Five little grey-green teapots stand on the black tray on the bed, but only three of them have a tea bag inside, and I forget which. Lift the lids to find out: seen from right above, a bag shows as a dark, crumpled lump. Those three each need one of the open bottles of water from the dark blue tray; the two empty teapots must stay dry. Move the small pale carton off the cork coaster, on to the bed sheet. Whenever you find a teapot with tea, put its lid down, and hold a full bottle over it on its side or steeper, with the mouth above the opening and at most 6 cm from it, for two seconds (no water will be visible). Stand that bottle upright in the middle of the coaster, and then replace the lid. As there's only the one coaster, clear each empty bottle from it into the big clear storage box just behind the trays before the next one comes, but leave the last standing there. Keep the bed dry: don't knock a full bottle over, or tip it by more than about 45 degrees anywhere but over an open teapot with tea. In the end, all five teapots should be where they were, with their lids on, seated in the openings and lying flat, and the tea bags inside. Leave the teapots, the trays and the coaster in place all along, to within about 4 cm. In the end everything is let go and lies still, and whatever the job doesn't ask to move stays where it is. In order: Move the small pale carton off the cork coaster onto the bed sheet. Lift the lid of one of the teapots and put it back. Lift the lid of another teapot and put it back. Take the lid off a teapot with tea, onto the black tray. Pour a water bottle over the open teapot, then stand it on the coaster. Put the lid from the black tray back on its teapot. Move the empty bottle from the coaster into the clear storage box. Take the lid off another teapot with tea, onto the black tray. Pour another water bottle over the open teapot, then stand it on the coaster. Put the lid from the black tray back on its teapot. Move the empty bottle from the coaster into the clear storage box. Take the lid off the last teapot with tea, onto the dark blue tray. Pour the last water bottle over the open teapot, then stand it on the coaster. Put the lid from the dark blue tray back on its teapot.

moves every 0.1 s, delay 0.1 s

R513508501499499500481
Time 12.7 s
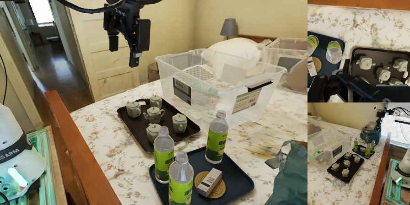C530 R483533355481597512439479577088e379453328

R525516502498499500481
R527517502498499499484
R536521502498498499493
R542523502498497499500
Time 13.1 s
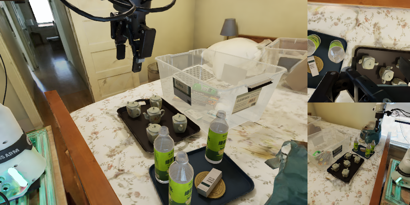C530 R487537355482598510439481577069e383452330

R547524503498497499500
R539519504498497499500
R540521504498497499500
R542522504499497499500
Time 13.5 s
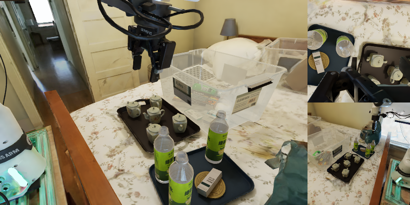C530 R497544355482598506438484577069e394451335

R545524504499497499500
R538520503
R538523502499498499500
R540526501498497499500
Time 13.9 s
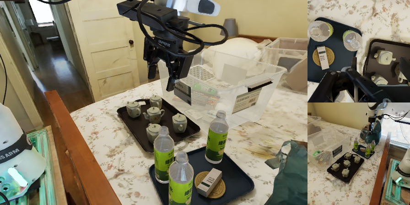C530 R507551355482598504437485576069e404452341

R542529501498497498500
R535523501499497498500
R535526500499497499500
R536529498498497498500
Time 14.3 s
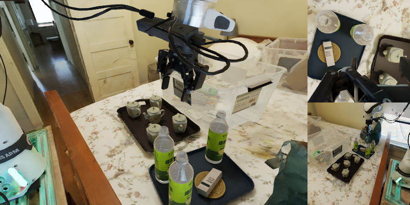C530 R515559355482598501435488575069e414454346

R539532497498497498500
R533527497499497498500
R532530495499497499500
R533532494499497498500
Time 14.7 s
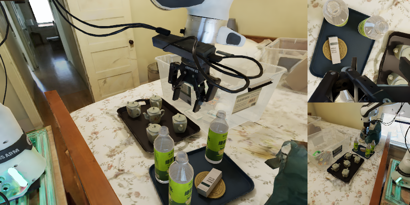C530 R523568355483599497433491574069e423458351

R535536492498497498500
R529529493499498498500
R529532492499498498500
R529534492499497498500
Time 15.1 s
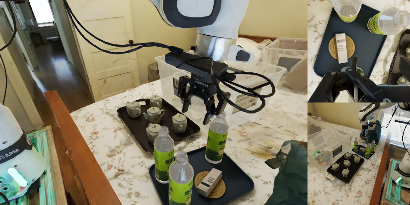C530 R530578352484599494432493573069e431463354

R530538490499497498500
R525531492499497498500
R525534492499497498500
R525537492499497498500
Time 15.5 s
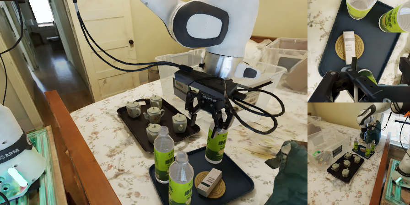C530 R536588349485598491431496572069e439468357

R526541491499497498500
R522533493
R521536492
R519536493500498498500
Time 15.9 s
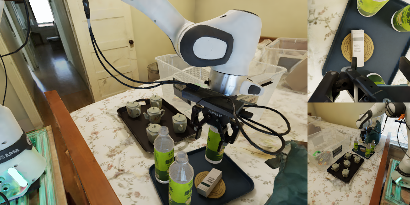C530 R540599346485598488430498571069e445475359

R518536493500497498500
R516534494500497498500
R514525497
R511520498
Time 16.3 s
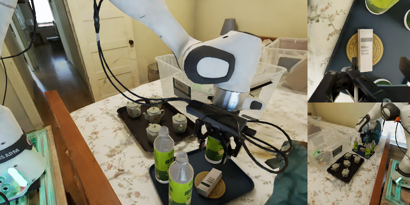C530 R543609344486598486429500570069e450480360

R510516499
R508514499502499498500
R507513499503499499500
R506513500502499499500
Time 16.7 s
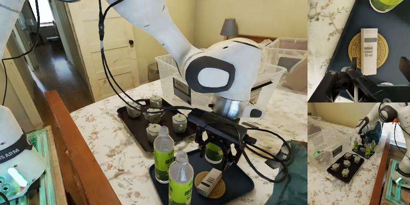C530 R543613343486598485429500570069e453483361

R507512500502499499500
R507512500502499498500
R507512500502499498500
R506509500503499498500
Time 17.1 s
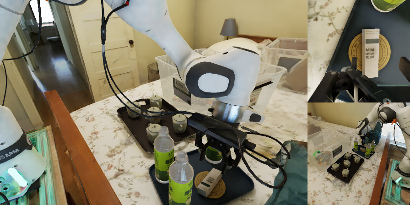C530 R543616343486598485428501570069e454484361

R506506501503499498500
R506503501503499499500
R506502501502499499500
R505501502
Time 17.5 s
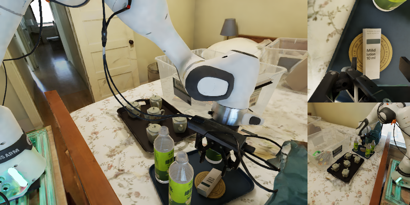C530 R544617343487598486429501570069e454485360

R505501502
R504502501
R503501500
R502501499
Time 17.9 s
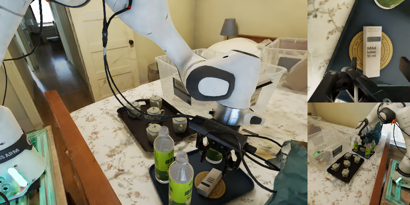C530 R545617343487598487428500569069e455485360

hold
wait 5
R498511500
R497521499500501500500
R496527499
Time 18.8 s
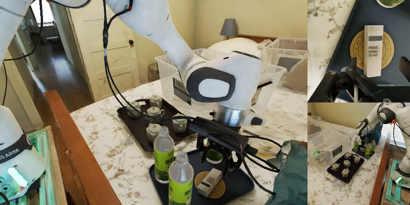C530 R545619343488598487428500569069e456487360

R496524498
R497521497
R498517498
R499513499
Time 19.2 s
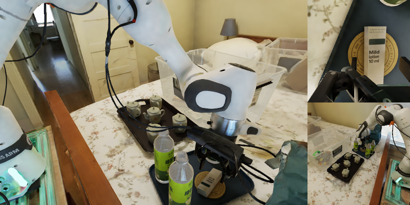C530 R544626342487598487428500570069e458490360

R499511499
R499509499
R500508499
R500509499
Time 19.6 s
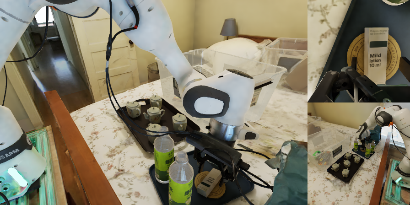C530 R543629342487598487428500570069e459492360

R500509499
R500508499
R500505499
R500502499
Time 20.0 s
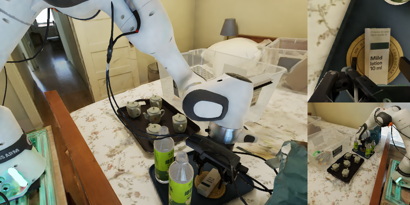C530 R543632342487598487429500570069e459493360

R501501500
hold
hold
hold
R500500500500501500460
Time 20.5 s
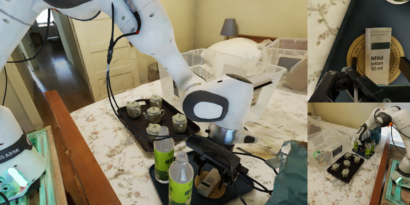C530 R543632342487598487428500570069e460493360

R499500500500501500460
R499500500500501500460
R499500500500501500460
R499500500500500500460
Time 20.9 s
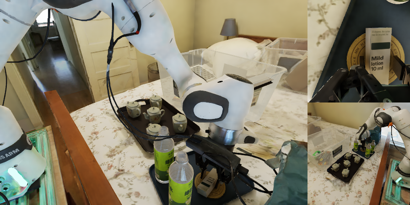C530 R543632342487598488429500570038e460493360

R499500500500500500463
R499500500500500500466
R499500500500500500467
R499500500500500500467
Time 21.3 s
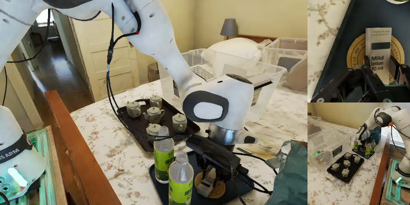C530 R543632342488598488429500570034e459492360

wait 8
R501484502
R503468504
R502444506500499500490
R499424508500497500490
R490410507499495502490
R485429505499495502490
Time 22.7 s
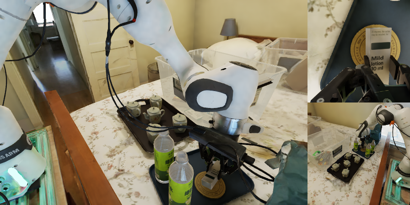C530 R547618344490599488427501569034e455486359

R478430504499494503490
R471432503498492503490
R466427503498490503490
R458422507498488503490
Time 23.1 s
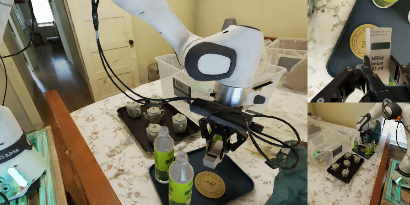C530 R544599346491599488423501564034e446475357

R463441506499491503490
R457441508499491502490
R447447510499490502490
R437447513498487502490
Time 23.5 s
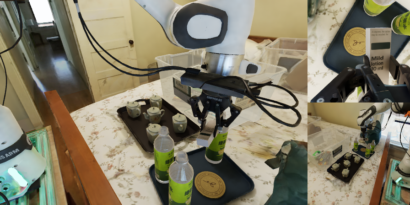C530 R537582349492599487418501557034e434465355

R433455516499488502490
R433463516499489502490
R435472514500491502490
R449481507499494501490
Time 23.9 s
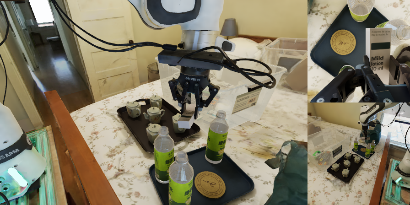C530 R521572355493599485411500546034e419457350

R451487508499495501490
R451490509499495501490
R448492512499495500490
R457492509499496500490
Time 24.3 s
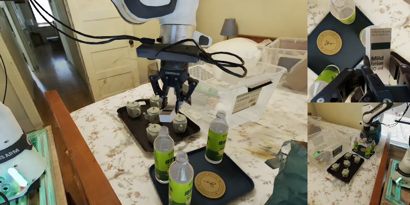C530 R509571359492599485408499539034e409453346

R457495510499496499490
R456499510499496499490
R453503512499496498490
R462502510500497498490
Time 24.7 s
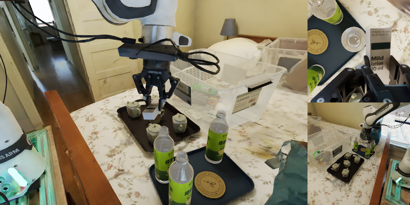C530 R497572363492598484406498534034e401451342

R464507510500497497490
R465513509500497497490
R462518510500496498490
R469514508500497498490
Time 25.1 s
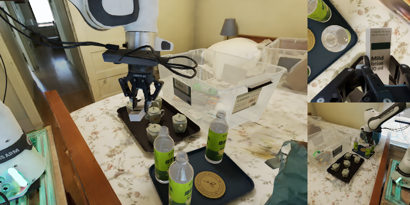C530 R487576366493598484405498530034e396451339

R473519508
R476523507500499497490
R475530507500499498490
R480524505
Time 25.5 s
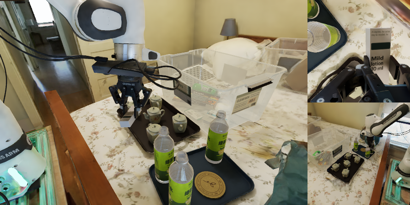C530 R478584369494599484404498527034e394451339

R483528505
R488533505499500498490
R489540505
R492533504
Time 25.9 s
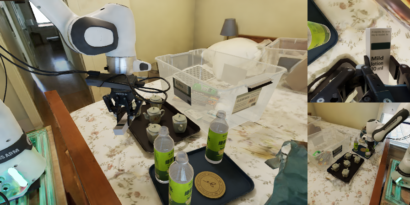C530 R473594371495599485403499525034e397451341

R493536503
R496539503
R496544503
R497536502
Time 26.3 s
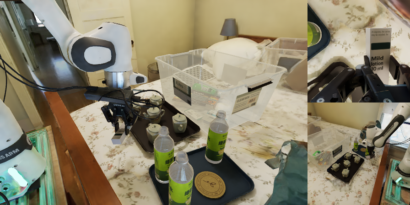C530 R470605372495599485403499525034e404452347

R498539502
R500541503
R500542503
R500536502
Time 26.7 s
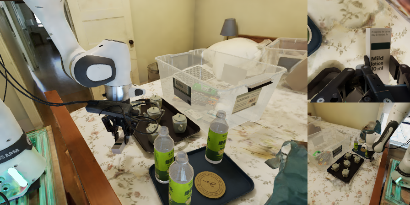C530 R468616372495599485403499525034e414455354

R503532502
R506527502
R509524503
R509521503
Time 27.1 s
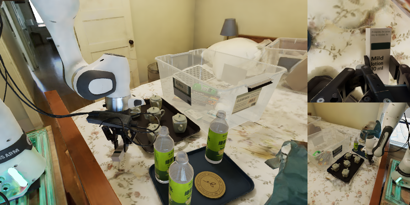C530 R467624372495599485403499525034e422459361

R509518502
R508513502
R506511501
R505510500
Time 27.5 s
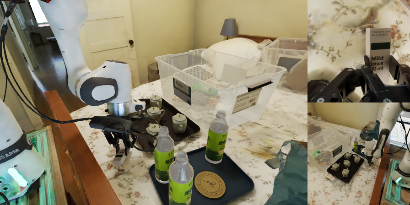C530 R467629373495599484403499525034e426462364

R503509500
R504509500
R505509500
R505506501
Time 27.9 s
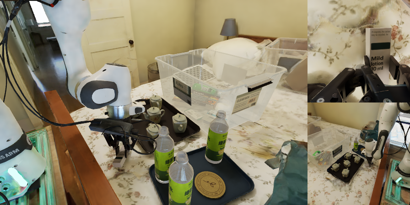C530 R466631372495599484403499525034e428464366

R506504501
R506502501498501499525
R507501501499501499525
R506501501499501499525
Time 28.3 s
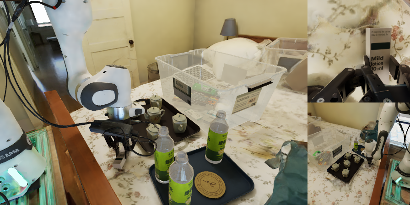C530 R466632372495599484403499525041e429465367

R506501501499501499516
R505501501498501499508
R504501500
R502501499
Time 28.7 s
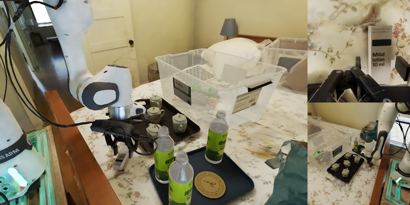C530 R468632373496599484403500526058e429465367

R501500498
R500500497
R500499497
R499499498
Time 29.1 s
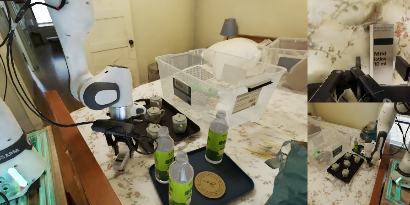C530 R468633373496598483403501526058e429466368

R499499499
hold
hold
hold
hold
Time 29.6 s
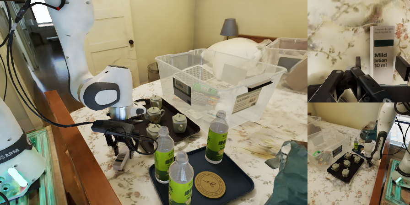C530 R468633372496598483403500526058e429465368

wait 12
R501483503
R502467506
R509447512503506499478
R515433518505512498478
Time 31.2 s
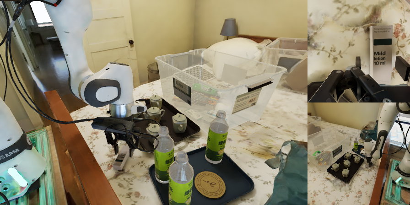C530 R469627374495598482404500527055e424462364

R522431522508519497481
R526435523509523497491
R533446525509525497500
R539456527509526497500
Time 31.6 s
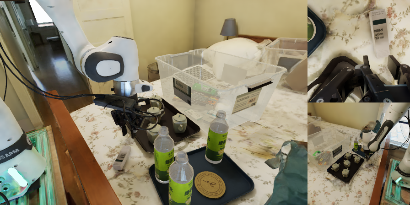C530 R477607381496599490411501545036e413455355

R541473528507523497500
R540488527506520497500
R536499523504516498500
R531507519503513499500
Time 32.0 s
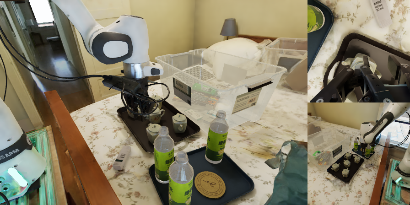C530 R488597389499600498422501563036e410454353

R524511513501509500500
R521515511501506501500
R519516510501505501500
R517517509501504501500
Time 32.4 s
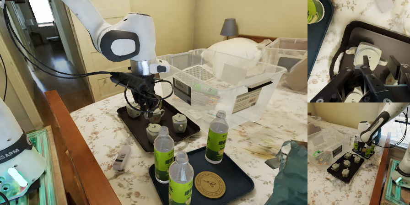C530 R493598393500600499427501568036e413455356

R516516508501504501500
R515516507501503500500
R515515507501503500500
R515515506
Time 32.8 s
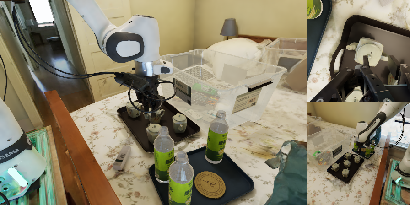C530 R496599395500600499428501570036e416456358

R515515506501503500500
R513514505
R511513504
R508512502
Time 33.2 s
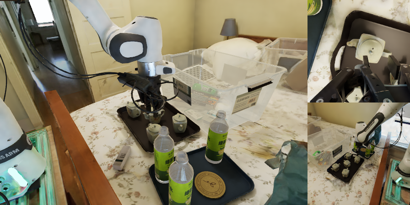C530 R498600396500600499429501571036e418457360

R507512501
R506511501
R506511501
R506510501
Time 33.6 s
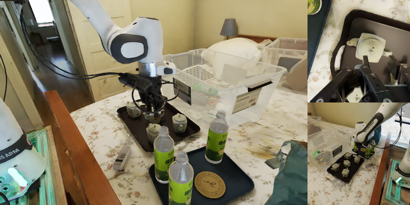C530 R498601397499600499430500572036e419458360

R506508500
R505505500
R503502500
hold
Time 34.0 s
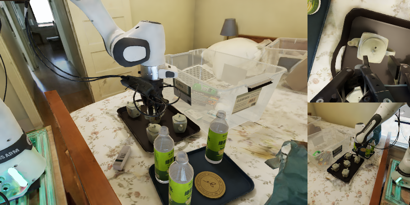C530 R500603397499600499431500572036e421459362

R500498500
R499497500
R498497500
R498498500
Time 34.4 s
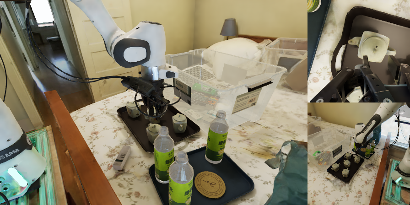C530 R500603397500600500430500572036e421459362

R498498500
R498498500
R498498500
R498498500
R498498500
R498498499
R498499499
R498499499
R497500499
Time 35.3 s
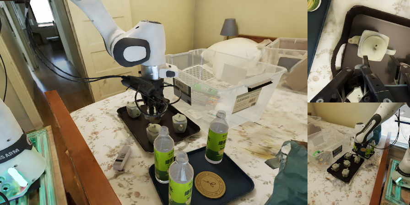C530 R500603397500600500430500572036e421459362

R498500499
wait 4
R499513500
R499526501
R500532501
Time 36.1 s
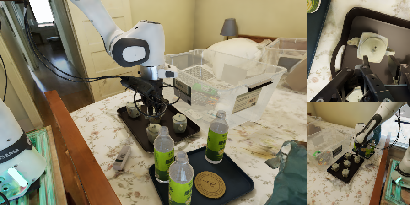C530 R499604397500600500430500572036e421459362

R502536501
R505534501
R506530501
R507521501
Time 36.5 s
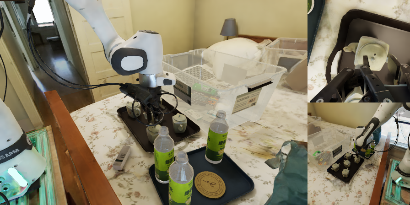C530 R497611397499600500430499572036e424461365

R508514501
R509509502
R509507503
R509507503
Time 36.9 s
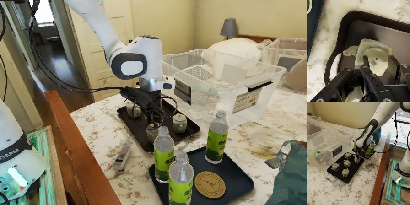C530 R497613396499600500430500572036e426463366

R508507503
R507507502500500500464
R505506501500500500464
R503504501500500500468
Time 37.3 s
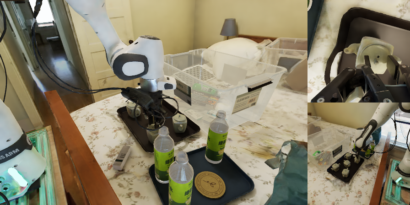C530 R499615397500600500430500572024e427463366

R502502501500500500477
R500500501500500500486
R499499500500500500493
R498499500500500500493
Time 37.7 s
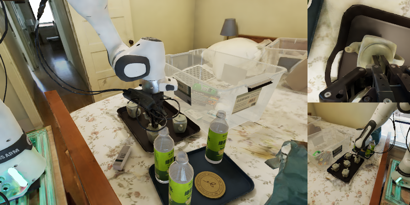C530 R500615397500600500430500572008e428464367

R499499499500500500493
R499499499
R499499499
R499499499
R499499499
R498492499
R497486499
R499475505
R502465512
R502467515
R501474517
R499483514
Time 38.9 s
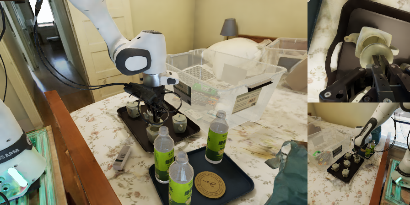C530 R502608401501600502430499571008e425462366

R498491511497501501493
R498494509497501501493
R498495508497501502493
R499496509497501502493
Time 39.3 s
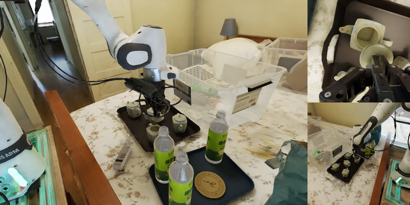C530 R502606405501600503429499571008e424462366

R500496508497502502493
R500498506497502501493
R499499503497502501493
R499500501497501501493
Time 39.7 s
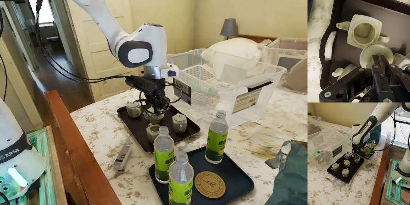C530 R502605406501600503430499571008e424462366

R499500501497501501493
R499500500497501501493
R499500501497501501493
hold
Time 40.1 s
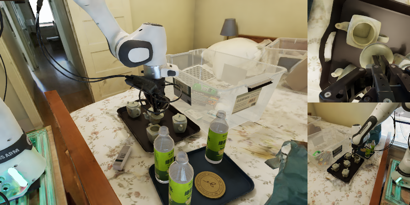C530 R502605407500600501430500571008e424462366

hold
R501500498
R501500498
hold
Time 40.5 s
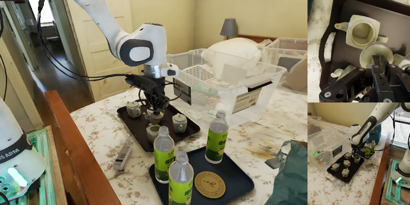C530 R502606407500600500430500572008e424462367

R496501486
R493501477
R491501475
R490506476
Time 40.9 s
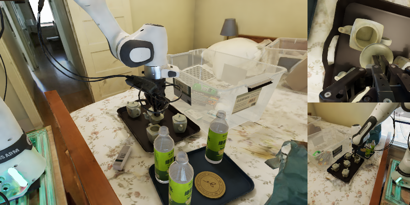C530 R502607403499600498432501573008e424462367

R491508481
R492510484502498499493
R494509487502498498493
R497508491502498498493
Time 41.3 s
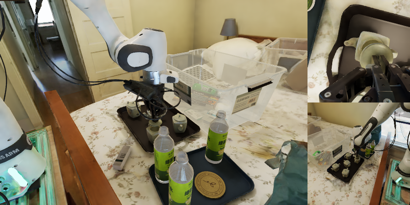C530 R499610398498600497432501573008e425462366

R499507495502498498493
R500506497503498498493
R501505497503498498493
R501505498503498498493
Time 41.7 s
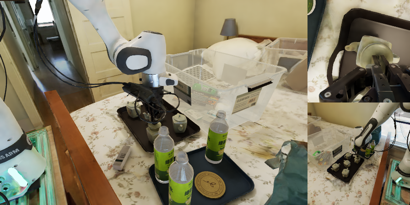C530 R499611397498600497431501573008e425463366

R500504498503498498493
R500503499503498498493
R500503500503498498493
R500503500503498498493
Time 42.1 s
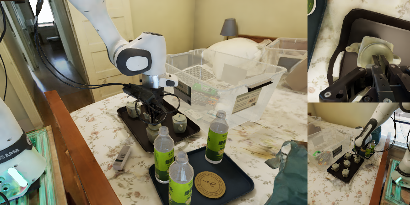C530 R499612397498600497431501573008e426463366

R500503500503498498493
R499503500503499498493
R499503500
R499502500
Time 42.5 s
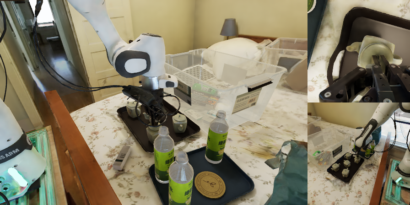C530 R499613396500600499430501572008e426463366

R499502501
R499503501
R500504502
R500505501
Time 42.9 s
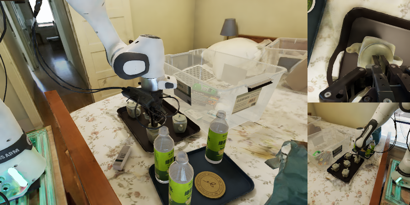C530 R499613396500600499430501571008e427463366

R500505501
R501504501
R500503501
R501502501
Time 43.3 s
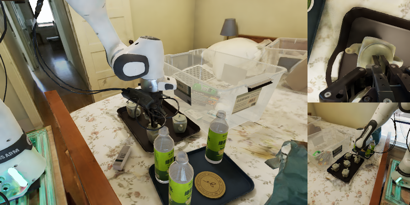C530 R499615396500600499430501571008e427464366

hold
hold
hold
R501500501500500501515
R501500501500500501515
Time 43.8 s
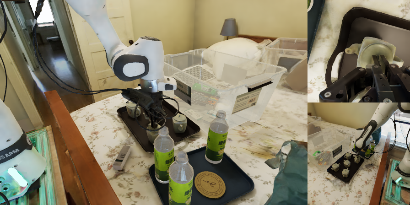C530 R499615396500600499430500572008e427464367

R501500501500500501514
R501500501500500501505
hold
hold
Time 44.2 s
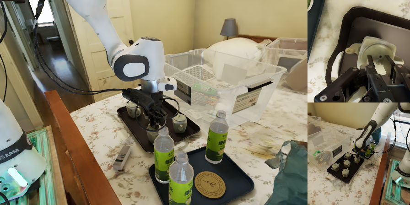C530 R499615397500600500430500572023e428464367

hold
hold
hold
hold
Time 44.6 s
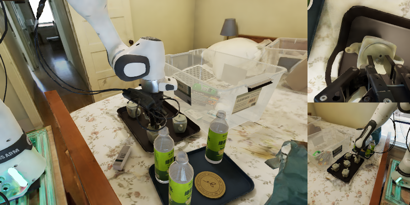C530 R499615397500600500430500572023e428464367

hold
R500483500500500499513
R501466500500500499513
R511448507505500494510
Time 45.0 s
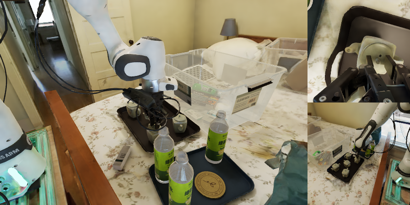C530 R499614397499600500430499572034e426463366

R521433512509500489500
R527440517512500487500
R530452519513500486500
R532467520513501486500
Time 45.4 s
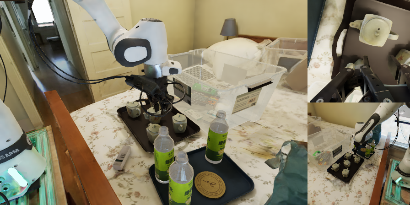C530 R508597403509599510430499572036e421459361

R535488520511501487500
R535503520509500488500
R535512519507500490500
R533517517505500492500
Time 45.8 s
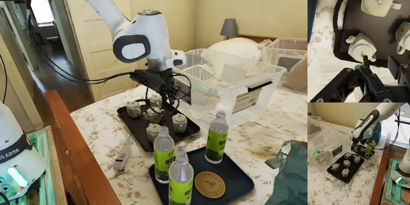C530 R517593409519596521430498572036e422460361

R526515512503500494500
R522514510502500495500
R519512508501500495500
R517511507501501495500
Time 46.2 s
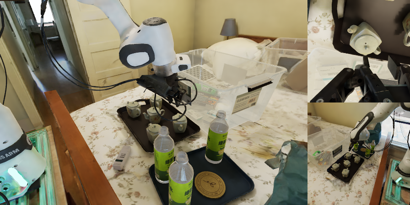C530 R522598412522594524430498571036e428463363

R515510506500501496500
R513509505500501496500
R512508505500500496500
R512508505501500496500
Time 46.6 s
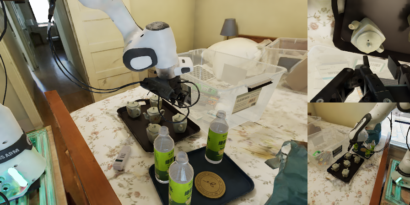C530 R525600414523594525430498572036e432465364

R512508504501500496500
R511506502500501496500
R509504501500501497500
R506502501500501497500
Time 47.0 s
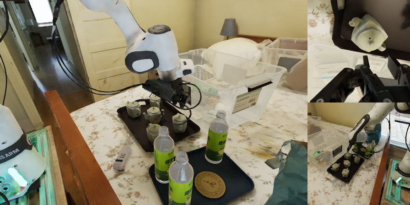C530 R527602415524594526430498572036e434467365

R505501500500501497500
R504501500499500497500
R504501499499500497500
R503501500
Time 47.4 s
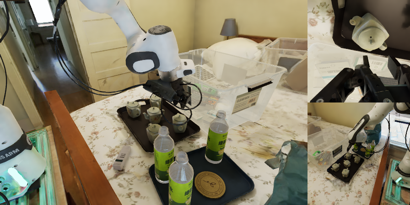C530 R528602415525593526430499572036e434467365

hold
hold
hold
hold
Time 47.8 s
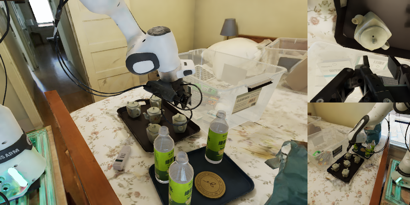C530 R528602415526593526431500572036e435468365

hold
hold
R500500498
R500500497
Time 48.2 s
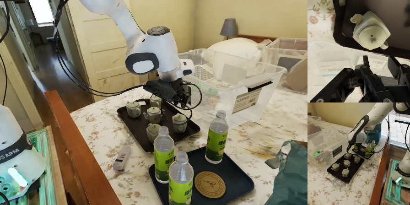C530 R528602416526593526430500571036e435468366

R500500498
hold
hold
hold
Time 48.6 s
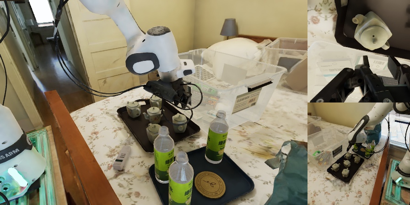C530 R528603415526593525430500571036e435468366

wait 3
R499512499
R499525499
R500530499
R501532500
R503527501
R505520502
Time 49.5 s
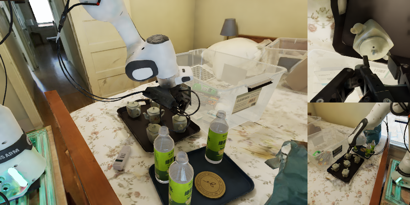C530 R527611414526594523431501572036e438471367

R507511503
R507505503
R507500503
R506499503
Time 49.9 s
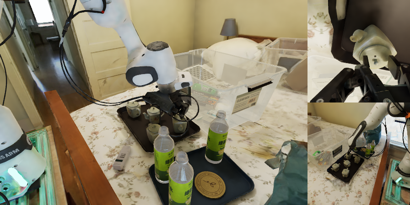C530 R527614414526594523431501572036e441473368

R505499503
R505499503
R504500502502500499465
R504501501501500499465
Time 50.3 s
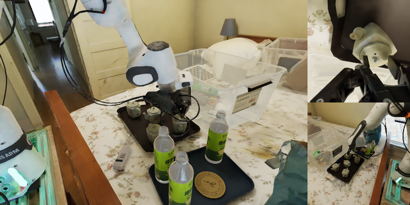C530 R528614415526593525431500572032e442474367

R502501500501500500469
R500501501500500500478
R500500501500500500487
R499500501500500500493
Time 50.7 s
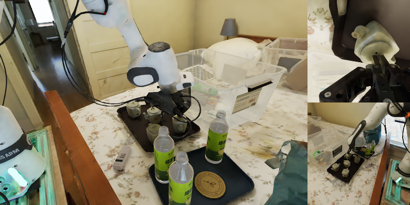C530 R528614415527593526431500572007e442474366

R499500501500500500494
R499500500500500500494
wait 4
R499493499
R498486498
R498472499
R499458499
R493454512495500505494
R486455525491500510494
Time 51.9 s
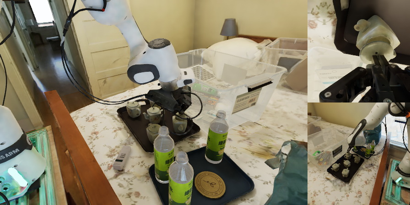C530 R530608415527593525430501572007e439472368

R483465529491500511494
R484477526492501509494
R488489514494502507494
R493496502494503506494
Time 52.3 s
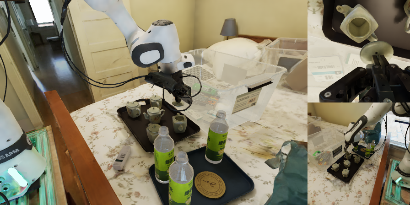C530 R526600426520596520429500570007e432469372

R496497498494503506494
R497497500494502506494
R497498503494502505494
R498498503495502504494
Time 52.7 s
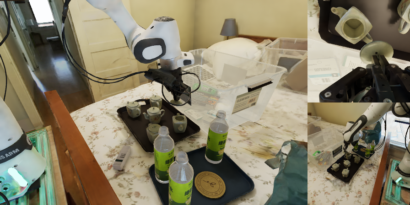C530 R525599427516597517429499571007e431469374

R498500500496502503494
R499500498496502502494
R499500495496502502494
R499499495496502502494
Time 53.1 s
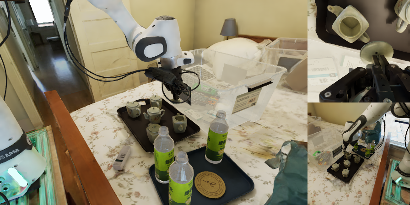C530 R525599428515598516429500571007e431469375

R499498496497501502494
R499498497498501502494
R499499498
hold
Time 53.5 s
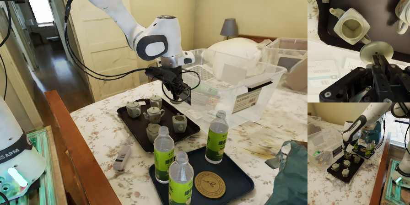C530 R525599427513598513430500572007e431469375

hold
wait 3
R503499491503500496494
R506498482506500493494
R509507472510500490494
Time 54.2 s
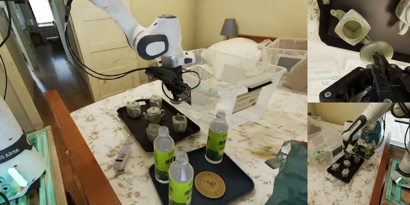C530 R526599426515598513431501572007e431469374

R507514466511499489494
R504515468510499490494
R501516475507499492494
R500516485505499494494
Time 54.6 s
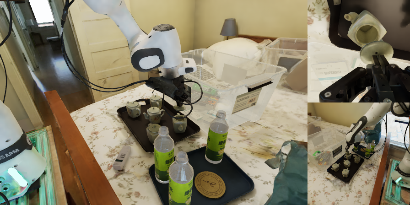C530 R529604417523595522431499573007e435470370

R499517493503499495494
R500515496502499496494
R500512497501499496494
R501508497501499496494
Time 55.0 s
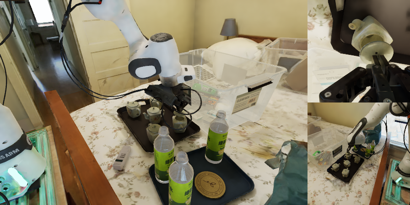C530 R528609416524594524431499572007e438471368

R502504497501499496494
R502502496501499497494
R502501496501499497494
R503500496501500497494
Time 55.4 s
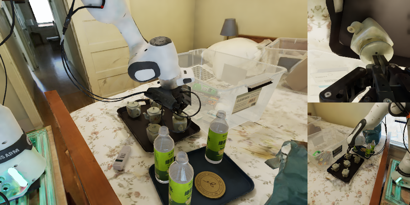C530 R528611416524594525431499572007e439472368

R503500496501500497494
R503501496501500497494
R503501497501500497494
R503501497501500497494
R503501497501499497494
R503501497501499497494
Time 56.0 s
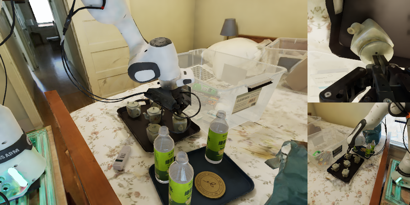C530 R528612416524594525431499572007e440473368

R504501496501500497494
R503502496
R502503497
R501504498
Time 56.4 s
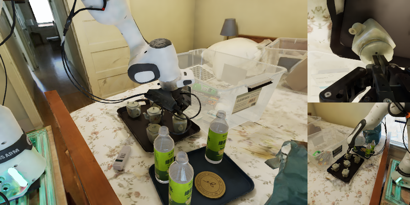C530 R528612416525594525431499572007e441473368

R501504499
R502505498
R502504498
R502502499
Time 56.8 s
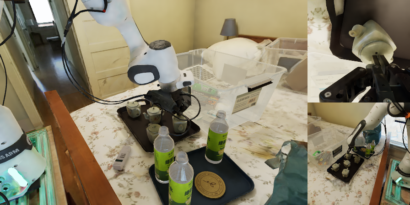C530 R528614416525594525431499572007e441474368

R502501499
R502499500
R502499500
R502499500
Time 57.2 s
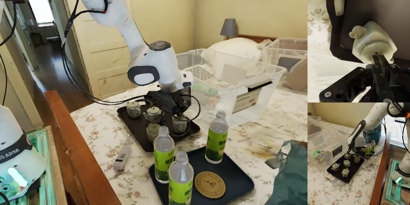C530 R528614416525593525431500572007e442474368

hold
hold
hold
hold
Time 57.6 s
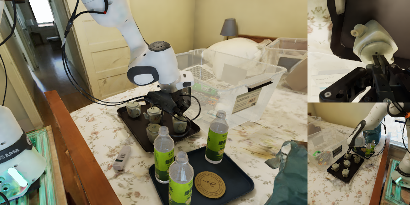C530 R529614416526593526431500572007e442474367

hold
hold
R500500499500500500516
R500500499500500500516
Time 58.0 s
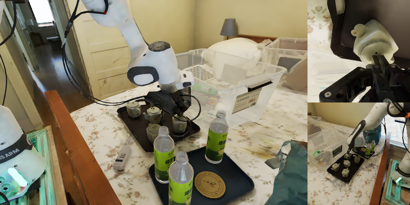C530 R529614416527593526431500572008e442474367

R500500499500500500515
R499501499500500500506
R499501500
hold
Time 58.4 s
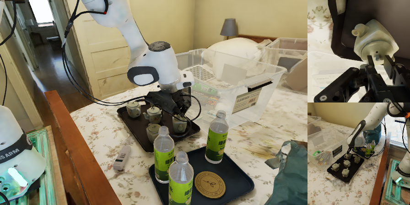C530 R529614416527593526431500572023e442474367

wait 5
R499483500500500500513
R499466500500500500513
R488447505496500504510
R475433511493500508500
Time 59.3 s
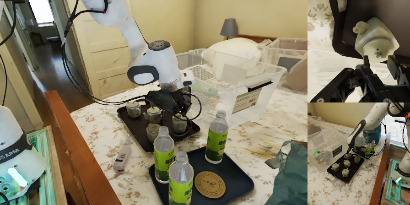C530 R530610415527593525430501572036e438472368

R459441520491500511500
R448456525490501511500
R443474522490502512500
R455488510491502509500
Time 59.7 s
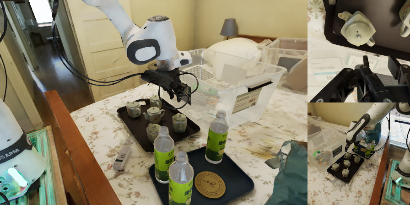C530 R519596424518597518429500570036e427465370

R460498507491503509500
R463503505490503509500
R464504506490503509500
R468502507490503508500
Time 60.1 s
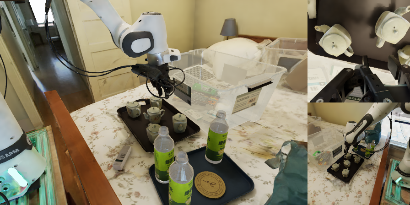C530 R508597429510599511429499570036e422463372

R478499505492503506500
R486501502493502505500
R491503500494502504500
R494506498494503504500
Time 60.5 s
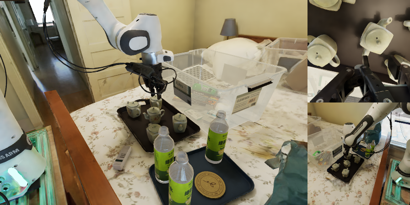C530 R501599432505600507429499570036e421464374

R496507499494503503500
R496507500494503503500
R496506502494502503500
R496506502494502503500
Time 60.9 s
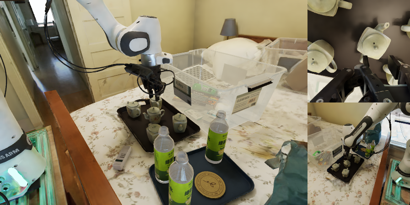C530 R499602432502600505429498570036e421464376

R497505502494502503500
R498503501494502502500
R500501500495502501500
R501499499495502501500
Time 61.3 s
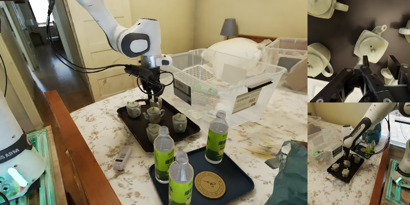C530 R498603433500600503429498570036e422465377

R501498498496502501500
R502497498496502501500
R502497498496503501500
R502497498497502500500
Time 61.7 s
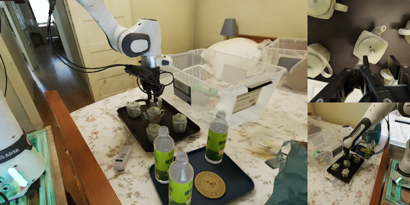C530 R497603433500600501429499571036e422466378

R502498498
hold
hold
hold
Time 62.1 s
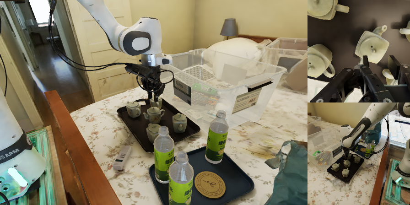C530 R498603432500600499430500572036e422466378

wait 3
R499513501
R499525501
R499531502
R501533504
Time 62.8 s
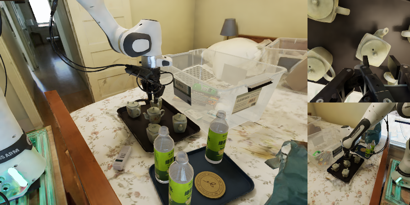C530 R497607431499600498430501572036e423467380

R502528506
R502522507
R503513507503501499500
R503507507503501499500
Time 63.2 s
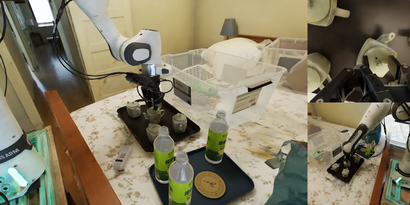C530 R497614431499600496430502571036e425471383

R502502507504501499500
R502501507504501499500
R501500506504501499500
R501501506504500500500
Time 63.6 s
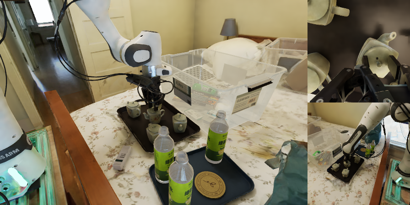C530 R498615431500600497430502572036e426471384

R500501504503500500464
R500501501502499500464
R501501499501499500468
R500501498501499500477
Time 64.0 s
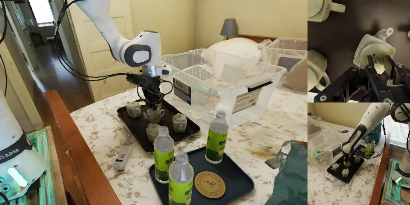C530 R498615433500600499431501572014e426472383

R499501498500499500486
R498500498500499500493
R498501498500500500493
R498501498500500500493
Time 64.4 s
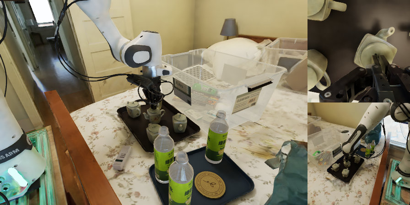C530 R498615433500600499430500572007e426471383

R498500498
R498500498
R498500498
R498500498
R497494498
R496488497
R497477497
R497465498
R496456505
R493450511
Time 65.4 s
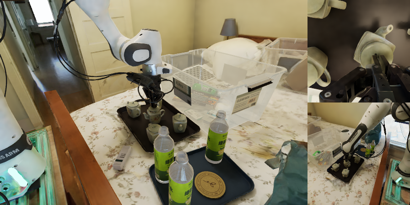C530 R499611434501600501430500572007e425470382

R491459513
R490471513497501501493
R492483511496501501493
R494490509496502501493
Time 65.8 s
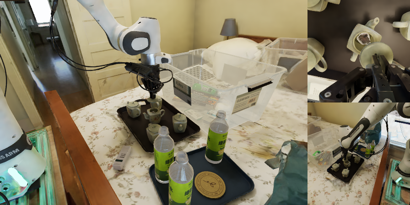C530 R497602439500600503429498571007e422466379

R496492508496502501493
R497493508496502500493
R498493509496502500493
R498494507496502500493
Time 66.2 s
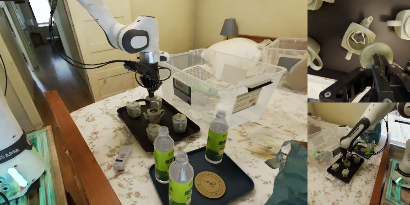C530 R495601441500600503429498571007e421466379

R499494505496502501493
R500495503496502501493
R501495501496502501493
R501496501496502500493
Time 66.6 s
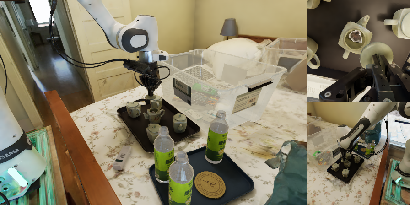C530 R495601442500600503429498571007e421466380

R501496501496502500493
R502497501497501500493
R502498501
hold
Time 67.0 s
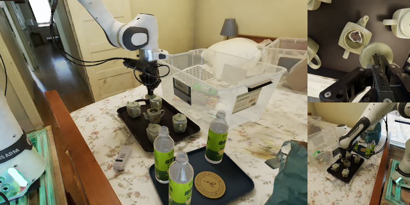C530 R495600442500600500430500572007e421467380

R502501499
hold
hold
hold
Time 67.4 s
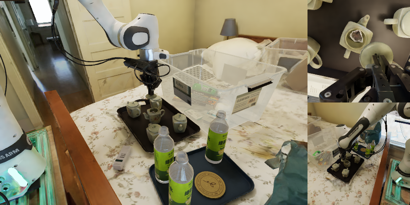C530 R495600442500600499430500572007e420467380

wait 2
R490498490500498500493
R480497479500496500493
R470496468500492500493
R464494460501489500493
R462491459503487499493
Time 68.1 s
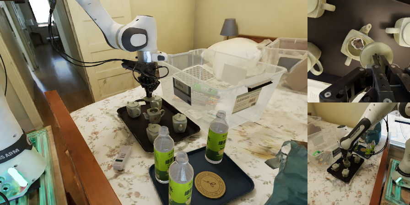C530 R491602436499600496427502569007e419465378

R463491457504482499493
R464493456504478499493
R471496461504475499493
R479498466504474498493
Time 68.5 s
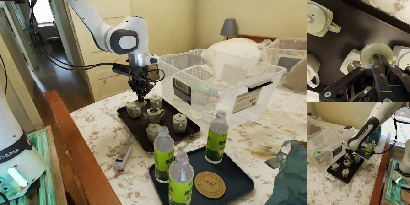C530 R482602426498600496416500554007e415460372

R489500475504473498493
R496502481504473498493
R501506487504473499493
R504509490504473499493
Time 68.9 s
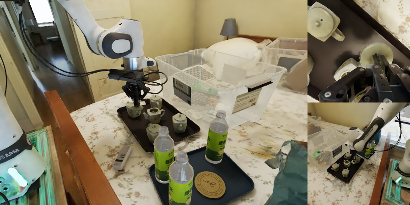C530 R480603419499600497405500531007e414459368

R507520493503473499493
R508532495503474499493
R507544497503482499493
R506549500503489499493
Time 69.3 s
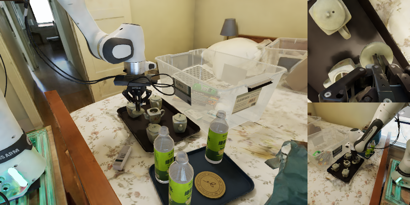C530 R481609417499600497400500507007e417461370

R505545502503494499493
R504538504503496499493
R505530505503498499493
R505523506504499499493
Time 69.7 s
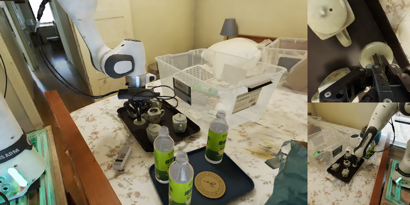C530 R481622416500600496400500502007e423466377

R505518505504499499493
R505514504504499499493
R505512504504499499493
R504510504504499499493
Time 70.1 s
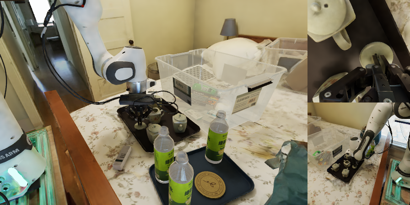C530 R481627416500600497400500502007e426469379

R504508504503499499493
R503507503503499500493
R503506503503499499493
R503505503504499499493
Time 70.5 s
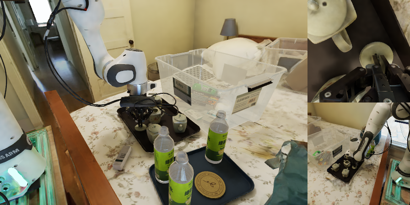C530 R482629417499600496400499502007e428471381

R503505503504499499493
R503504503504500499493
R503504503503500499493
R503503503503500499529
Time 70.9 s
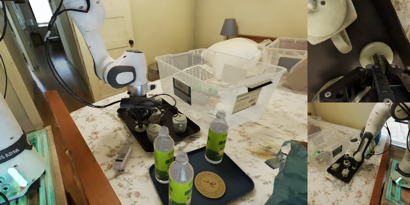C530 R482630417499600497400500502007e429471381

R503502503503499499529
R503501503504499499527
R502501503504499499517
R502501503504500499509
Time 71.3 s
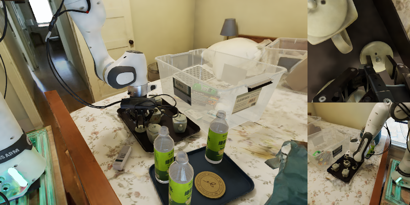C530 R482630417500600497400500502035e429472381

hold
hold
hold
R498500499
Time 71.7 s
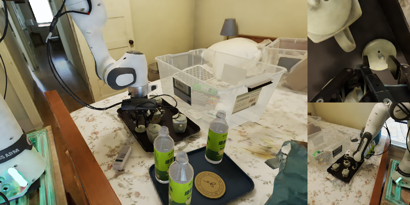C530 R483631418500600500400500502036e430472381

R497499499
R498499500
hold
hold
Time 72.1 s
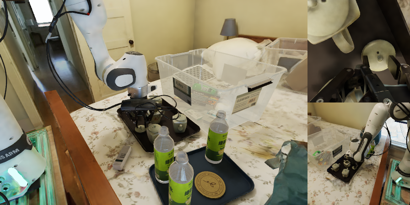C530 R483631418501600500400501502036e430472380

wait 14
R499484499
R499468499
R499446498
R497430498
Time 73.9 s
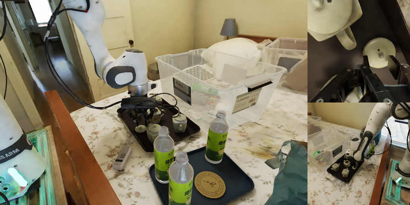C530 R484625418501600501400501502036e426468377

R494427484503505501540
R492431470506511500540
R490451456510516500540
R490469448512519500540
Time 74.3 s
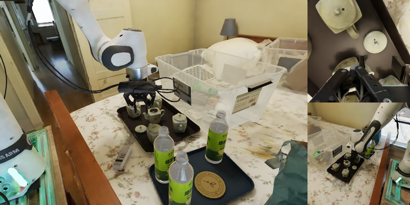C530 R484606414502600506401501510056e416459366

R492484457510514500532
R496490458510514497524
R499492459511514495515
R500494469509511496506
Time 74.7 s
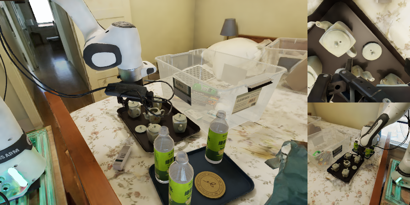C530 R481602400504598518404499528089e409454356

R502491465509512495500
R504489462510514494500
R504489469508512494500
R505488464509513493500
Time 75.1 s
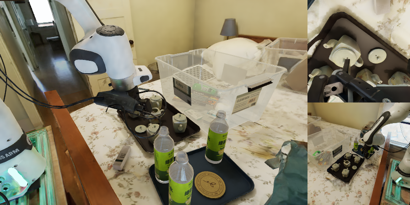C530 R480601390510596526410498543089e405453351

R507486461509514492500
R507487469507511493500
R509486465508513492500
R510484463508514491500
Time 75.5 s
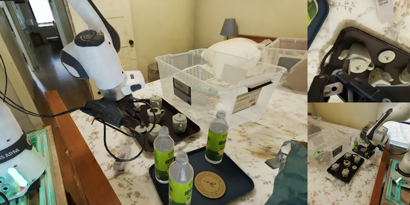C530 R481599379519593532417498556089e401452346

R510486470507512492500
R512484465507513491500
R515483462508514490500
R514484468506512491500
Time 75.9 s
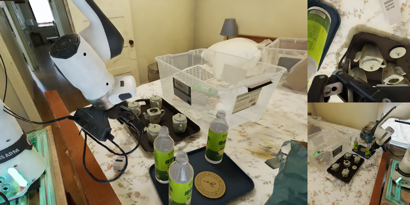C530 R481597369530588535427498568089e398451341

R518482464506513490500
R521480462506515489500
R520482469505512491500
R524482465505511490500
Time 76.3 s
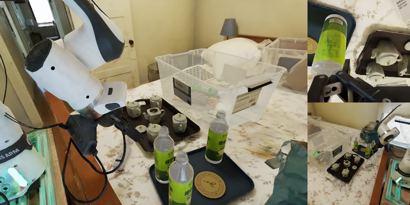C530 R484594359542584534438499579089e395451337

R527481462505510490500
R530480459505510490500
R533481455505508490500
R535481453504506490500
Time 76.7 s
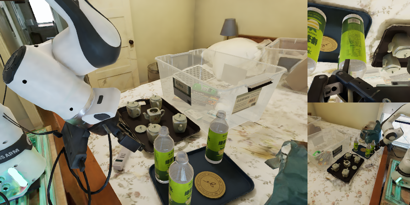C530 R488591348551579533448498585089e392451334

R536483451503504490500
R529486461501502492500
R528489461500499494500
R527492461499497495500
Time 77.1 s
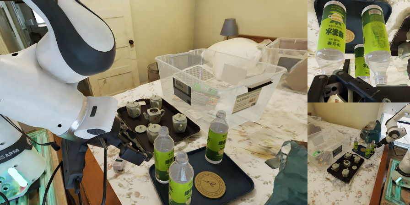C530 R494587337559573534452498588089e391451331

R527494460499496496500
R526496461499498497500
R522499469
R520501473499498500500
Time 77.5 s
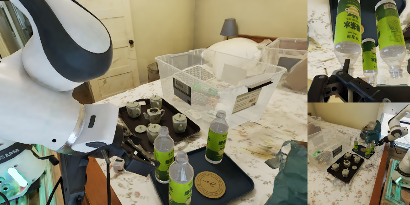C530 R499585329562570536450500587089e393452330

R518501476
R517501477499497500500
R516501478
R515501478
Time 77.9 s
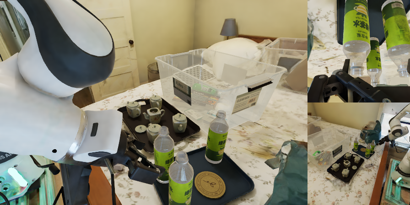C530 R501585325562569537449499586089e395452331

R514501479
R514500479499498500500
R514500480
R512501482
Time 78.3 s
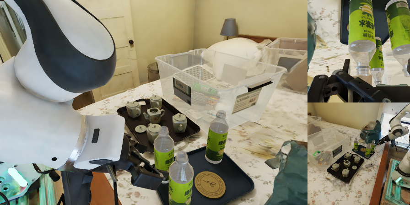C530 R502585322562569538448500585089e397452331

R511501484
R510501487
R509501488
R509501489
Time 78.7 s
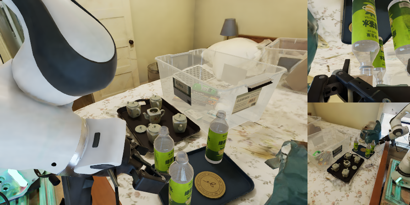C530 R503585321562569538448500585089e399452331

R509500489
R508501490
R505501493
R503502497
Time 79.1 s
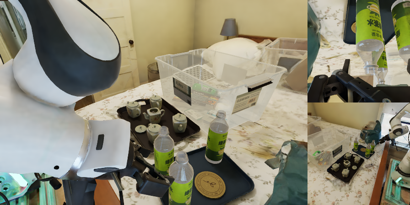C530 R505585319561569538447500585089e400452331

hold
hold
hold
R499498501
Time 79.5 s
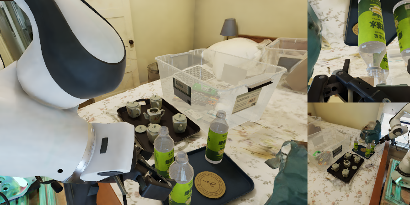C530 R505586318561570538447500585089e402452332

R499498501
R499498501
R499498501
R499498501
R499498501
R499498501
R499498501
R499498501
R499498501
R499498501
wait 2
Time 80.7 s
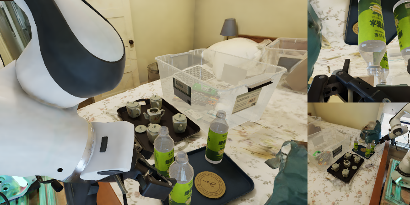C530 R506585318561569538447500585089e402452332

hold
hold
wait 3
R508511505
R516522510
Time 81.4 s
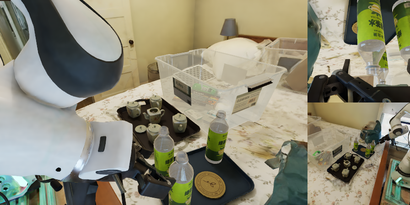C530 R505585319561569538447500585089e403452332

R524532515
R529539516
R531541514497497502500
R526535510496497502500
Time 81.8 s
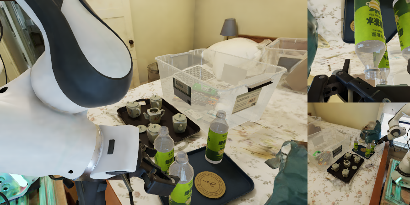C530 R510590323563567539449498586089e410454335

R524531508496497502500
R522526506497498501500
R521522505497498500500
R519520504497499499500
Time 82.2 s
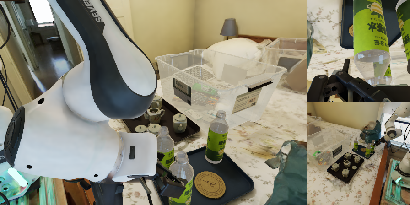C530 R514596326561569539448498585089e420456339

R516518504497499499500
R515517505
R514516505498498500500
R514516506498498500500
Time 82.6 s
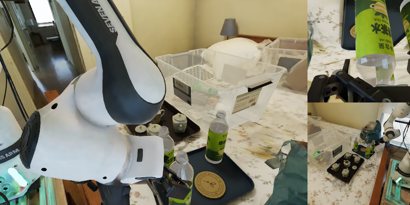C530 R516598327561569538448498586089e424458341

R513516505498498500500
R512515505
R510513504
R508511503
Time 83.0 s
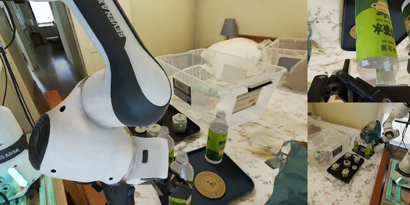C530 R518600327561570538448498585089e426459341

R508510503
R507509503
R507509503
R506509503498498499460
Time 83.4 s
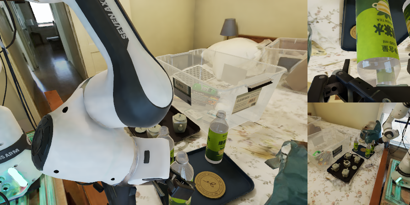C530 R519600327561569538448499585089e428460342

R504508502498499500460
R502505500499499500460
R501502499500500500460
R500498499500500499460
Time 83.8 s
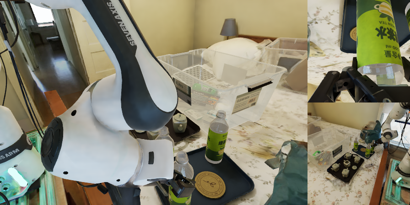C530 R520603328560570538447500585064e430461343

R499498499500500500460
R498498499500500500460
R498498499500500500460
R498498499
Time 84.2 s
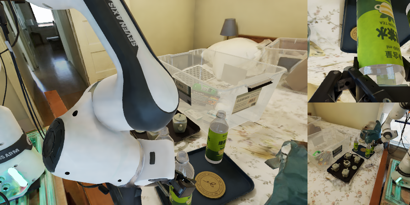C530 R520603328561570538447500585064e430461344

R498498499
R498498499
R498498499
R498498500
R498498500
R498498501
R498498501
R498498501
R499498501
R499498501
R499498500
hold
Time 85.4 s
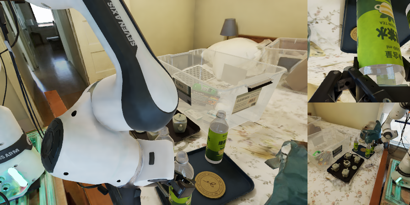C530 R520603328560570538446500584064e430461343

hold
hold
hold
hold
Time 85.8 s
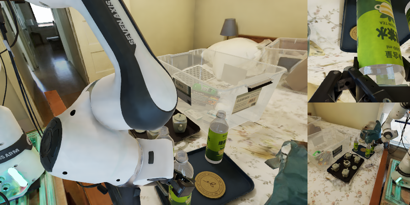C530 R520602328561570538446500584064e428460343

hold
R499484499
R498468499
R487449498500498501490
R476434499500495501490
R462427501500492501490
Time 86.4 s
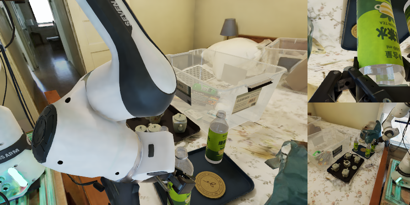C530 R517594325557573538443501582064e418457339

R453424503501491501490
R447426512501488501490
R444428519501486502490
R444435533499483502490
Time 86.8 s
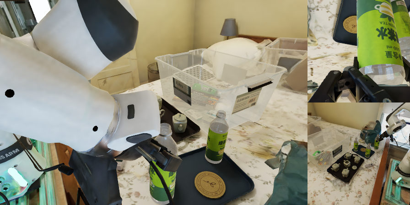C530 R504574325548576544431501573064e390453331

R445441546499481503490
R455457552498482504490
R463471551498484505490
R470483549498485505490
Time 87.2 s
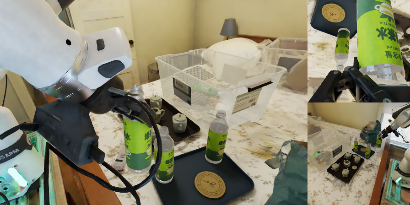C530 R491558338537579549418504557063e364456330

R478492536499489506490
R483497536499490506490
R485499540498489506490
R486500547498488507490
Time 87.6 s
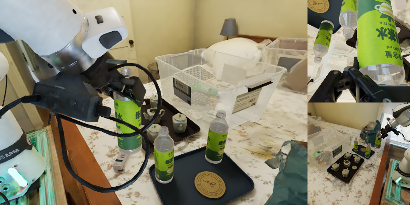C530 R485555348530581551411505545063e357459331

R488500542498490506490
R489500544498490506490
R489501547498489506490
R488501551498487506490
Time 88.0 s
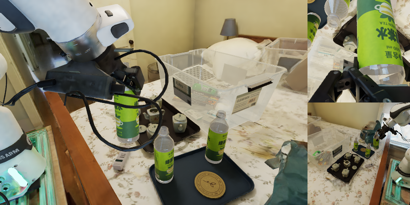C530 R483555359522584550406505534063e357459331

R491501543498490506490
R493502544498490506490e520491502
R496503546497489506490
R497504552497488506490
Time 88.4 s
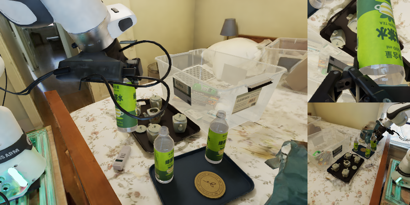C530 R480555371516586548402506521063e358458330

R500504545499490507490
R504507548499491507490
R507509549499490507490
R509511555498489507490
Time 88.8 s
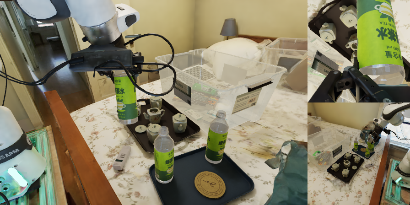C530 R478556382509588546401505510063e363456331

R509510546498491506490
R513513547498491506490
R517516549498491505490
R520518554498490504490
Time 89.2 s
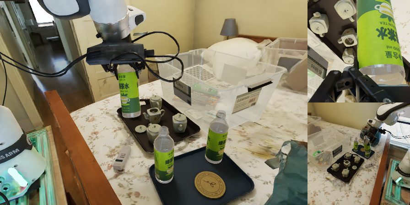C530 R479557393503590543400504499063e372453334

R517516545499492504490
R520520545499492504490
R522522546499491504490
R525524550498490504490
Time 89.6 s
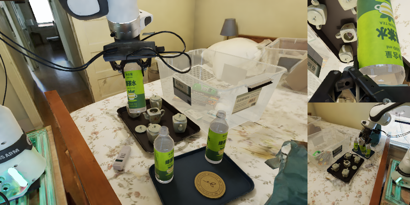C530 R483560403499592540401504489063e383451339

R529527553498490504490
R532531554498490504490
R533533551498490503490
R535538546493490502490
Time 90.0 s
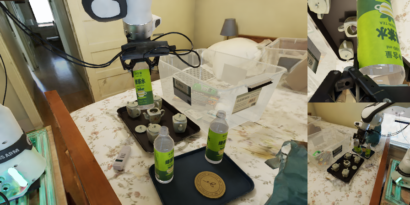C530 R490564414495593537402503479063e396451346

R537541542489491501490
R530536535489493501490
R522534523484497500490
R515532511480500498490
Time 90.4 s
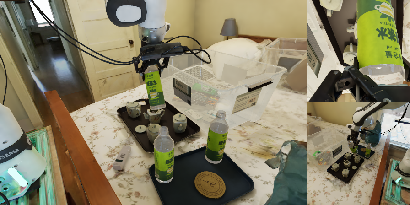C530 R499572421495596526405503470063e408453353

R511535501476501496490
R507539498474502495490
R505545497474503495490
R505550496473503495490
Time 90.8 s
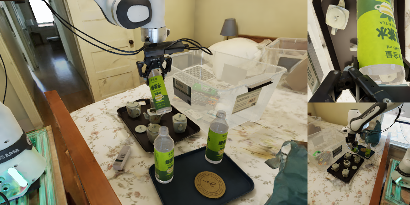C530 R501578418503600501405503468063e414456359

R505550495473504495490
R505548494472504495490
R505543494472504495490
R505538495471504494490
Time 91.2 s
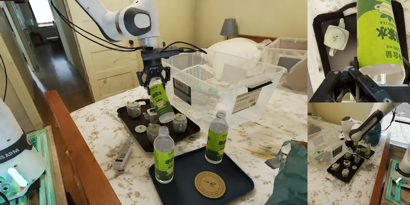C530 R502589414511596475406503467063e419460367

R505534496471505493490
R505531496470505493490
R505531497470504492490
R505532498470504492490
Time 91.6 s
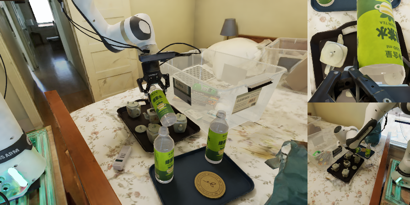C530 R503594412518585451406501467063e423466377

R504528500478504494490
R503527501480504494490
R503524500482504495490
R502521499482503495490
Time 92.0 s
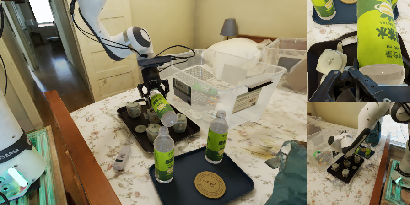C530 R504599411522573435405500468063e426474387

R501521500483503495490
R499521500484503495490
R499521500484503494490
R499521500484502494490
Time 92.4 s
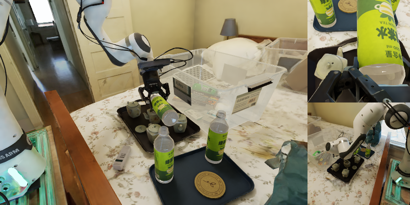C530 R505602411524564427405500468063e427480393

R498518500487502495490
R498516501490502497490
R497513500493503497490
R497510499495503498490
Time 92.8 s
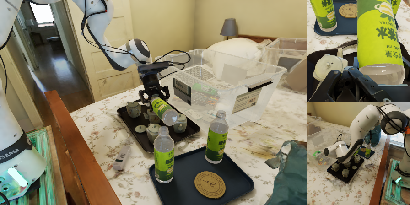C530 R505604412526558423405500468063e427485398

R496509499495503498490
R495509499495503498490
R495510500496502499490
R496509501497501499490
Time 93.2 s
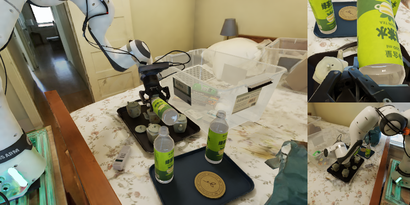C530 R505605411526555421405500469063e428487399

R497506500
R498502500
hold
R499497499
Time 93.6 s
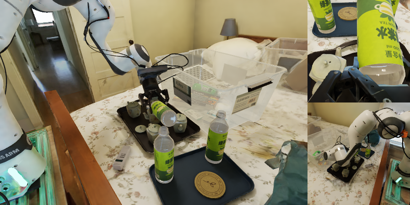C530 R505607411526553419405500469063e428490401

R499497499
R498498499
R498498499
R498498499
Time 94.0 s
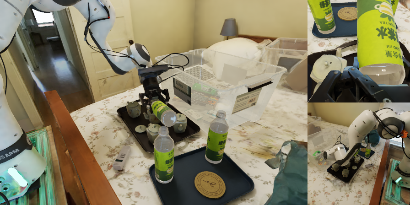C530 R505607412526553419405501470063e428490401

R498498499
R498498499
R498499499
R498499498
R498500498
R498500498
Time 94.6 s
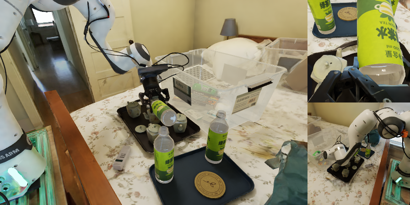C530 R505606411525553419405501470063e428489401

hold
hold
hold
R501502501
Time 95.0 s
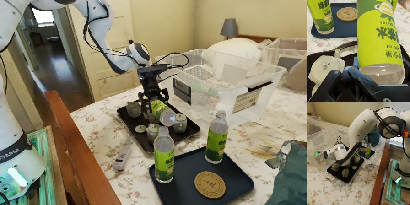C530 R504606411525553419405500470063e427489401

R502502501
R502502501
R502501501
R502501501
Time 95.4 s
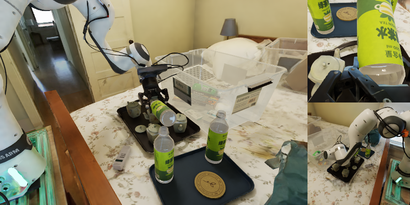C530 R504606411525554419405500470063e427489401

R502501501
R501501502
R501501502
R501501502
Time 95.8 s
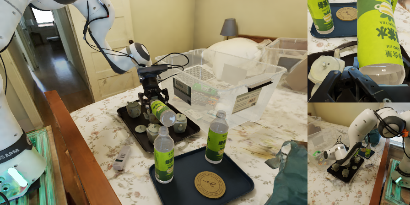C530 R504606411525554419405500470063e428489400

R502501501
R502501501
hold
hold
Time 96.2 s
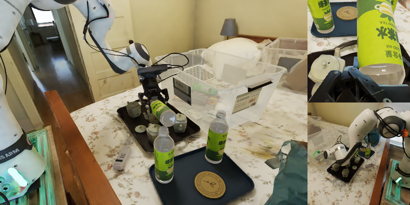C530 R504606411525554420405500470063e428489400

hold
hold
hold
hold
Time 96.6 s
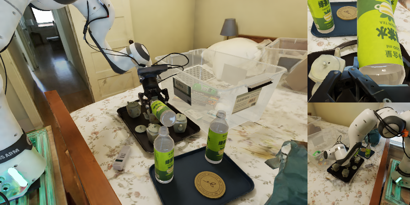C530 R504606411525554420405500470063e428489400

hold
hold
hold
R501496500505500502490
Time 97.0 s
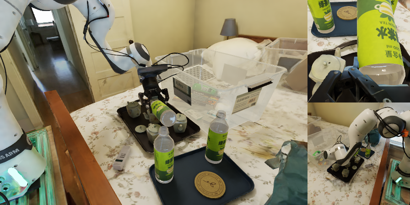C530 R504606411525554420405500470063e428488400

R500492501511500503490
R499485500518500506490
R494478498523501508490
R489473497526502510490
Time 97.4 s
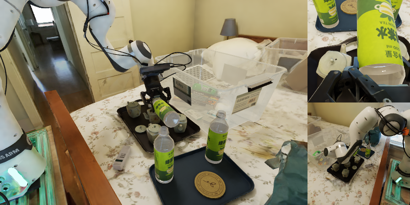C530 R508605413525564427405501469063e428484395

R485471497528502510490
R482474498528501510490
R480477499528500510490
R479479501528500510490
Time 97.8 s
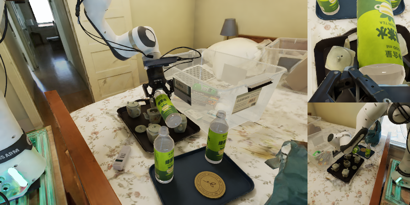C530 R508598415517584448405501470063e427472383

R479479503528500510490
R482475502528501510490
R484471500527502509490
R492461487526506508490
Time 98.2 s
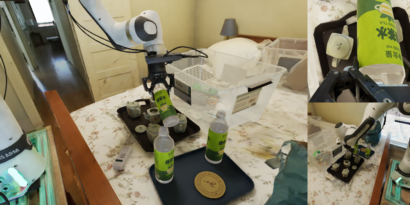C530 R507592416508596473404500471063e424464371

R499453475524510507490
R507447463522513505490
R511443457521515504490
R512444453520516503490
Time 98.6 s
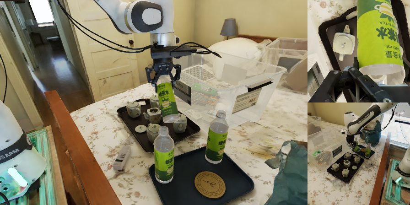C530 R513577408502600496401501484063e418458359

R511446452519517503490
R508457457518516503490
R506466462517515503490
R503476470515513503490
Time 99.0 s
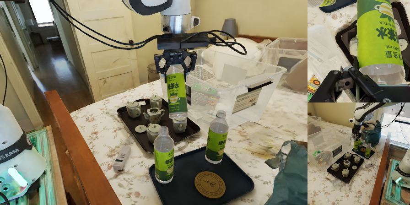C530 R521562392503599514400503502063e413454351

R504485471515512502490
R506490470515513501490
R505494474514511501490
R508500471514512500490
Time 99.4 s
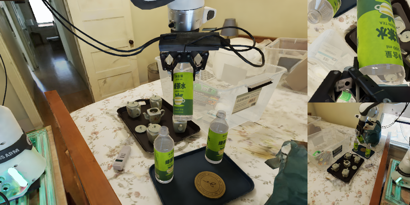C530 R526558382506596527401501516063e411454346

R511504471515513498490
R510507475514512498490
R512514474513512497490
R515520473513512496490
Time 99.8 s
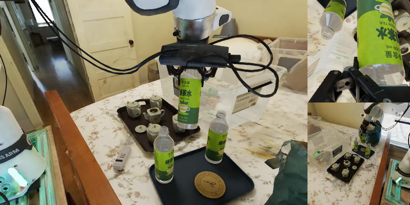C530 R530559372512591539404500529063e412454344

R516525474512512496490
R517531474512512496490
R518534474511511496490
R519536474511511495490
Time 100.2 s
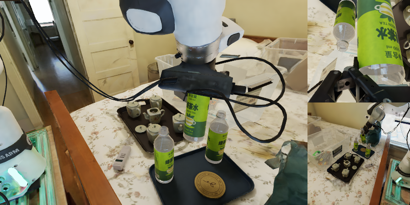C530 R535565362522585548409500541063e416455343

R514529482508508496490
R514530482508508496490
R516530481508509495490
R519532479509510494490
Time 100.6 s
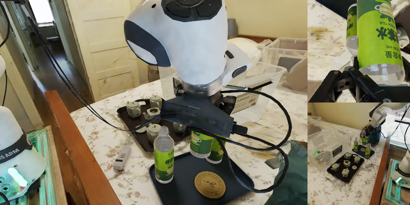C530 R539574355531579553413500550063e423458342

R516527482507508496490
R517531483506507496490
R518533487506506496490
R519535490507506496490
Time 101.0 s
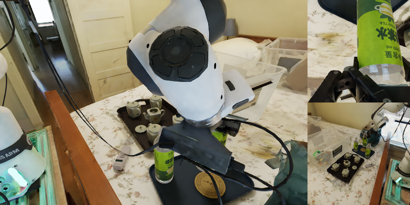C530 R542583347539574555418501558063e430461341

R516529494506504497490
R514528499504502498490
R512523504503501498490
R511520508503500498490
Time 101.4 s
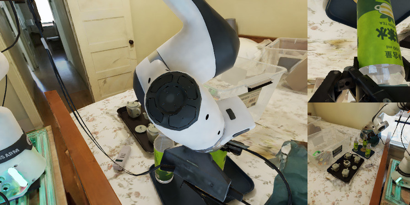C530 R545592343543572554421500562063e437465340

R509517508503500498490
R508515507503499499490
R507511506503499499490
R505508506503499499490
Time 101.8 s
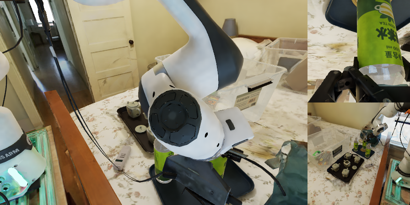C530 R546597344543572554421500562063e440468340

R503507507503500498490
R501506507503500498490
R501506507503499498490
R501507507503499499490
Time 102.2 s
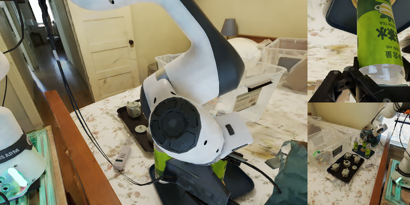C530 R546599343544571554422501562063e442469340

R501505508503499499490
R502504508503499499490
R503502508503499499490
R503500508503500499490
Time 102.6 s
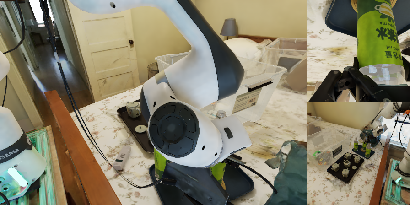C530 R545600343543572555421501562063e443470340

R503499508503500499490
R504499508503500499490
R503500506
R502500504
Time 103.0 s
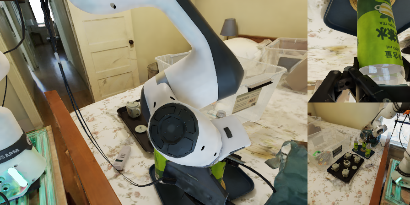C530 R546600345544570556421500562063e443470340

hold
hold
hold
hold
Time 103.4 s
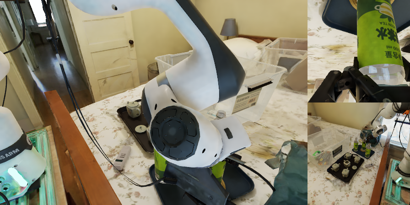C530 R546600345544570556421500562063e443470340

hold
R500501500
R500503500
R500504500
R500505500
R500503499500500500526
R500501499500500500526
R500500499500500500526
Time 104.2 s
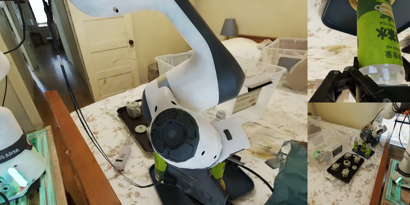C530 R546601345544570557421500562071e444471340

R500500500500500500518
R500500500500500500509
hold
hold
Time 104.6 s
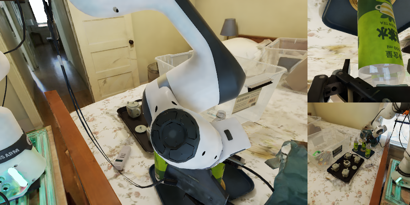C530 R546601345544570556421500562089e443470339

hold
R493490491
R486479483
R476463471
R466449462
R457437475500499501460
R452430491500499502460
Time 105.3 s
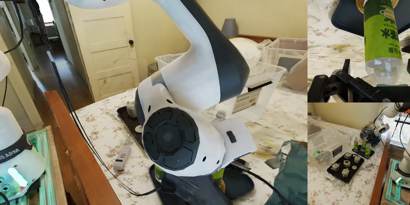C530 R543593334545570556421502561085e437466337

R456439518499498503460
R462451538499498504460
R467463548498498504469
R475480537497499504478
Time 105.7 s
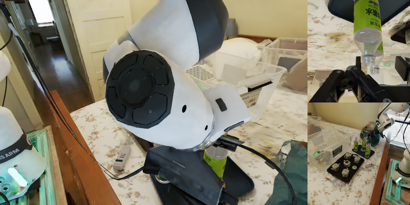C530 R535576340543569558419501559049e423458337

R477485534496500504488
R478485532495500504500
R478481535495500504500
R482483527496501503500
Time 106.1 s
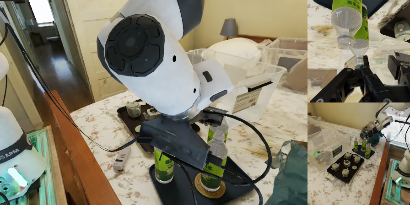C530 R531572351539571558417500556036e416455339

R481482530495500503500
R479484532495500503500
R476484537494499504500
R480488528494500503500
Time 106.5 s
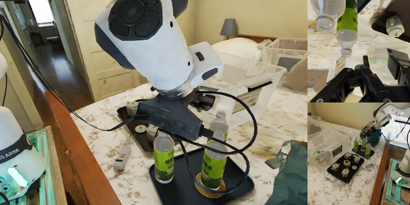C530 R528568362536574557416499554036e410453341

R478490530493499503500
R476493531492498503500
R473495536492497504500
R478496527493498503500
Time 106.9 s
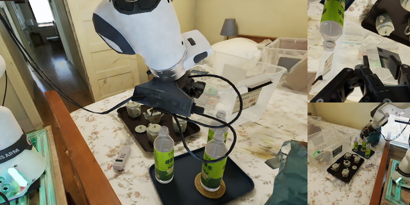C530 R523566372531578555413499549036e406452342

R477501527492498503500
R475505527491497503500
R472510531489495504500
R478507523491497503500
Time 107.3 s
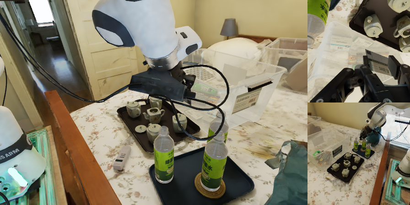C530 R518568382524582552410498544036e404452343

R478511523490496502500
R477515522489495502500
R474521523488494503500
R480517517490496502500
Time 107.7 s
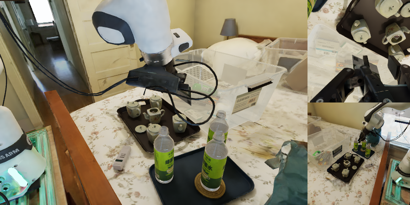C530 R511572390516587546407498536036e403452345

R481522517489496502500
R481527517488495501500
R479533518487493502500
R484526515490496501500
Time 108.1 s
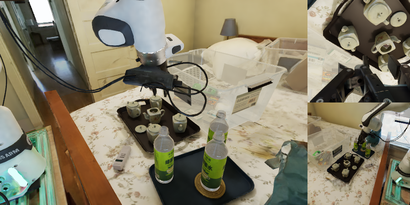C530 R504578396510592539404498528036e405452348

R484528515489495500500
R484529515489494500500
R481533517487493500500
R486526514490495499500
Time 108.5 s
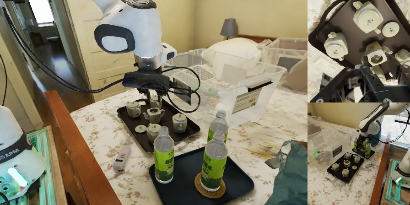C530 R498587401504595530402498520036e409453351

R485528516490495499500
R484529517489494499500
R481533519488493499500
R487525516490495498500
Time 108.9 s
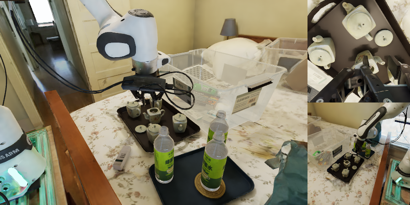C530 R492595405500598520401497512036e413455355

R486527519491495498500
R488526518491495497500
R489525518491494497500
R491523518492495497500
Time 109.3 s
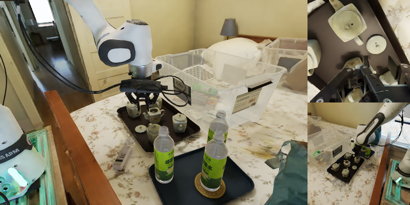C530 R486603410498599511400497504036e417457359

R496517515494497497500
R499514512495498497500
R501512509496499497500
R501510509496499497500
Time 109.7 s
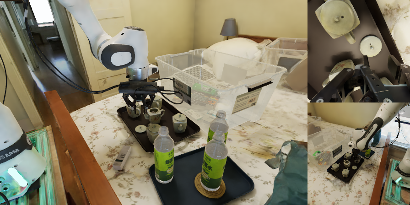C530 R483609413497600505400497499036e420459363

R501509508497499496500
R501508509497499496500
R501507508497499496500
R501507508497499497500
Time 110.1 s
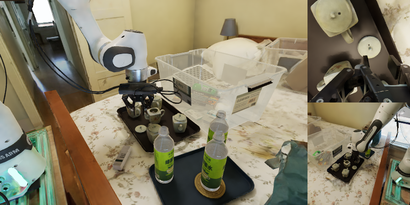C530 R481611414497600502400497497036e422461365

R501507508498499497500
R502505507498500497500
R504503505499501497500
R505501504499501496500
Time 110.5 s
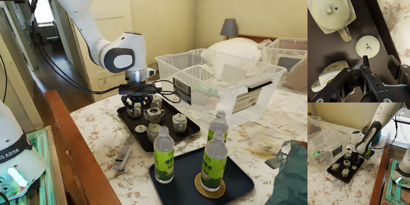C530 R480613416497600500400497495036e422461367

R505499503499502496500
R505499503500502496500
R504499504500501497500
R503499504
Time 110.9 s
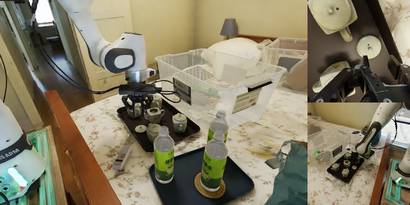C530 R481613416499600500400499496036e422462367

R501500502
hold
hold
hold
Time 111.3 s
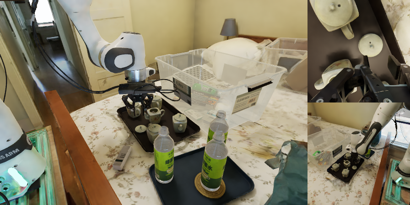C530 R482613417500600500400500496036e422462368

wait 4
R500512499
R501523498
R500523498
R501527498
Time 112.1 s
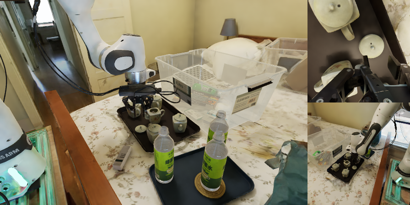C530 R481617416500600500400500496036e424463370

R501526499
R503523500
R503521501
R504514502
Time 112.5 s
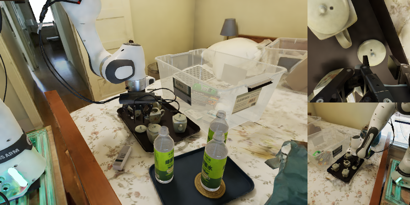C530 R481624415500600500400500496036e428467373

R504512502
R504509502
R503509502
R503508502
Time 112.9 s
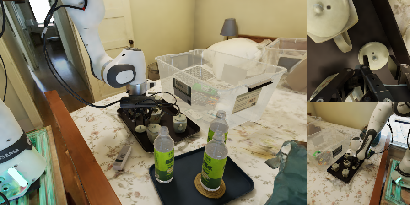C530 R481627416500600500400500497036e431469374

R503508502
R503509501
R502509501
R502507501
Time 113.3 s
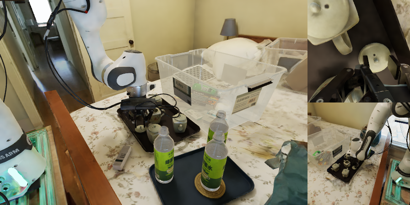C530 R481629415500600500400500497036e432470375

R502504502
R503502502
R503500502
R502500501
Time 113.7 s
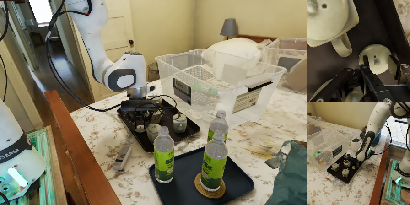C530 R481631416500600500400500497036e433471376

R502500501
R501500501500500500464
R501500501500500500464
R500500500500500500468
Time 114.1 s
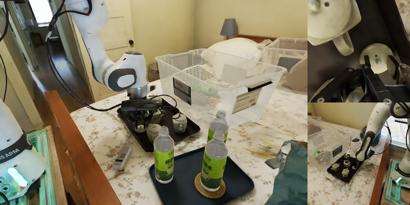C530 R482630416500600500400500496024e433471376

R500500500500500500477
R500500499500500500486
R500500500500500500493
R500500500500500500493
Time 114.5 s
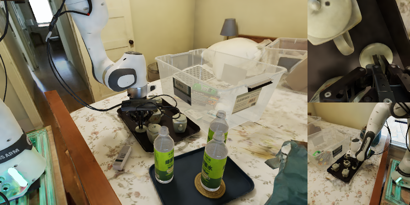C530 R482630416500600500400500496007e432471376

R500500500500500500493
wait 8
R499493499
R498486498
R499470499
R499454500
R493435496499501501493
R486421492499503501493
R479438493499507501493
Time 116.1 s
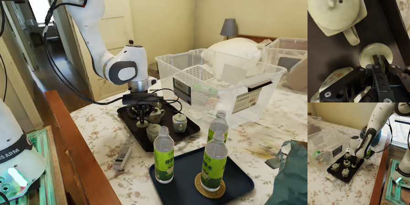C530 R484619417501600500400501496007e427466372

R473460495500511501493
R486478504500508501493
R502487513499503502493
R518489520499500502493
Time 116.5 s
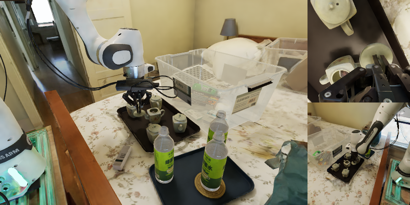C530 R481609419502600501400502502007e420460367

R519490517
R525494520499499502493
R528497522499497503493
R530499523498496503493
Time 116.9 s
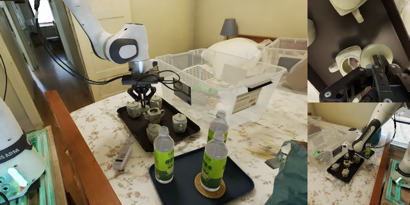C530 R488606425502600501400502501007e422462369

R524500518498497503493
R519507514499497502493
R515513510499498502493
R512515507499498502493
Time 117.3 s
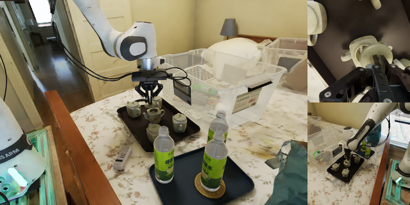C530 R495607431502600501400502498007e426465373

R511514506499498502493
R508509504
R505506503
R503504501
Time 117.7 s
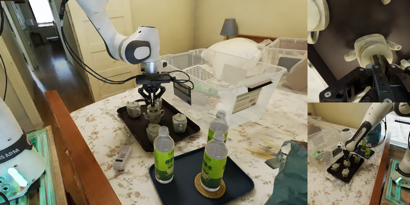C530 R497611432501600500400501497007e429468375

R502502500
R501502499
hold
R501501499
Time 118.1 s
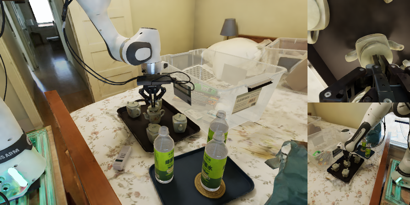C530 R498612433501600500400501497007e430469376

R501501499
hold
R501501499
hold
R501501499
R501501499
R501502499
R501503499
R501504500
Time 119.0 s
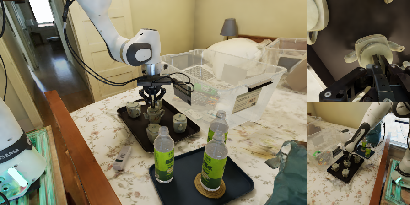C530 R497613432501600499400501496007e430470377

R502504500
R502505500
R502505500
R502504500
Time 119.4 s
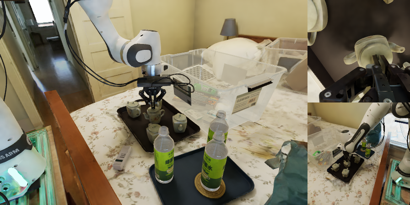C530 R497614432500600499400500496007e431470377

R502502500
hold
hold
hold
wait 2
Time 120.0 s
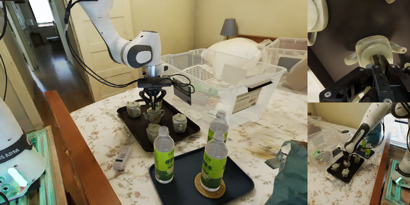C530 R498614432501600499400501496007e431471377

hold
hold
R498500502
R498500502
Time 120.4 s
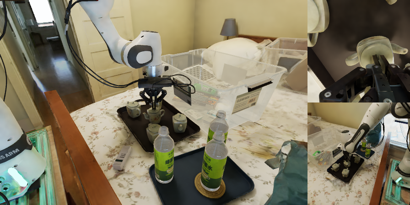C530 R498615432500600500400500496007e431471377

hold
hold
hold
hold
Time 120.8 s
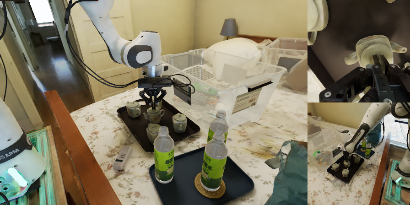C530 R498615433500600500400500496007e431471377

R500500499500501500515
R500500500500500500515
R500500500500500500515
R500500500500500500505
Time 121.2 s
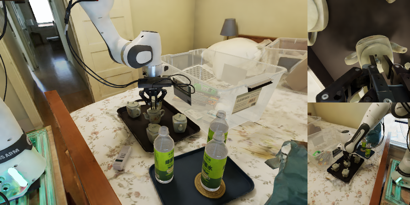C530 R498614432500600500400500496023e431471377

hold
hold
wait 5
R500484499500500500513
R500468498500501500513
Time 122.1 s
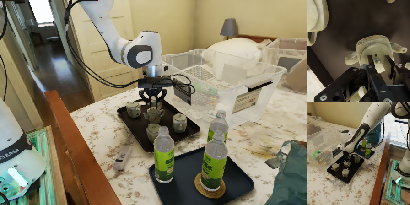C530 R498614433500600500400500496025e431470376

R501452481502505500532
R501440463503509501523
R500437442505514502521
R495452448503510502514
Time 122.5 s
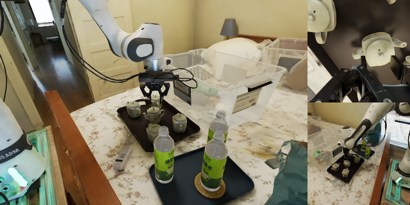C530 R502603429502600504400502504052e427466371

R492457441504511501505
R489459439504513501500
R489457434506515501500
R492458436506514500500
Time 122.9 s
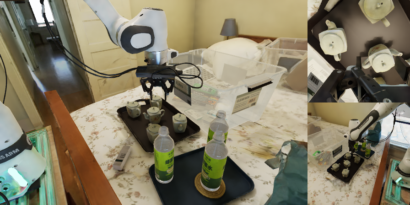C530 R505592412503600509402501518057e419458360

R492461441506513500500
R492465448505512500500
R489474464504508501500
R491477466504508501500
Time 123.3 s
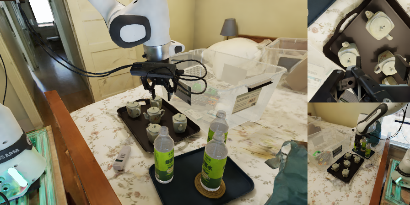C530 R507582396507599515405502532057e411454352

R494479465504509501500
R498478460505511500500
R497481466504508501500
R499482465505509500500
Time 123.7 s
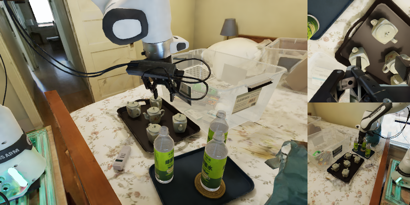C530 R510577386510598518409502542057e407453347

R501482464505510500500
R504482461506511499500
R502485468505509499500
R505487468505509499500
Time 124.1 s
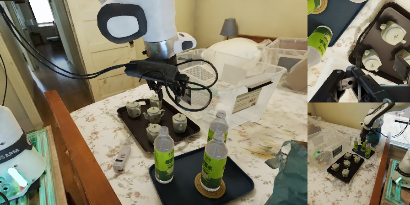C530 R514574375514597521415501553057e405452344

R508488467505510498500
R512488464505512497500
R510490471504509497500
R514491470505510497500
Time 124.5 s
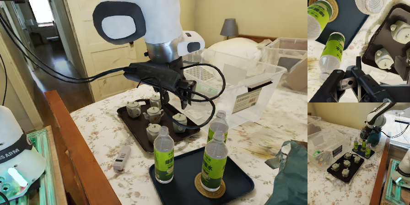C530 R518572364519595523422501562057e404452342

R518492470505510496500
R524492466505512496500
R521494472504509497500
R524498471503510497500
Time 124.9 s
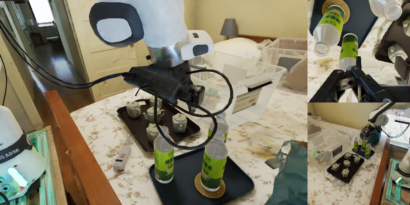C530 R523569355526593525430500571057e405452341

R526501473503510496500
R527503473503510496500
R525503475502509497500
R520503481501506498500
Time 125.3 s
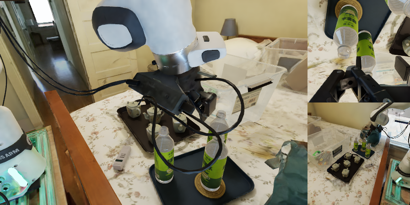C530 R530569347532591525439500579057e408453341

R517501485501505498500
R515501488501504498500
R514500489501503498500
R512500490501503499500
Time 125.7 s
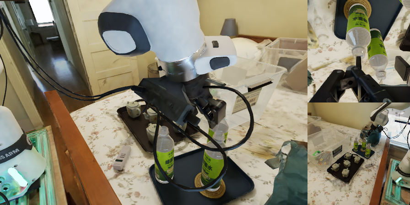C530 R534570342535590525443500582057e411453341

R511500491
R511500492500502499500
R510500492500502499500
R510500492500502498500
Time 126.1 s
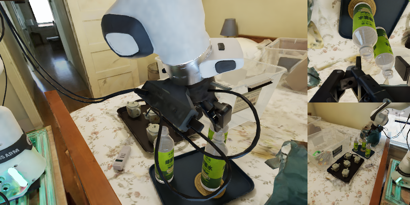C530 R536570340537590524446500584057e413454341

R508499494
R506499496
R504499498
R504499500
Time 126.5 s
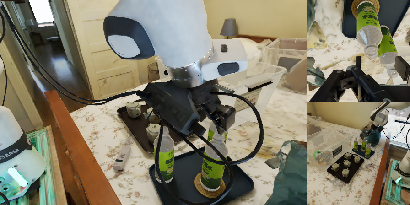C530 R537570338538589524447500585057e414454341

R503499500
R503499500
hold
hold
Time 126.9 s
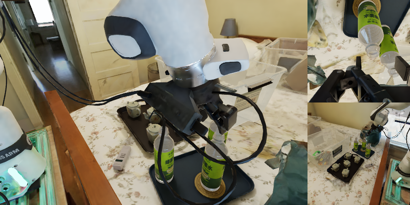C530 R538570338539589523447501585057e415454341

R500500502
R499500502
R499500503
R499500502
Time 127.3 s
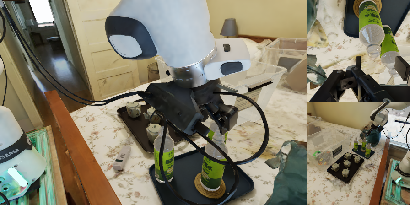C530 R538570338539589523447501585057e415454341

hold
hold
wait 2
R505512504
R509522507
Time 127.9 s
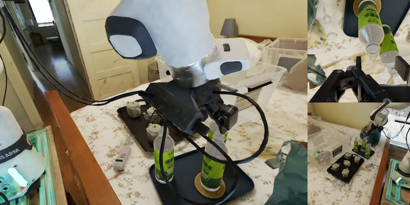C530 R538570338539589524447501585057e416455342

R512527508
R514529506
R515526505
R515522504
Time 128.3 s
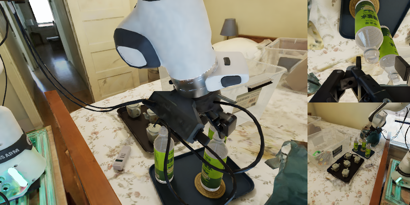C530 R540578341537589525447499584057e421457344

R513517503
R512513502
R509508500
R508507500
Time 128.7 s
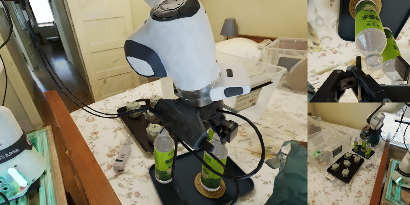C530 R543583343537589525446499584057e426459346

R508507500
R507508500
R507509500
R506507499
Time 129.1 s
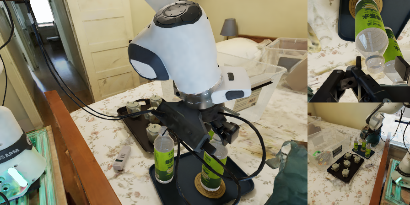C530 R544585343537589525446499584057e428460346

R506504498
R505502497
R504500497
R503500497
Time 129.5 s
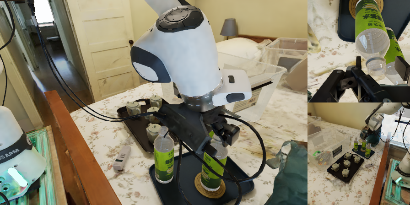C530 R544586344537589525446499584057e429461347

R503500497
R502500497500501500460
R501500498500501500460
R501500498500500500460
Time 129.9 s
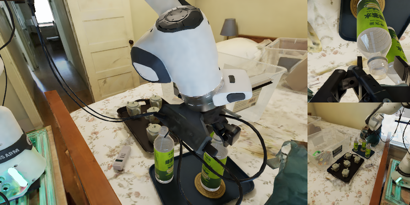C530 R545586343538589524447500585044e429461346

R500500500500500500460
R500500500500500500465
R500500501500500500470
R500500500500500500470
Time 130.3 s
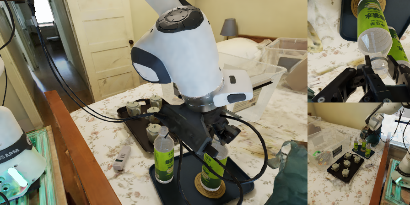C530 R545586343538589524447500585031e429461346

R500500500500500500470
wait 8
R500484501
R500467501
R500444504
R497424509
R494412515
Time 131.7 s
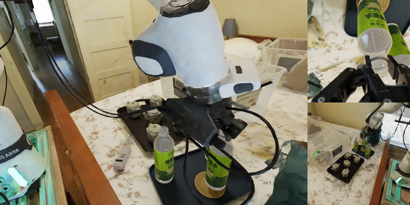C530 R548576342539589521447503585031e425459345

R491408518503500502490
R489410517503501502490
R488414515503501503490
R489418514503501503490
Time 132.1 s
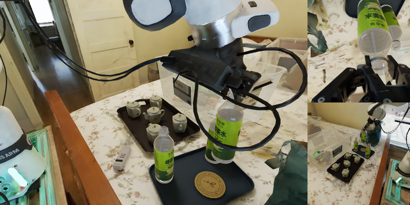C530 R550549346541589523446503584031e413454342

R490420513502501503490
R493423516501501503490
R496424521501501504490
R501432533501501504490
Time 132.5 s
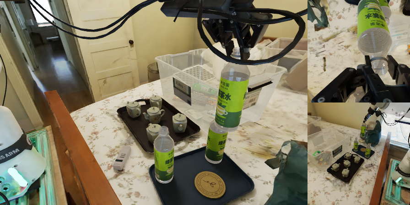C530 R550525351541588524446502584031e406452340

R506438544500502504490
R509457548499502504490
R511474547499502504490
R514487544499502504490
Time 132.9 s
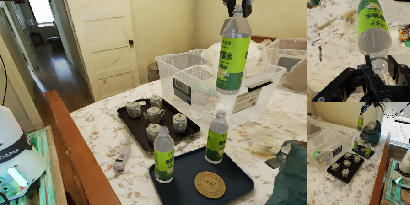C530 R552507365541587526445501584031e406452342

R512496530498502504490
R513500529498503504490
R513501532498503504490
R513501538498502504490
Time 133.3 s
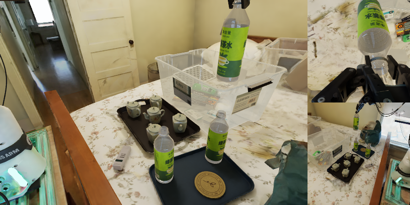C530 R557506376540588526445500584031e411454345

R510501532498502504490
R510502533498502503490
R511503534498503503490
R513504538498503503490
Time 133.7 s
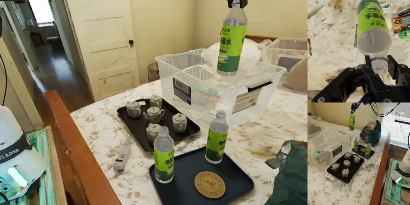C530 R560506388540588526445500584031e417455349

R511503531498502503490
R511510531498502503490
R512516531498503503490
R512521534498503503490
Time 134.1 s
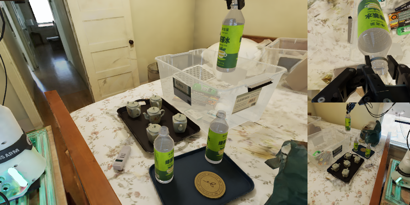C530 R564508399539588527445499584031e422458353

R511517528498503502490
R511522526498503501490
R512527524498503500490
R512532525498503500490
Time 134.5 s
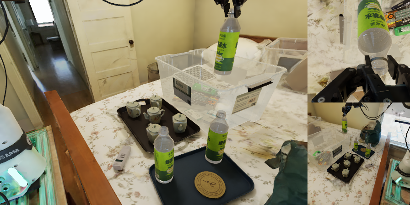C530 R567515408538589526445499584031e427461357

R510527520498503500490
R510529520498502500490
R510531520
R510534522
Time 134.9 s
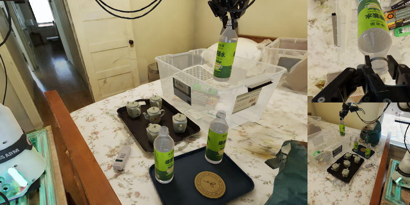C530 R569525415537589526445499583031e431464361

R509529519499503500490
R508532518499503500490
R508534517
R507538518
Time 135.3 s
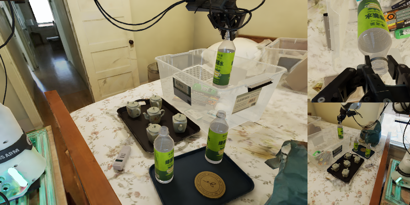C530 R571536420537589525445499584031e435468364

R506531515
R504535511
R503538508
R501542506
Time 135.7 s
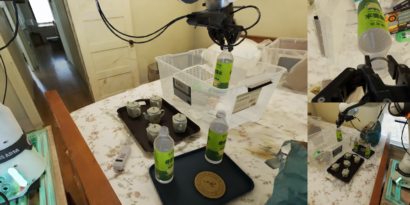C530 R573547424538589524445500584031e439471367

R499536504
R498538503
R497539502
R496541502
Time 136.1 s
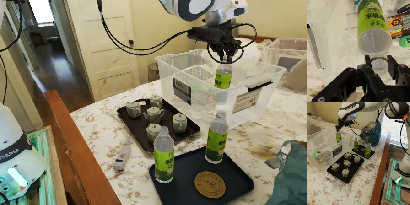C530 R575559425538589524446500584031e442475369

R496531501
R496528501
R496523501
R496521501
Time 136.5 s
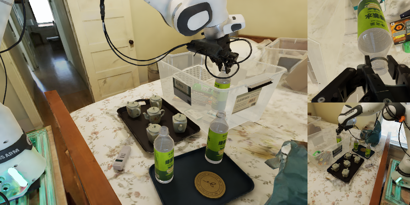C530 R575569425538589524447500585031e445478371

R496519500
R496516500
R495513499
R493510498
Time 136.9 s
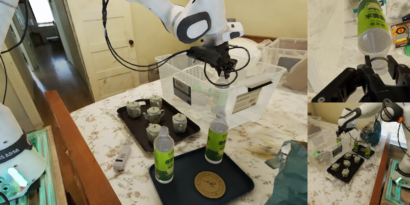C530 R575574426538589524447500585031e446480371

R492507498
R492506498
R493505498
R493505498
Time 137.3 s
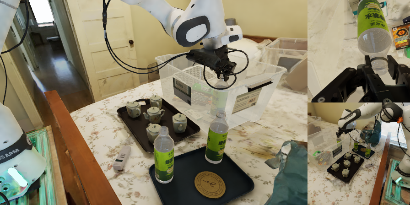C530 R575576425538589524447500585031e446481372

R494505498
R494505498
R495505499
R495505499
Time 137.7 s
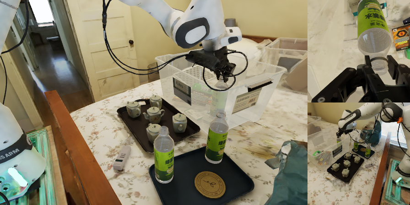C530 R574577425538589524447500585031e446481372

R495504499
R495503498500499500525
R495502498500499500525
R495502498500500500525
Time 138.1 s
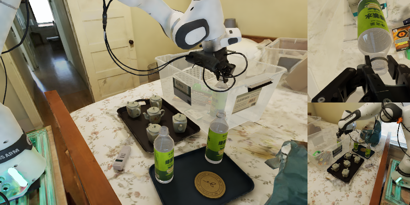C530 R574578425538589524447500585039e447481372

R495502498500500500516
R494502498500500501508
R494502499
R495500499
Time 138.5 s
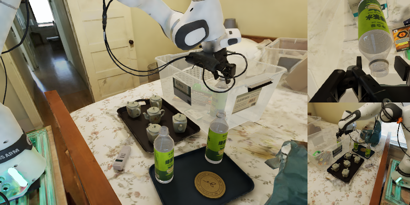C530 R574578425538589524447500585056e447481372

R496499500
R497497500
R497497500
R498497500
R498497499
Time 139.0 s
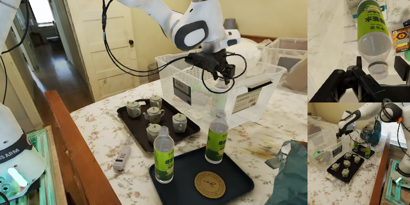C530 R574579425538589524447500585056e446481372

R498498499
hold
hold
hold
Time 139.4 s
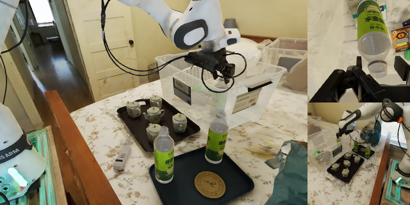C530 R573578425538589524447500585056e446480371

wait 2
R494486497
R488472493
R482451489
R476435486
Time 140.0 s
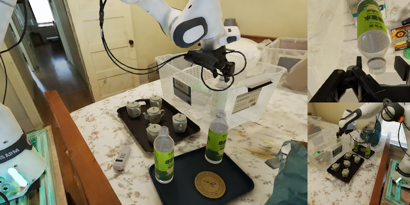C530 R572573424539589524447500585056e443476370

R461435487499500502481
R448440489498500503481
R440464492497500503484
R438485495496501504493
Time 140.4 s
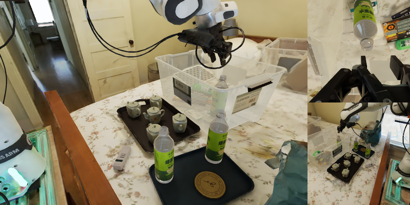C530 R562553423538589526446499584036e432466366

R440501496496502504500
R456507495496502503500
R460507495497502502500
R462505496497503501500
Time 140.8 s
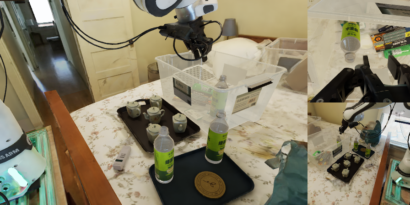C530 R546554424534591524445499583036e422460362

R459504497498503500500
R468501498498503500500
R466502501498503500500
R466503503498503500500
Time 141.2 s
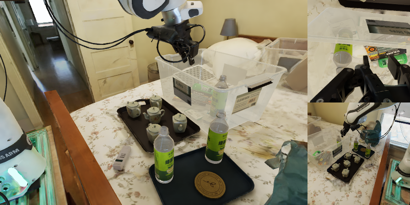C530 R534556424531592522445499583036e416457359

R462506505498503499500
R472504504499503499500
R472507508
R473510511499503500500
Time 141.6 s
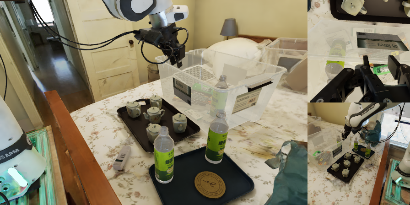C530 R522560426530593521445499584036e411455357

R470514515
R478510513
R481514517499502499500
R483517520499502500500
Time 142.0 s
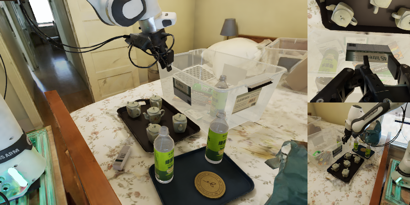C530 R512565430528594519445499584036e408454357

R483521524
R490517521
R495522525499502499500
R499527528498503500500
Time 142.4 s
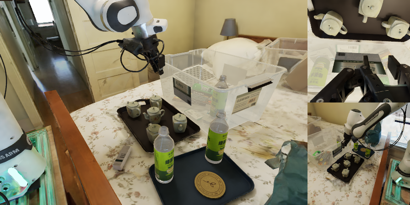C530 R504571435526595519445499583036e409455359

R500532533498503500500
R505527529498503499500
R509528533
R512530536499502499500
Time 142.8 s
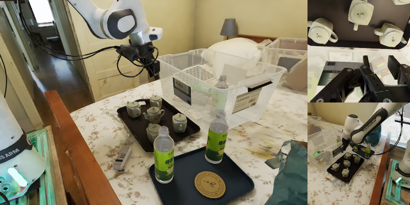C530 R500579441524596517445499584036e411457365

R513533540499502500500
R514528535
R514530537
R514530537499503499500
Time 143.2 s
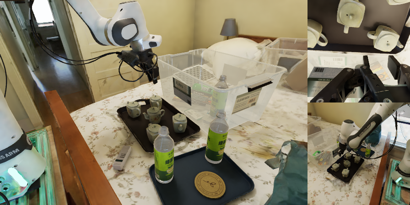C530 R499587449522596515445499583036e416461372

R513530537
R513528535499503499500
R514522529
R515518525
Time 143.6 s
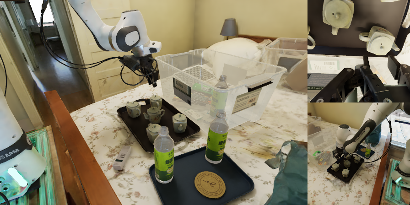C530 R498595456521597514445500584036e419465378

R515515522500502499500
R514514521
R513513520
R512512519
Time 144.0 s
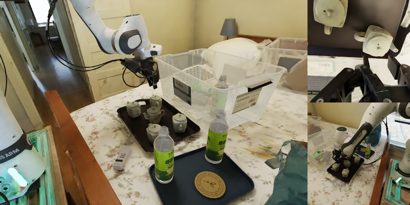C530 R499598459521597513445500584036e421468382

R512512518
R511511518
R511511518
R511510517
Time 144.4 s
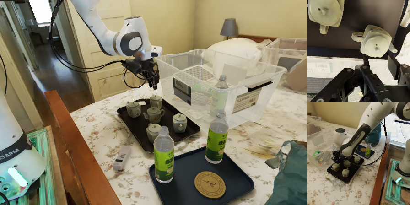C530 R499600461521597513445500583036e422469384

R511508515
R511506513501503499500
R511505512501503499500
R511504511501503499500
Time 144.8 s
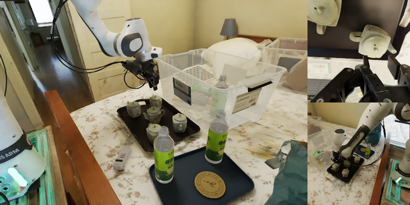C530 R499601462521597513445500584036e423471385

R509504509
R506504506
R504503503
R502501501
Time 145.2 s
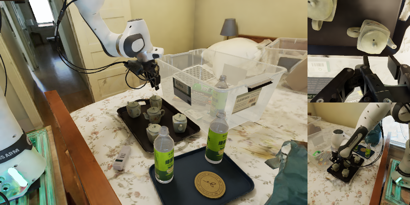C530 R501603465521597514447500585036e424472386

hold
R499498498
R499498498
R499498498
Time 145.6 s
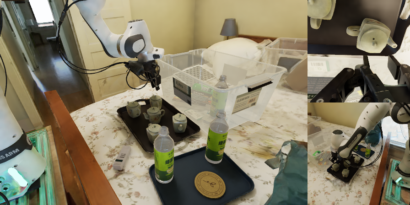C530 R502603465522597513447500585036e424473387

R499498498
R499498498
R499498498
R499498498
R499498498
R499498498
R499498498
R499498498
R498499498
R498499497
R498500497
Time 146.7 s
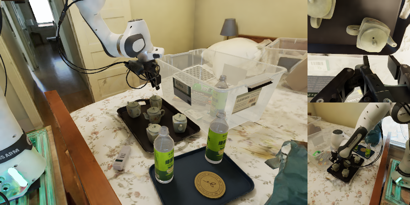C530 R502602465522597514447500585036e424473387

R499500498
hold
hold
hold
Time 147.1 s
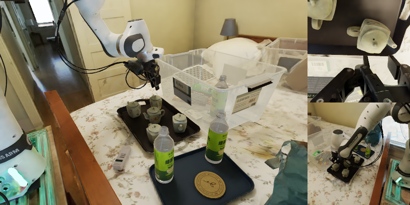C530 R501602464522597513447500585036e424473387

hold
R500513500
R499526501
R500532502
R502535504
R503532506
R504528507
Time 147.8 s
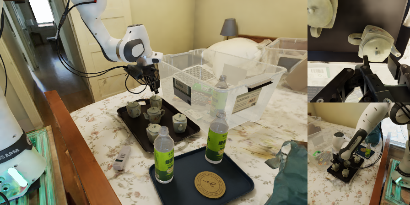C530 R500610463521597512447501585036e425475388

R504519508
R505512509
R505508509
R505506510
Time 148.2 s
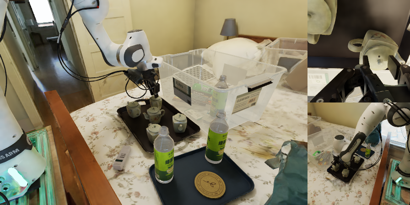C530 R500613462521597512447501585036e426477390

R505506510
R505506510
R505506509501500499465
R503506507501500500465
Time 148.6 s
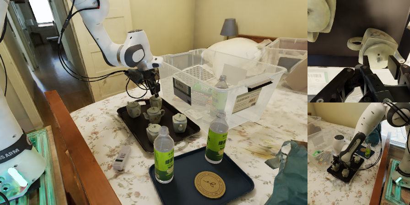C530 R501613464522597513447501585032e427477391

R501505504500500500469
R500503502500500500478
R499500501500500500487
R499499500500500500493
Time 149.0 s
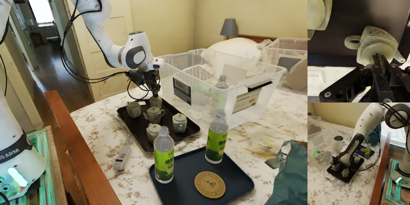C530 R501615465522597513447500585007e427479392

R499499499500500500493
R500499498500500500493
R500499498
R500499498
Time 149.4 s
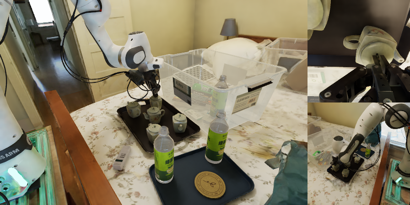C530 R501615465522597513447500585007e427479392

R500499498
R500499498
R499493497
R498487497
R498475497
R498464498
R500457504
R502454509
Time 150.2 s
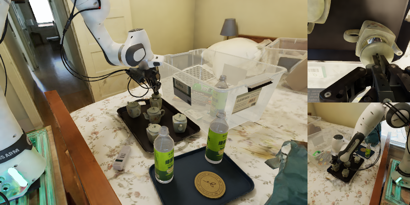C530 R503609467523596515447500585007e426477391

R502465511498500502493
R503477511498500502493
R503489508498499502493
R503496506497499502493
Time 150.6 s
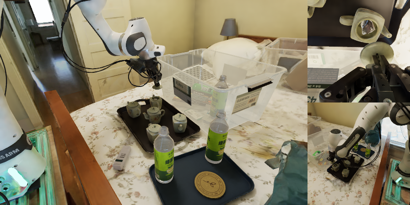C530 R504600471523596515447499585007e424474389

R504499506497499502493
R504500508498499502493
R505500509
R504501507
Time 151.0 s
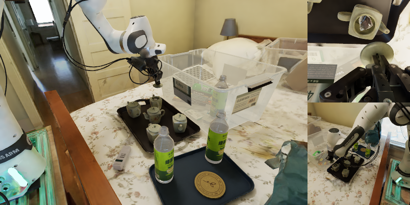C530 R505599472523596515448499585007e424475389

R502501504498499502493
R501502502497499502493
R500501501497499502493
hold
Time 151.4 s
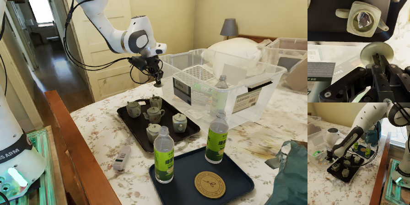C530 R506599473523596515448499585007e425476390

hold
hold
hold
hold
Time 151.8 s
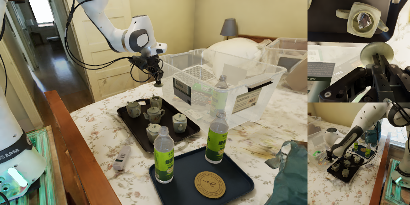C530 R506599474522597513447500585007e425476390

hold
hold
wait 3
R495498486501496500493
R491497471501492500493
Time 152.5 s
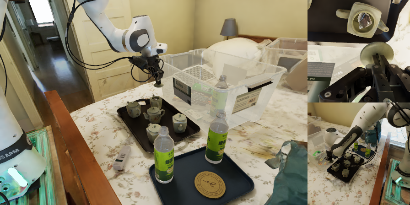C530 R506600473521597513446501584007e425476390

R491496471501493500493
R487492462502492499493
R483488458502490499493
R478486452503488499493
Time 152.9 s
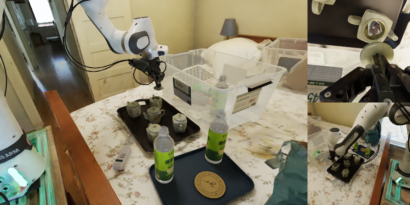C530 R505601465520597513439502579007e425473386

R480486461503491499493
R479485458503491499493
R478485456503489499493
R477486452503488499493
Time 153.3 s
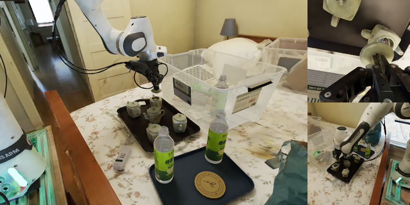C530 R501599454517597515431501573007e424468379

R481487461502491499493
R481487459502492498493
R479486458502492498493
R477486454503491498493
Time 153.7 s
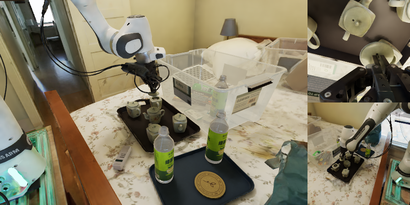C530 R498598443514597517425500566007e422463372

R481487462502494497493
R481486460502496497493
R478486458502497497493
R475486454502498497493
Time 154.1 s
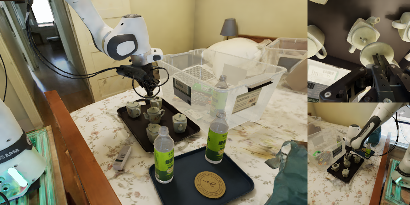C530 R493597433513597519421499561007e418459365

R480487462502499496493
R478487461501503496493
R475487460501507496493
R472487458501510496493
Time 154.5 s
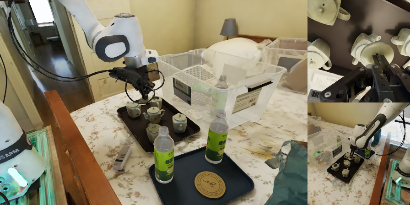C530 R488596423513597519421498562007e412456360

R470486460501517496493
R469486463501523496493
R471487470501526496493
R473488476501527495493
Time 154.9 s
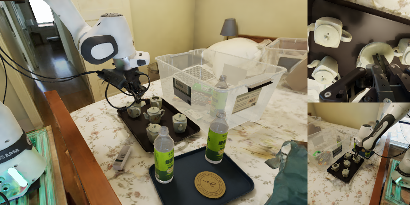C530 R480594414515598515434499575007e405453355

R476490482501528495493
R479492485501528495493
R484497488502528496493
R488502490502529496493
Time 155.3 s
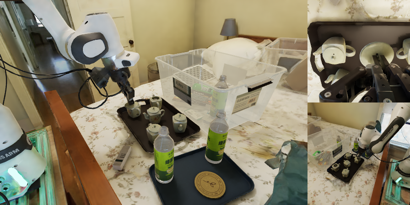C530 R474594410520598509456500590007e399452352

R503512497502521497493
R515520505501514497493
R523526512502508498493
R526536519503503499493
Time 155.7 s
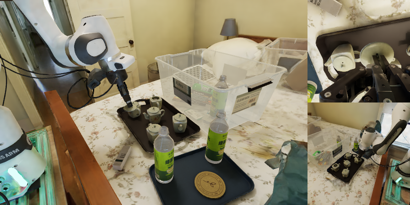C530 R476597409525597503472504596007e404453353

R526543523504500501493
R523545522505498502493
R515549519505499502493
R508550517504499502493
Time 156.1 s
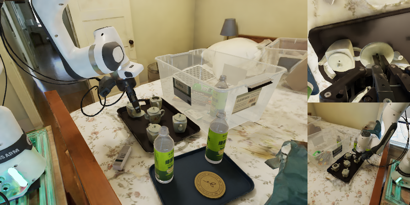C530 R484608412525597504471504596007e420458357

R502546515504500501493
R498540514503500501493
R497532512503500501493
R496526511504500501493
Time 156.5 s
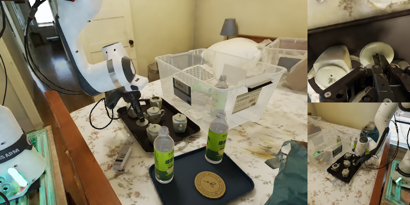C530 R485621413525597504470504595007e432465364

R495520509504500501493
R495516508504500501493
R494513507504501501493
R493511507504501501493
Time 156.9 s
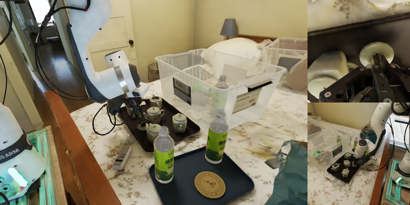C530 R486626414525597504470504595007e436470368

R492508507504500501493
R491506506503500501493
R491505506503500502493
R491504506503500502493e504504501
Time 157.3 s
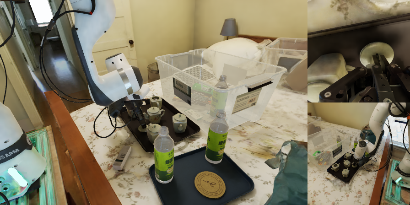C530 R486628414526597504470504595007e437472370

R491504505503500502493
R490504505503500502493
R490504504503500502493
R490503504504501502529
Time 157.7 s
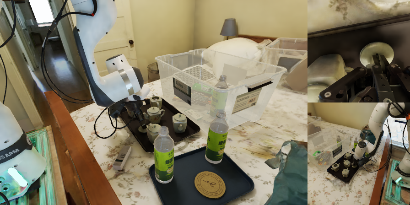C530 R486629414526597504470504595007e438472371

R490502504504501502529
R490501504503500502527
R490500504503500502517
R490500504503500502509
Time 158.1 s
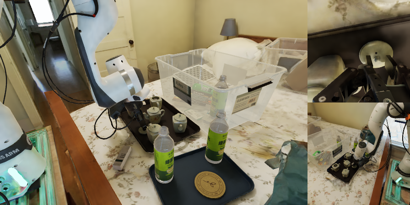C530 R486630415526597505470503595035e438473371

R490500503503500502500
R492500502
R495500500
R497500499
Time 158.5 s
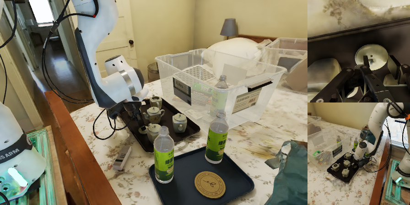C530 R484630416524597507470501595036e439473371

R499499498
R499499498
hold
hold
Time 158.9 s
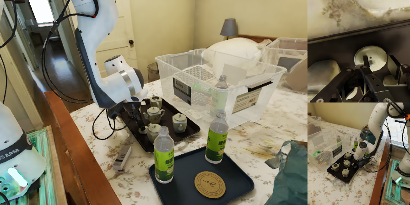C530 R484630415524597507470500596036e438472370

hold
R501499499
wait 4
R500482500
R500465500
R500442499
R498424494
R494416483498505494540
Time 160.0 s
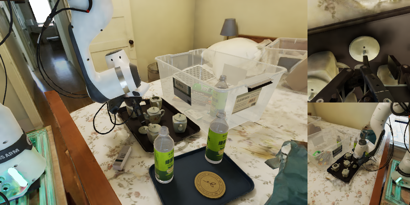C530 R486619420523597511471496596036e432467365

R489414473497508490540
R484425466497513485540
R482434465497516483540
R487444464498520481532
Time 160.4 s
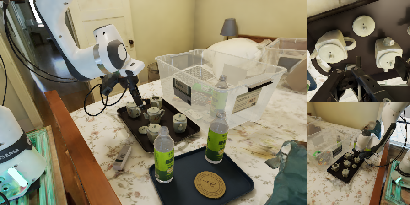C530 R485597414534594509481497598065e413455355

R494451466498521480523
R503456468498522479515
R510460469498523478506
R519465469498523478500
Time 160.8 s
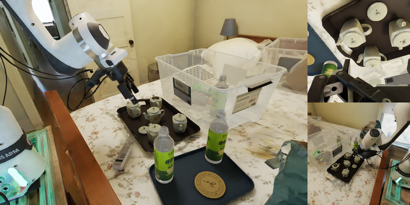C530 R484585405552585499502500600089e396451349

R525469470497522478500
R532475469496522479500
R537479470495521479500
R530485481497515485500
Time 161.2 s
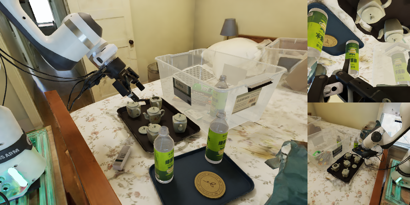C530 R491578394567572483524501597089e389451348

R534490486497514486500
R539496486496514487500
R538499489496513489500
R542506491496513489500
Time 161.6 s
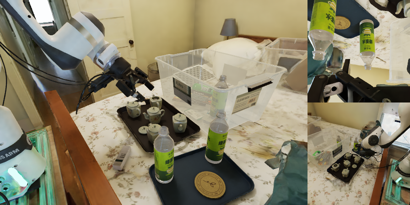C530 R500574387573561470537501593089e393451350

R545510491495513489500
R548512492495513489500
R550518495495512491500
R552522497495512492500
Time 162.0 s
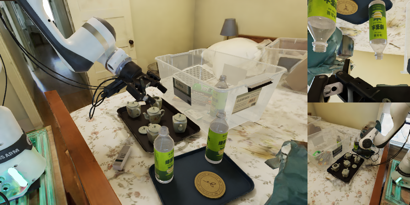C530 R511575382575551458549500587089e406453354

R553525498495511493500
R543523501497509494500
R542527503497507496500
R541528505497506496500
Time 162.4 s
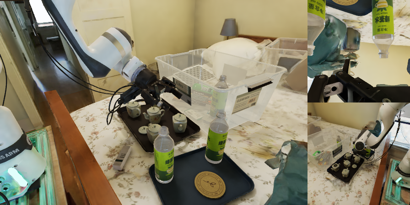C530 R523580379574544449557500582089e421459358

R540527506497505496500
R536526506498504497500
R527521507498503498500
R522518508498503498500
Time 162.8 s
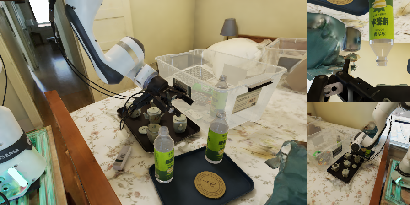C530 R533587379573542446560500580089e432465361

R519515509498502498500
R517513509
R515513509
R513512508
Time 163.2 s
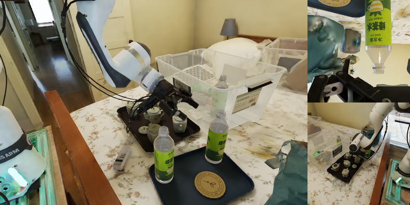C530 R537590379572542445561500580089e437469363

R512511508
R511510508
R511509507
R509508507
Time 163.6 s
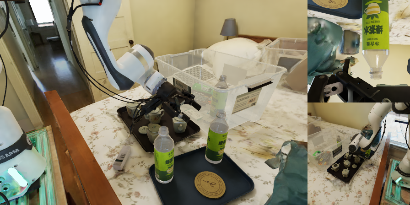C530 R539592380572542445561500579089e440471363

R507506507
R505505507
R503503507
R503503506
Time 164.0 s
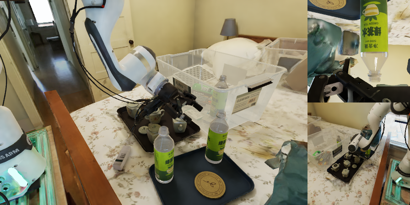C530 R540593380572541444561500579089e441472364

R502503506
R501503504
R501502502
hold
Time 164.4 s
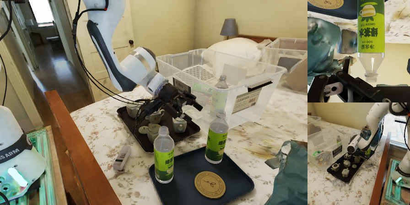C530 R541594382573540444561501579089e442473365

R500499498
R499498498
R498499499
R498499499
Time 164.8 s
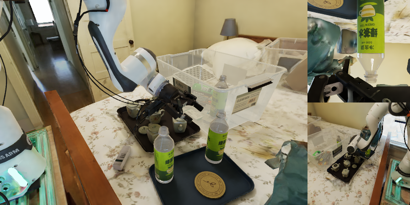C530 R541594381573539444561501579089e442474365

R498499499
R498499499
R498499499
R498499499
R498499499
R498499499
R498499499
R498499499
R498499499
R498499499
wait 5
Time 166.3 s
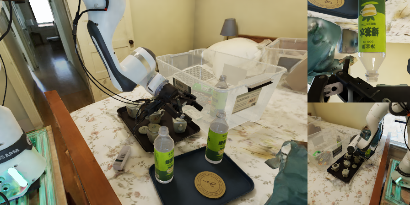C530 R541594381573539444561501579089e442473365

hold
R511507493
R522512485
R532518478
R538521477
R539524481
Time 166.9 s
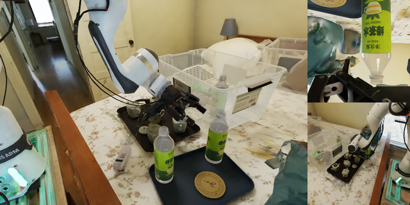C530 R545595375572540443562500578089e443474364

R532522489
R528521494
R525518497
R524516498
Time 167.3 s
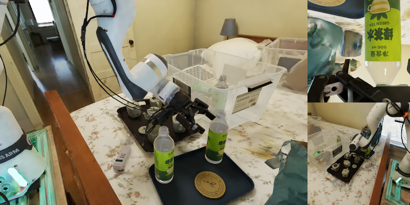C530 R551599370571540443563500578089e447477362

R522515497
R521514497
R519514497
R519514497
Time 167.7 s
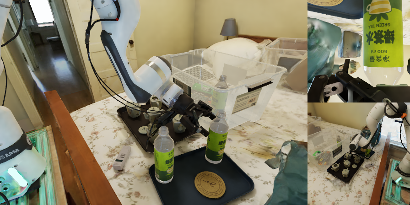C530 R554600368571540443563500578089e449479362

R518514498
R518513498e515516495
R516512500e513514496
R513511501
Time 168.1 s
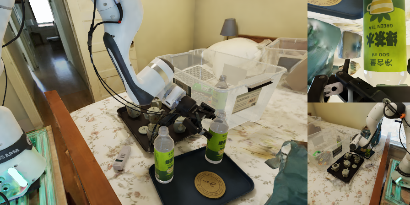C530 R556601367572540443562500578089e450480361

R511510502
R510509504
R510509505
R510508504
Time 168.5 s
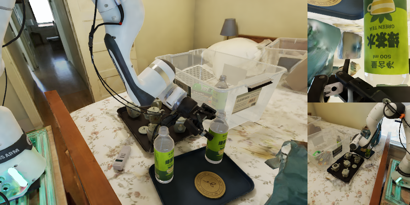C530 R557602367572540443562500578089e451481360

R509508503499499500460
R506507501499500500460
R504504500499500500460
R502500500499500500460
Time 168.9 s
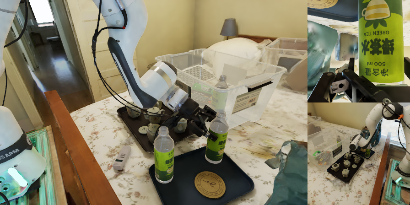C530 R559604368572540444561500579067e453483360

R500497500499500500460
R498497499500500500460
R498497499500500500460
R498497499500500499460
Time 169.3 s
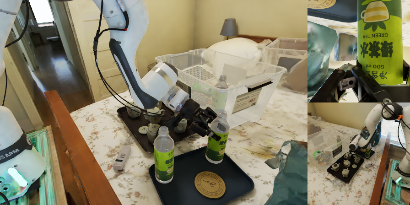C530 R560604368572540444561500579055e453484360

R498497499500500499460
R498497499
R498497499
R498497499
R498497499
R498498499
R498498499
R498498499
R498498500
R499498500
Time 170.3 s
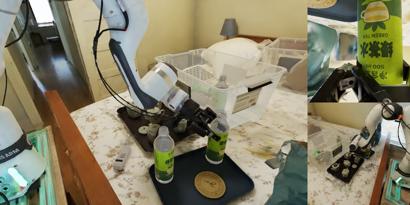C530 R559604368573540444561500579055e453484360

R499498500
hold
hold
hold
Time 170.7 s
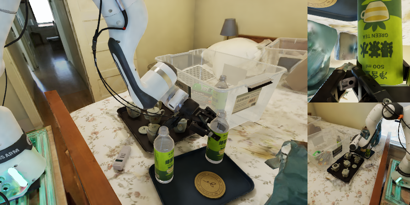C530 R559604367573540444561500579055e453483360

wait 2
R500485501
R499469501
R488451503500496502490
R476439504501493504490
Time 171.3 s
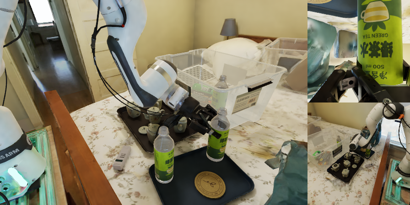C530 R560598368574538444561499580055e449479359

R461437508501489507490
R449437511502485509490
R441443518502483510490
R438448525501481511490
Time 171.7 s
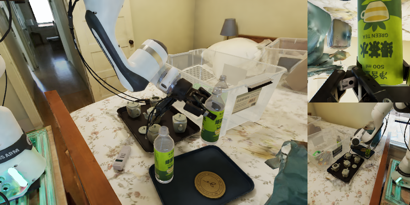C530 R550580373579542455550499587055e434466356

R443460528500482510490
R450469530500484509490
R457477530500486508490
R471485522500490506490
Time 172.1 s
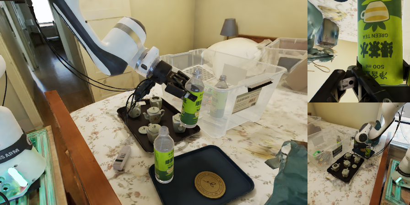C530 R534570383582548470534502594055e417456353

R475489525500490506490
R475491530500489507490
R473491537500488507490
R479491531500491505490
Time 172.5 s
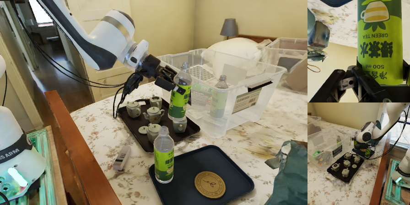C530 R526568390582552478523503597055e408453352

R479491534499490505490
R478493537499489505490
R475494542499488506490
R481494534500490505490
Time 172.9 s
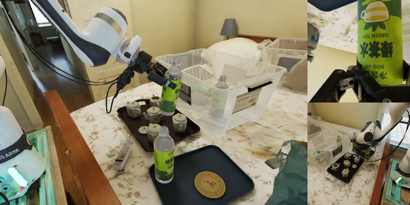C530 R519567400582555486513505599055e404452352

R481493535500490505490
R480493538499489505490
R477494543499488506490
R481494536500491505490
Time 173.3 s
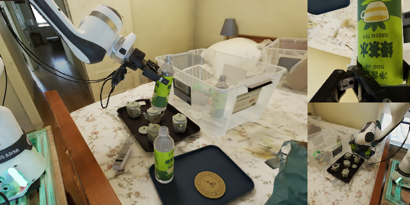C530 R513567409581558494503507600055e401452353

R481494537499490505490
R481495540499489505490
R478495545499487505490
R484494537500490504490
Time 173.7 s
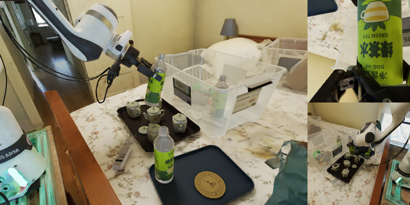C530 R506568419579561500493508599055e400452353

R486494540499489504490
R486495544499488505490
R485496551499486506490
R491496542499489505490
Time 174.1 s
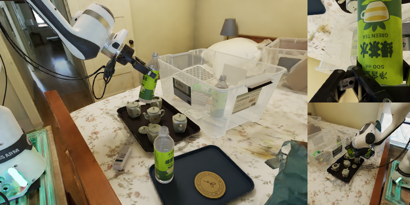C530 R500568428577564507482510598055e399452354

R493500546499488505490
R495504550498486506490
R494507557498485507490
R500512561498484508490
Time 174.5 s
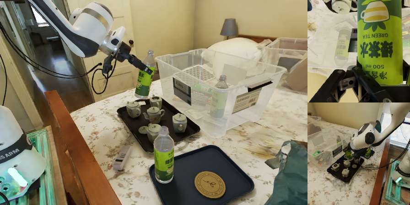C530 R495568437574566514471513595055e401453356

R505516564497483508490
R509518561497483508490
R509521551493486512490
R507523541489488516490
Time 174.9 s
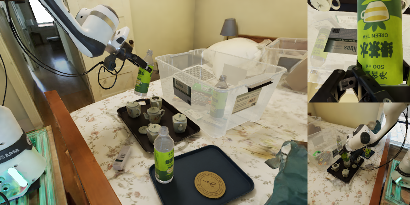C530 R495572450568571520457516589055e409455359

R502523527486492520490
R498521516484494521490
R497524507483496520490
R496528502482497520490
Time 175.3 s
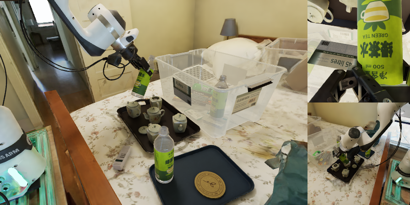C530 R492580452551585509449522583055e416458363

R497532502482498520490e532518518
R497534503482498521490e537523521
R499533505483498521490
R499531507483498521490
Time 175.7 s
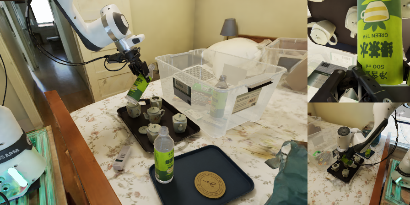C530 R489588447535593491444529578055e422461366

R501528507483496521490
R503525508483493521490
R506521508483489520490
R509519508484486518490
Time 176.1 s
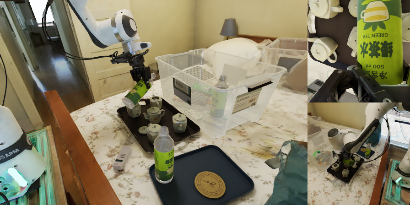C530 R488595443520594473435534568055e431468371

R511518508484485515490
R512517507483484511490
R515517507481484506490
R517517507480484502490
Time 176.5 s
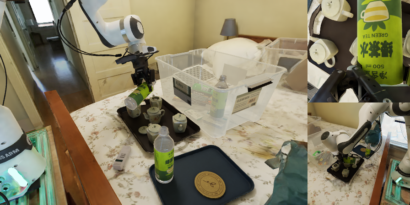C530 R490598441516589458422537550055e437475377

R518518507479484499490
R518517507480485498490
R515515508485489499490
R515513508487491499490
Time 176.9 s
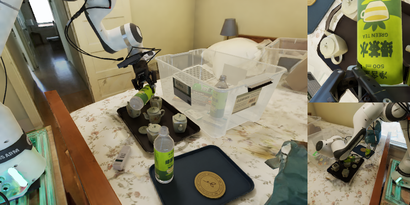C530 R493601441527578444417549528055e438482385

R515512506488492498490
R516511505488491498490
R513511506490493498490
R511512506490493498490
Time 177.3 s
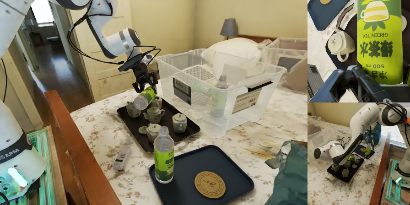C530 R495603440535570438418555515055e438486390

R511512505489493498490
R510510505492494499490
R508509506495496500490
R506508506497498501490
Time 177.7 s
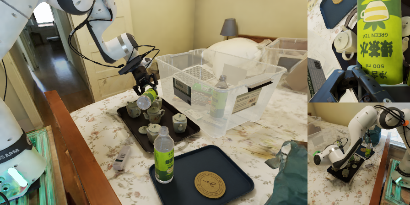C530 R497605440541564435419558506055e437489393

R506506505
R506505505
R505506505
R504506505
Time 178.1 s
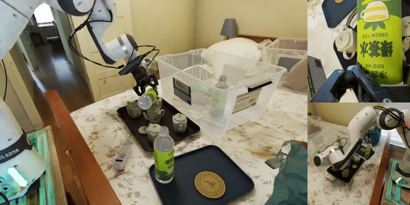C530 R498605440542563435419558505055e437490394

R502505504
R500504503
R499502501
hold
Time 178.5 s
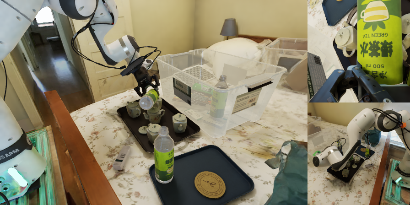C530 R499606442542563434418558504055e438492395

R498498499
R498498499
R498498499
R498498499
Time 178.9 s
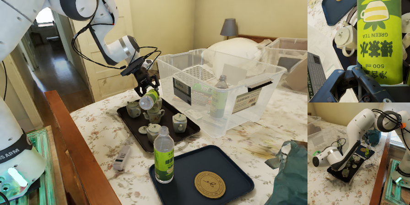C530 R499607442541563434418558504055e438493396

R499498499
R499498499
R499498499
R500498499
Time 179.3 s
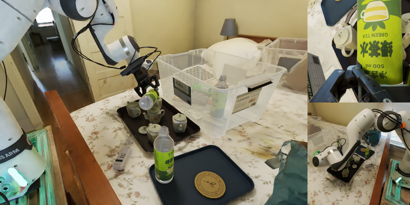C530 R498607442541563434418557504055e438493396

R500498499
R500498499
R500498499
R499499498
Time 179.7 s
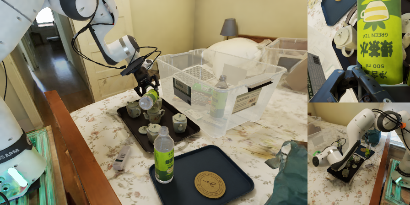C530 R498606442541563434418557505055e438493396

R499499498
R499500498
R499500498
hold
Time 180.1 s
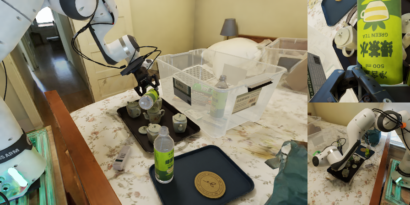C530 R498606442541563434418557504055e438492396

hold
hold
hold
hold
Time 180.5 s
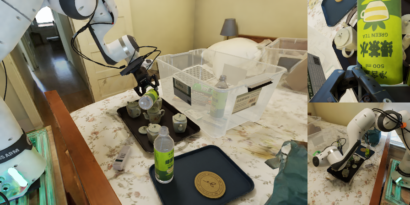C530 R498606441541563434418557504055e437492395

hold
hold
hold
hold
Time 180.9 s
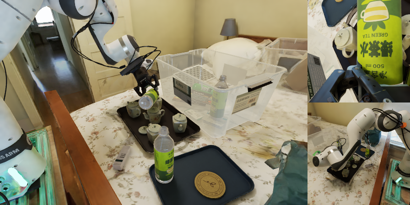C530 R498606441541563434418557504055e437492395

hold
R498499501504504502490
R496497502508507504490
R493494504514511506490
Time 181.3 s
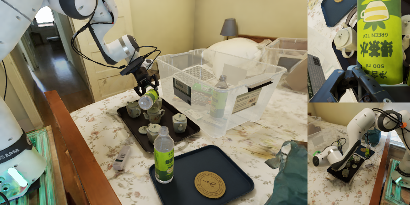C530 R497606441539564434418556507055e438491394

R491491507519514507490
R490489507522516507490
R488489507523516507490
R487489507524516505490
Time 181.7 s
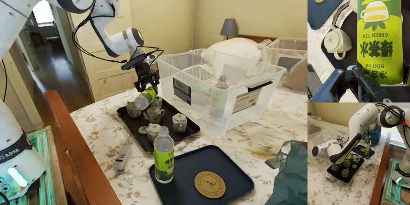C530 R495603443523578443416546529055e439486388

R485490507524516504490
R485490508523516501490
R485489508522517499490
R486488509521517494490
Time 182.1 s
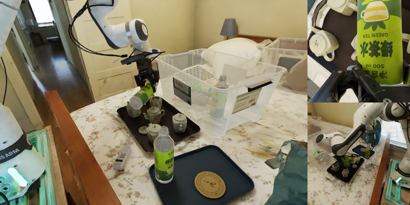C530 R492600445512591460421534551055e439478379

R487488511519518490490
R490485511519516487490
R492483511519513485490
R498478507520510483490
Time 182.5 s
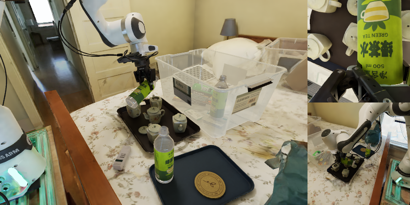C530 R490597449516596476434529570055e434471373

R506474502520508481490
R517470487518511481490
R524467475516514483490
R528468467513517486490
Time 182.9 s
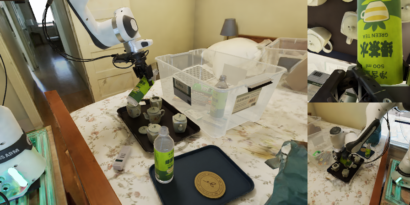C530 R494590448531595490447525581055e427464367

R529469466511518488490
R525474472508516490490
R524476474507515491490
R524476475507515491490
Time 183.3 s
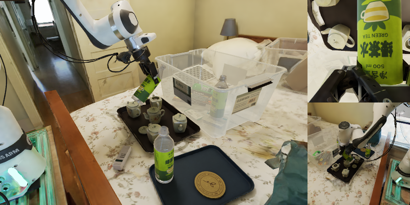C530 R502582437538592492466522591055e420459362

R523478478507514491490
R526478476506515490490
R527477474506515489490
R525479477505514490490
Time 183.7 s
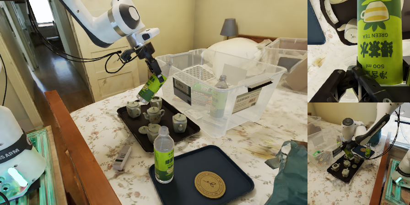C530 R509576428544589489483520597055e416457359

R525479475505515490490
R526480473505516489490
R524482476504514490490
R524484473503515489490
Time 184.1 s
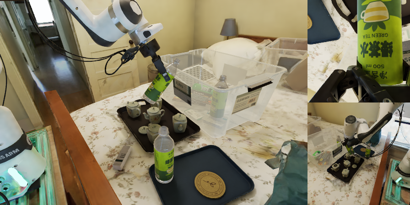C530 R517571418549586485501516599055e413455356

R525485470503516489490
R522487473502514490490
R523489469500515490490
R523490466500517489490
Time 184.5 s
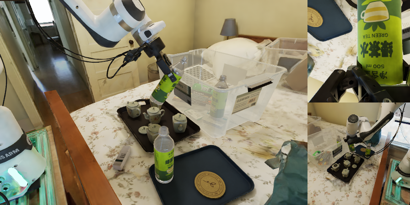C530 R523568409554582480518512598055e413455355

R521492470499515490490
R522494468499515489490
R523495466498516488490
R521497470498514489490
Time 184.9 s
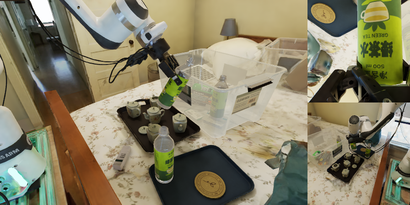C530 R528567397557576470536510593055e413455354

R521501468498515489490
R521505466497516490490
R521507470497514491490
R522512469497514491490
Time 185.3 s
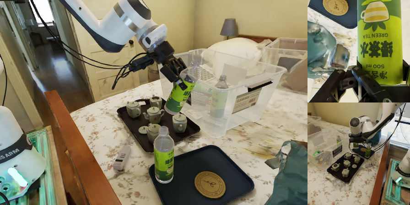C530 R531567385558570459551508586055e414455353

R523514468496515490490
R523514470496514490490
R524516470496515490490e530514513
R525518469495515490490e532516514
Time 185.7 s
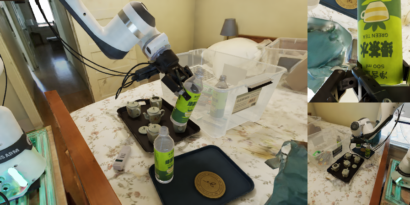C530 R534570373556564448565506576055e419457354

R525518470494514490490
R525519471493514490490
R525520470492514490490
R525520471492514491490
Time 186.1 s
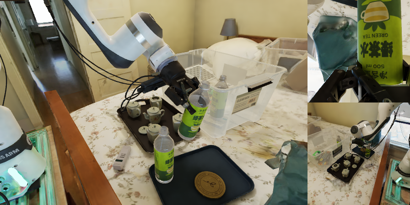C530 R536576359550558436577504564055e425460356

R526520470492514491490
R527521470491514491490
R527520470491513491490
R527526473490512492490
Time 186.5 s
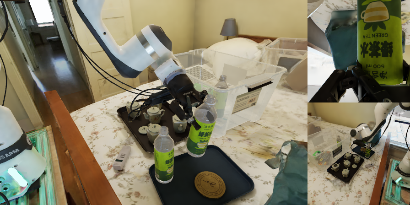C530 R539581346542550424587502550055e433465358

R526530476491511493490
R526532480491509494490
R523526490493506495490
R522525498494503496490
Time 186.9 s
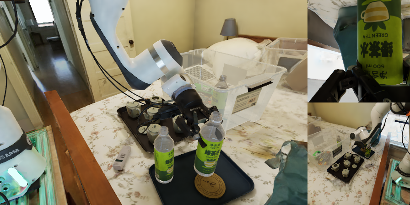C530 R541589337534544417592502539055e442472360

R520523504495501496490
R518522506496500497490
R517520507496499497490
R516517507496498497490
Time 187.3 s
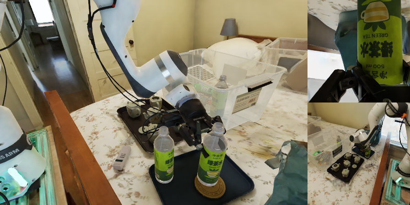C530 R543595336532543416593502536055e447476361

R516513507496498497490
R513511507496498497490
R511510508497498497490
R510509508497498497490
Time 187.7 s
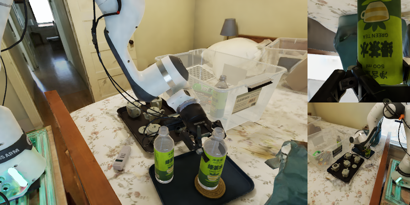C530 R543598335532543415593501536055e449479362

R510509508497497498490
R511510508497497498490
R512509508497497498490e507514513
R512508508497497498490e507513513
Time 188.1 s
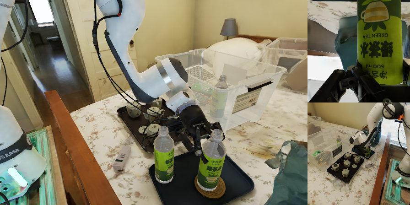C530 R542599335532542415593501535055e449480363

R512507509497497498490
R512508510498498498490
R512508509499498498490
R511507507
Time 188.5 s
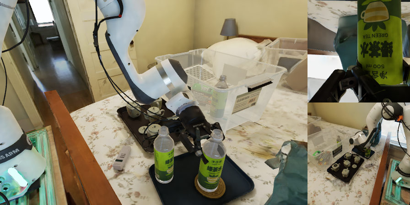C530 R543600336533541415593501536055e450481364

R508505504
R506502502
R503500500
R501498500
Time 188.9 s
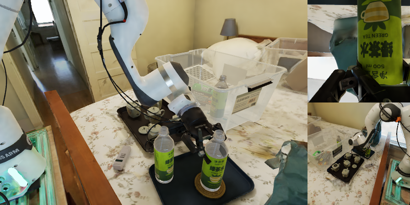C530 R546602337534540415593500537055e451483366

R499497499
R498498500
R498498500
R498498500
R498498500
R498498500
R498498500
R498498500
R498498500
R498498500
R498498500
R497498500
R497499500
R497499500
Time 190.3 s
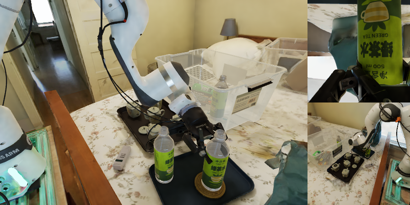C530 R546601337534539415593500538055e451483366

R498500500
hold
hold
hold
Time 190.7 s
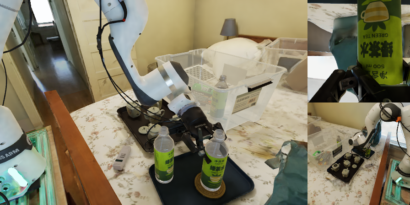C530 R545601337534540415593501538055e451483366

hold
R501502500
R501503500
R501504500
R501505500
R501505499500500500534
R501504499500500500534
R501504500500500500534
R502504500500500500525
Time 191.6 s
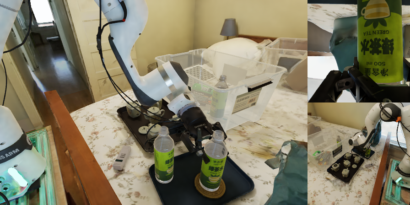C530 R545601337534540415593501538072e451483366

R502504500500500500517
R502504500500500500508
R502503500
R502503500
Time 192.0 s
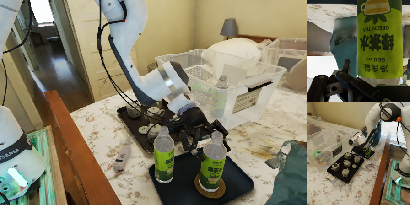C530 R545601337534540415593501538089e451483366

R502503500
R502503500
R502503500
R502502500
R502501500
R502500500
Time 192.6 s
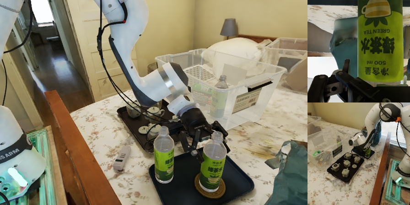C530 R545602337534539415593501538089e451483366

hold
hold
hold
hold
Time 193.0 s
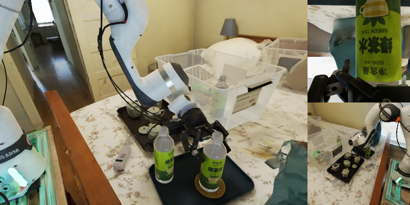C530 R546602338535540415593500538089e451483366

hold
R495494512
R489488525
R488487527
R483481533
R479476536
R476473540
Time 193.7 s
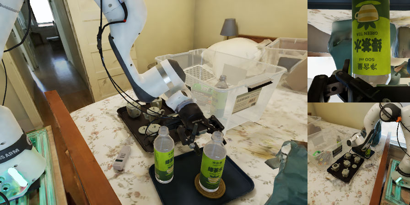C530 R544600347536540415592500539089e449482368

R478475533
R475477533502497502460
R473478532504492504460
R471480529505490505460
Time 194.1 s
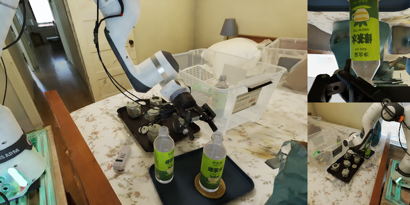C530 R540596358538541417591498541076e445479370

R467483527507485507460
R465487526510480508469
R461489526511476510479
R456490527511475511488
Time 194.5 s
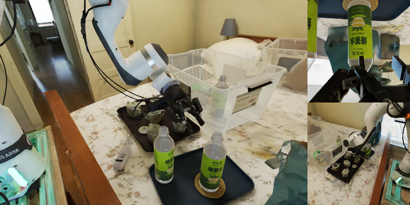C530 R534594369548550428584499555039e438472368

R452490527510475511500
R451490528510475511500
R460490520507481509500
R461490519506482509500
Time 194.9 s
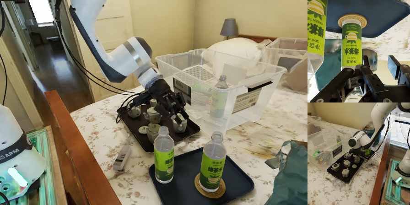C530 R524594379558561446569499573036e429464364

R461491522506481510500
R466493519505483509500
R464493521505482509500
R462493523505481510500
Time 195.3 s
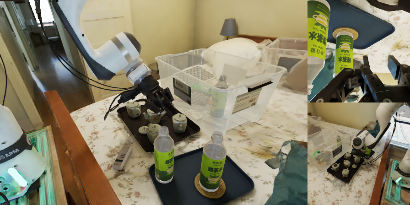C530 R515594387560569459556500583036e422459360

R466493520504483509500
R464494521504482509500
R463496524504480510500
R468496519503483509500
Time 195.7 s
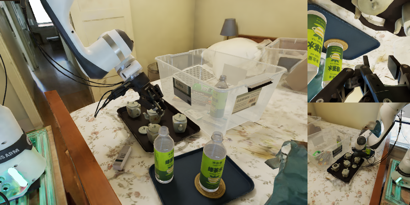C530 R506595396559576474540500591036e417457358

R467500519503482510500
R466503522503481511500
R471503516502484509500
R471508517502483509500
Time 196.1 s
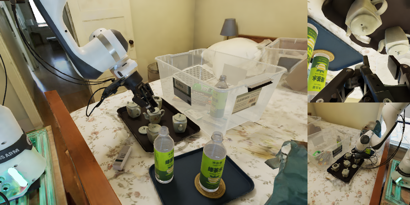C530 R498597403555583486524501597036e415456357

R469512520502481511500
R474510516501484509500
R477516514501485509500
R480519513500486509500
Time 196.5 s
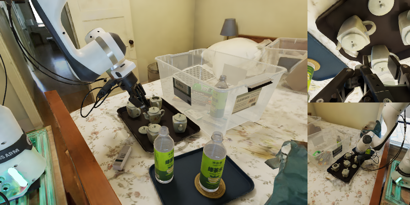C530 R491600409549587495508501600036e416456357

R481522512500486509500
R484521511500487508500
R489518510501489507500
R493515509501491505500
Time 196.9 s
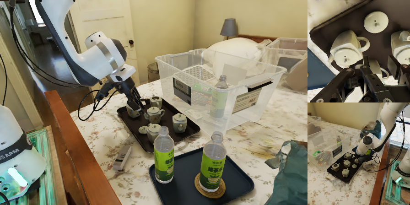C530 R486606412543591500496501600036e419458359

R496512508501493504500
R497510507500494504500
R497509507500494504500
R496509506501494504500
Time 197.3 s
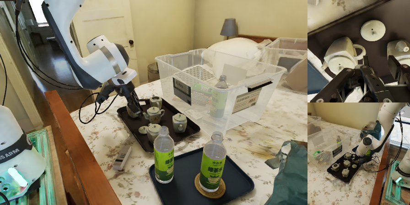C530 R485610413540592502491502600036e423460360

R496509506501495504500
R497507505501496503500e505504506
R498504504501497502500e502502505
R499501503501497501500
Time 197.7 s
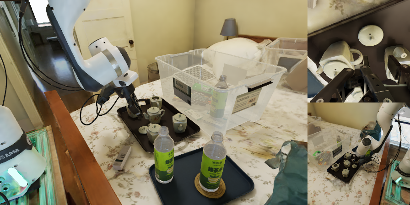C530 R484612414537593504488501599036e425461361

R499500503
R499499503
R499499503
R499499502
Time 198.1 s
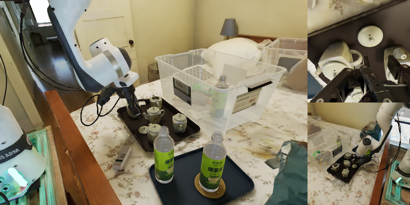C530 R484612415537593505487500599036e425461362

hold
hold
hold
hold
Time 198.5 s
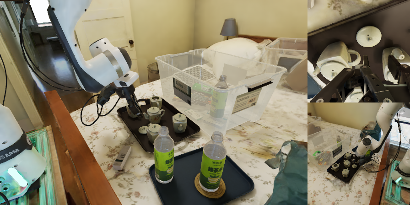C530 R483612415536593505486500599036e425461362

R505511498
R509522497
R508522498
R506527500
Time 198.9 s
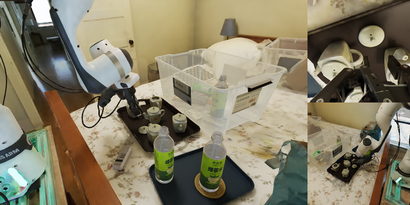C530 R485615413537593505483501599036e427463363

R504528503501503501500
R504527503501503501500
R504524503501503500500
R504517503501503500500
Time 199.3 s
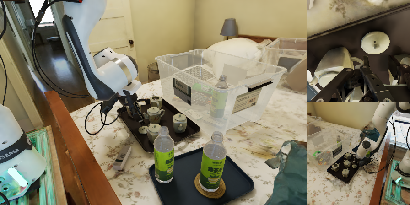C530 R486622413536593505483501599036e433467366

R504514503501503500500
R503512502501503499500
R503511502501503499500
R502509501501503499500
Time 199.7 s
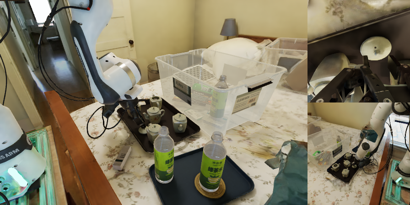C530 R486626413536593505483501599036e436470367

R503509502501503499500
R503509502501503499500
R503509502500503499500
R503507502500503499500
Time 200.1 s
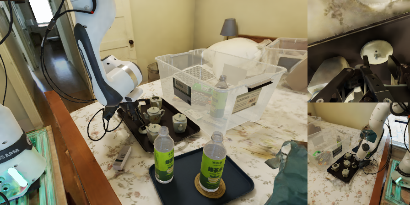C530 R486628414535593506483501599036e438471368

R503505501500503499500
R502503501501503498500
R502501501501503498500
R503500501501504498500
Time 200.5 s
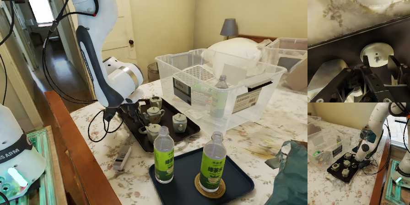C530 R486629414535593506483500598036e439472369

R503500501500504498500
R502500501500503499465
R501500500500502500465
R500501499500502500468
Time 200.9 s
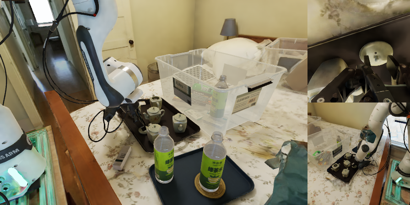C530 R486629414537593505485500599023e439472369

R500501498500501500478
R500501499500501500486
R499501500500500500493
R499501500500500500494
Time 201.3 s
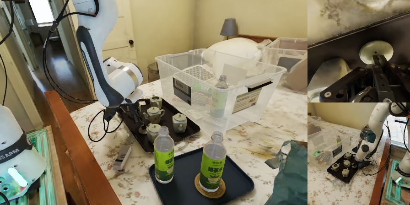C530 R487629414537593505486500599007e439472368

R499501500500500500494
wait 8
R495495502
R490489505
R488473506
R487457505
R486438500
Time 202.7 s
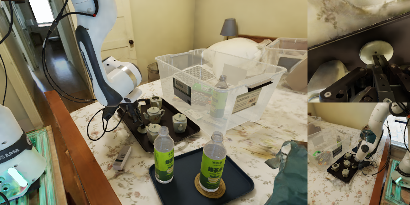C530 R485628416536593504487500599007e436470367

R485422494
R476441486
R467466479501498498494
R459492476501497499494
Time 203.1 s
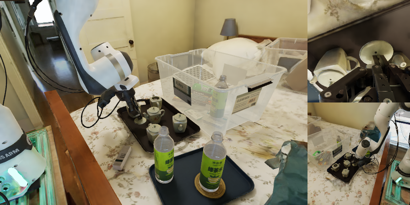C530 R480614414536593503487501599007e427463364

R466502483
R467501494501505500494
R467497504502511499494
R484477522501517498494
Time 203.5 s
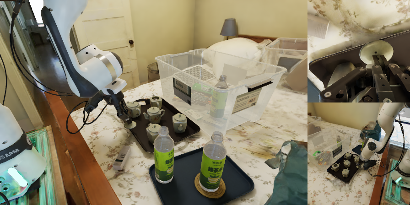C530 R469618409535594503490501600007e422460363

R503457536501520497494
R522439545501520497494
R534428548501518497494
R529441534501511497494
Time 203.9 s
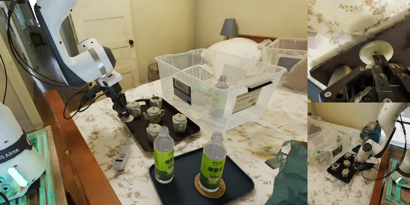C530 R471609421535594495512501599007e417458364

R530445534500510497494
R531450535500510498494
R532457540500510499494
R532463544500509500494
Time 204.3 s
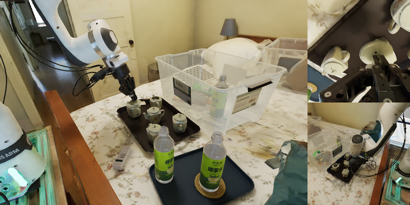C530 R480595430536593490525500597007e412457363

R530471544500508500494
R521483533500505501494
R521494535500504501494
R523500537500505502494
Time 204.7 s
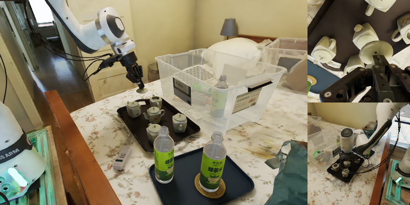C530 R487589440536592488532500595007e415458367

R526502542500506501494
R527509545501505501494
R527517546501504501494
R525521542501503501494
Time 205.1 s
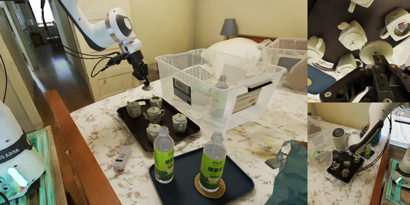C530 R493591450535593486536501593007e422464373

R525526539
R525529536
R524528532
R520526526
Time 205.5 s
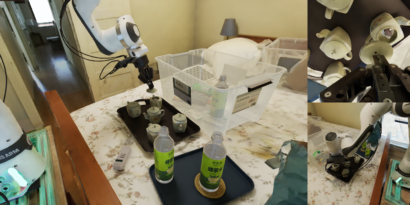C530 R498601458532594486538501592007e430472380

R516523520
R513518515
R511512513500499498494e500513517
R510506511e497508513
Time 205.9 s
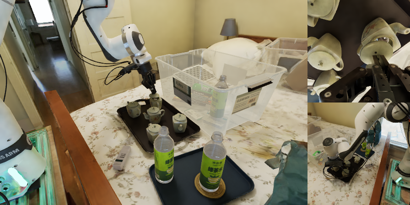C530 R500610461532594484539502592007e434479385

R509501511501498497494
R507498511502499498494
R506497510502499498494
R506496509503499499494
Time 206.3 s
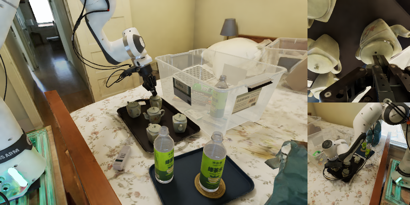C530 R500612462533593483538503592007e435481388

R506496508503499499494
R506496508503499499494
R506496508503499499494
R506497508503499499494
R506497508503499499494
R506498508503499499494
R505498508503499499494
R505499508503499499494
R505500508503499499494
R505501508503499499494
R505502508503499499494
R505504508503499499494
R505505508503499499494
R505507508503499499494
R505507508503499499494
R505506508503499499494
R505506508503499499494
R505506508503499499494
R505506508502499499494
R505506508502499499494
R505506508502499499494
R505506508503499499494
R503502504503499499494
R500497500
R500496500
R500494500
R502495503
R504495506
R505496507
R505496507
R505497507
R505497507
R505498507
R505498507
R505499507
R505500507
R505501507
R505502507
R505504507
R505505507
R505506507
R505506507
R505506507
R505506507
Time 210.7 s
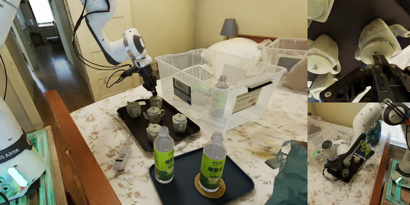C530 R501612462533593484539502592007e434481388

R505506507
R505506507
R505506507
R505506507
R505506507
R502502504
R500497500
R500495500
R500493500
R501492502
R502490504
R503490505
R505489507
R505489507
R504489507
R504489507
R504490506
R504490506
R503490506
R503491505
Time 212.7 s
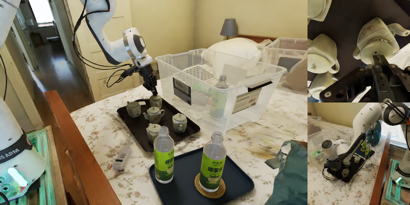C530 R502611463534593485538501592007e434481388

R501492503
R500494501
R499496499
R498499498
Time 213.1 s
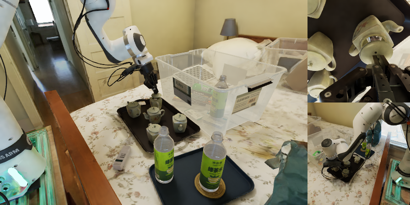C530 R502609465534593486538500593007e434480388

R498501498
R498502497
R498502497
R499501498
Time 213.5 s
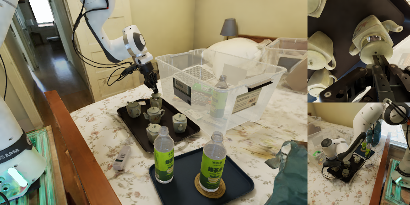C530 R502609464534593486538500593007e433480388

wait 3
R499501500
R498503500
R498504500
R499505501
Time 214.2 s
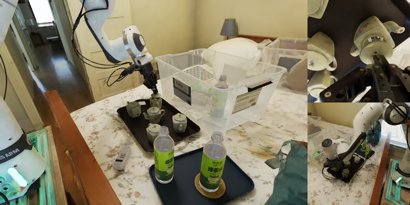C530 R501610464534593486537500593007e433480388

R500505501
R500506501
R501506502
R501506502
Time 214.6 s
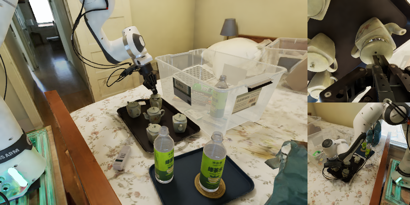C530 R501610463534593486537500593007e433480388

R501505502
R502506503
R502506503
R502506503
R502507503
R502507503
R502508503
R502507503
R502506503
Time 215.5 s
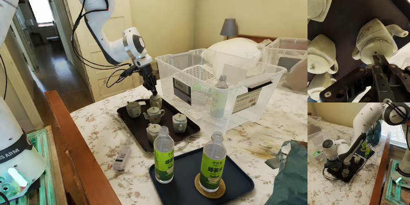C530 R501612463533593486537501593007e433480388

R503504503
R503504503
R503505504
R503505504
R503505503
R503505503
R503505503
R503505503
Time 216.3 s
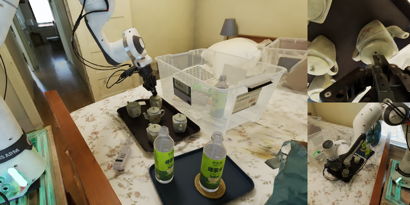C530 R501612463534593486537500593007e434481389

R503505503
R502504502
R501504501
hold
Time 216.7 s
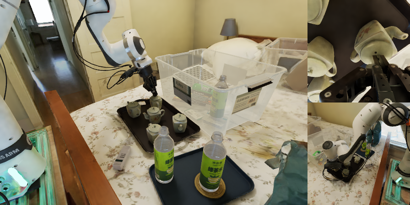C530 R501613464534593486537500593007e434482389

hold
hold
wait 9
R500499499499500500516
R500499499499500500516
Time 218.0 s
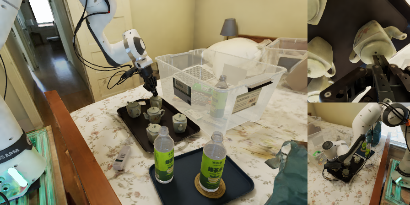C530 R501613464534593486538500593008e434482389

R500499499499500500515
R500499500500500500506
hold
hold
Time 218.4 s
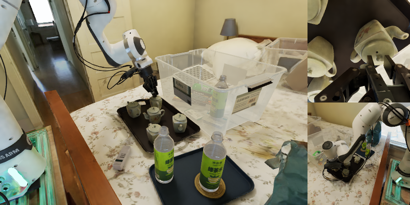C530 R502613464534593486538500593023e434482389

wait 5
R500483499500499500513
R500466497500499500513
R504460484499499500531
R505460470499499500522
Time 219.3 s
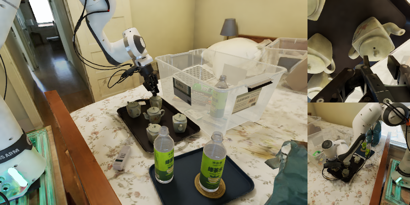C530 R503608464536592486537500593036e433480387

R505465457499499501521
R500477460500499502513
R498483457
R498486457
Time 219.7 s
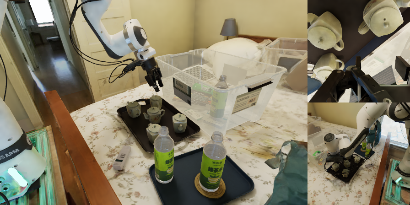C530 R508600454537592484538501593058e431474381

R499487454501498502500
R499489462502498502500
R501487460502498501500
R502486459502498500500
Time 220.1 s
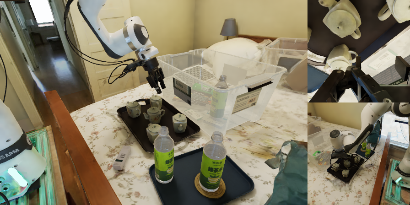C530 R510597443536592483538502593058e430469375

R503485454502497500500
R502486462502497500500
R502486460502497500500
R503485459502497499500
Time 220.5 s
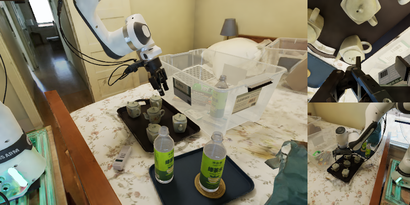C530 R513594431536592483537503593058e428465370

R504484455502497499500
R503486462502497499500
R503486461502497499500
R504485460502497499500
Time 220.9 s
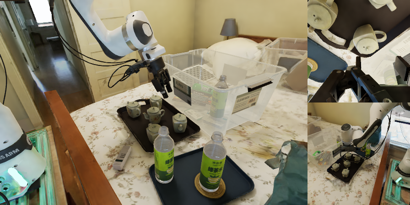C530 R516591420537591483537503593058e425462365

R505485457502497499500
R503486464502497499500
R503486462502497499500
R503486461502496499500
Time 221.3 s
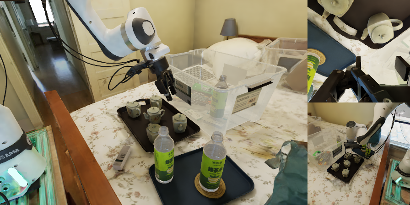C530 R520588408537591483537503593058e423459360

R505485457502496498500
R503486464502497498500
R503486463502497498500
R504485463502497499500
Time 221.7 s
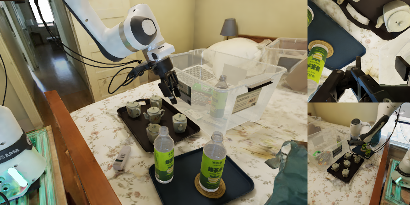C530 R523585396538591483536502593058e420457355

R505484459502497499500
R504486466502497499500
R503487465503497499500
R503487464503497499500
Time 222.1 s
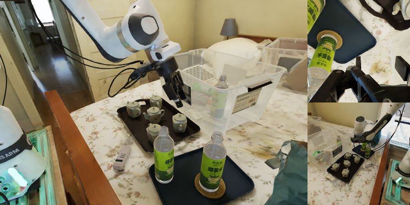C530 R527582385539590483534503594058e418456352

R504486460503498499500
R503487467503498499500
R503486466503498498500
R504486465503498498500
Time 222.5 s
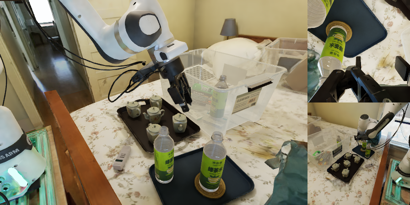C530 R530579373540590483534503594058e416455348

R505485461502498498500
R503487468502498499500
R504487467503498499500
R504487468503497499500
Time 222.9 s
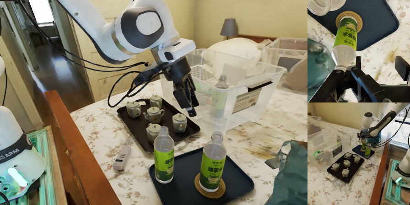C530 R533576362540590483533503594058e414454346

R504487468503497498500
R504488469502498498500
R501490479502498498500
R500491485502498498500
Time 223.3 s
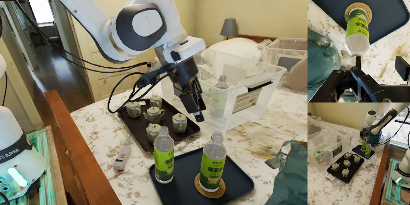C530 R535573352541590483533503594058e414454344

R500492488502498498500
R500492489502498498500
R500493489503498498500
R500493490503498498500
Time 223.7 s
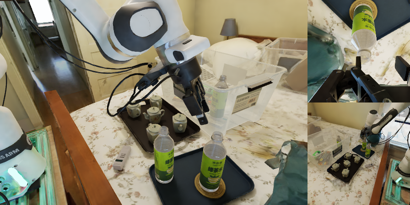C530 R536572348541590484532503595058e413454343

R500493490502499498500
R500493491
R500493491502499498500
R500493493502498498500
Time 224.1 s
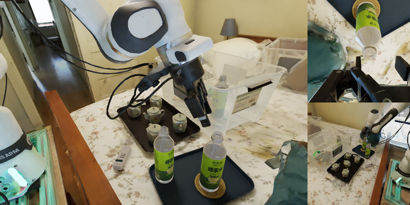C530 R537572345541590484532503595058e413454342

R500493495502498498500
R500494498502498498500
R499495499502499498500
R499495500
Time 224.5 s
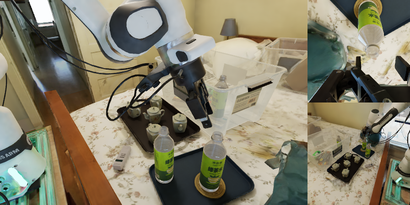C530 R537571344541590484531503595058e413454342

R499495500
R498496500
R497497499
R497499500
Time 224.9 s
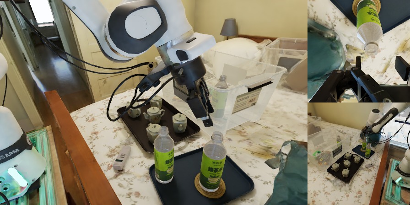C530 R537570344542589486531501595058e412454342

R497500500
hold
hold
hold
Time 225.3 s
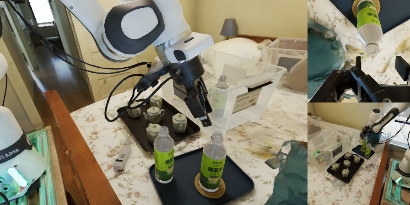C530 R536570344543589486531500595058e412454342

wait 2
R507513498
R512523496
R515528495
R517532495
R519530495
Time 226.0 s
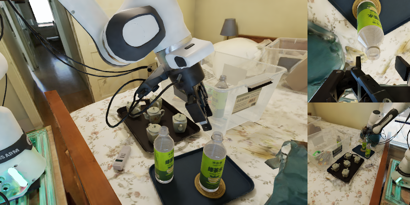C530 R537575343542590487530500595058e415455342

R520525496
R520521497
R518518498
R516514499
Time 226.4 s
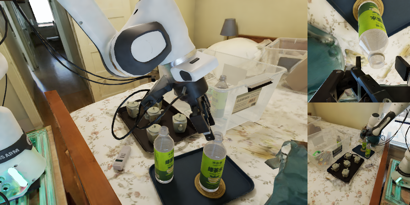C530 R540580342542590487530500595058e421457342

R515513499
R514512499
R514513499
R514514499
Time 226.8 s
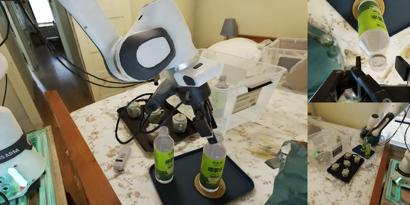C530 R541583342542590487530500595058e424458342

R512512499
R511510500
R510507500
R509506501
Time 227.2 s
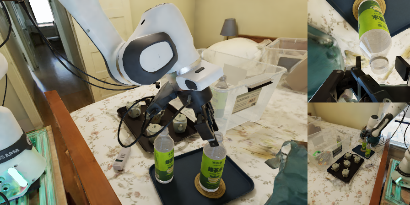C530 R542584341542590487530500595058e425459343

R509505501
R509505501
R508505501499501500460
R506505500499501500460
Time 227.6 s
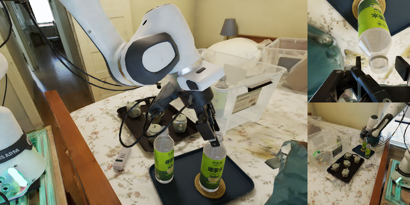C530 R543585341543589486530500595054e427459343

R503503500500500500460
R501501500500500500460
R499499501500500500465
R498498501500500500469
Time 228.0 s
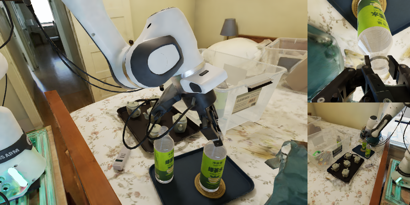C530 R545586341543589486531500595032e428460343

R498498501500500500469
R498498501500500500469
R498498501
R498498500
R498498500
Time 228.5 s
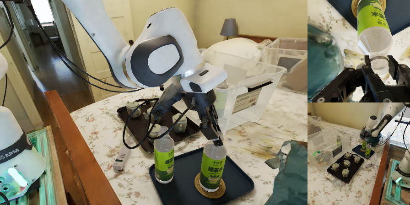C530 R545586342543589486531500595032e428460343

R498499500
R498499500
R498499500
R498499500
R498499500
R498499500
R498499500
R498499500
R498499500
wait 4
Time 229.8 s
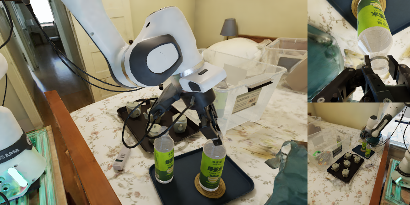C530 R544585342543589486531500595032e427459343

hold
R500484500
R501467501
R501446508500498500490
R500431513499496501490
R500423518499495501490
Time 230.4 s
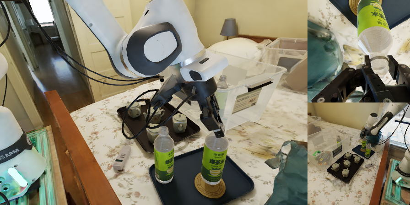C530 R545574344544589487531499595032e421457343

R500421522499494502490
R501422523499494502490
R502425524499493502490
R504427526499493502490
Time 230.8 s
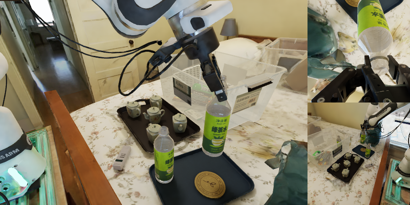C530 R545550351545589489526499596032e408453343

R505428528499493502490
R507429530499493502490
R508429532499492502490
R509432538499491502490
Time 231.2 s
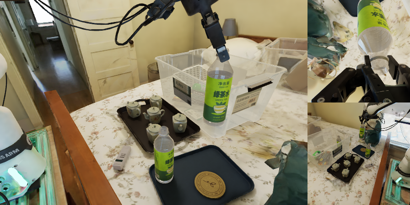C530 R545527359546588490521500598032e401451343

R511436544500490502490
R513444554500489502490
R515451561500488503490
R517466560500488503490
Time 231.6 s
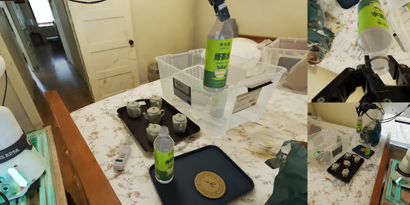C530 R545508373547588494513500599032e400451345

R519480558500488503490
R522490554499489503490
R521497540499492503490
R520500540500492503490
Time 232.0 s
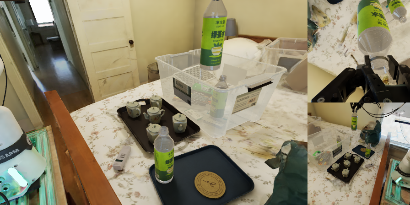C530 R547501388547588498503500600032e404452347

R520501542500491502490
R519501548500490502490
R516502541500492502490
R516503543500491503490
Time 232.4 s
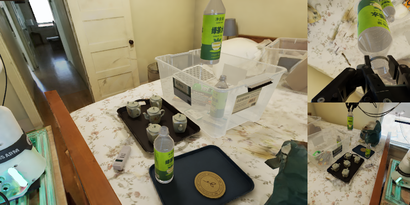C530 R549500400547588502496500600032e409453350

R517503545500491503490
R518503549500490502490
R517504542500492502490
R517505543500492502490
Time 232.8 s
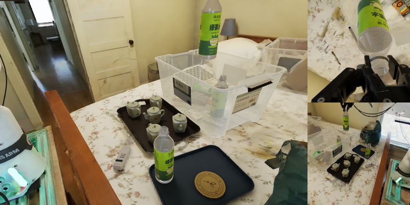C530 R550499412546588505489500599032e414455353

R517505544499491502490
R518505548499490502490
R517505540499492502490
R518508541499492502490
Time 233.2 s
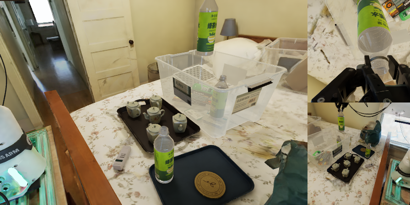C530 R551500424545589509482499598032e419458357

R519510542499492501490
R520511547499492501490
R519511538498493501490
R519517538498494501490
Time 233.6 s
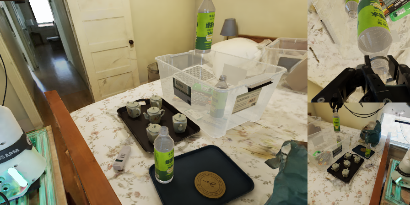C530 R553501436545589512476499597032e425461362

R519522538499495501490
R519527541499496501490
R518524534499497501490
R518528533
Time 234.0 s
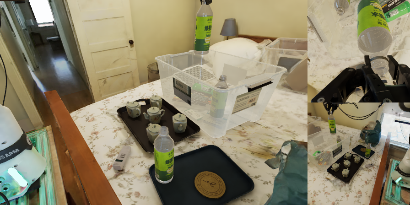C530 R555506447544589513471500596032e431466367

R517532532
R517536534
R516531528
R517533530
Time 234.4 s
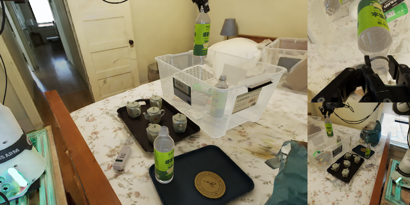C530 R555514456543590512470501595032e435471372

R518534531
R519538534
R518532529
R519534531
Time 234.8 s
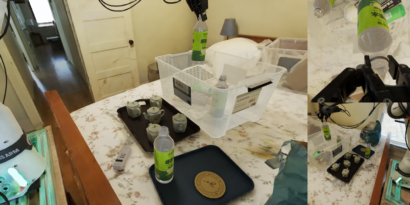C530 R556523464542590512470502595032e439476377

R520536531
R520539534
R520534529
R520538527
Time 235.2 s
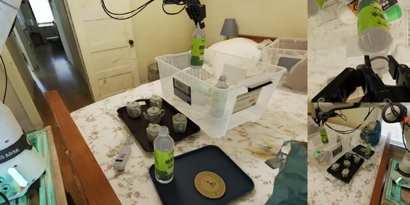C530 R557531472542590512470501595032e442483382

R520541524
R520546524
R518539519
R517543515
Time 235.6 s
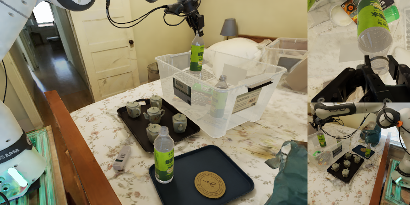C530 R558542479541590512470501595032e445491386

R516546510
R515551507
R514543504e506520509
R513547502e505518508
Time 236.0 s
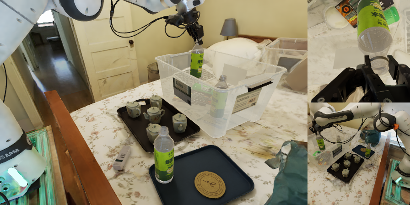C530 R560553482542590512470501595032e446496389

R510550501
R507552502
R506542500
R507539500
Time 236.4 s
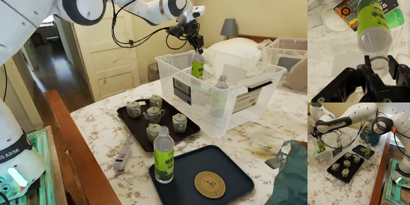C530 R561564482543589512470502595032e447499391

R507534499
R506533500
R506532500
R506528500
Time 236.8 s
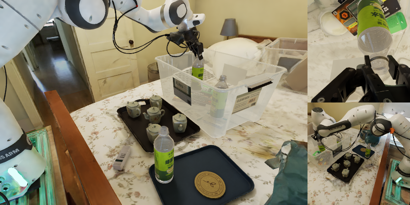C530 R562570482543589512470502595032e448502391

R504525498
R503522497
R502520496
R502518496
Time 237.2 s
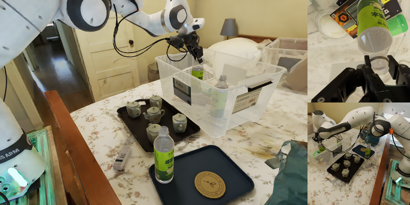C530 R562574483543589512470501595032e448503392

R502517496
R503515496
R503515496
R503515496
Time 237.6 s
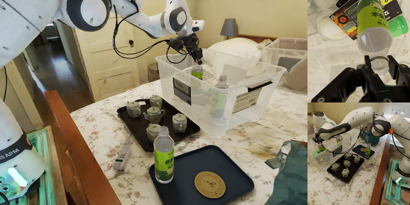C530 R561576483543589512470501595032e448503392

R503516496
R504515497
R504515497
R504513497501501500524
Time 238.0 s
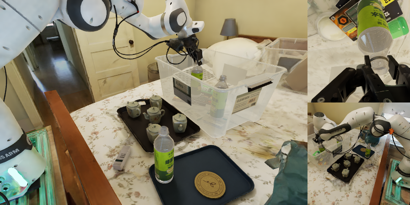C530 R561576482543589512470501595032e448503392

R504513497501501500524
R504513497501501500524
R504513497501501500515
R504512497501501500507
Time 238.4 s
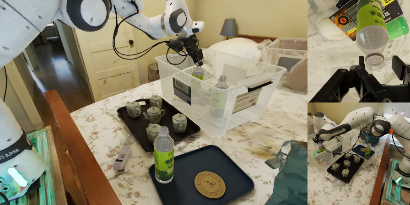C530 R561577482543589512470501595056e449503392

R503509498
R502505499
hold
hold
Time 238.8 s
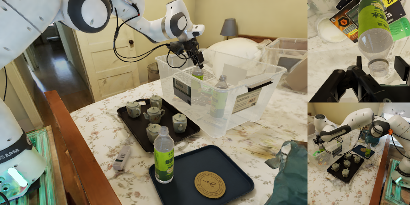C530 R562580482543589512471501596055e449504392

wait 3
R499498501
R499498501
R499499501
hold
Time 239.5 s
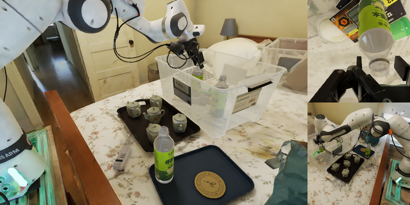C530 R562580482543589513471500596055e449504391

hold
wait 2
R492484498
R485470495
R478448492
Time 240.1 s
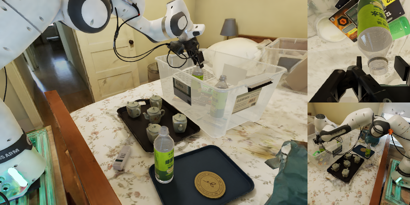C530 R562577482544589514471499596055e448501391

R471434488
R457433480497497505481
R444440472495494509481
R438461467493491511484
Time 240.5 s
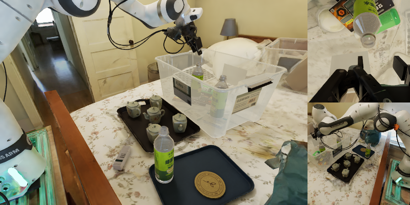C530 R555557482543589516469498595042e443490387

R437480465493490512494
R439495464493489511500
R452503469494491509500
R453505469494491509500
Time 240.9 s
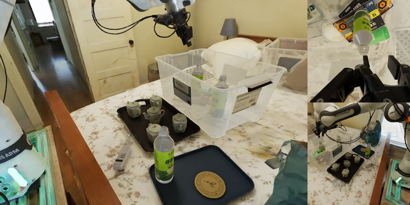C530 R540550476533593516460499592036e437477380

R452504470493491509500
R449502469493490510500
R457500473494492508500
R456501473495492508500
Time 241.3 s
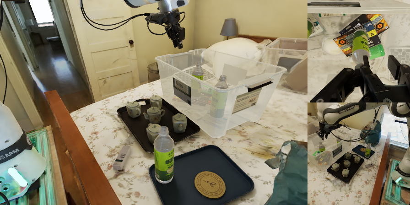C530 R528551471524596513453500588036e432470375

R454504472495491508500
R450507471494490508500
R459506474495492507500
R459509474495493506500
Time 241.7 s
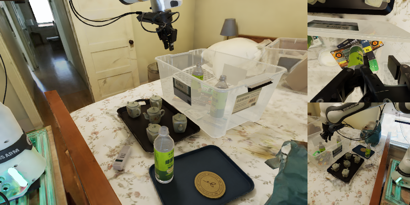C530 R517552466517598511446500584036e427465371

R458512474495493506500
R455516473495492507500
R462513476496493506500
R464516477496494505500
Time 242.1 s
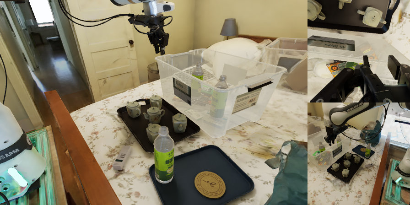C530 R505557461510599508440500580036e422462369

R464519477496494505500
R462524478496494505500
R469520482497495503500
R472523484498496502500
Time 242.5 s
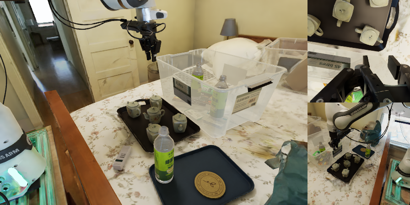C530 R495564457505600503436501577036e419460367

R474526486499496502500
R473531486500496502500
R479525489500497501500
R480528490
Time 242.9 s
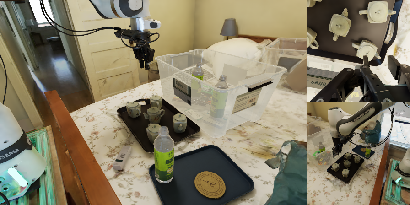C530 R487573453502600501434501575036e418459367

R480530492501497500500
R479535492
R483529494500498500500
R483531495
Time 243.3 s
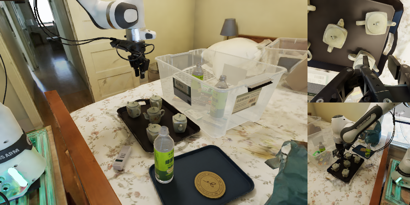C530 R481583451501600501433500574036e418460367

R484532497500498500500
R485534498
R487533499
R492525500e503505511
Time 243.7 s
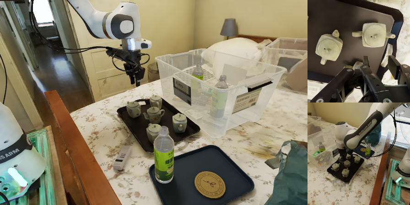C530 R475592449499600500431499572036e419460368

R495520501500500499500e502505511
R497516501
R497514502
R498513502500500499500
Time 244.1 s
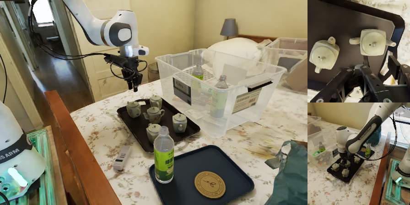C530 R472597448499600500430499572036e419461370

R498513501
R499512501
R500512501
R500512501
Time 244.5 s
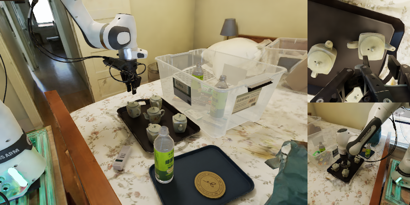C530 R470600448498600500430499571036e420462371

R501510502
R503507502
R504505502
R505503502
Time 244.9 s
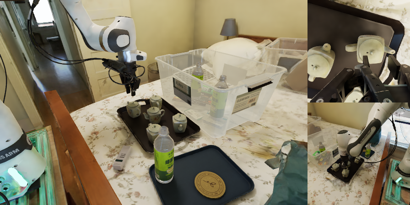C530 R469602448498600500430499571036e420462372

R505503502
R505503502
R504503502
R502502501
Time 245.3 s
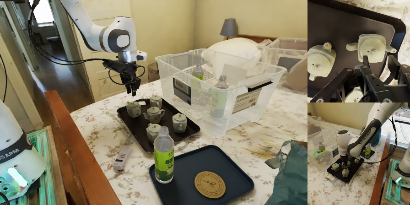C530 R470602448499600500430500572036e420462372

R501501501
hold
hold
hold
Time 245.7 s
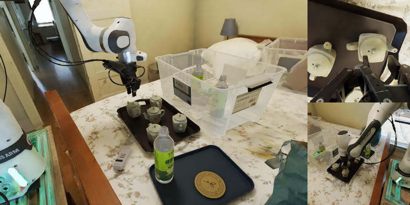C530 R471603448500600500430500572036e421463373

R501512501
R501525502
R500531501
R499533501
R500527502
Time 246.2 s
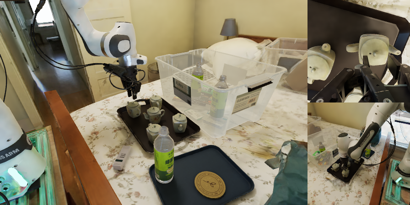C530 R470610448500600500430500572036e423465375

R501521502
R502511503
R502505503
R502500503
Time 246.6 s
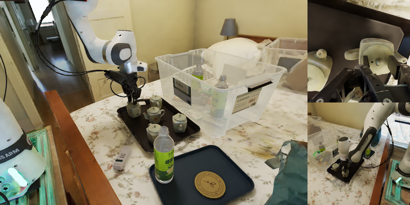C530 R470615448500600500430500572036e426468377

R502499503
R501499502
R501499502
R501500501499500500465
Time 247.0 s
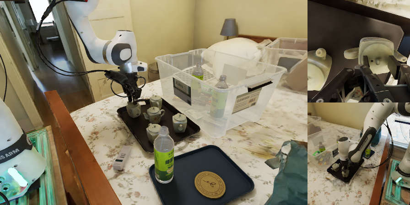C530 R471615448500600500430500572036e426468378

R501500501499500500465
R500500500499500500468
R499501499499500501478
R499500498499500501486
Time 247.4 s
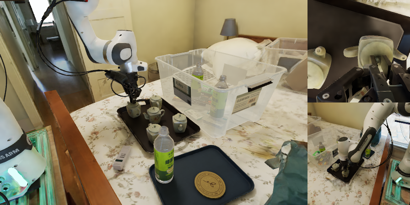C530 R471615449500600500430500572008e426468378

R499500498499500501493
R499500498499500501493
R499500498499500501493
hold
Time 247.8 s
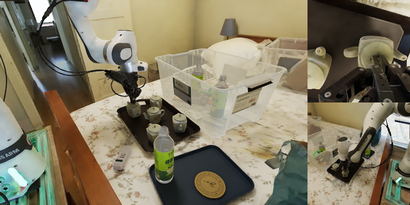C530 R471615449500600499430500572008e426468378

hold
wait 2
R499494499
R498487499
R501476506
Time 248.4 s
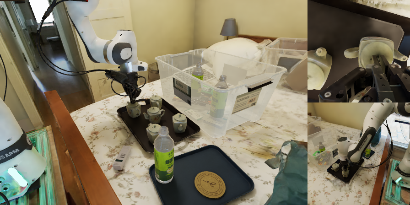C530 R471615448500600498430501572007e426468378

R503466513
R504467517
R503474517
R502483514
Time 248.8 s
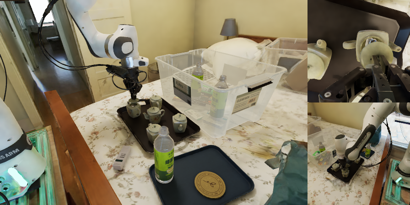C530 R472608453500600498430501572007e425467377

R501490511
R500493511
R500495512
R500496513
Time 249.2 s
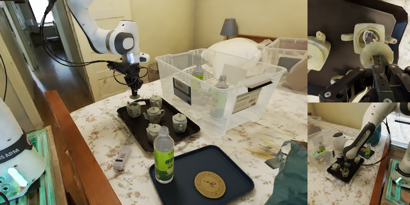C530 R473606455500600498430501572007e425467378

R500497513
R499498511
R498499508
R498499506
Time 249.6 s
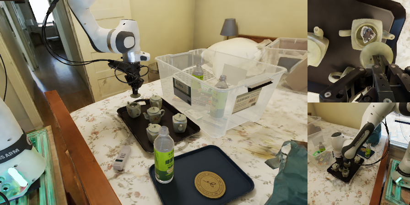C530 R474606457500600498430501571007e425468378

R498498505
R498498505
R498498504
R498498504
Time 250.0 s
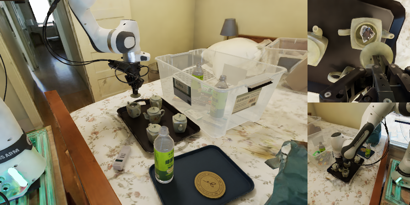C530 R474606457500600498430501571007e425468379

R498499502
R499499501
hold
hold
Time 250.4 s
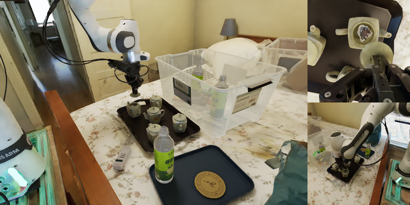C530 R473605458499600499430500572007e425468378

hold
R499493486500496500493
R497487472500492500493
R497487472501492499493
R497483460501490499493
R496480453501489499493
R495479447501487499493
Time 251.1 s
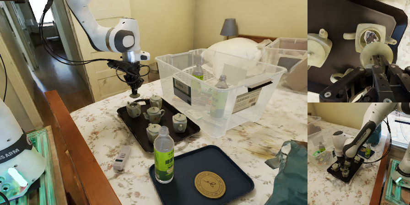C530 R473603451499600498425500566007e423465374

R496482457502490499493
R496483455502490498493
R496485454502489498493
R496485449502488498493
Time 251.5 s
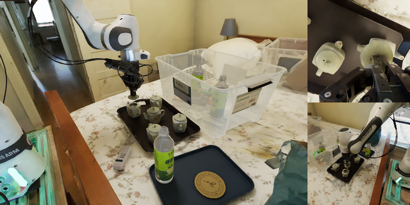C530 R473599439498600497419500559007e419460368

R498488459503490497493
R499488457503490497493
R499489455503489497493
R500490449503489497493
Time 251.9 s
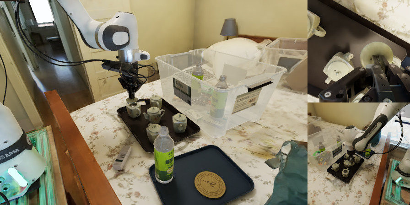C530 R473597428497600497414499551007e414457362

R501491459503491497493
R502492457503491496493
R503492455502491496493
R503493449502490496493
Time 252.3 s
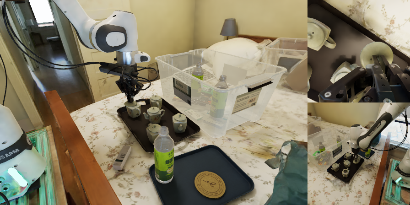C530 R473596416496600498410498544007e409454358

R503493459502492496493
R504494457503492496493
R504494455503491496493
R505495449502490496493
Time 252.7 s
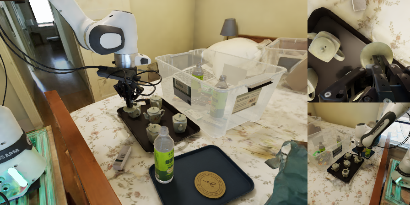C530 R474596405496600498408497538007e405453354

R504495459502492495493
R504495458502492495493
R504495456502491495493
R504496451502490496493
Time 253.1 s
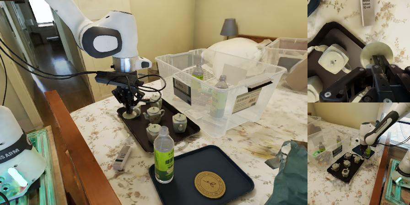C530 R475595393496600498405497531007e402452350

R504496460502492496493
R505496458502492495493
R505496457502491495493
R505496451502490495493
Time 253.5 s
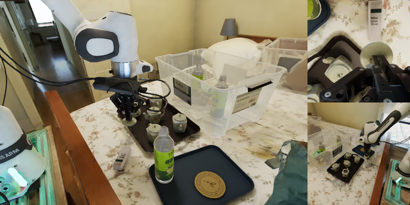C530 R476595382496600499403496525007e399451347

R504495460501492495493
R504495458501492495493
R504495455501490495493
R505496449500489495493
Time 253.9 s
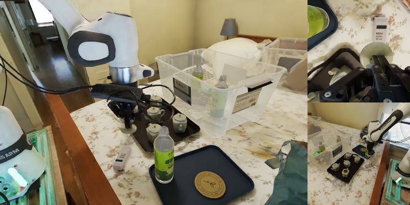C530 R477595370496600500402496519007e397451345

R504496458500491495493
R505497458500491495493
R505497457500490495493
R506497451500489495493
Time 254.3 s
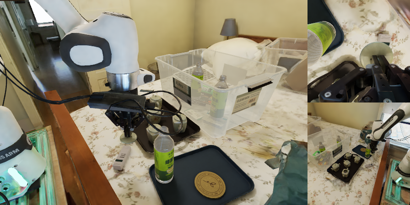C530 R478595359496600500401496512007e396451342

R505497460500491495493
R508498460500491495493
R512499459500490495493
R516500454500488495493
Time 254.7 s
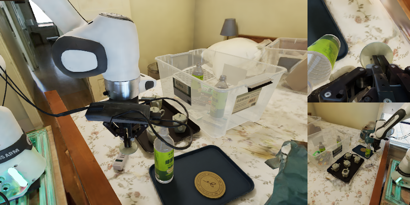C530 R480595347496600500400496505007e396451340

R514500463499491496493
R522504463499490496493
R529507464499489497493
R536510461499488497493
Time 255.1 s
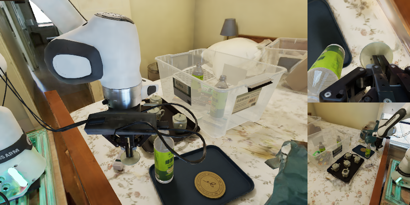C530 R483595338498600501400498497007e399451338

R531510468499491497493
R536513473499491497493
R541515479499491498493
R548516480499490498493
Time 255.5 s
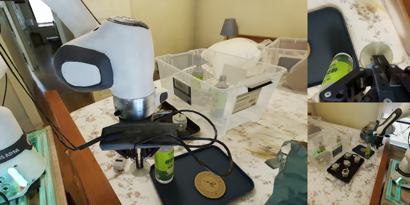C530 R492597330498600501401498489007e407453339

R539513483499492498493
R542515486499493498493
R544516490499493498493
R550516493499492498493
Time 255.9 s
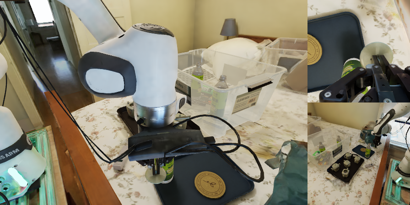C530 R503600328498600501401498484007e418456340

R540514495499493498493
R537522496499494498493
R535529497500495499493
R535532497500495498493
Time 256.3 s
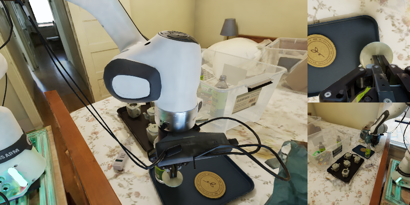C530 R513604328498600500402498479007e429460342

R530540495500496498493
R523545494500497498493
R516546493500497498493
R512541493500498497493e532525501
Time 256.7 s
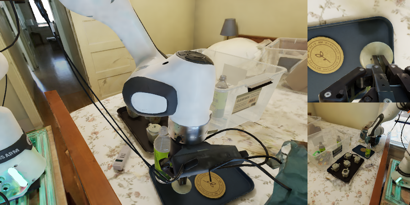C530 R518615329497600500403497477007e439467343

R510534494500498497493e525521501
R509527495499498497493
R508521496499497497493
R508516497499497496493
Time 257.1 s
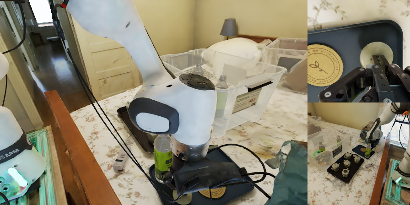C530 R519624328497600500403497477007e445472343

R507514497499498496493
R506512497500498496493
R506510496500498497493
R506508496500498497493
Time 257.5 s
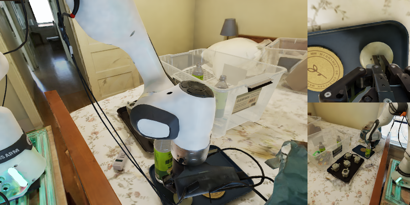C530 R519628328497600500403497477007e448474343

R506507495500498497493
R505506495500498496493
R505506495500498496493
R504506495500498497493
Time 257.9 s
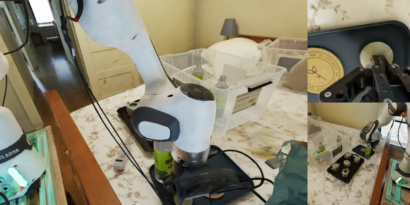C530 R520629328497600500403497477007e449475343

R504506495500498497493
R505505495500498497529
R505504495500498497529
R505503495500498496527
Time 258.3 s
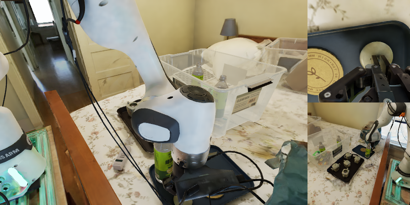C530 R519630328497600500403497477018e449476343

R504502495500498496517
R504502495500498497509
R501502496
R500502497
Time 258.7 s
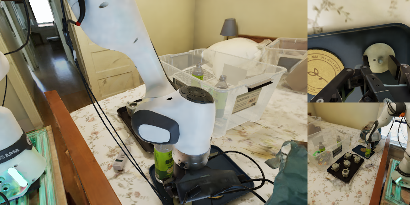C530 R521630327499600500403499476036e450476343

hold
hold
R499499502
R498499502
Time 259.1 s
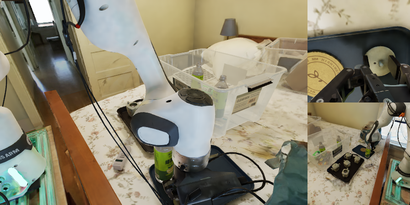C530 R521631327500600500403500475036e450477342

R498499501
R498499500
hold
hold
hold
R500498500
R500498500
R500498500
R500498500
R500498500
R500498500
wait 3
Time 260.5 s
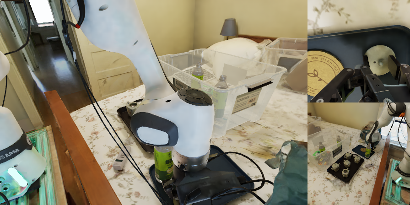C530 R521631327500600500403500475036e450477342

hold
hold
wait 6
R500484500
R500468500
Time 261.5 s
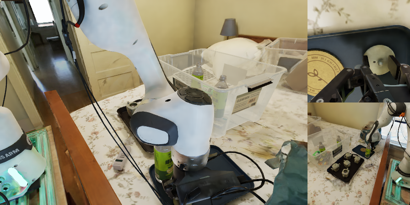C530 R521630327500600500403500475036e448475343

R498446501
R496430502501501501500
R489427505507506502540
R482431508512511503540
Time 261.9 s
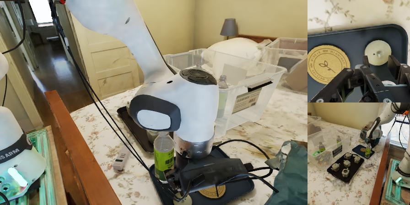C530 R522615328500600502403501477039e441468343

R476447508516515504540
R475461507519517503540
R476473507520517502532
R478480507520517501524
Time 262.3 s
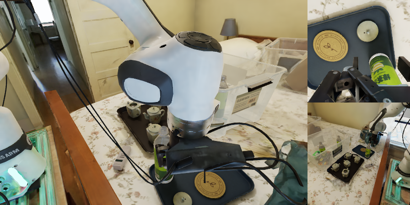C530 R516600331500598519400501495074e429460340

R480483508520516500515
R481483509520516499506
R482482510520515498500
R482480509520515496500
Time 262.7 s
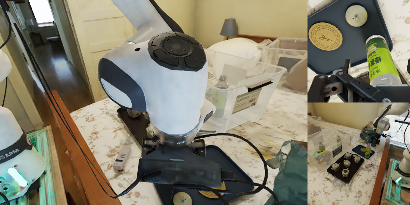C530 R510596334505592539401499515089e422457337

R483479509520516495500
R482478508520516494500
R482477508519516493500
R482477507519516491500
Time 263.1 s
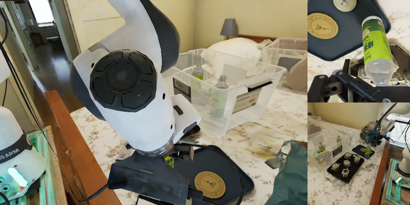C530 R505591337518582555406498533089e415455335

R484479506516514491500
R486480504514512492500
R491485501508507494500
R496489499504503495500
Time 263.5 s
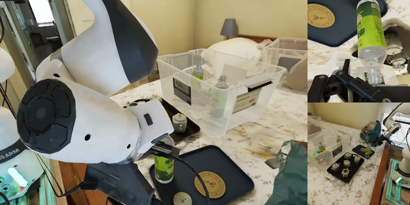C530 R500587340531571563411498546089e409453334

R500492498501500497500
R503494497
R504495496
R503496496
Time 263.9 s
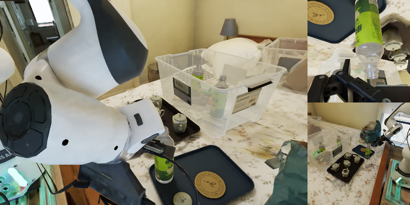C530 R500586340533570563412498547089e406453334

R503496496
R503497496
R503498497
R502499498
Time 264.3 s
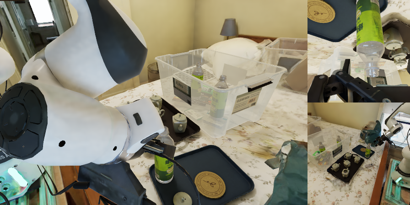C530 R500585339534570563412500547089e406453334

hold
hold
R500502500
R500502500
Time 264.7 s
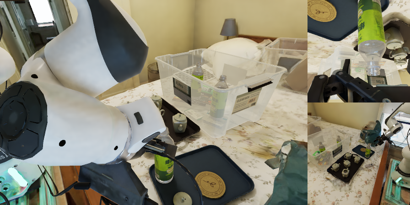C530 R500585339534570563411500546089e406453334

hold
hold
hold
hold
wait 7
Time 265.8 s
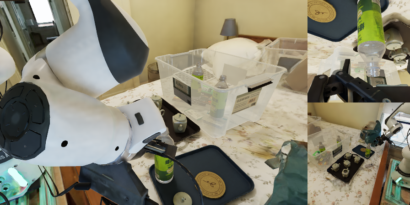C530 R500585339533570563411500546089e407453334

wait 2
R504510509
R508521518
R513530526
R516535528
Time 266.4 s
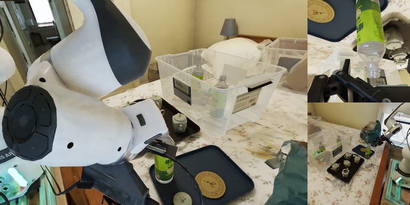C530 R501587343533569565412498547089e410454334

R516536524
R513529516497500499500
R512524512497500498500
R511519509497501497500
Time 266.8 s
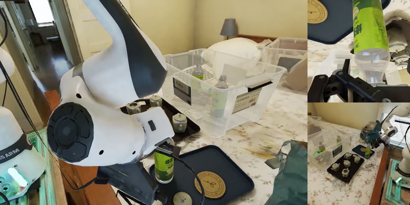C530 R504596350531568566411496546089e419456335

R511516507497501497500
R509514507496501498500
R507513506496500498500
R507512506496500498500
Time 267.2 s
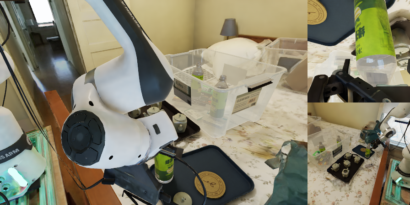C530 R506599352532568566412496546089e423458335

R506512506496500498500
R506512505496501498500
R505512504496501498500
R504510502496500498500
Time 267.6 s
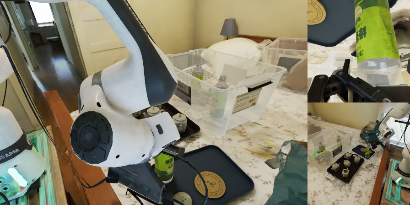C530 R508601355532568566412496547089e425459336

R503508501496500498500
R502506499496500498500
R502505499496501498500
R501504499496501498500
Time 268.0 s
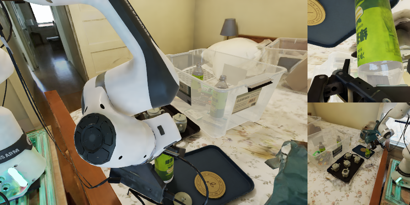C530 R508601355532568566411496546089e426459336

R501504499496501498500
R500504500497500498460
R498503501498500499460
R497502500499500499460
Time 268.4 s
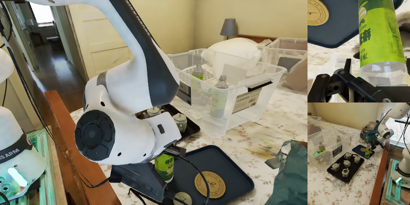C530 R509602355533569564412500547076e427459336

R497501500500500500460
R498500499500500500460
R498499499500500500460
R498499499500500500460
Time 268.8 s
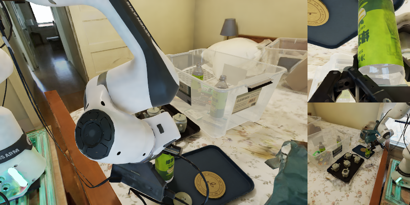C530 R509603355534570563412500547065e427459337

R498499499500500500460
R498499499
R498499499
R498499499
R498499499
R498499499
R498499499
R498499499
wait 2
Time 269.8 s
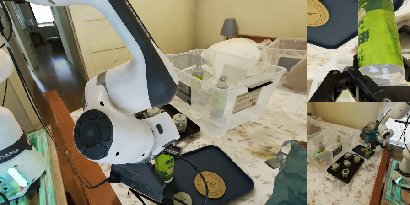C530 R508603355534570563412500547065e426459337

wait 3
R501484501
R501468502
R506448512498499501490
R511433523495498501490
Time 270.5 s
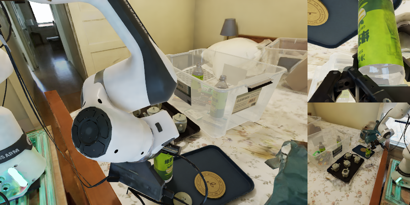C530 R508599354533570563411500546065e422457337

R512427539492497502490
R510427553489496502490
R503436564488495502490
R498446568488496502490
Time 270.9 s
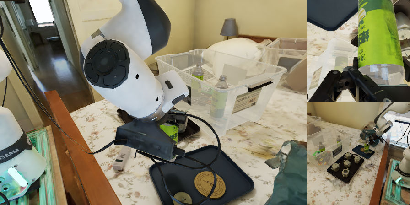C530 R512579367528576558409502541065e408453341

R493461561489497501490
R491473552491498501490
R490481545493499501490
R493489531495500502490
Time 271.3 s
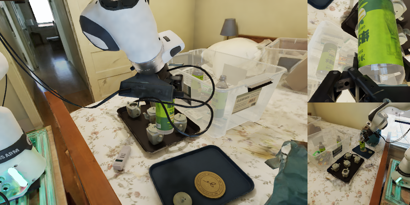C530 R510568385525582551407506536065e397451344

R493492531495500501490
R492493535495500501490
R489492542495499501490
R491493537496499501490
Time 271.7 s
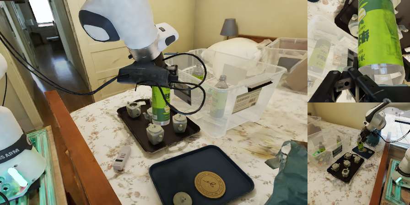C530 R507567394524585548406507534065e394451346

R489493539496499500490
R488494540496500500490
R486496543495500500490
R488497536496500500490
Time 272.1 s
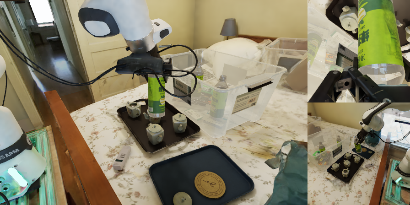C530 R503566406523587544405509531065e393451348

R487498538496500500490
R486498539496500500490
R484499543496500501490
R488499536497500501490
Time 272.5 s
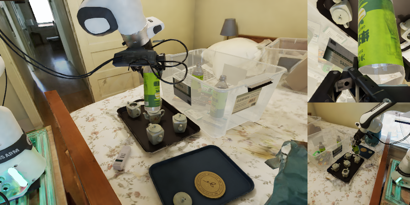C530 R498566416522589540405511529065e392451350

R486500539497500500490
R486501540497500500490
R483503545497499500490
R488503538
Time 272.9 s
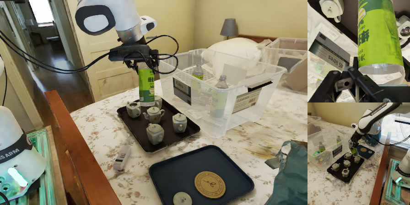C530 R492566425522590536404513526065e391451351

R485505538499500501490
R483507538499500501490
R479509541498500501490
R472515538498500502490
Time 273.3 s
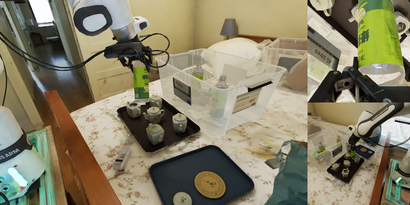C530 R485568434522592534404514524065e391451353

R466520533
R466523526499501503490
R472531514495501506490
R478538507491501508490
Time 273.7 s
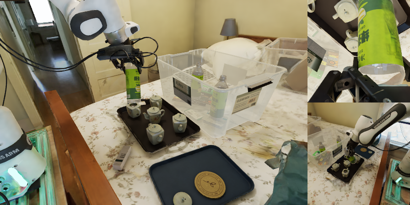C530 R474574440520593531403513522065e392452355

R484539503490501510490
R488544500487502513490
R492546497484503515490
R498535501487503513490
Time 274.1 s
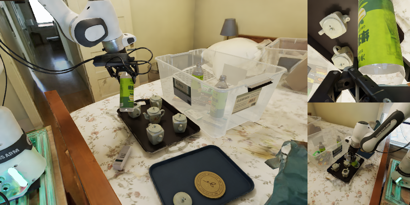C530 R468586436512598517402509520065e400453357

R501531502485503512490
R502529500481504512490
R503526498477504511490
R503525499475503510490
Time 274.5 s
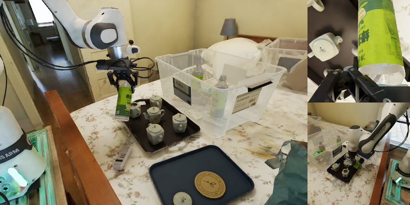C530 R467595432502600498402503520065e411456360

R503525501474503509490
R503525501474503508490e548532537
R505520504481504506490e537527531
R505519504482504505490
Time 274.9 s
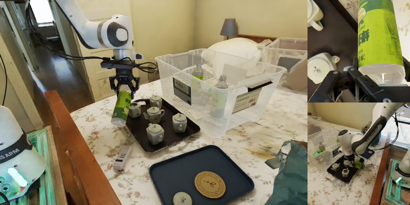C530 R465601430495596474402500520065e422461367

R506516502482503504490
R506514501481503504490
R506514502481502504490
R506514503480503504490
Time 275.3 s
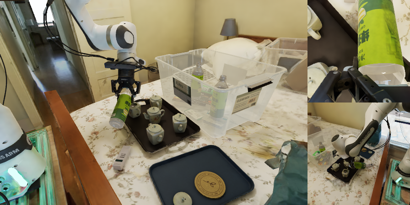C530 R465604428491590458402499520065e428467374

R506513503480503503490
R506512503477503504490
R506510503474502504490
R506507504472502505490
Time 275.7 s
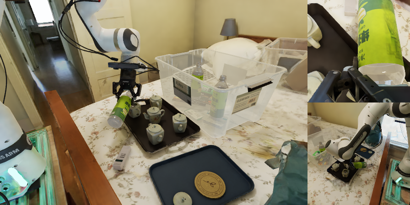C530 R464606426487579441402499520065e434476382

R507507505471502505490
R507506506474503504490
R507506507476503503490
R507506506484503501490
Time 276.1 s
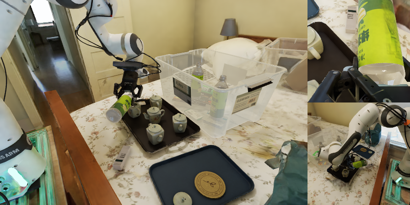C530 R464605425483561423402498520065e437488392

R507506506490503500490
R506504504494503499490
R506501502495502499490
R505500502496502498490
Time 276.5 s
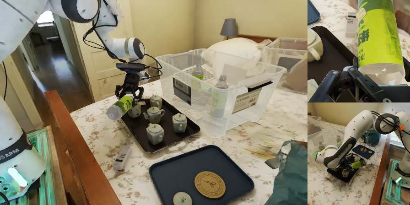C530 R465607427482557420402498521065e439495397

R504500501496502498490
R502502501497501499490
R501503501
R501503501
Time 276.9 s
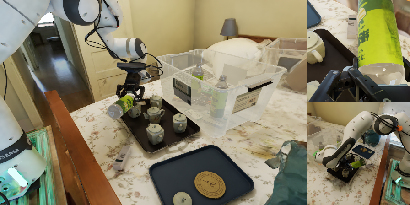C530 R466606427481555418402499522065e439497398

hold
hold
hold
R500498499
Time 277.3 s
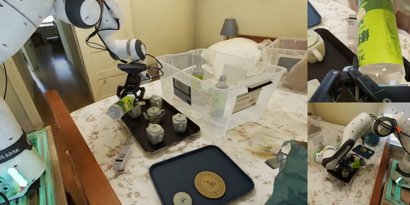C530 R466607427481554418402500522065e439499399

R499498499
R499498499
R499498499
R499498499
R499498499
R499498499
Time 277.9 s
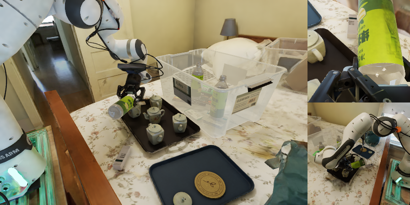C530 R466607427481554418402500522065e439499399

R499498498
R499498498
R499498498
R499499498
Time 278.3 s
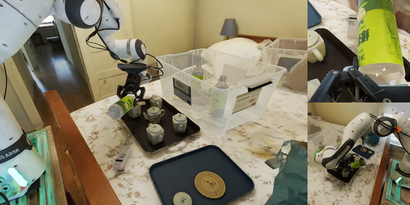C530 R466607427482554418402500522065e439499399

R499499498
hold
hold
hold
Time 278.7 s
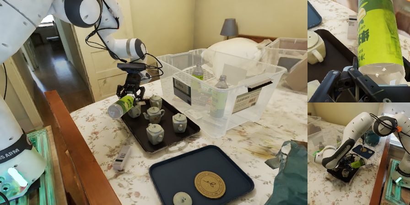C530 R466606427482554418402500522065e439498398

hold
hold
hold
hold
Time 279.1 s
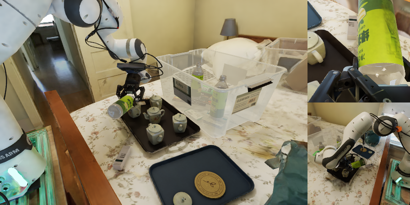C530 R466606427482554418402500522065e439498398

hold
hold
R500502501
R500502501
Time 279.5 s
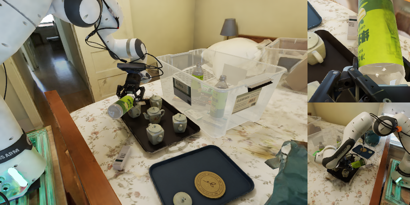C530 R466606427482554418402500522065e439498398

R500502502
R500502502
R499501501
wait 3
R499502501506501499490
R500503502511501497490
R499501501518501496490
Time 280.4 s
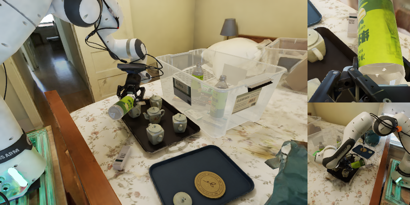C530 R467609428482558420402500521065e439495396

R498497499522501495490
R497492497525501494490
R496489495526501493490
R495485495526501493490
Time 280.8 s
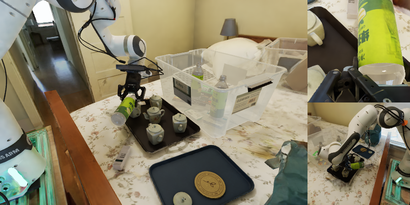C530 R468610431485577438402499522065e438484388

R495482496526501493490
R495478498526500493490
R496475500526500493490
R499470497526500493490
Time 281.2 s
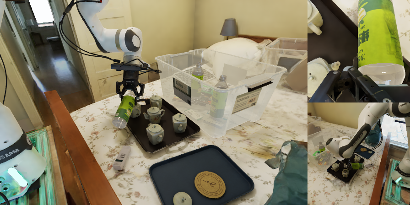C530 R468607432490592462403499523065e431470375

R502466495526500493490
R511459476524502493490
R518454460522504493490
R524451445519505493490
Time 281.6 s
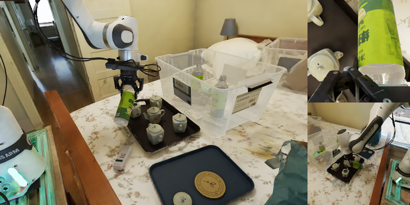C530 R471598430494599488403497525065e419459363

R527450438516506492490
R528450437515506492490
R527450439514506491490
R525456448513505492490
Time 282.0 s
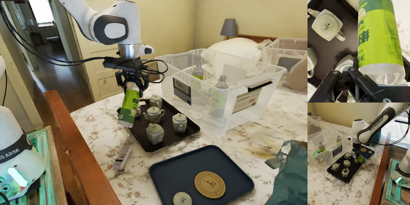C530 R480585410499600505406497533065e402452353

R523462457511503493490
R521468464510502494490
R515477478508501495490
R518481479508501495490
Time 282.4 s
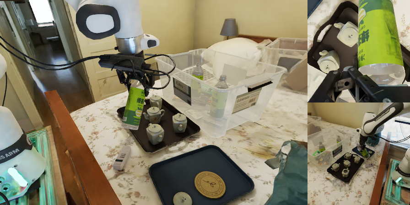C530 R487576396506599516408499538065e390451348

R522483478509502495490
R527483473510503495490
R523485479508502496490
R526488478508502496490
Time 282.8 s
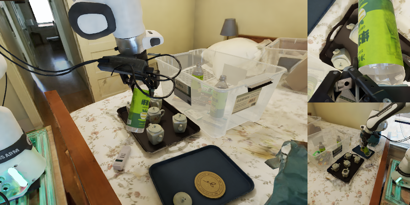C530 R492573387511597524410500543065e387451346

R529489478509502495490
R533490476510502495490
R528492481508501496490
R532497481508501496490
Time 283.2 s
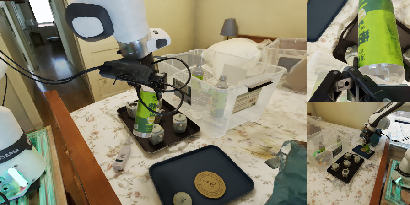C530 R499571378516594531411500547065e388451344

R538500482508502495490
R544502481509502495490
R540503485508501496490
R543506484508501497490
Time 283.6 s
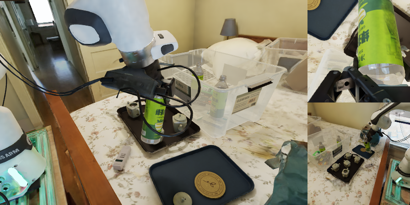C530 R506571370522590538414500550065e392451342

R547509484508501496490
R551511482508502495490
R545510487507501496490
R547513486507501496490
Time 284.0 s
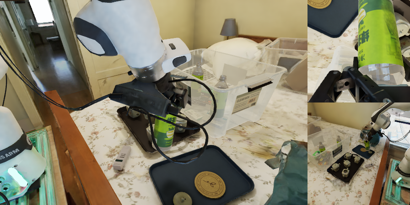C530 R514574363528586544416500554065e401451342

R548514486507500495490
R552515485508501495490
R545512489507500496490
R546513488508500496490
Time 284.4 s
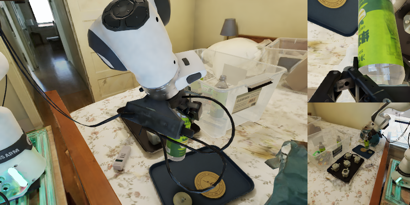C530 R524578356534582546419501558065e411453341

R548514488509499495490
R552514487510500494490
R546512490509499495490
R545518490508499495490
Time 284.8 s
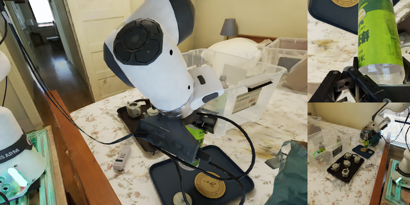C530 R533582349540577550421500561065e421457340

R545523492508498495490
R545525494508498495490e550528499
R539521497507498495490e543525500
R532523501505498496490
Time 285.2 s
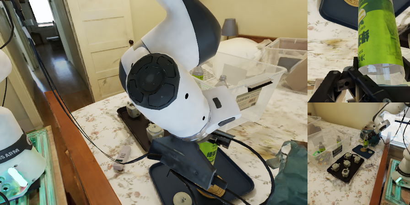C530 R540588344544572554423499564065e431461338

R526522506503497497490
R523520511502496498490
R521517513502495498490
R520514513502496498490
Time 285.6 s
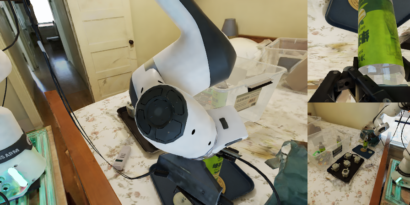C530 R543595342544572554423499564065e437465338

R518510512502496498490
R516508512502496498490
R513507513502496497490
R512506513502496497490
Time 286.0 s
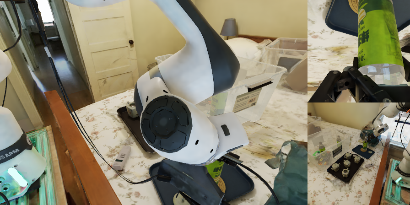C530 R543598342544572554423499564065e439467338

R512506513502496498490
R512507513502496498490
R512505513502496498490
R513504513502496498490
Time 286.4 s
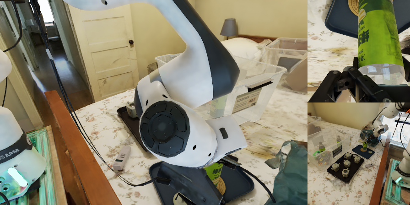C530 R543600342544572554423500564065e440468338

R513502513502496498490
R514501513503496498490
R514500513503497498490
R514500512503497498490
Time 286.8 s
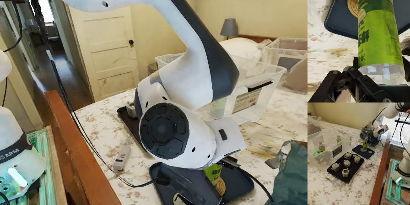C530 R543600343544571555423499563065e441469338

R513501510502497498490
R509502507
R505502504
R501501501
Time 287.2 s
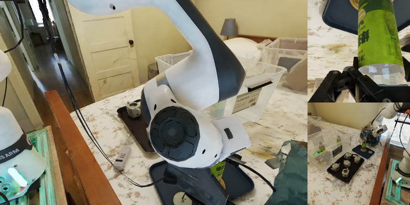C530 R547600345544569557421500561065e443470338

R499500499
R498498499
R498498499
R498498499
R498498499
R498498499
R498498500
R498498500
R498498501
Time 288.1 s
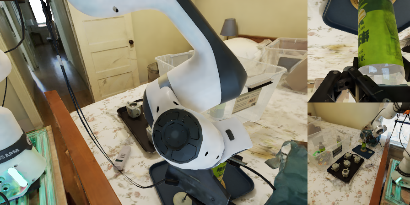C530 R547601345544569557421500561064e443470338

R498498501
R498498500
R498498500
R498498500
R498498500
R498499500
R498499500
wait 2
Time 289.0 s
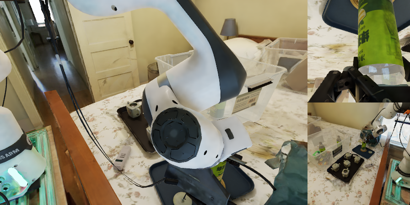C530 R547600345544569557421500561064e443470338

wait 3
R500502500
R500504500
R500505500
R501505500
R501504500500500500524
R502503500500500500524
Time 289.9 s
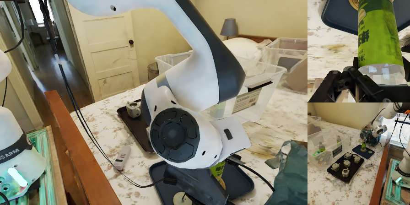C530 R546600345544569557421500561064e443470338

R502503500500500500524
R502503500500500500517
R502503500500500500508
R502503500
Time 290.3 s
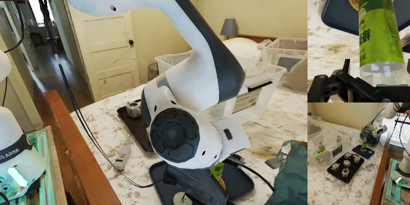C530 R546600345544569557421500561089e443470338

R502503500
R502503500
R502503500
R502503500
R502502500
R503501500
R503500500
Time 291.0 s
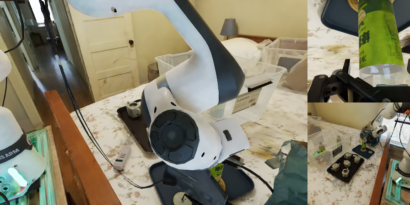C530 R546601345544569557421499561089e443470338

R503500500
hold
hold
hold
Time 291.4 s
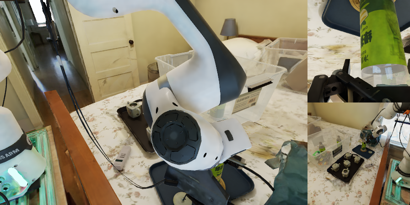C530 R547601345544569557421500561089e443470338

hold
R493490492
R487480484
R477465472
R467451463
R459450461496502504460
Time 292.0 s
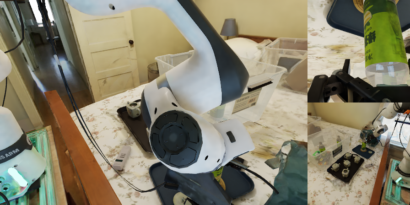C530 R545597339544570557421501561089e440468337

R454453464492503508460
R461466480494503508460
R466485492490504510460
R472502496485505513469
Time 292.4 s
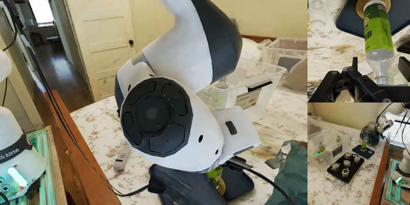C530 R537586329542575552422500562057e431462336

R473517498481506516479
R476523500479506518488
R477527500479507517500
R478530496479507517500
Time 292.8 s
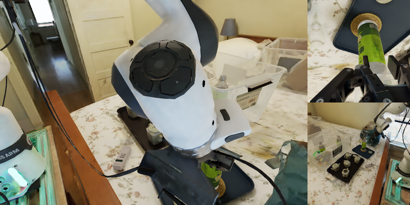C530 R531593330529589536424498565036e429461339

R478534493481507515500
R480535490483506513500
R483533489486506510500
R487527489488505507500
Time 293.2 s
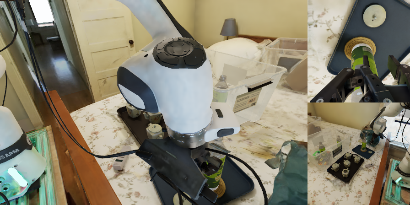C530 R525603330516596521427497568036e432462343

R490521490491504505500
R492515491493504503500
R494511492494503502500
R495508493494503501500
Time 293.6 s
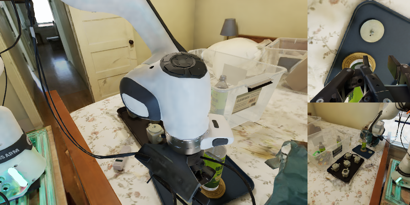C530 R522609329511598516429497570036e436465346

R496507494494502501500
R496507495494502500500
R495507495495502500500
R495506495495502500500
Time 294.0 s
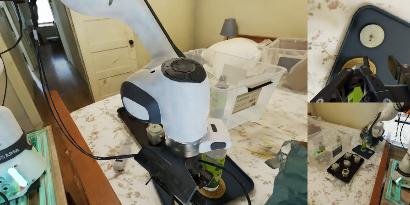C530 R521612328510599514429497570036e438466347

R496503495496502500500
R498500495496502500500
R499498495496502499500
R499497496496502499500
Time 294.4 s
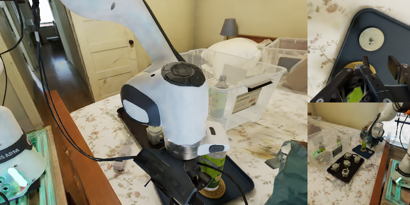C530 R520613328509599513429497571036e439467348

R499497496496502499500
R498498497497501499500
R498498499
R498498499
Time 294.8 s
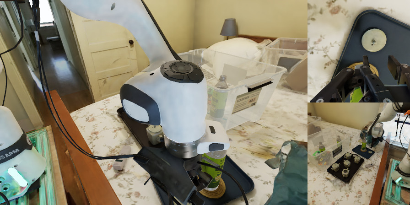C530 R521613327510599509430500572036e438467348

R498498499
R499497500
R499497501
R500497501
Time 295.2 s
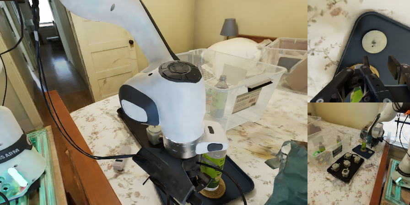C530 R520613327510599509430500572036e438466348

R499497502
R499498501
hold
hold
hold
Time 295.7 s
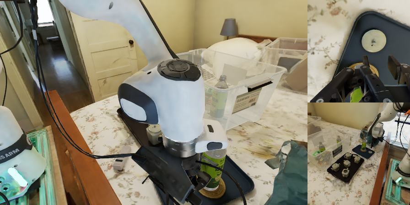C530 R520613327510599509430500572036e438466348

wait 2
R499513502
R498524503
R499524502
R501530499
R503532497
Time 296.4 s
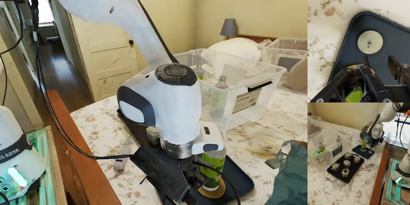C530 R518616329509599510430500572036e439467348

R504532496
R506530496
R508524496
R510521497
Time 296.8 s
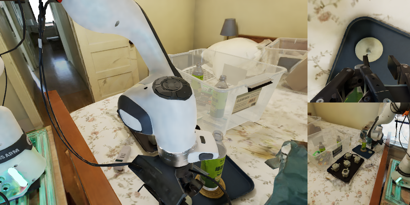C530 R517623328509599509430500572036e443470348

R510519497
R510519498
R510517498
R509518497
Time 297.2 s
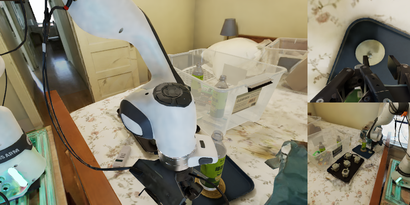C530 R517625328509599509430500572036e445472348

R509518497
R509519497
R509516497
R509514497
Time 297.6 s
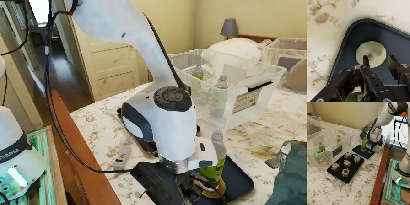C530 R517627328509599509430500572036e446473348

R508512498
R508511498
R508510498
R507509497
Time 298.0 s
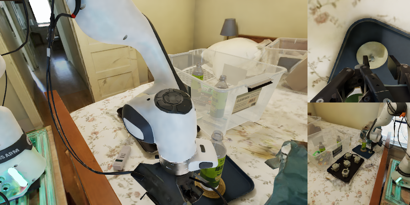C530 R518628328510599510430500572036e448474348

R505507498500500500465
R503505499500500500465
R501502500500500500468
R500499501500500500478
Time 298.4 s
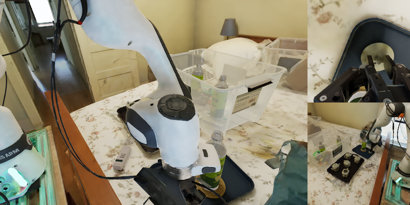C530 R520631327510599509430500572014e449476347

R499497501500500500486
R499497501500500500493
R499497501500500500493
R499497501500500500493
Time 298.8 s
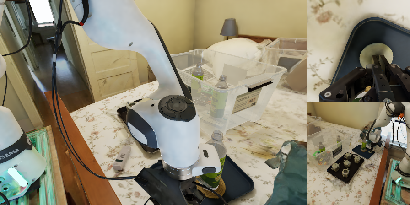C530 R520631327510599509430500572008e450477347

R499497501
R499497501
R499497501
R499497501
R499497501
R498498501
R498498501
R497499501
R497500500
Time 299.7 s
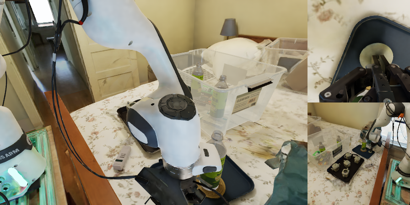C530 R520630328510599510430500572008e449476347

R496500500
R497500500
R498500500
hold
hold
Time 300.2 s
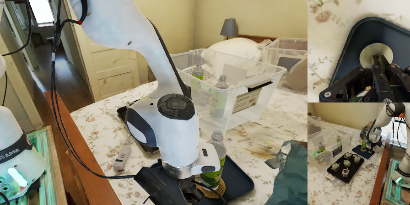C530 R519630328510599509430500572007e449476348

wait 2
R499493499
R498487500
R499472500
R499460502
R497443505
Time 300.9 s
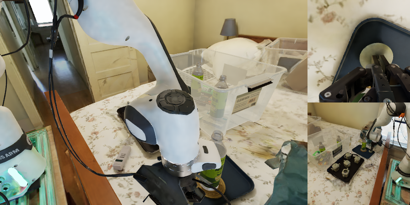C530 R520625326510599507430502571008e445472349

R493431508
R479439514503501501493
R466452520503501501493
R456466523503501501493
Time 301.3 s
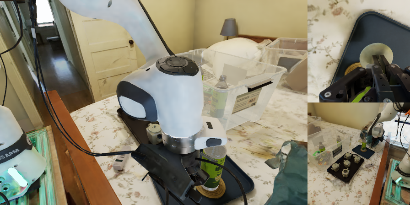C530 R518608328511599508430502572007e433464349

R464481517
R467487522
R471490525
R471490530
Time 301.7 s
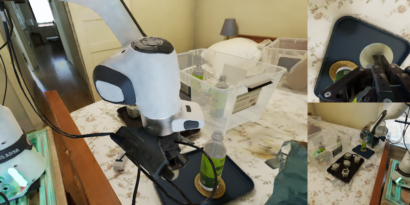C530 R507604335508599510430499572007e422457347

R479491524
R481491527
R482491529
R481491533
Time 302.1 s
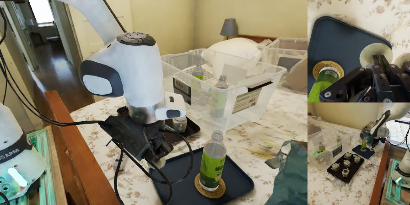C530 R499603344507599509430498571007e415455345

R487491526
R488492530
R488492533
R487493538
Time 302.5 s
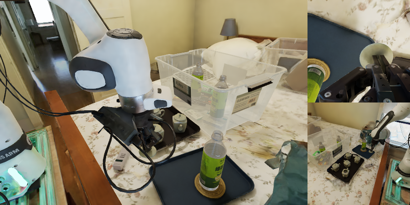C530 R492602354507599509430499571007e410453344

R492494531
R492494533
R492495534
R491495538
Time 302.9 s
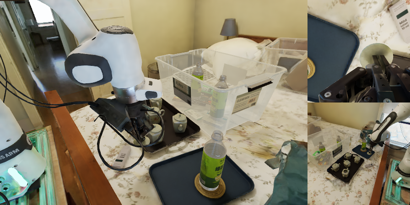C530 R487601365508599509430499571007e406452344

R494495531
R494496533
R494496535
R492496540
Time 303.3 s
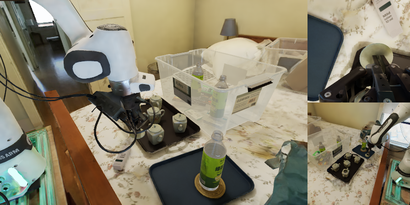C530 R483601375508599509430499571007e405452345

R495496532
R494496534
R493497535
R491497540
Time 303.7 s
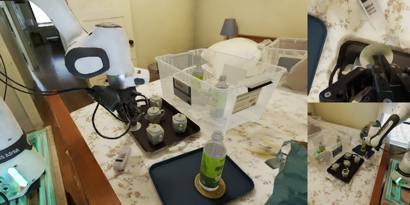C530 R478601386508599509430499571007e404452347

R494497533
R494498535
R495498537
R494499543
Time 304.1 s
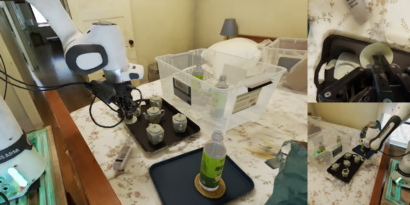C530 R473600396509599509430499571007e403452349

R499499535
R500501538
R502503541
R501504546
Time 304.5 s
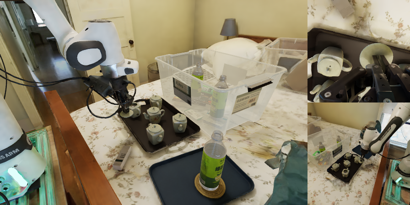C530 R469599406510599510430499571007e402452352

R501507551
R501509554
R502510553
R505511553
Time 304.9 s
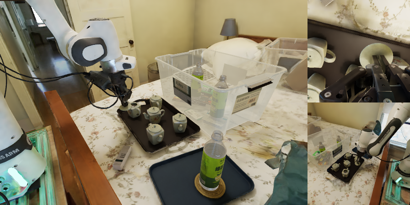C530 R466599420511599511430500571007e403453357

R508513554
R509513551
R512515551
R514516550
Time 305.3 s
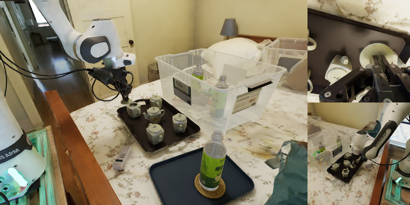C530 R466600434511599512430500571007e407456365

R515516547498501502493
R515522539498501502493
R513526530497501502493
R511528522497501502493
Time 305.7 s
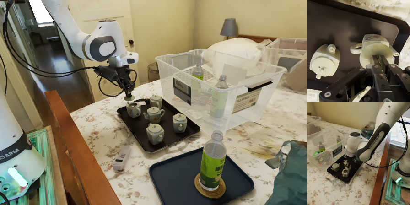C530 R468603444511599512430500571007e411459372

R510527518
R509521515
R509516512
R508513510
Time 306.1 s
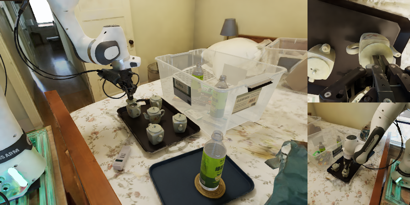C530 R469608447510599510430500571007e413462377

R507511508
R506511508
R506511507
R506510508
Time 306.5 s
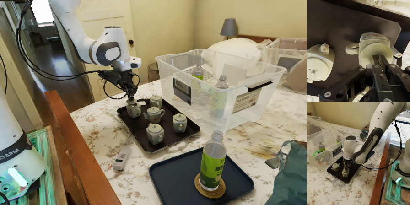C530 R469609447510599509430500571007e414463378

R506510508
R506510508
R506510508
R506510508
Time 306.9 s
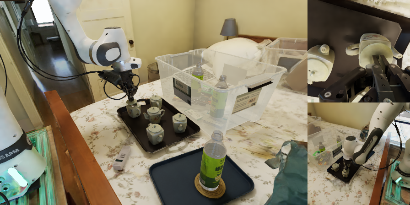C530 R469610447510599509430500571007e415463378

R506510508
R505508506
R503506504
R501504502
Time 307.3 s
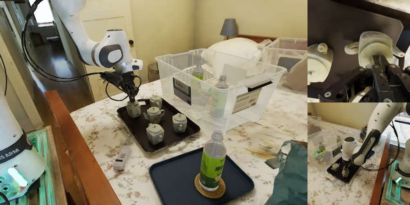C530 R471612448510599509430500572007e416465381

R500503501
R500503500
R500503500
R500504500
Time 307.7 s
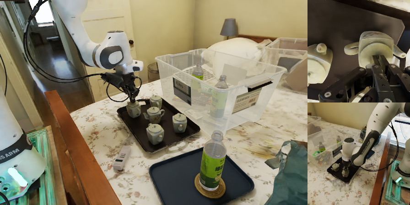C530 R471614449510599509430501572007e417466382

R500503500
hold
hold
hold
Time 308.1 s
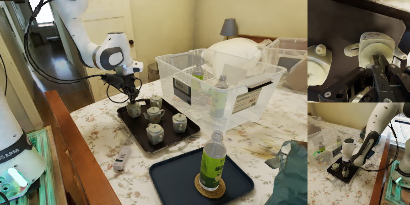C530 R471615449510599509430501572007e417466382

hold
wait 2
R500499500501500500515
R500499500501500500515
R500499499500500500515
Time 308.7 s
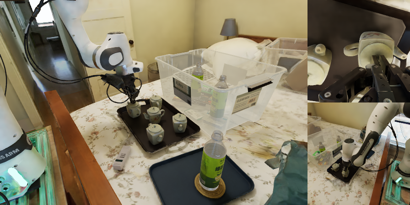C530 R471614449510599509430500572017e417466382

R499499498500500501505
R499500498
R499500498
R499499498
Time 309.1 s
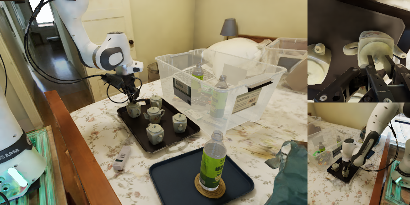C530 R471614449510599510431500572023e417466382

R499499498
R498499499
R498499499
R499499498
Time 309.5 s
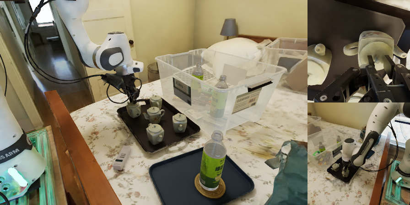C530 R471614449510599510431500572023e417466382

R499486498499499500513
R499473498499499500513
R497453496499500500540
R495437495500500500540
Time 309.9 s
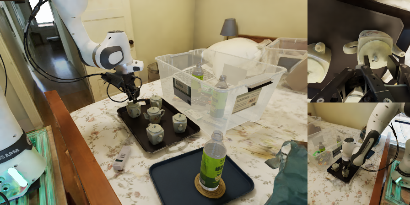C530 R471611450509599510430500572036e415464379

R491428491500500500540
R486425487499500500540
R483434485499500500537
R483444486499500499528
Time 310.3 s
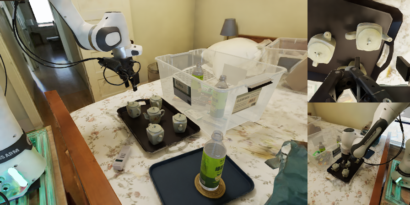C530 R470590449509599510430499572069e408457369

R487465488499500499519
R492483490499500499511
R496495492
R498501494
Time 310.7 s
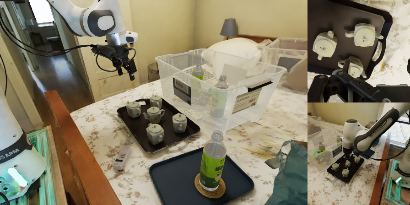C530 R467581447509599511430498571088e402454361

R499502496
R500500497
hold
hold
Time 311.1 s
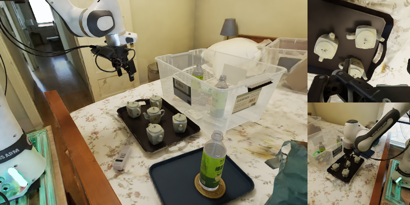C530 R467582446509599510429499571088e402454360

hold
hold
hold
hold
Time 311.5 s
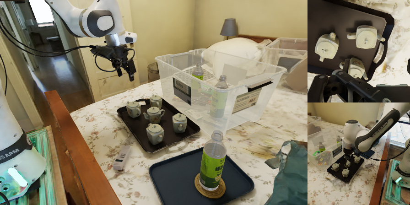C530 R467582446510599510430500571088e402454360

hold
hold
hold
hold
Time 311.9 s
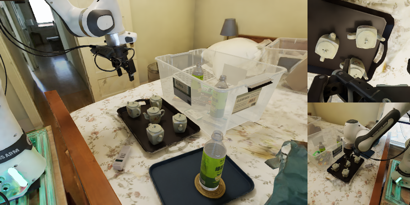C530 R467582446510599510430500572088e402453360

hold
hold
hold
hold
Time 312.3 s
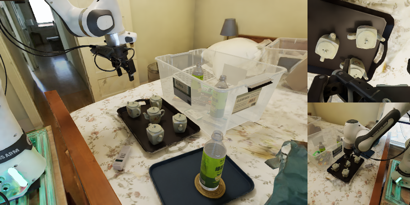C530 R467582446510599510430500572088e402453360

hold
hold
hold
hold
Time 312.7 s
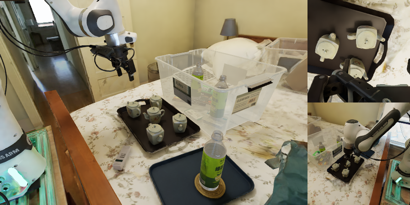C530 R467582446510599510430500572088e402453360

done
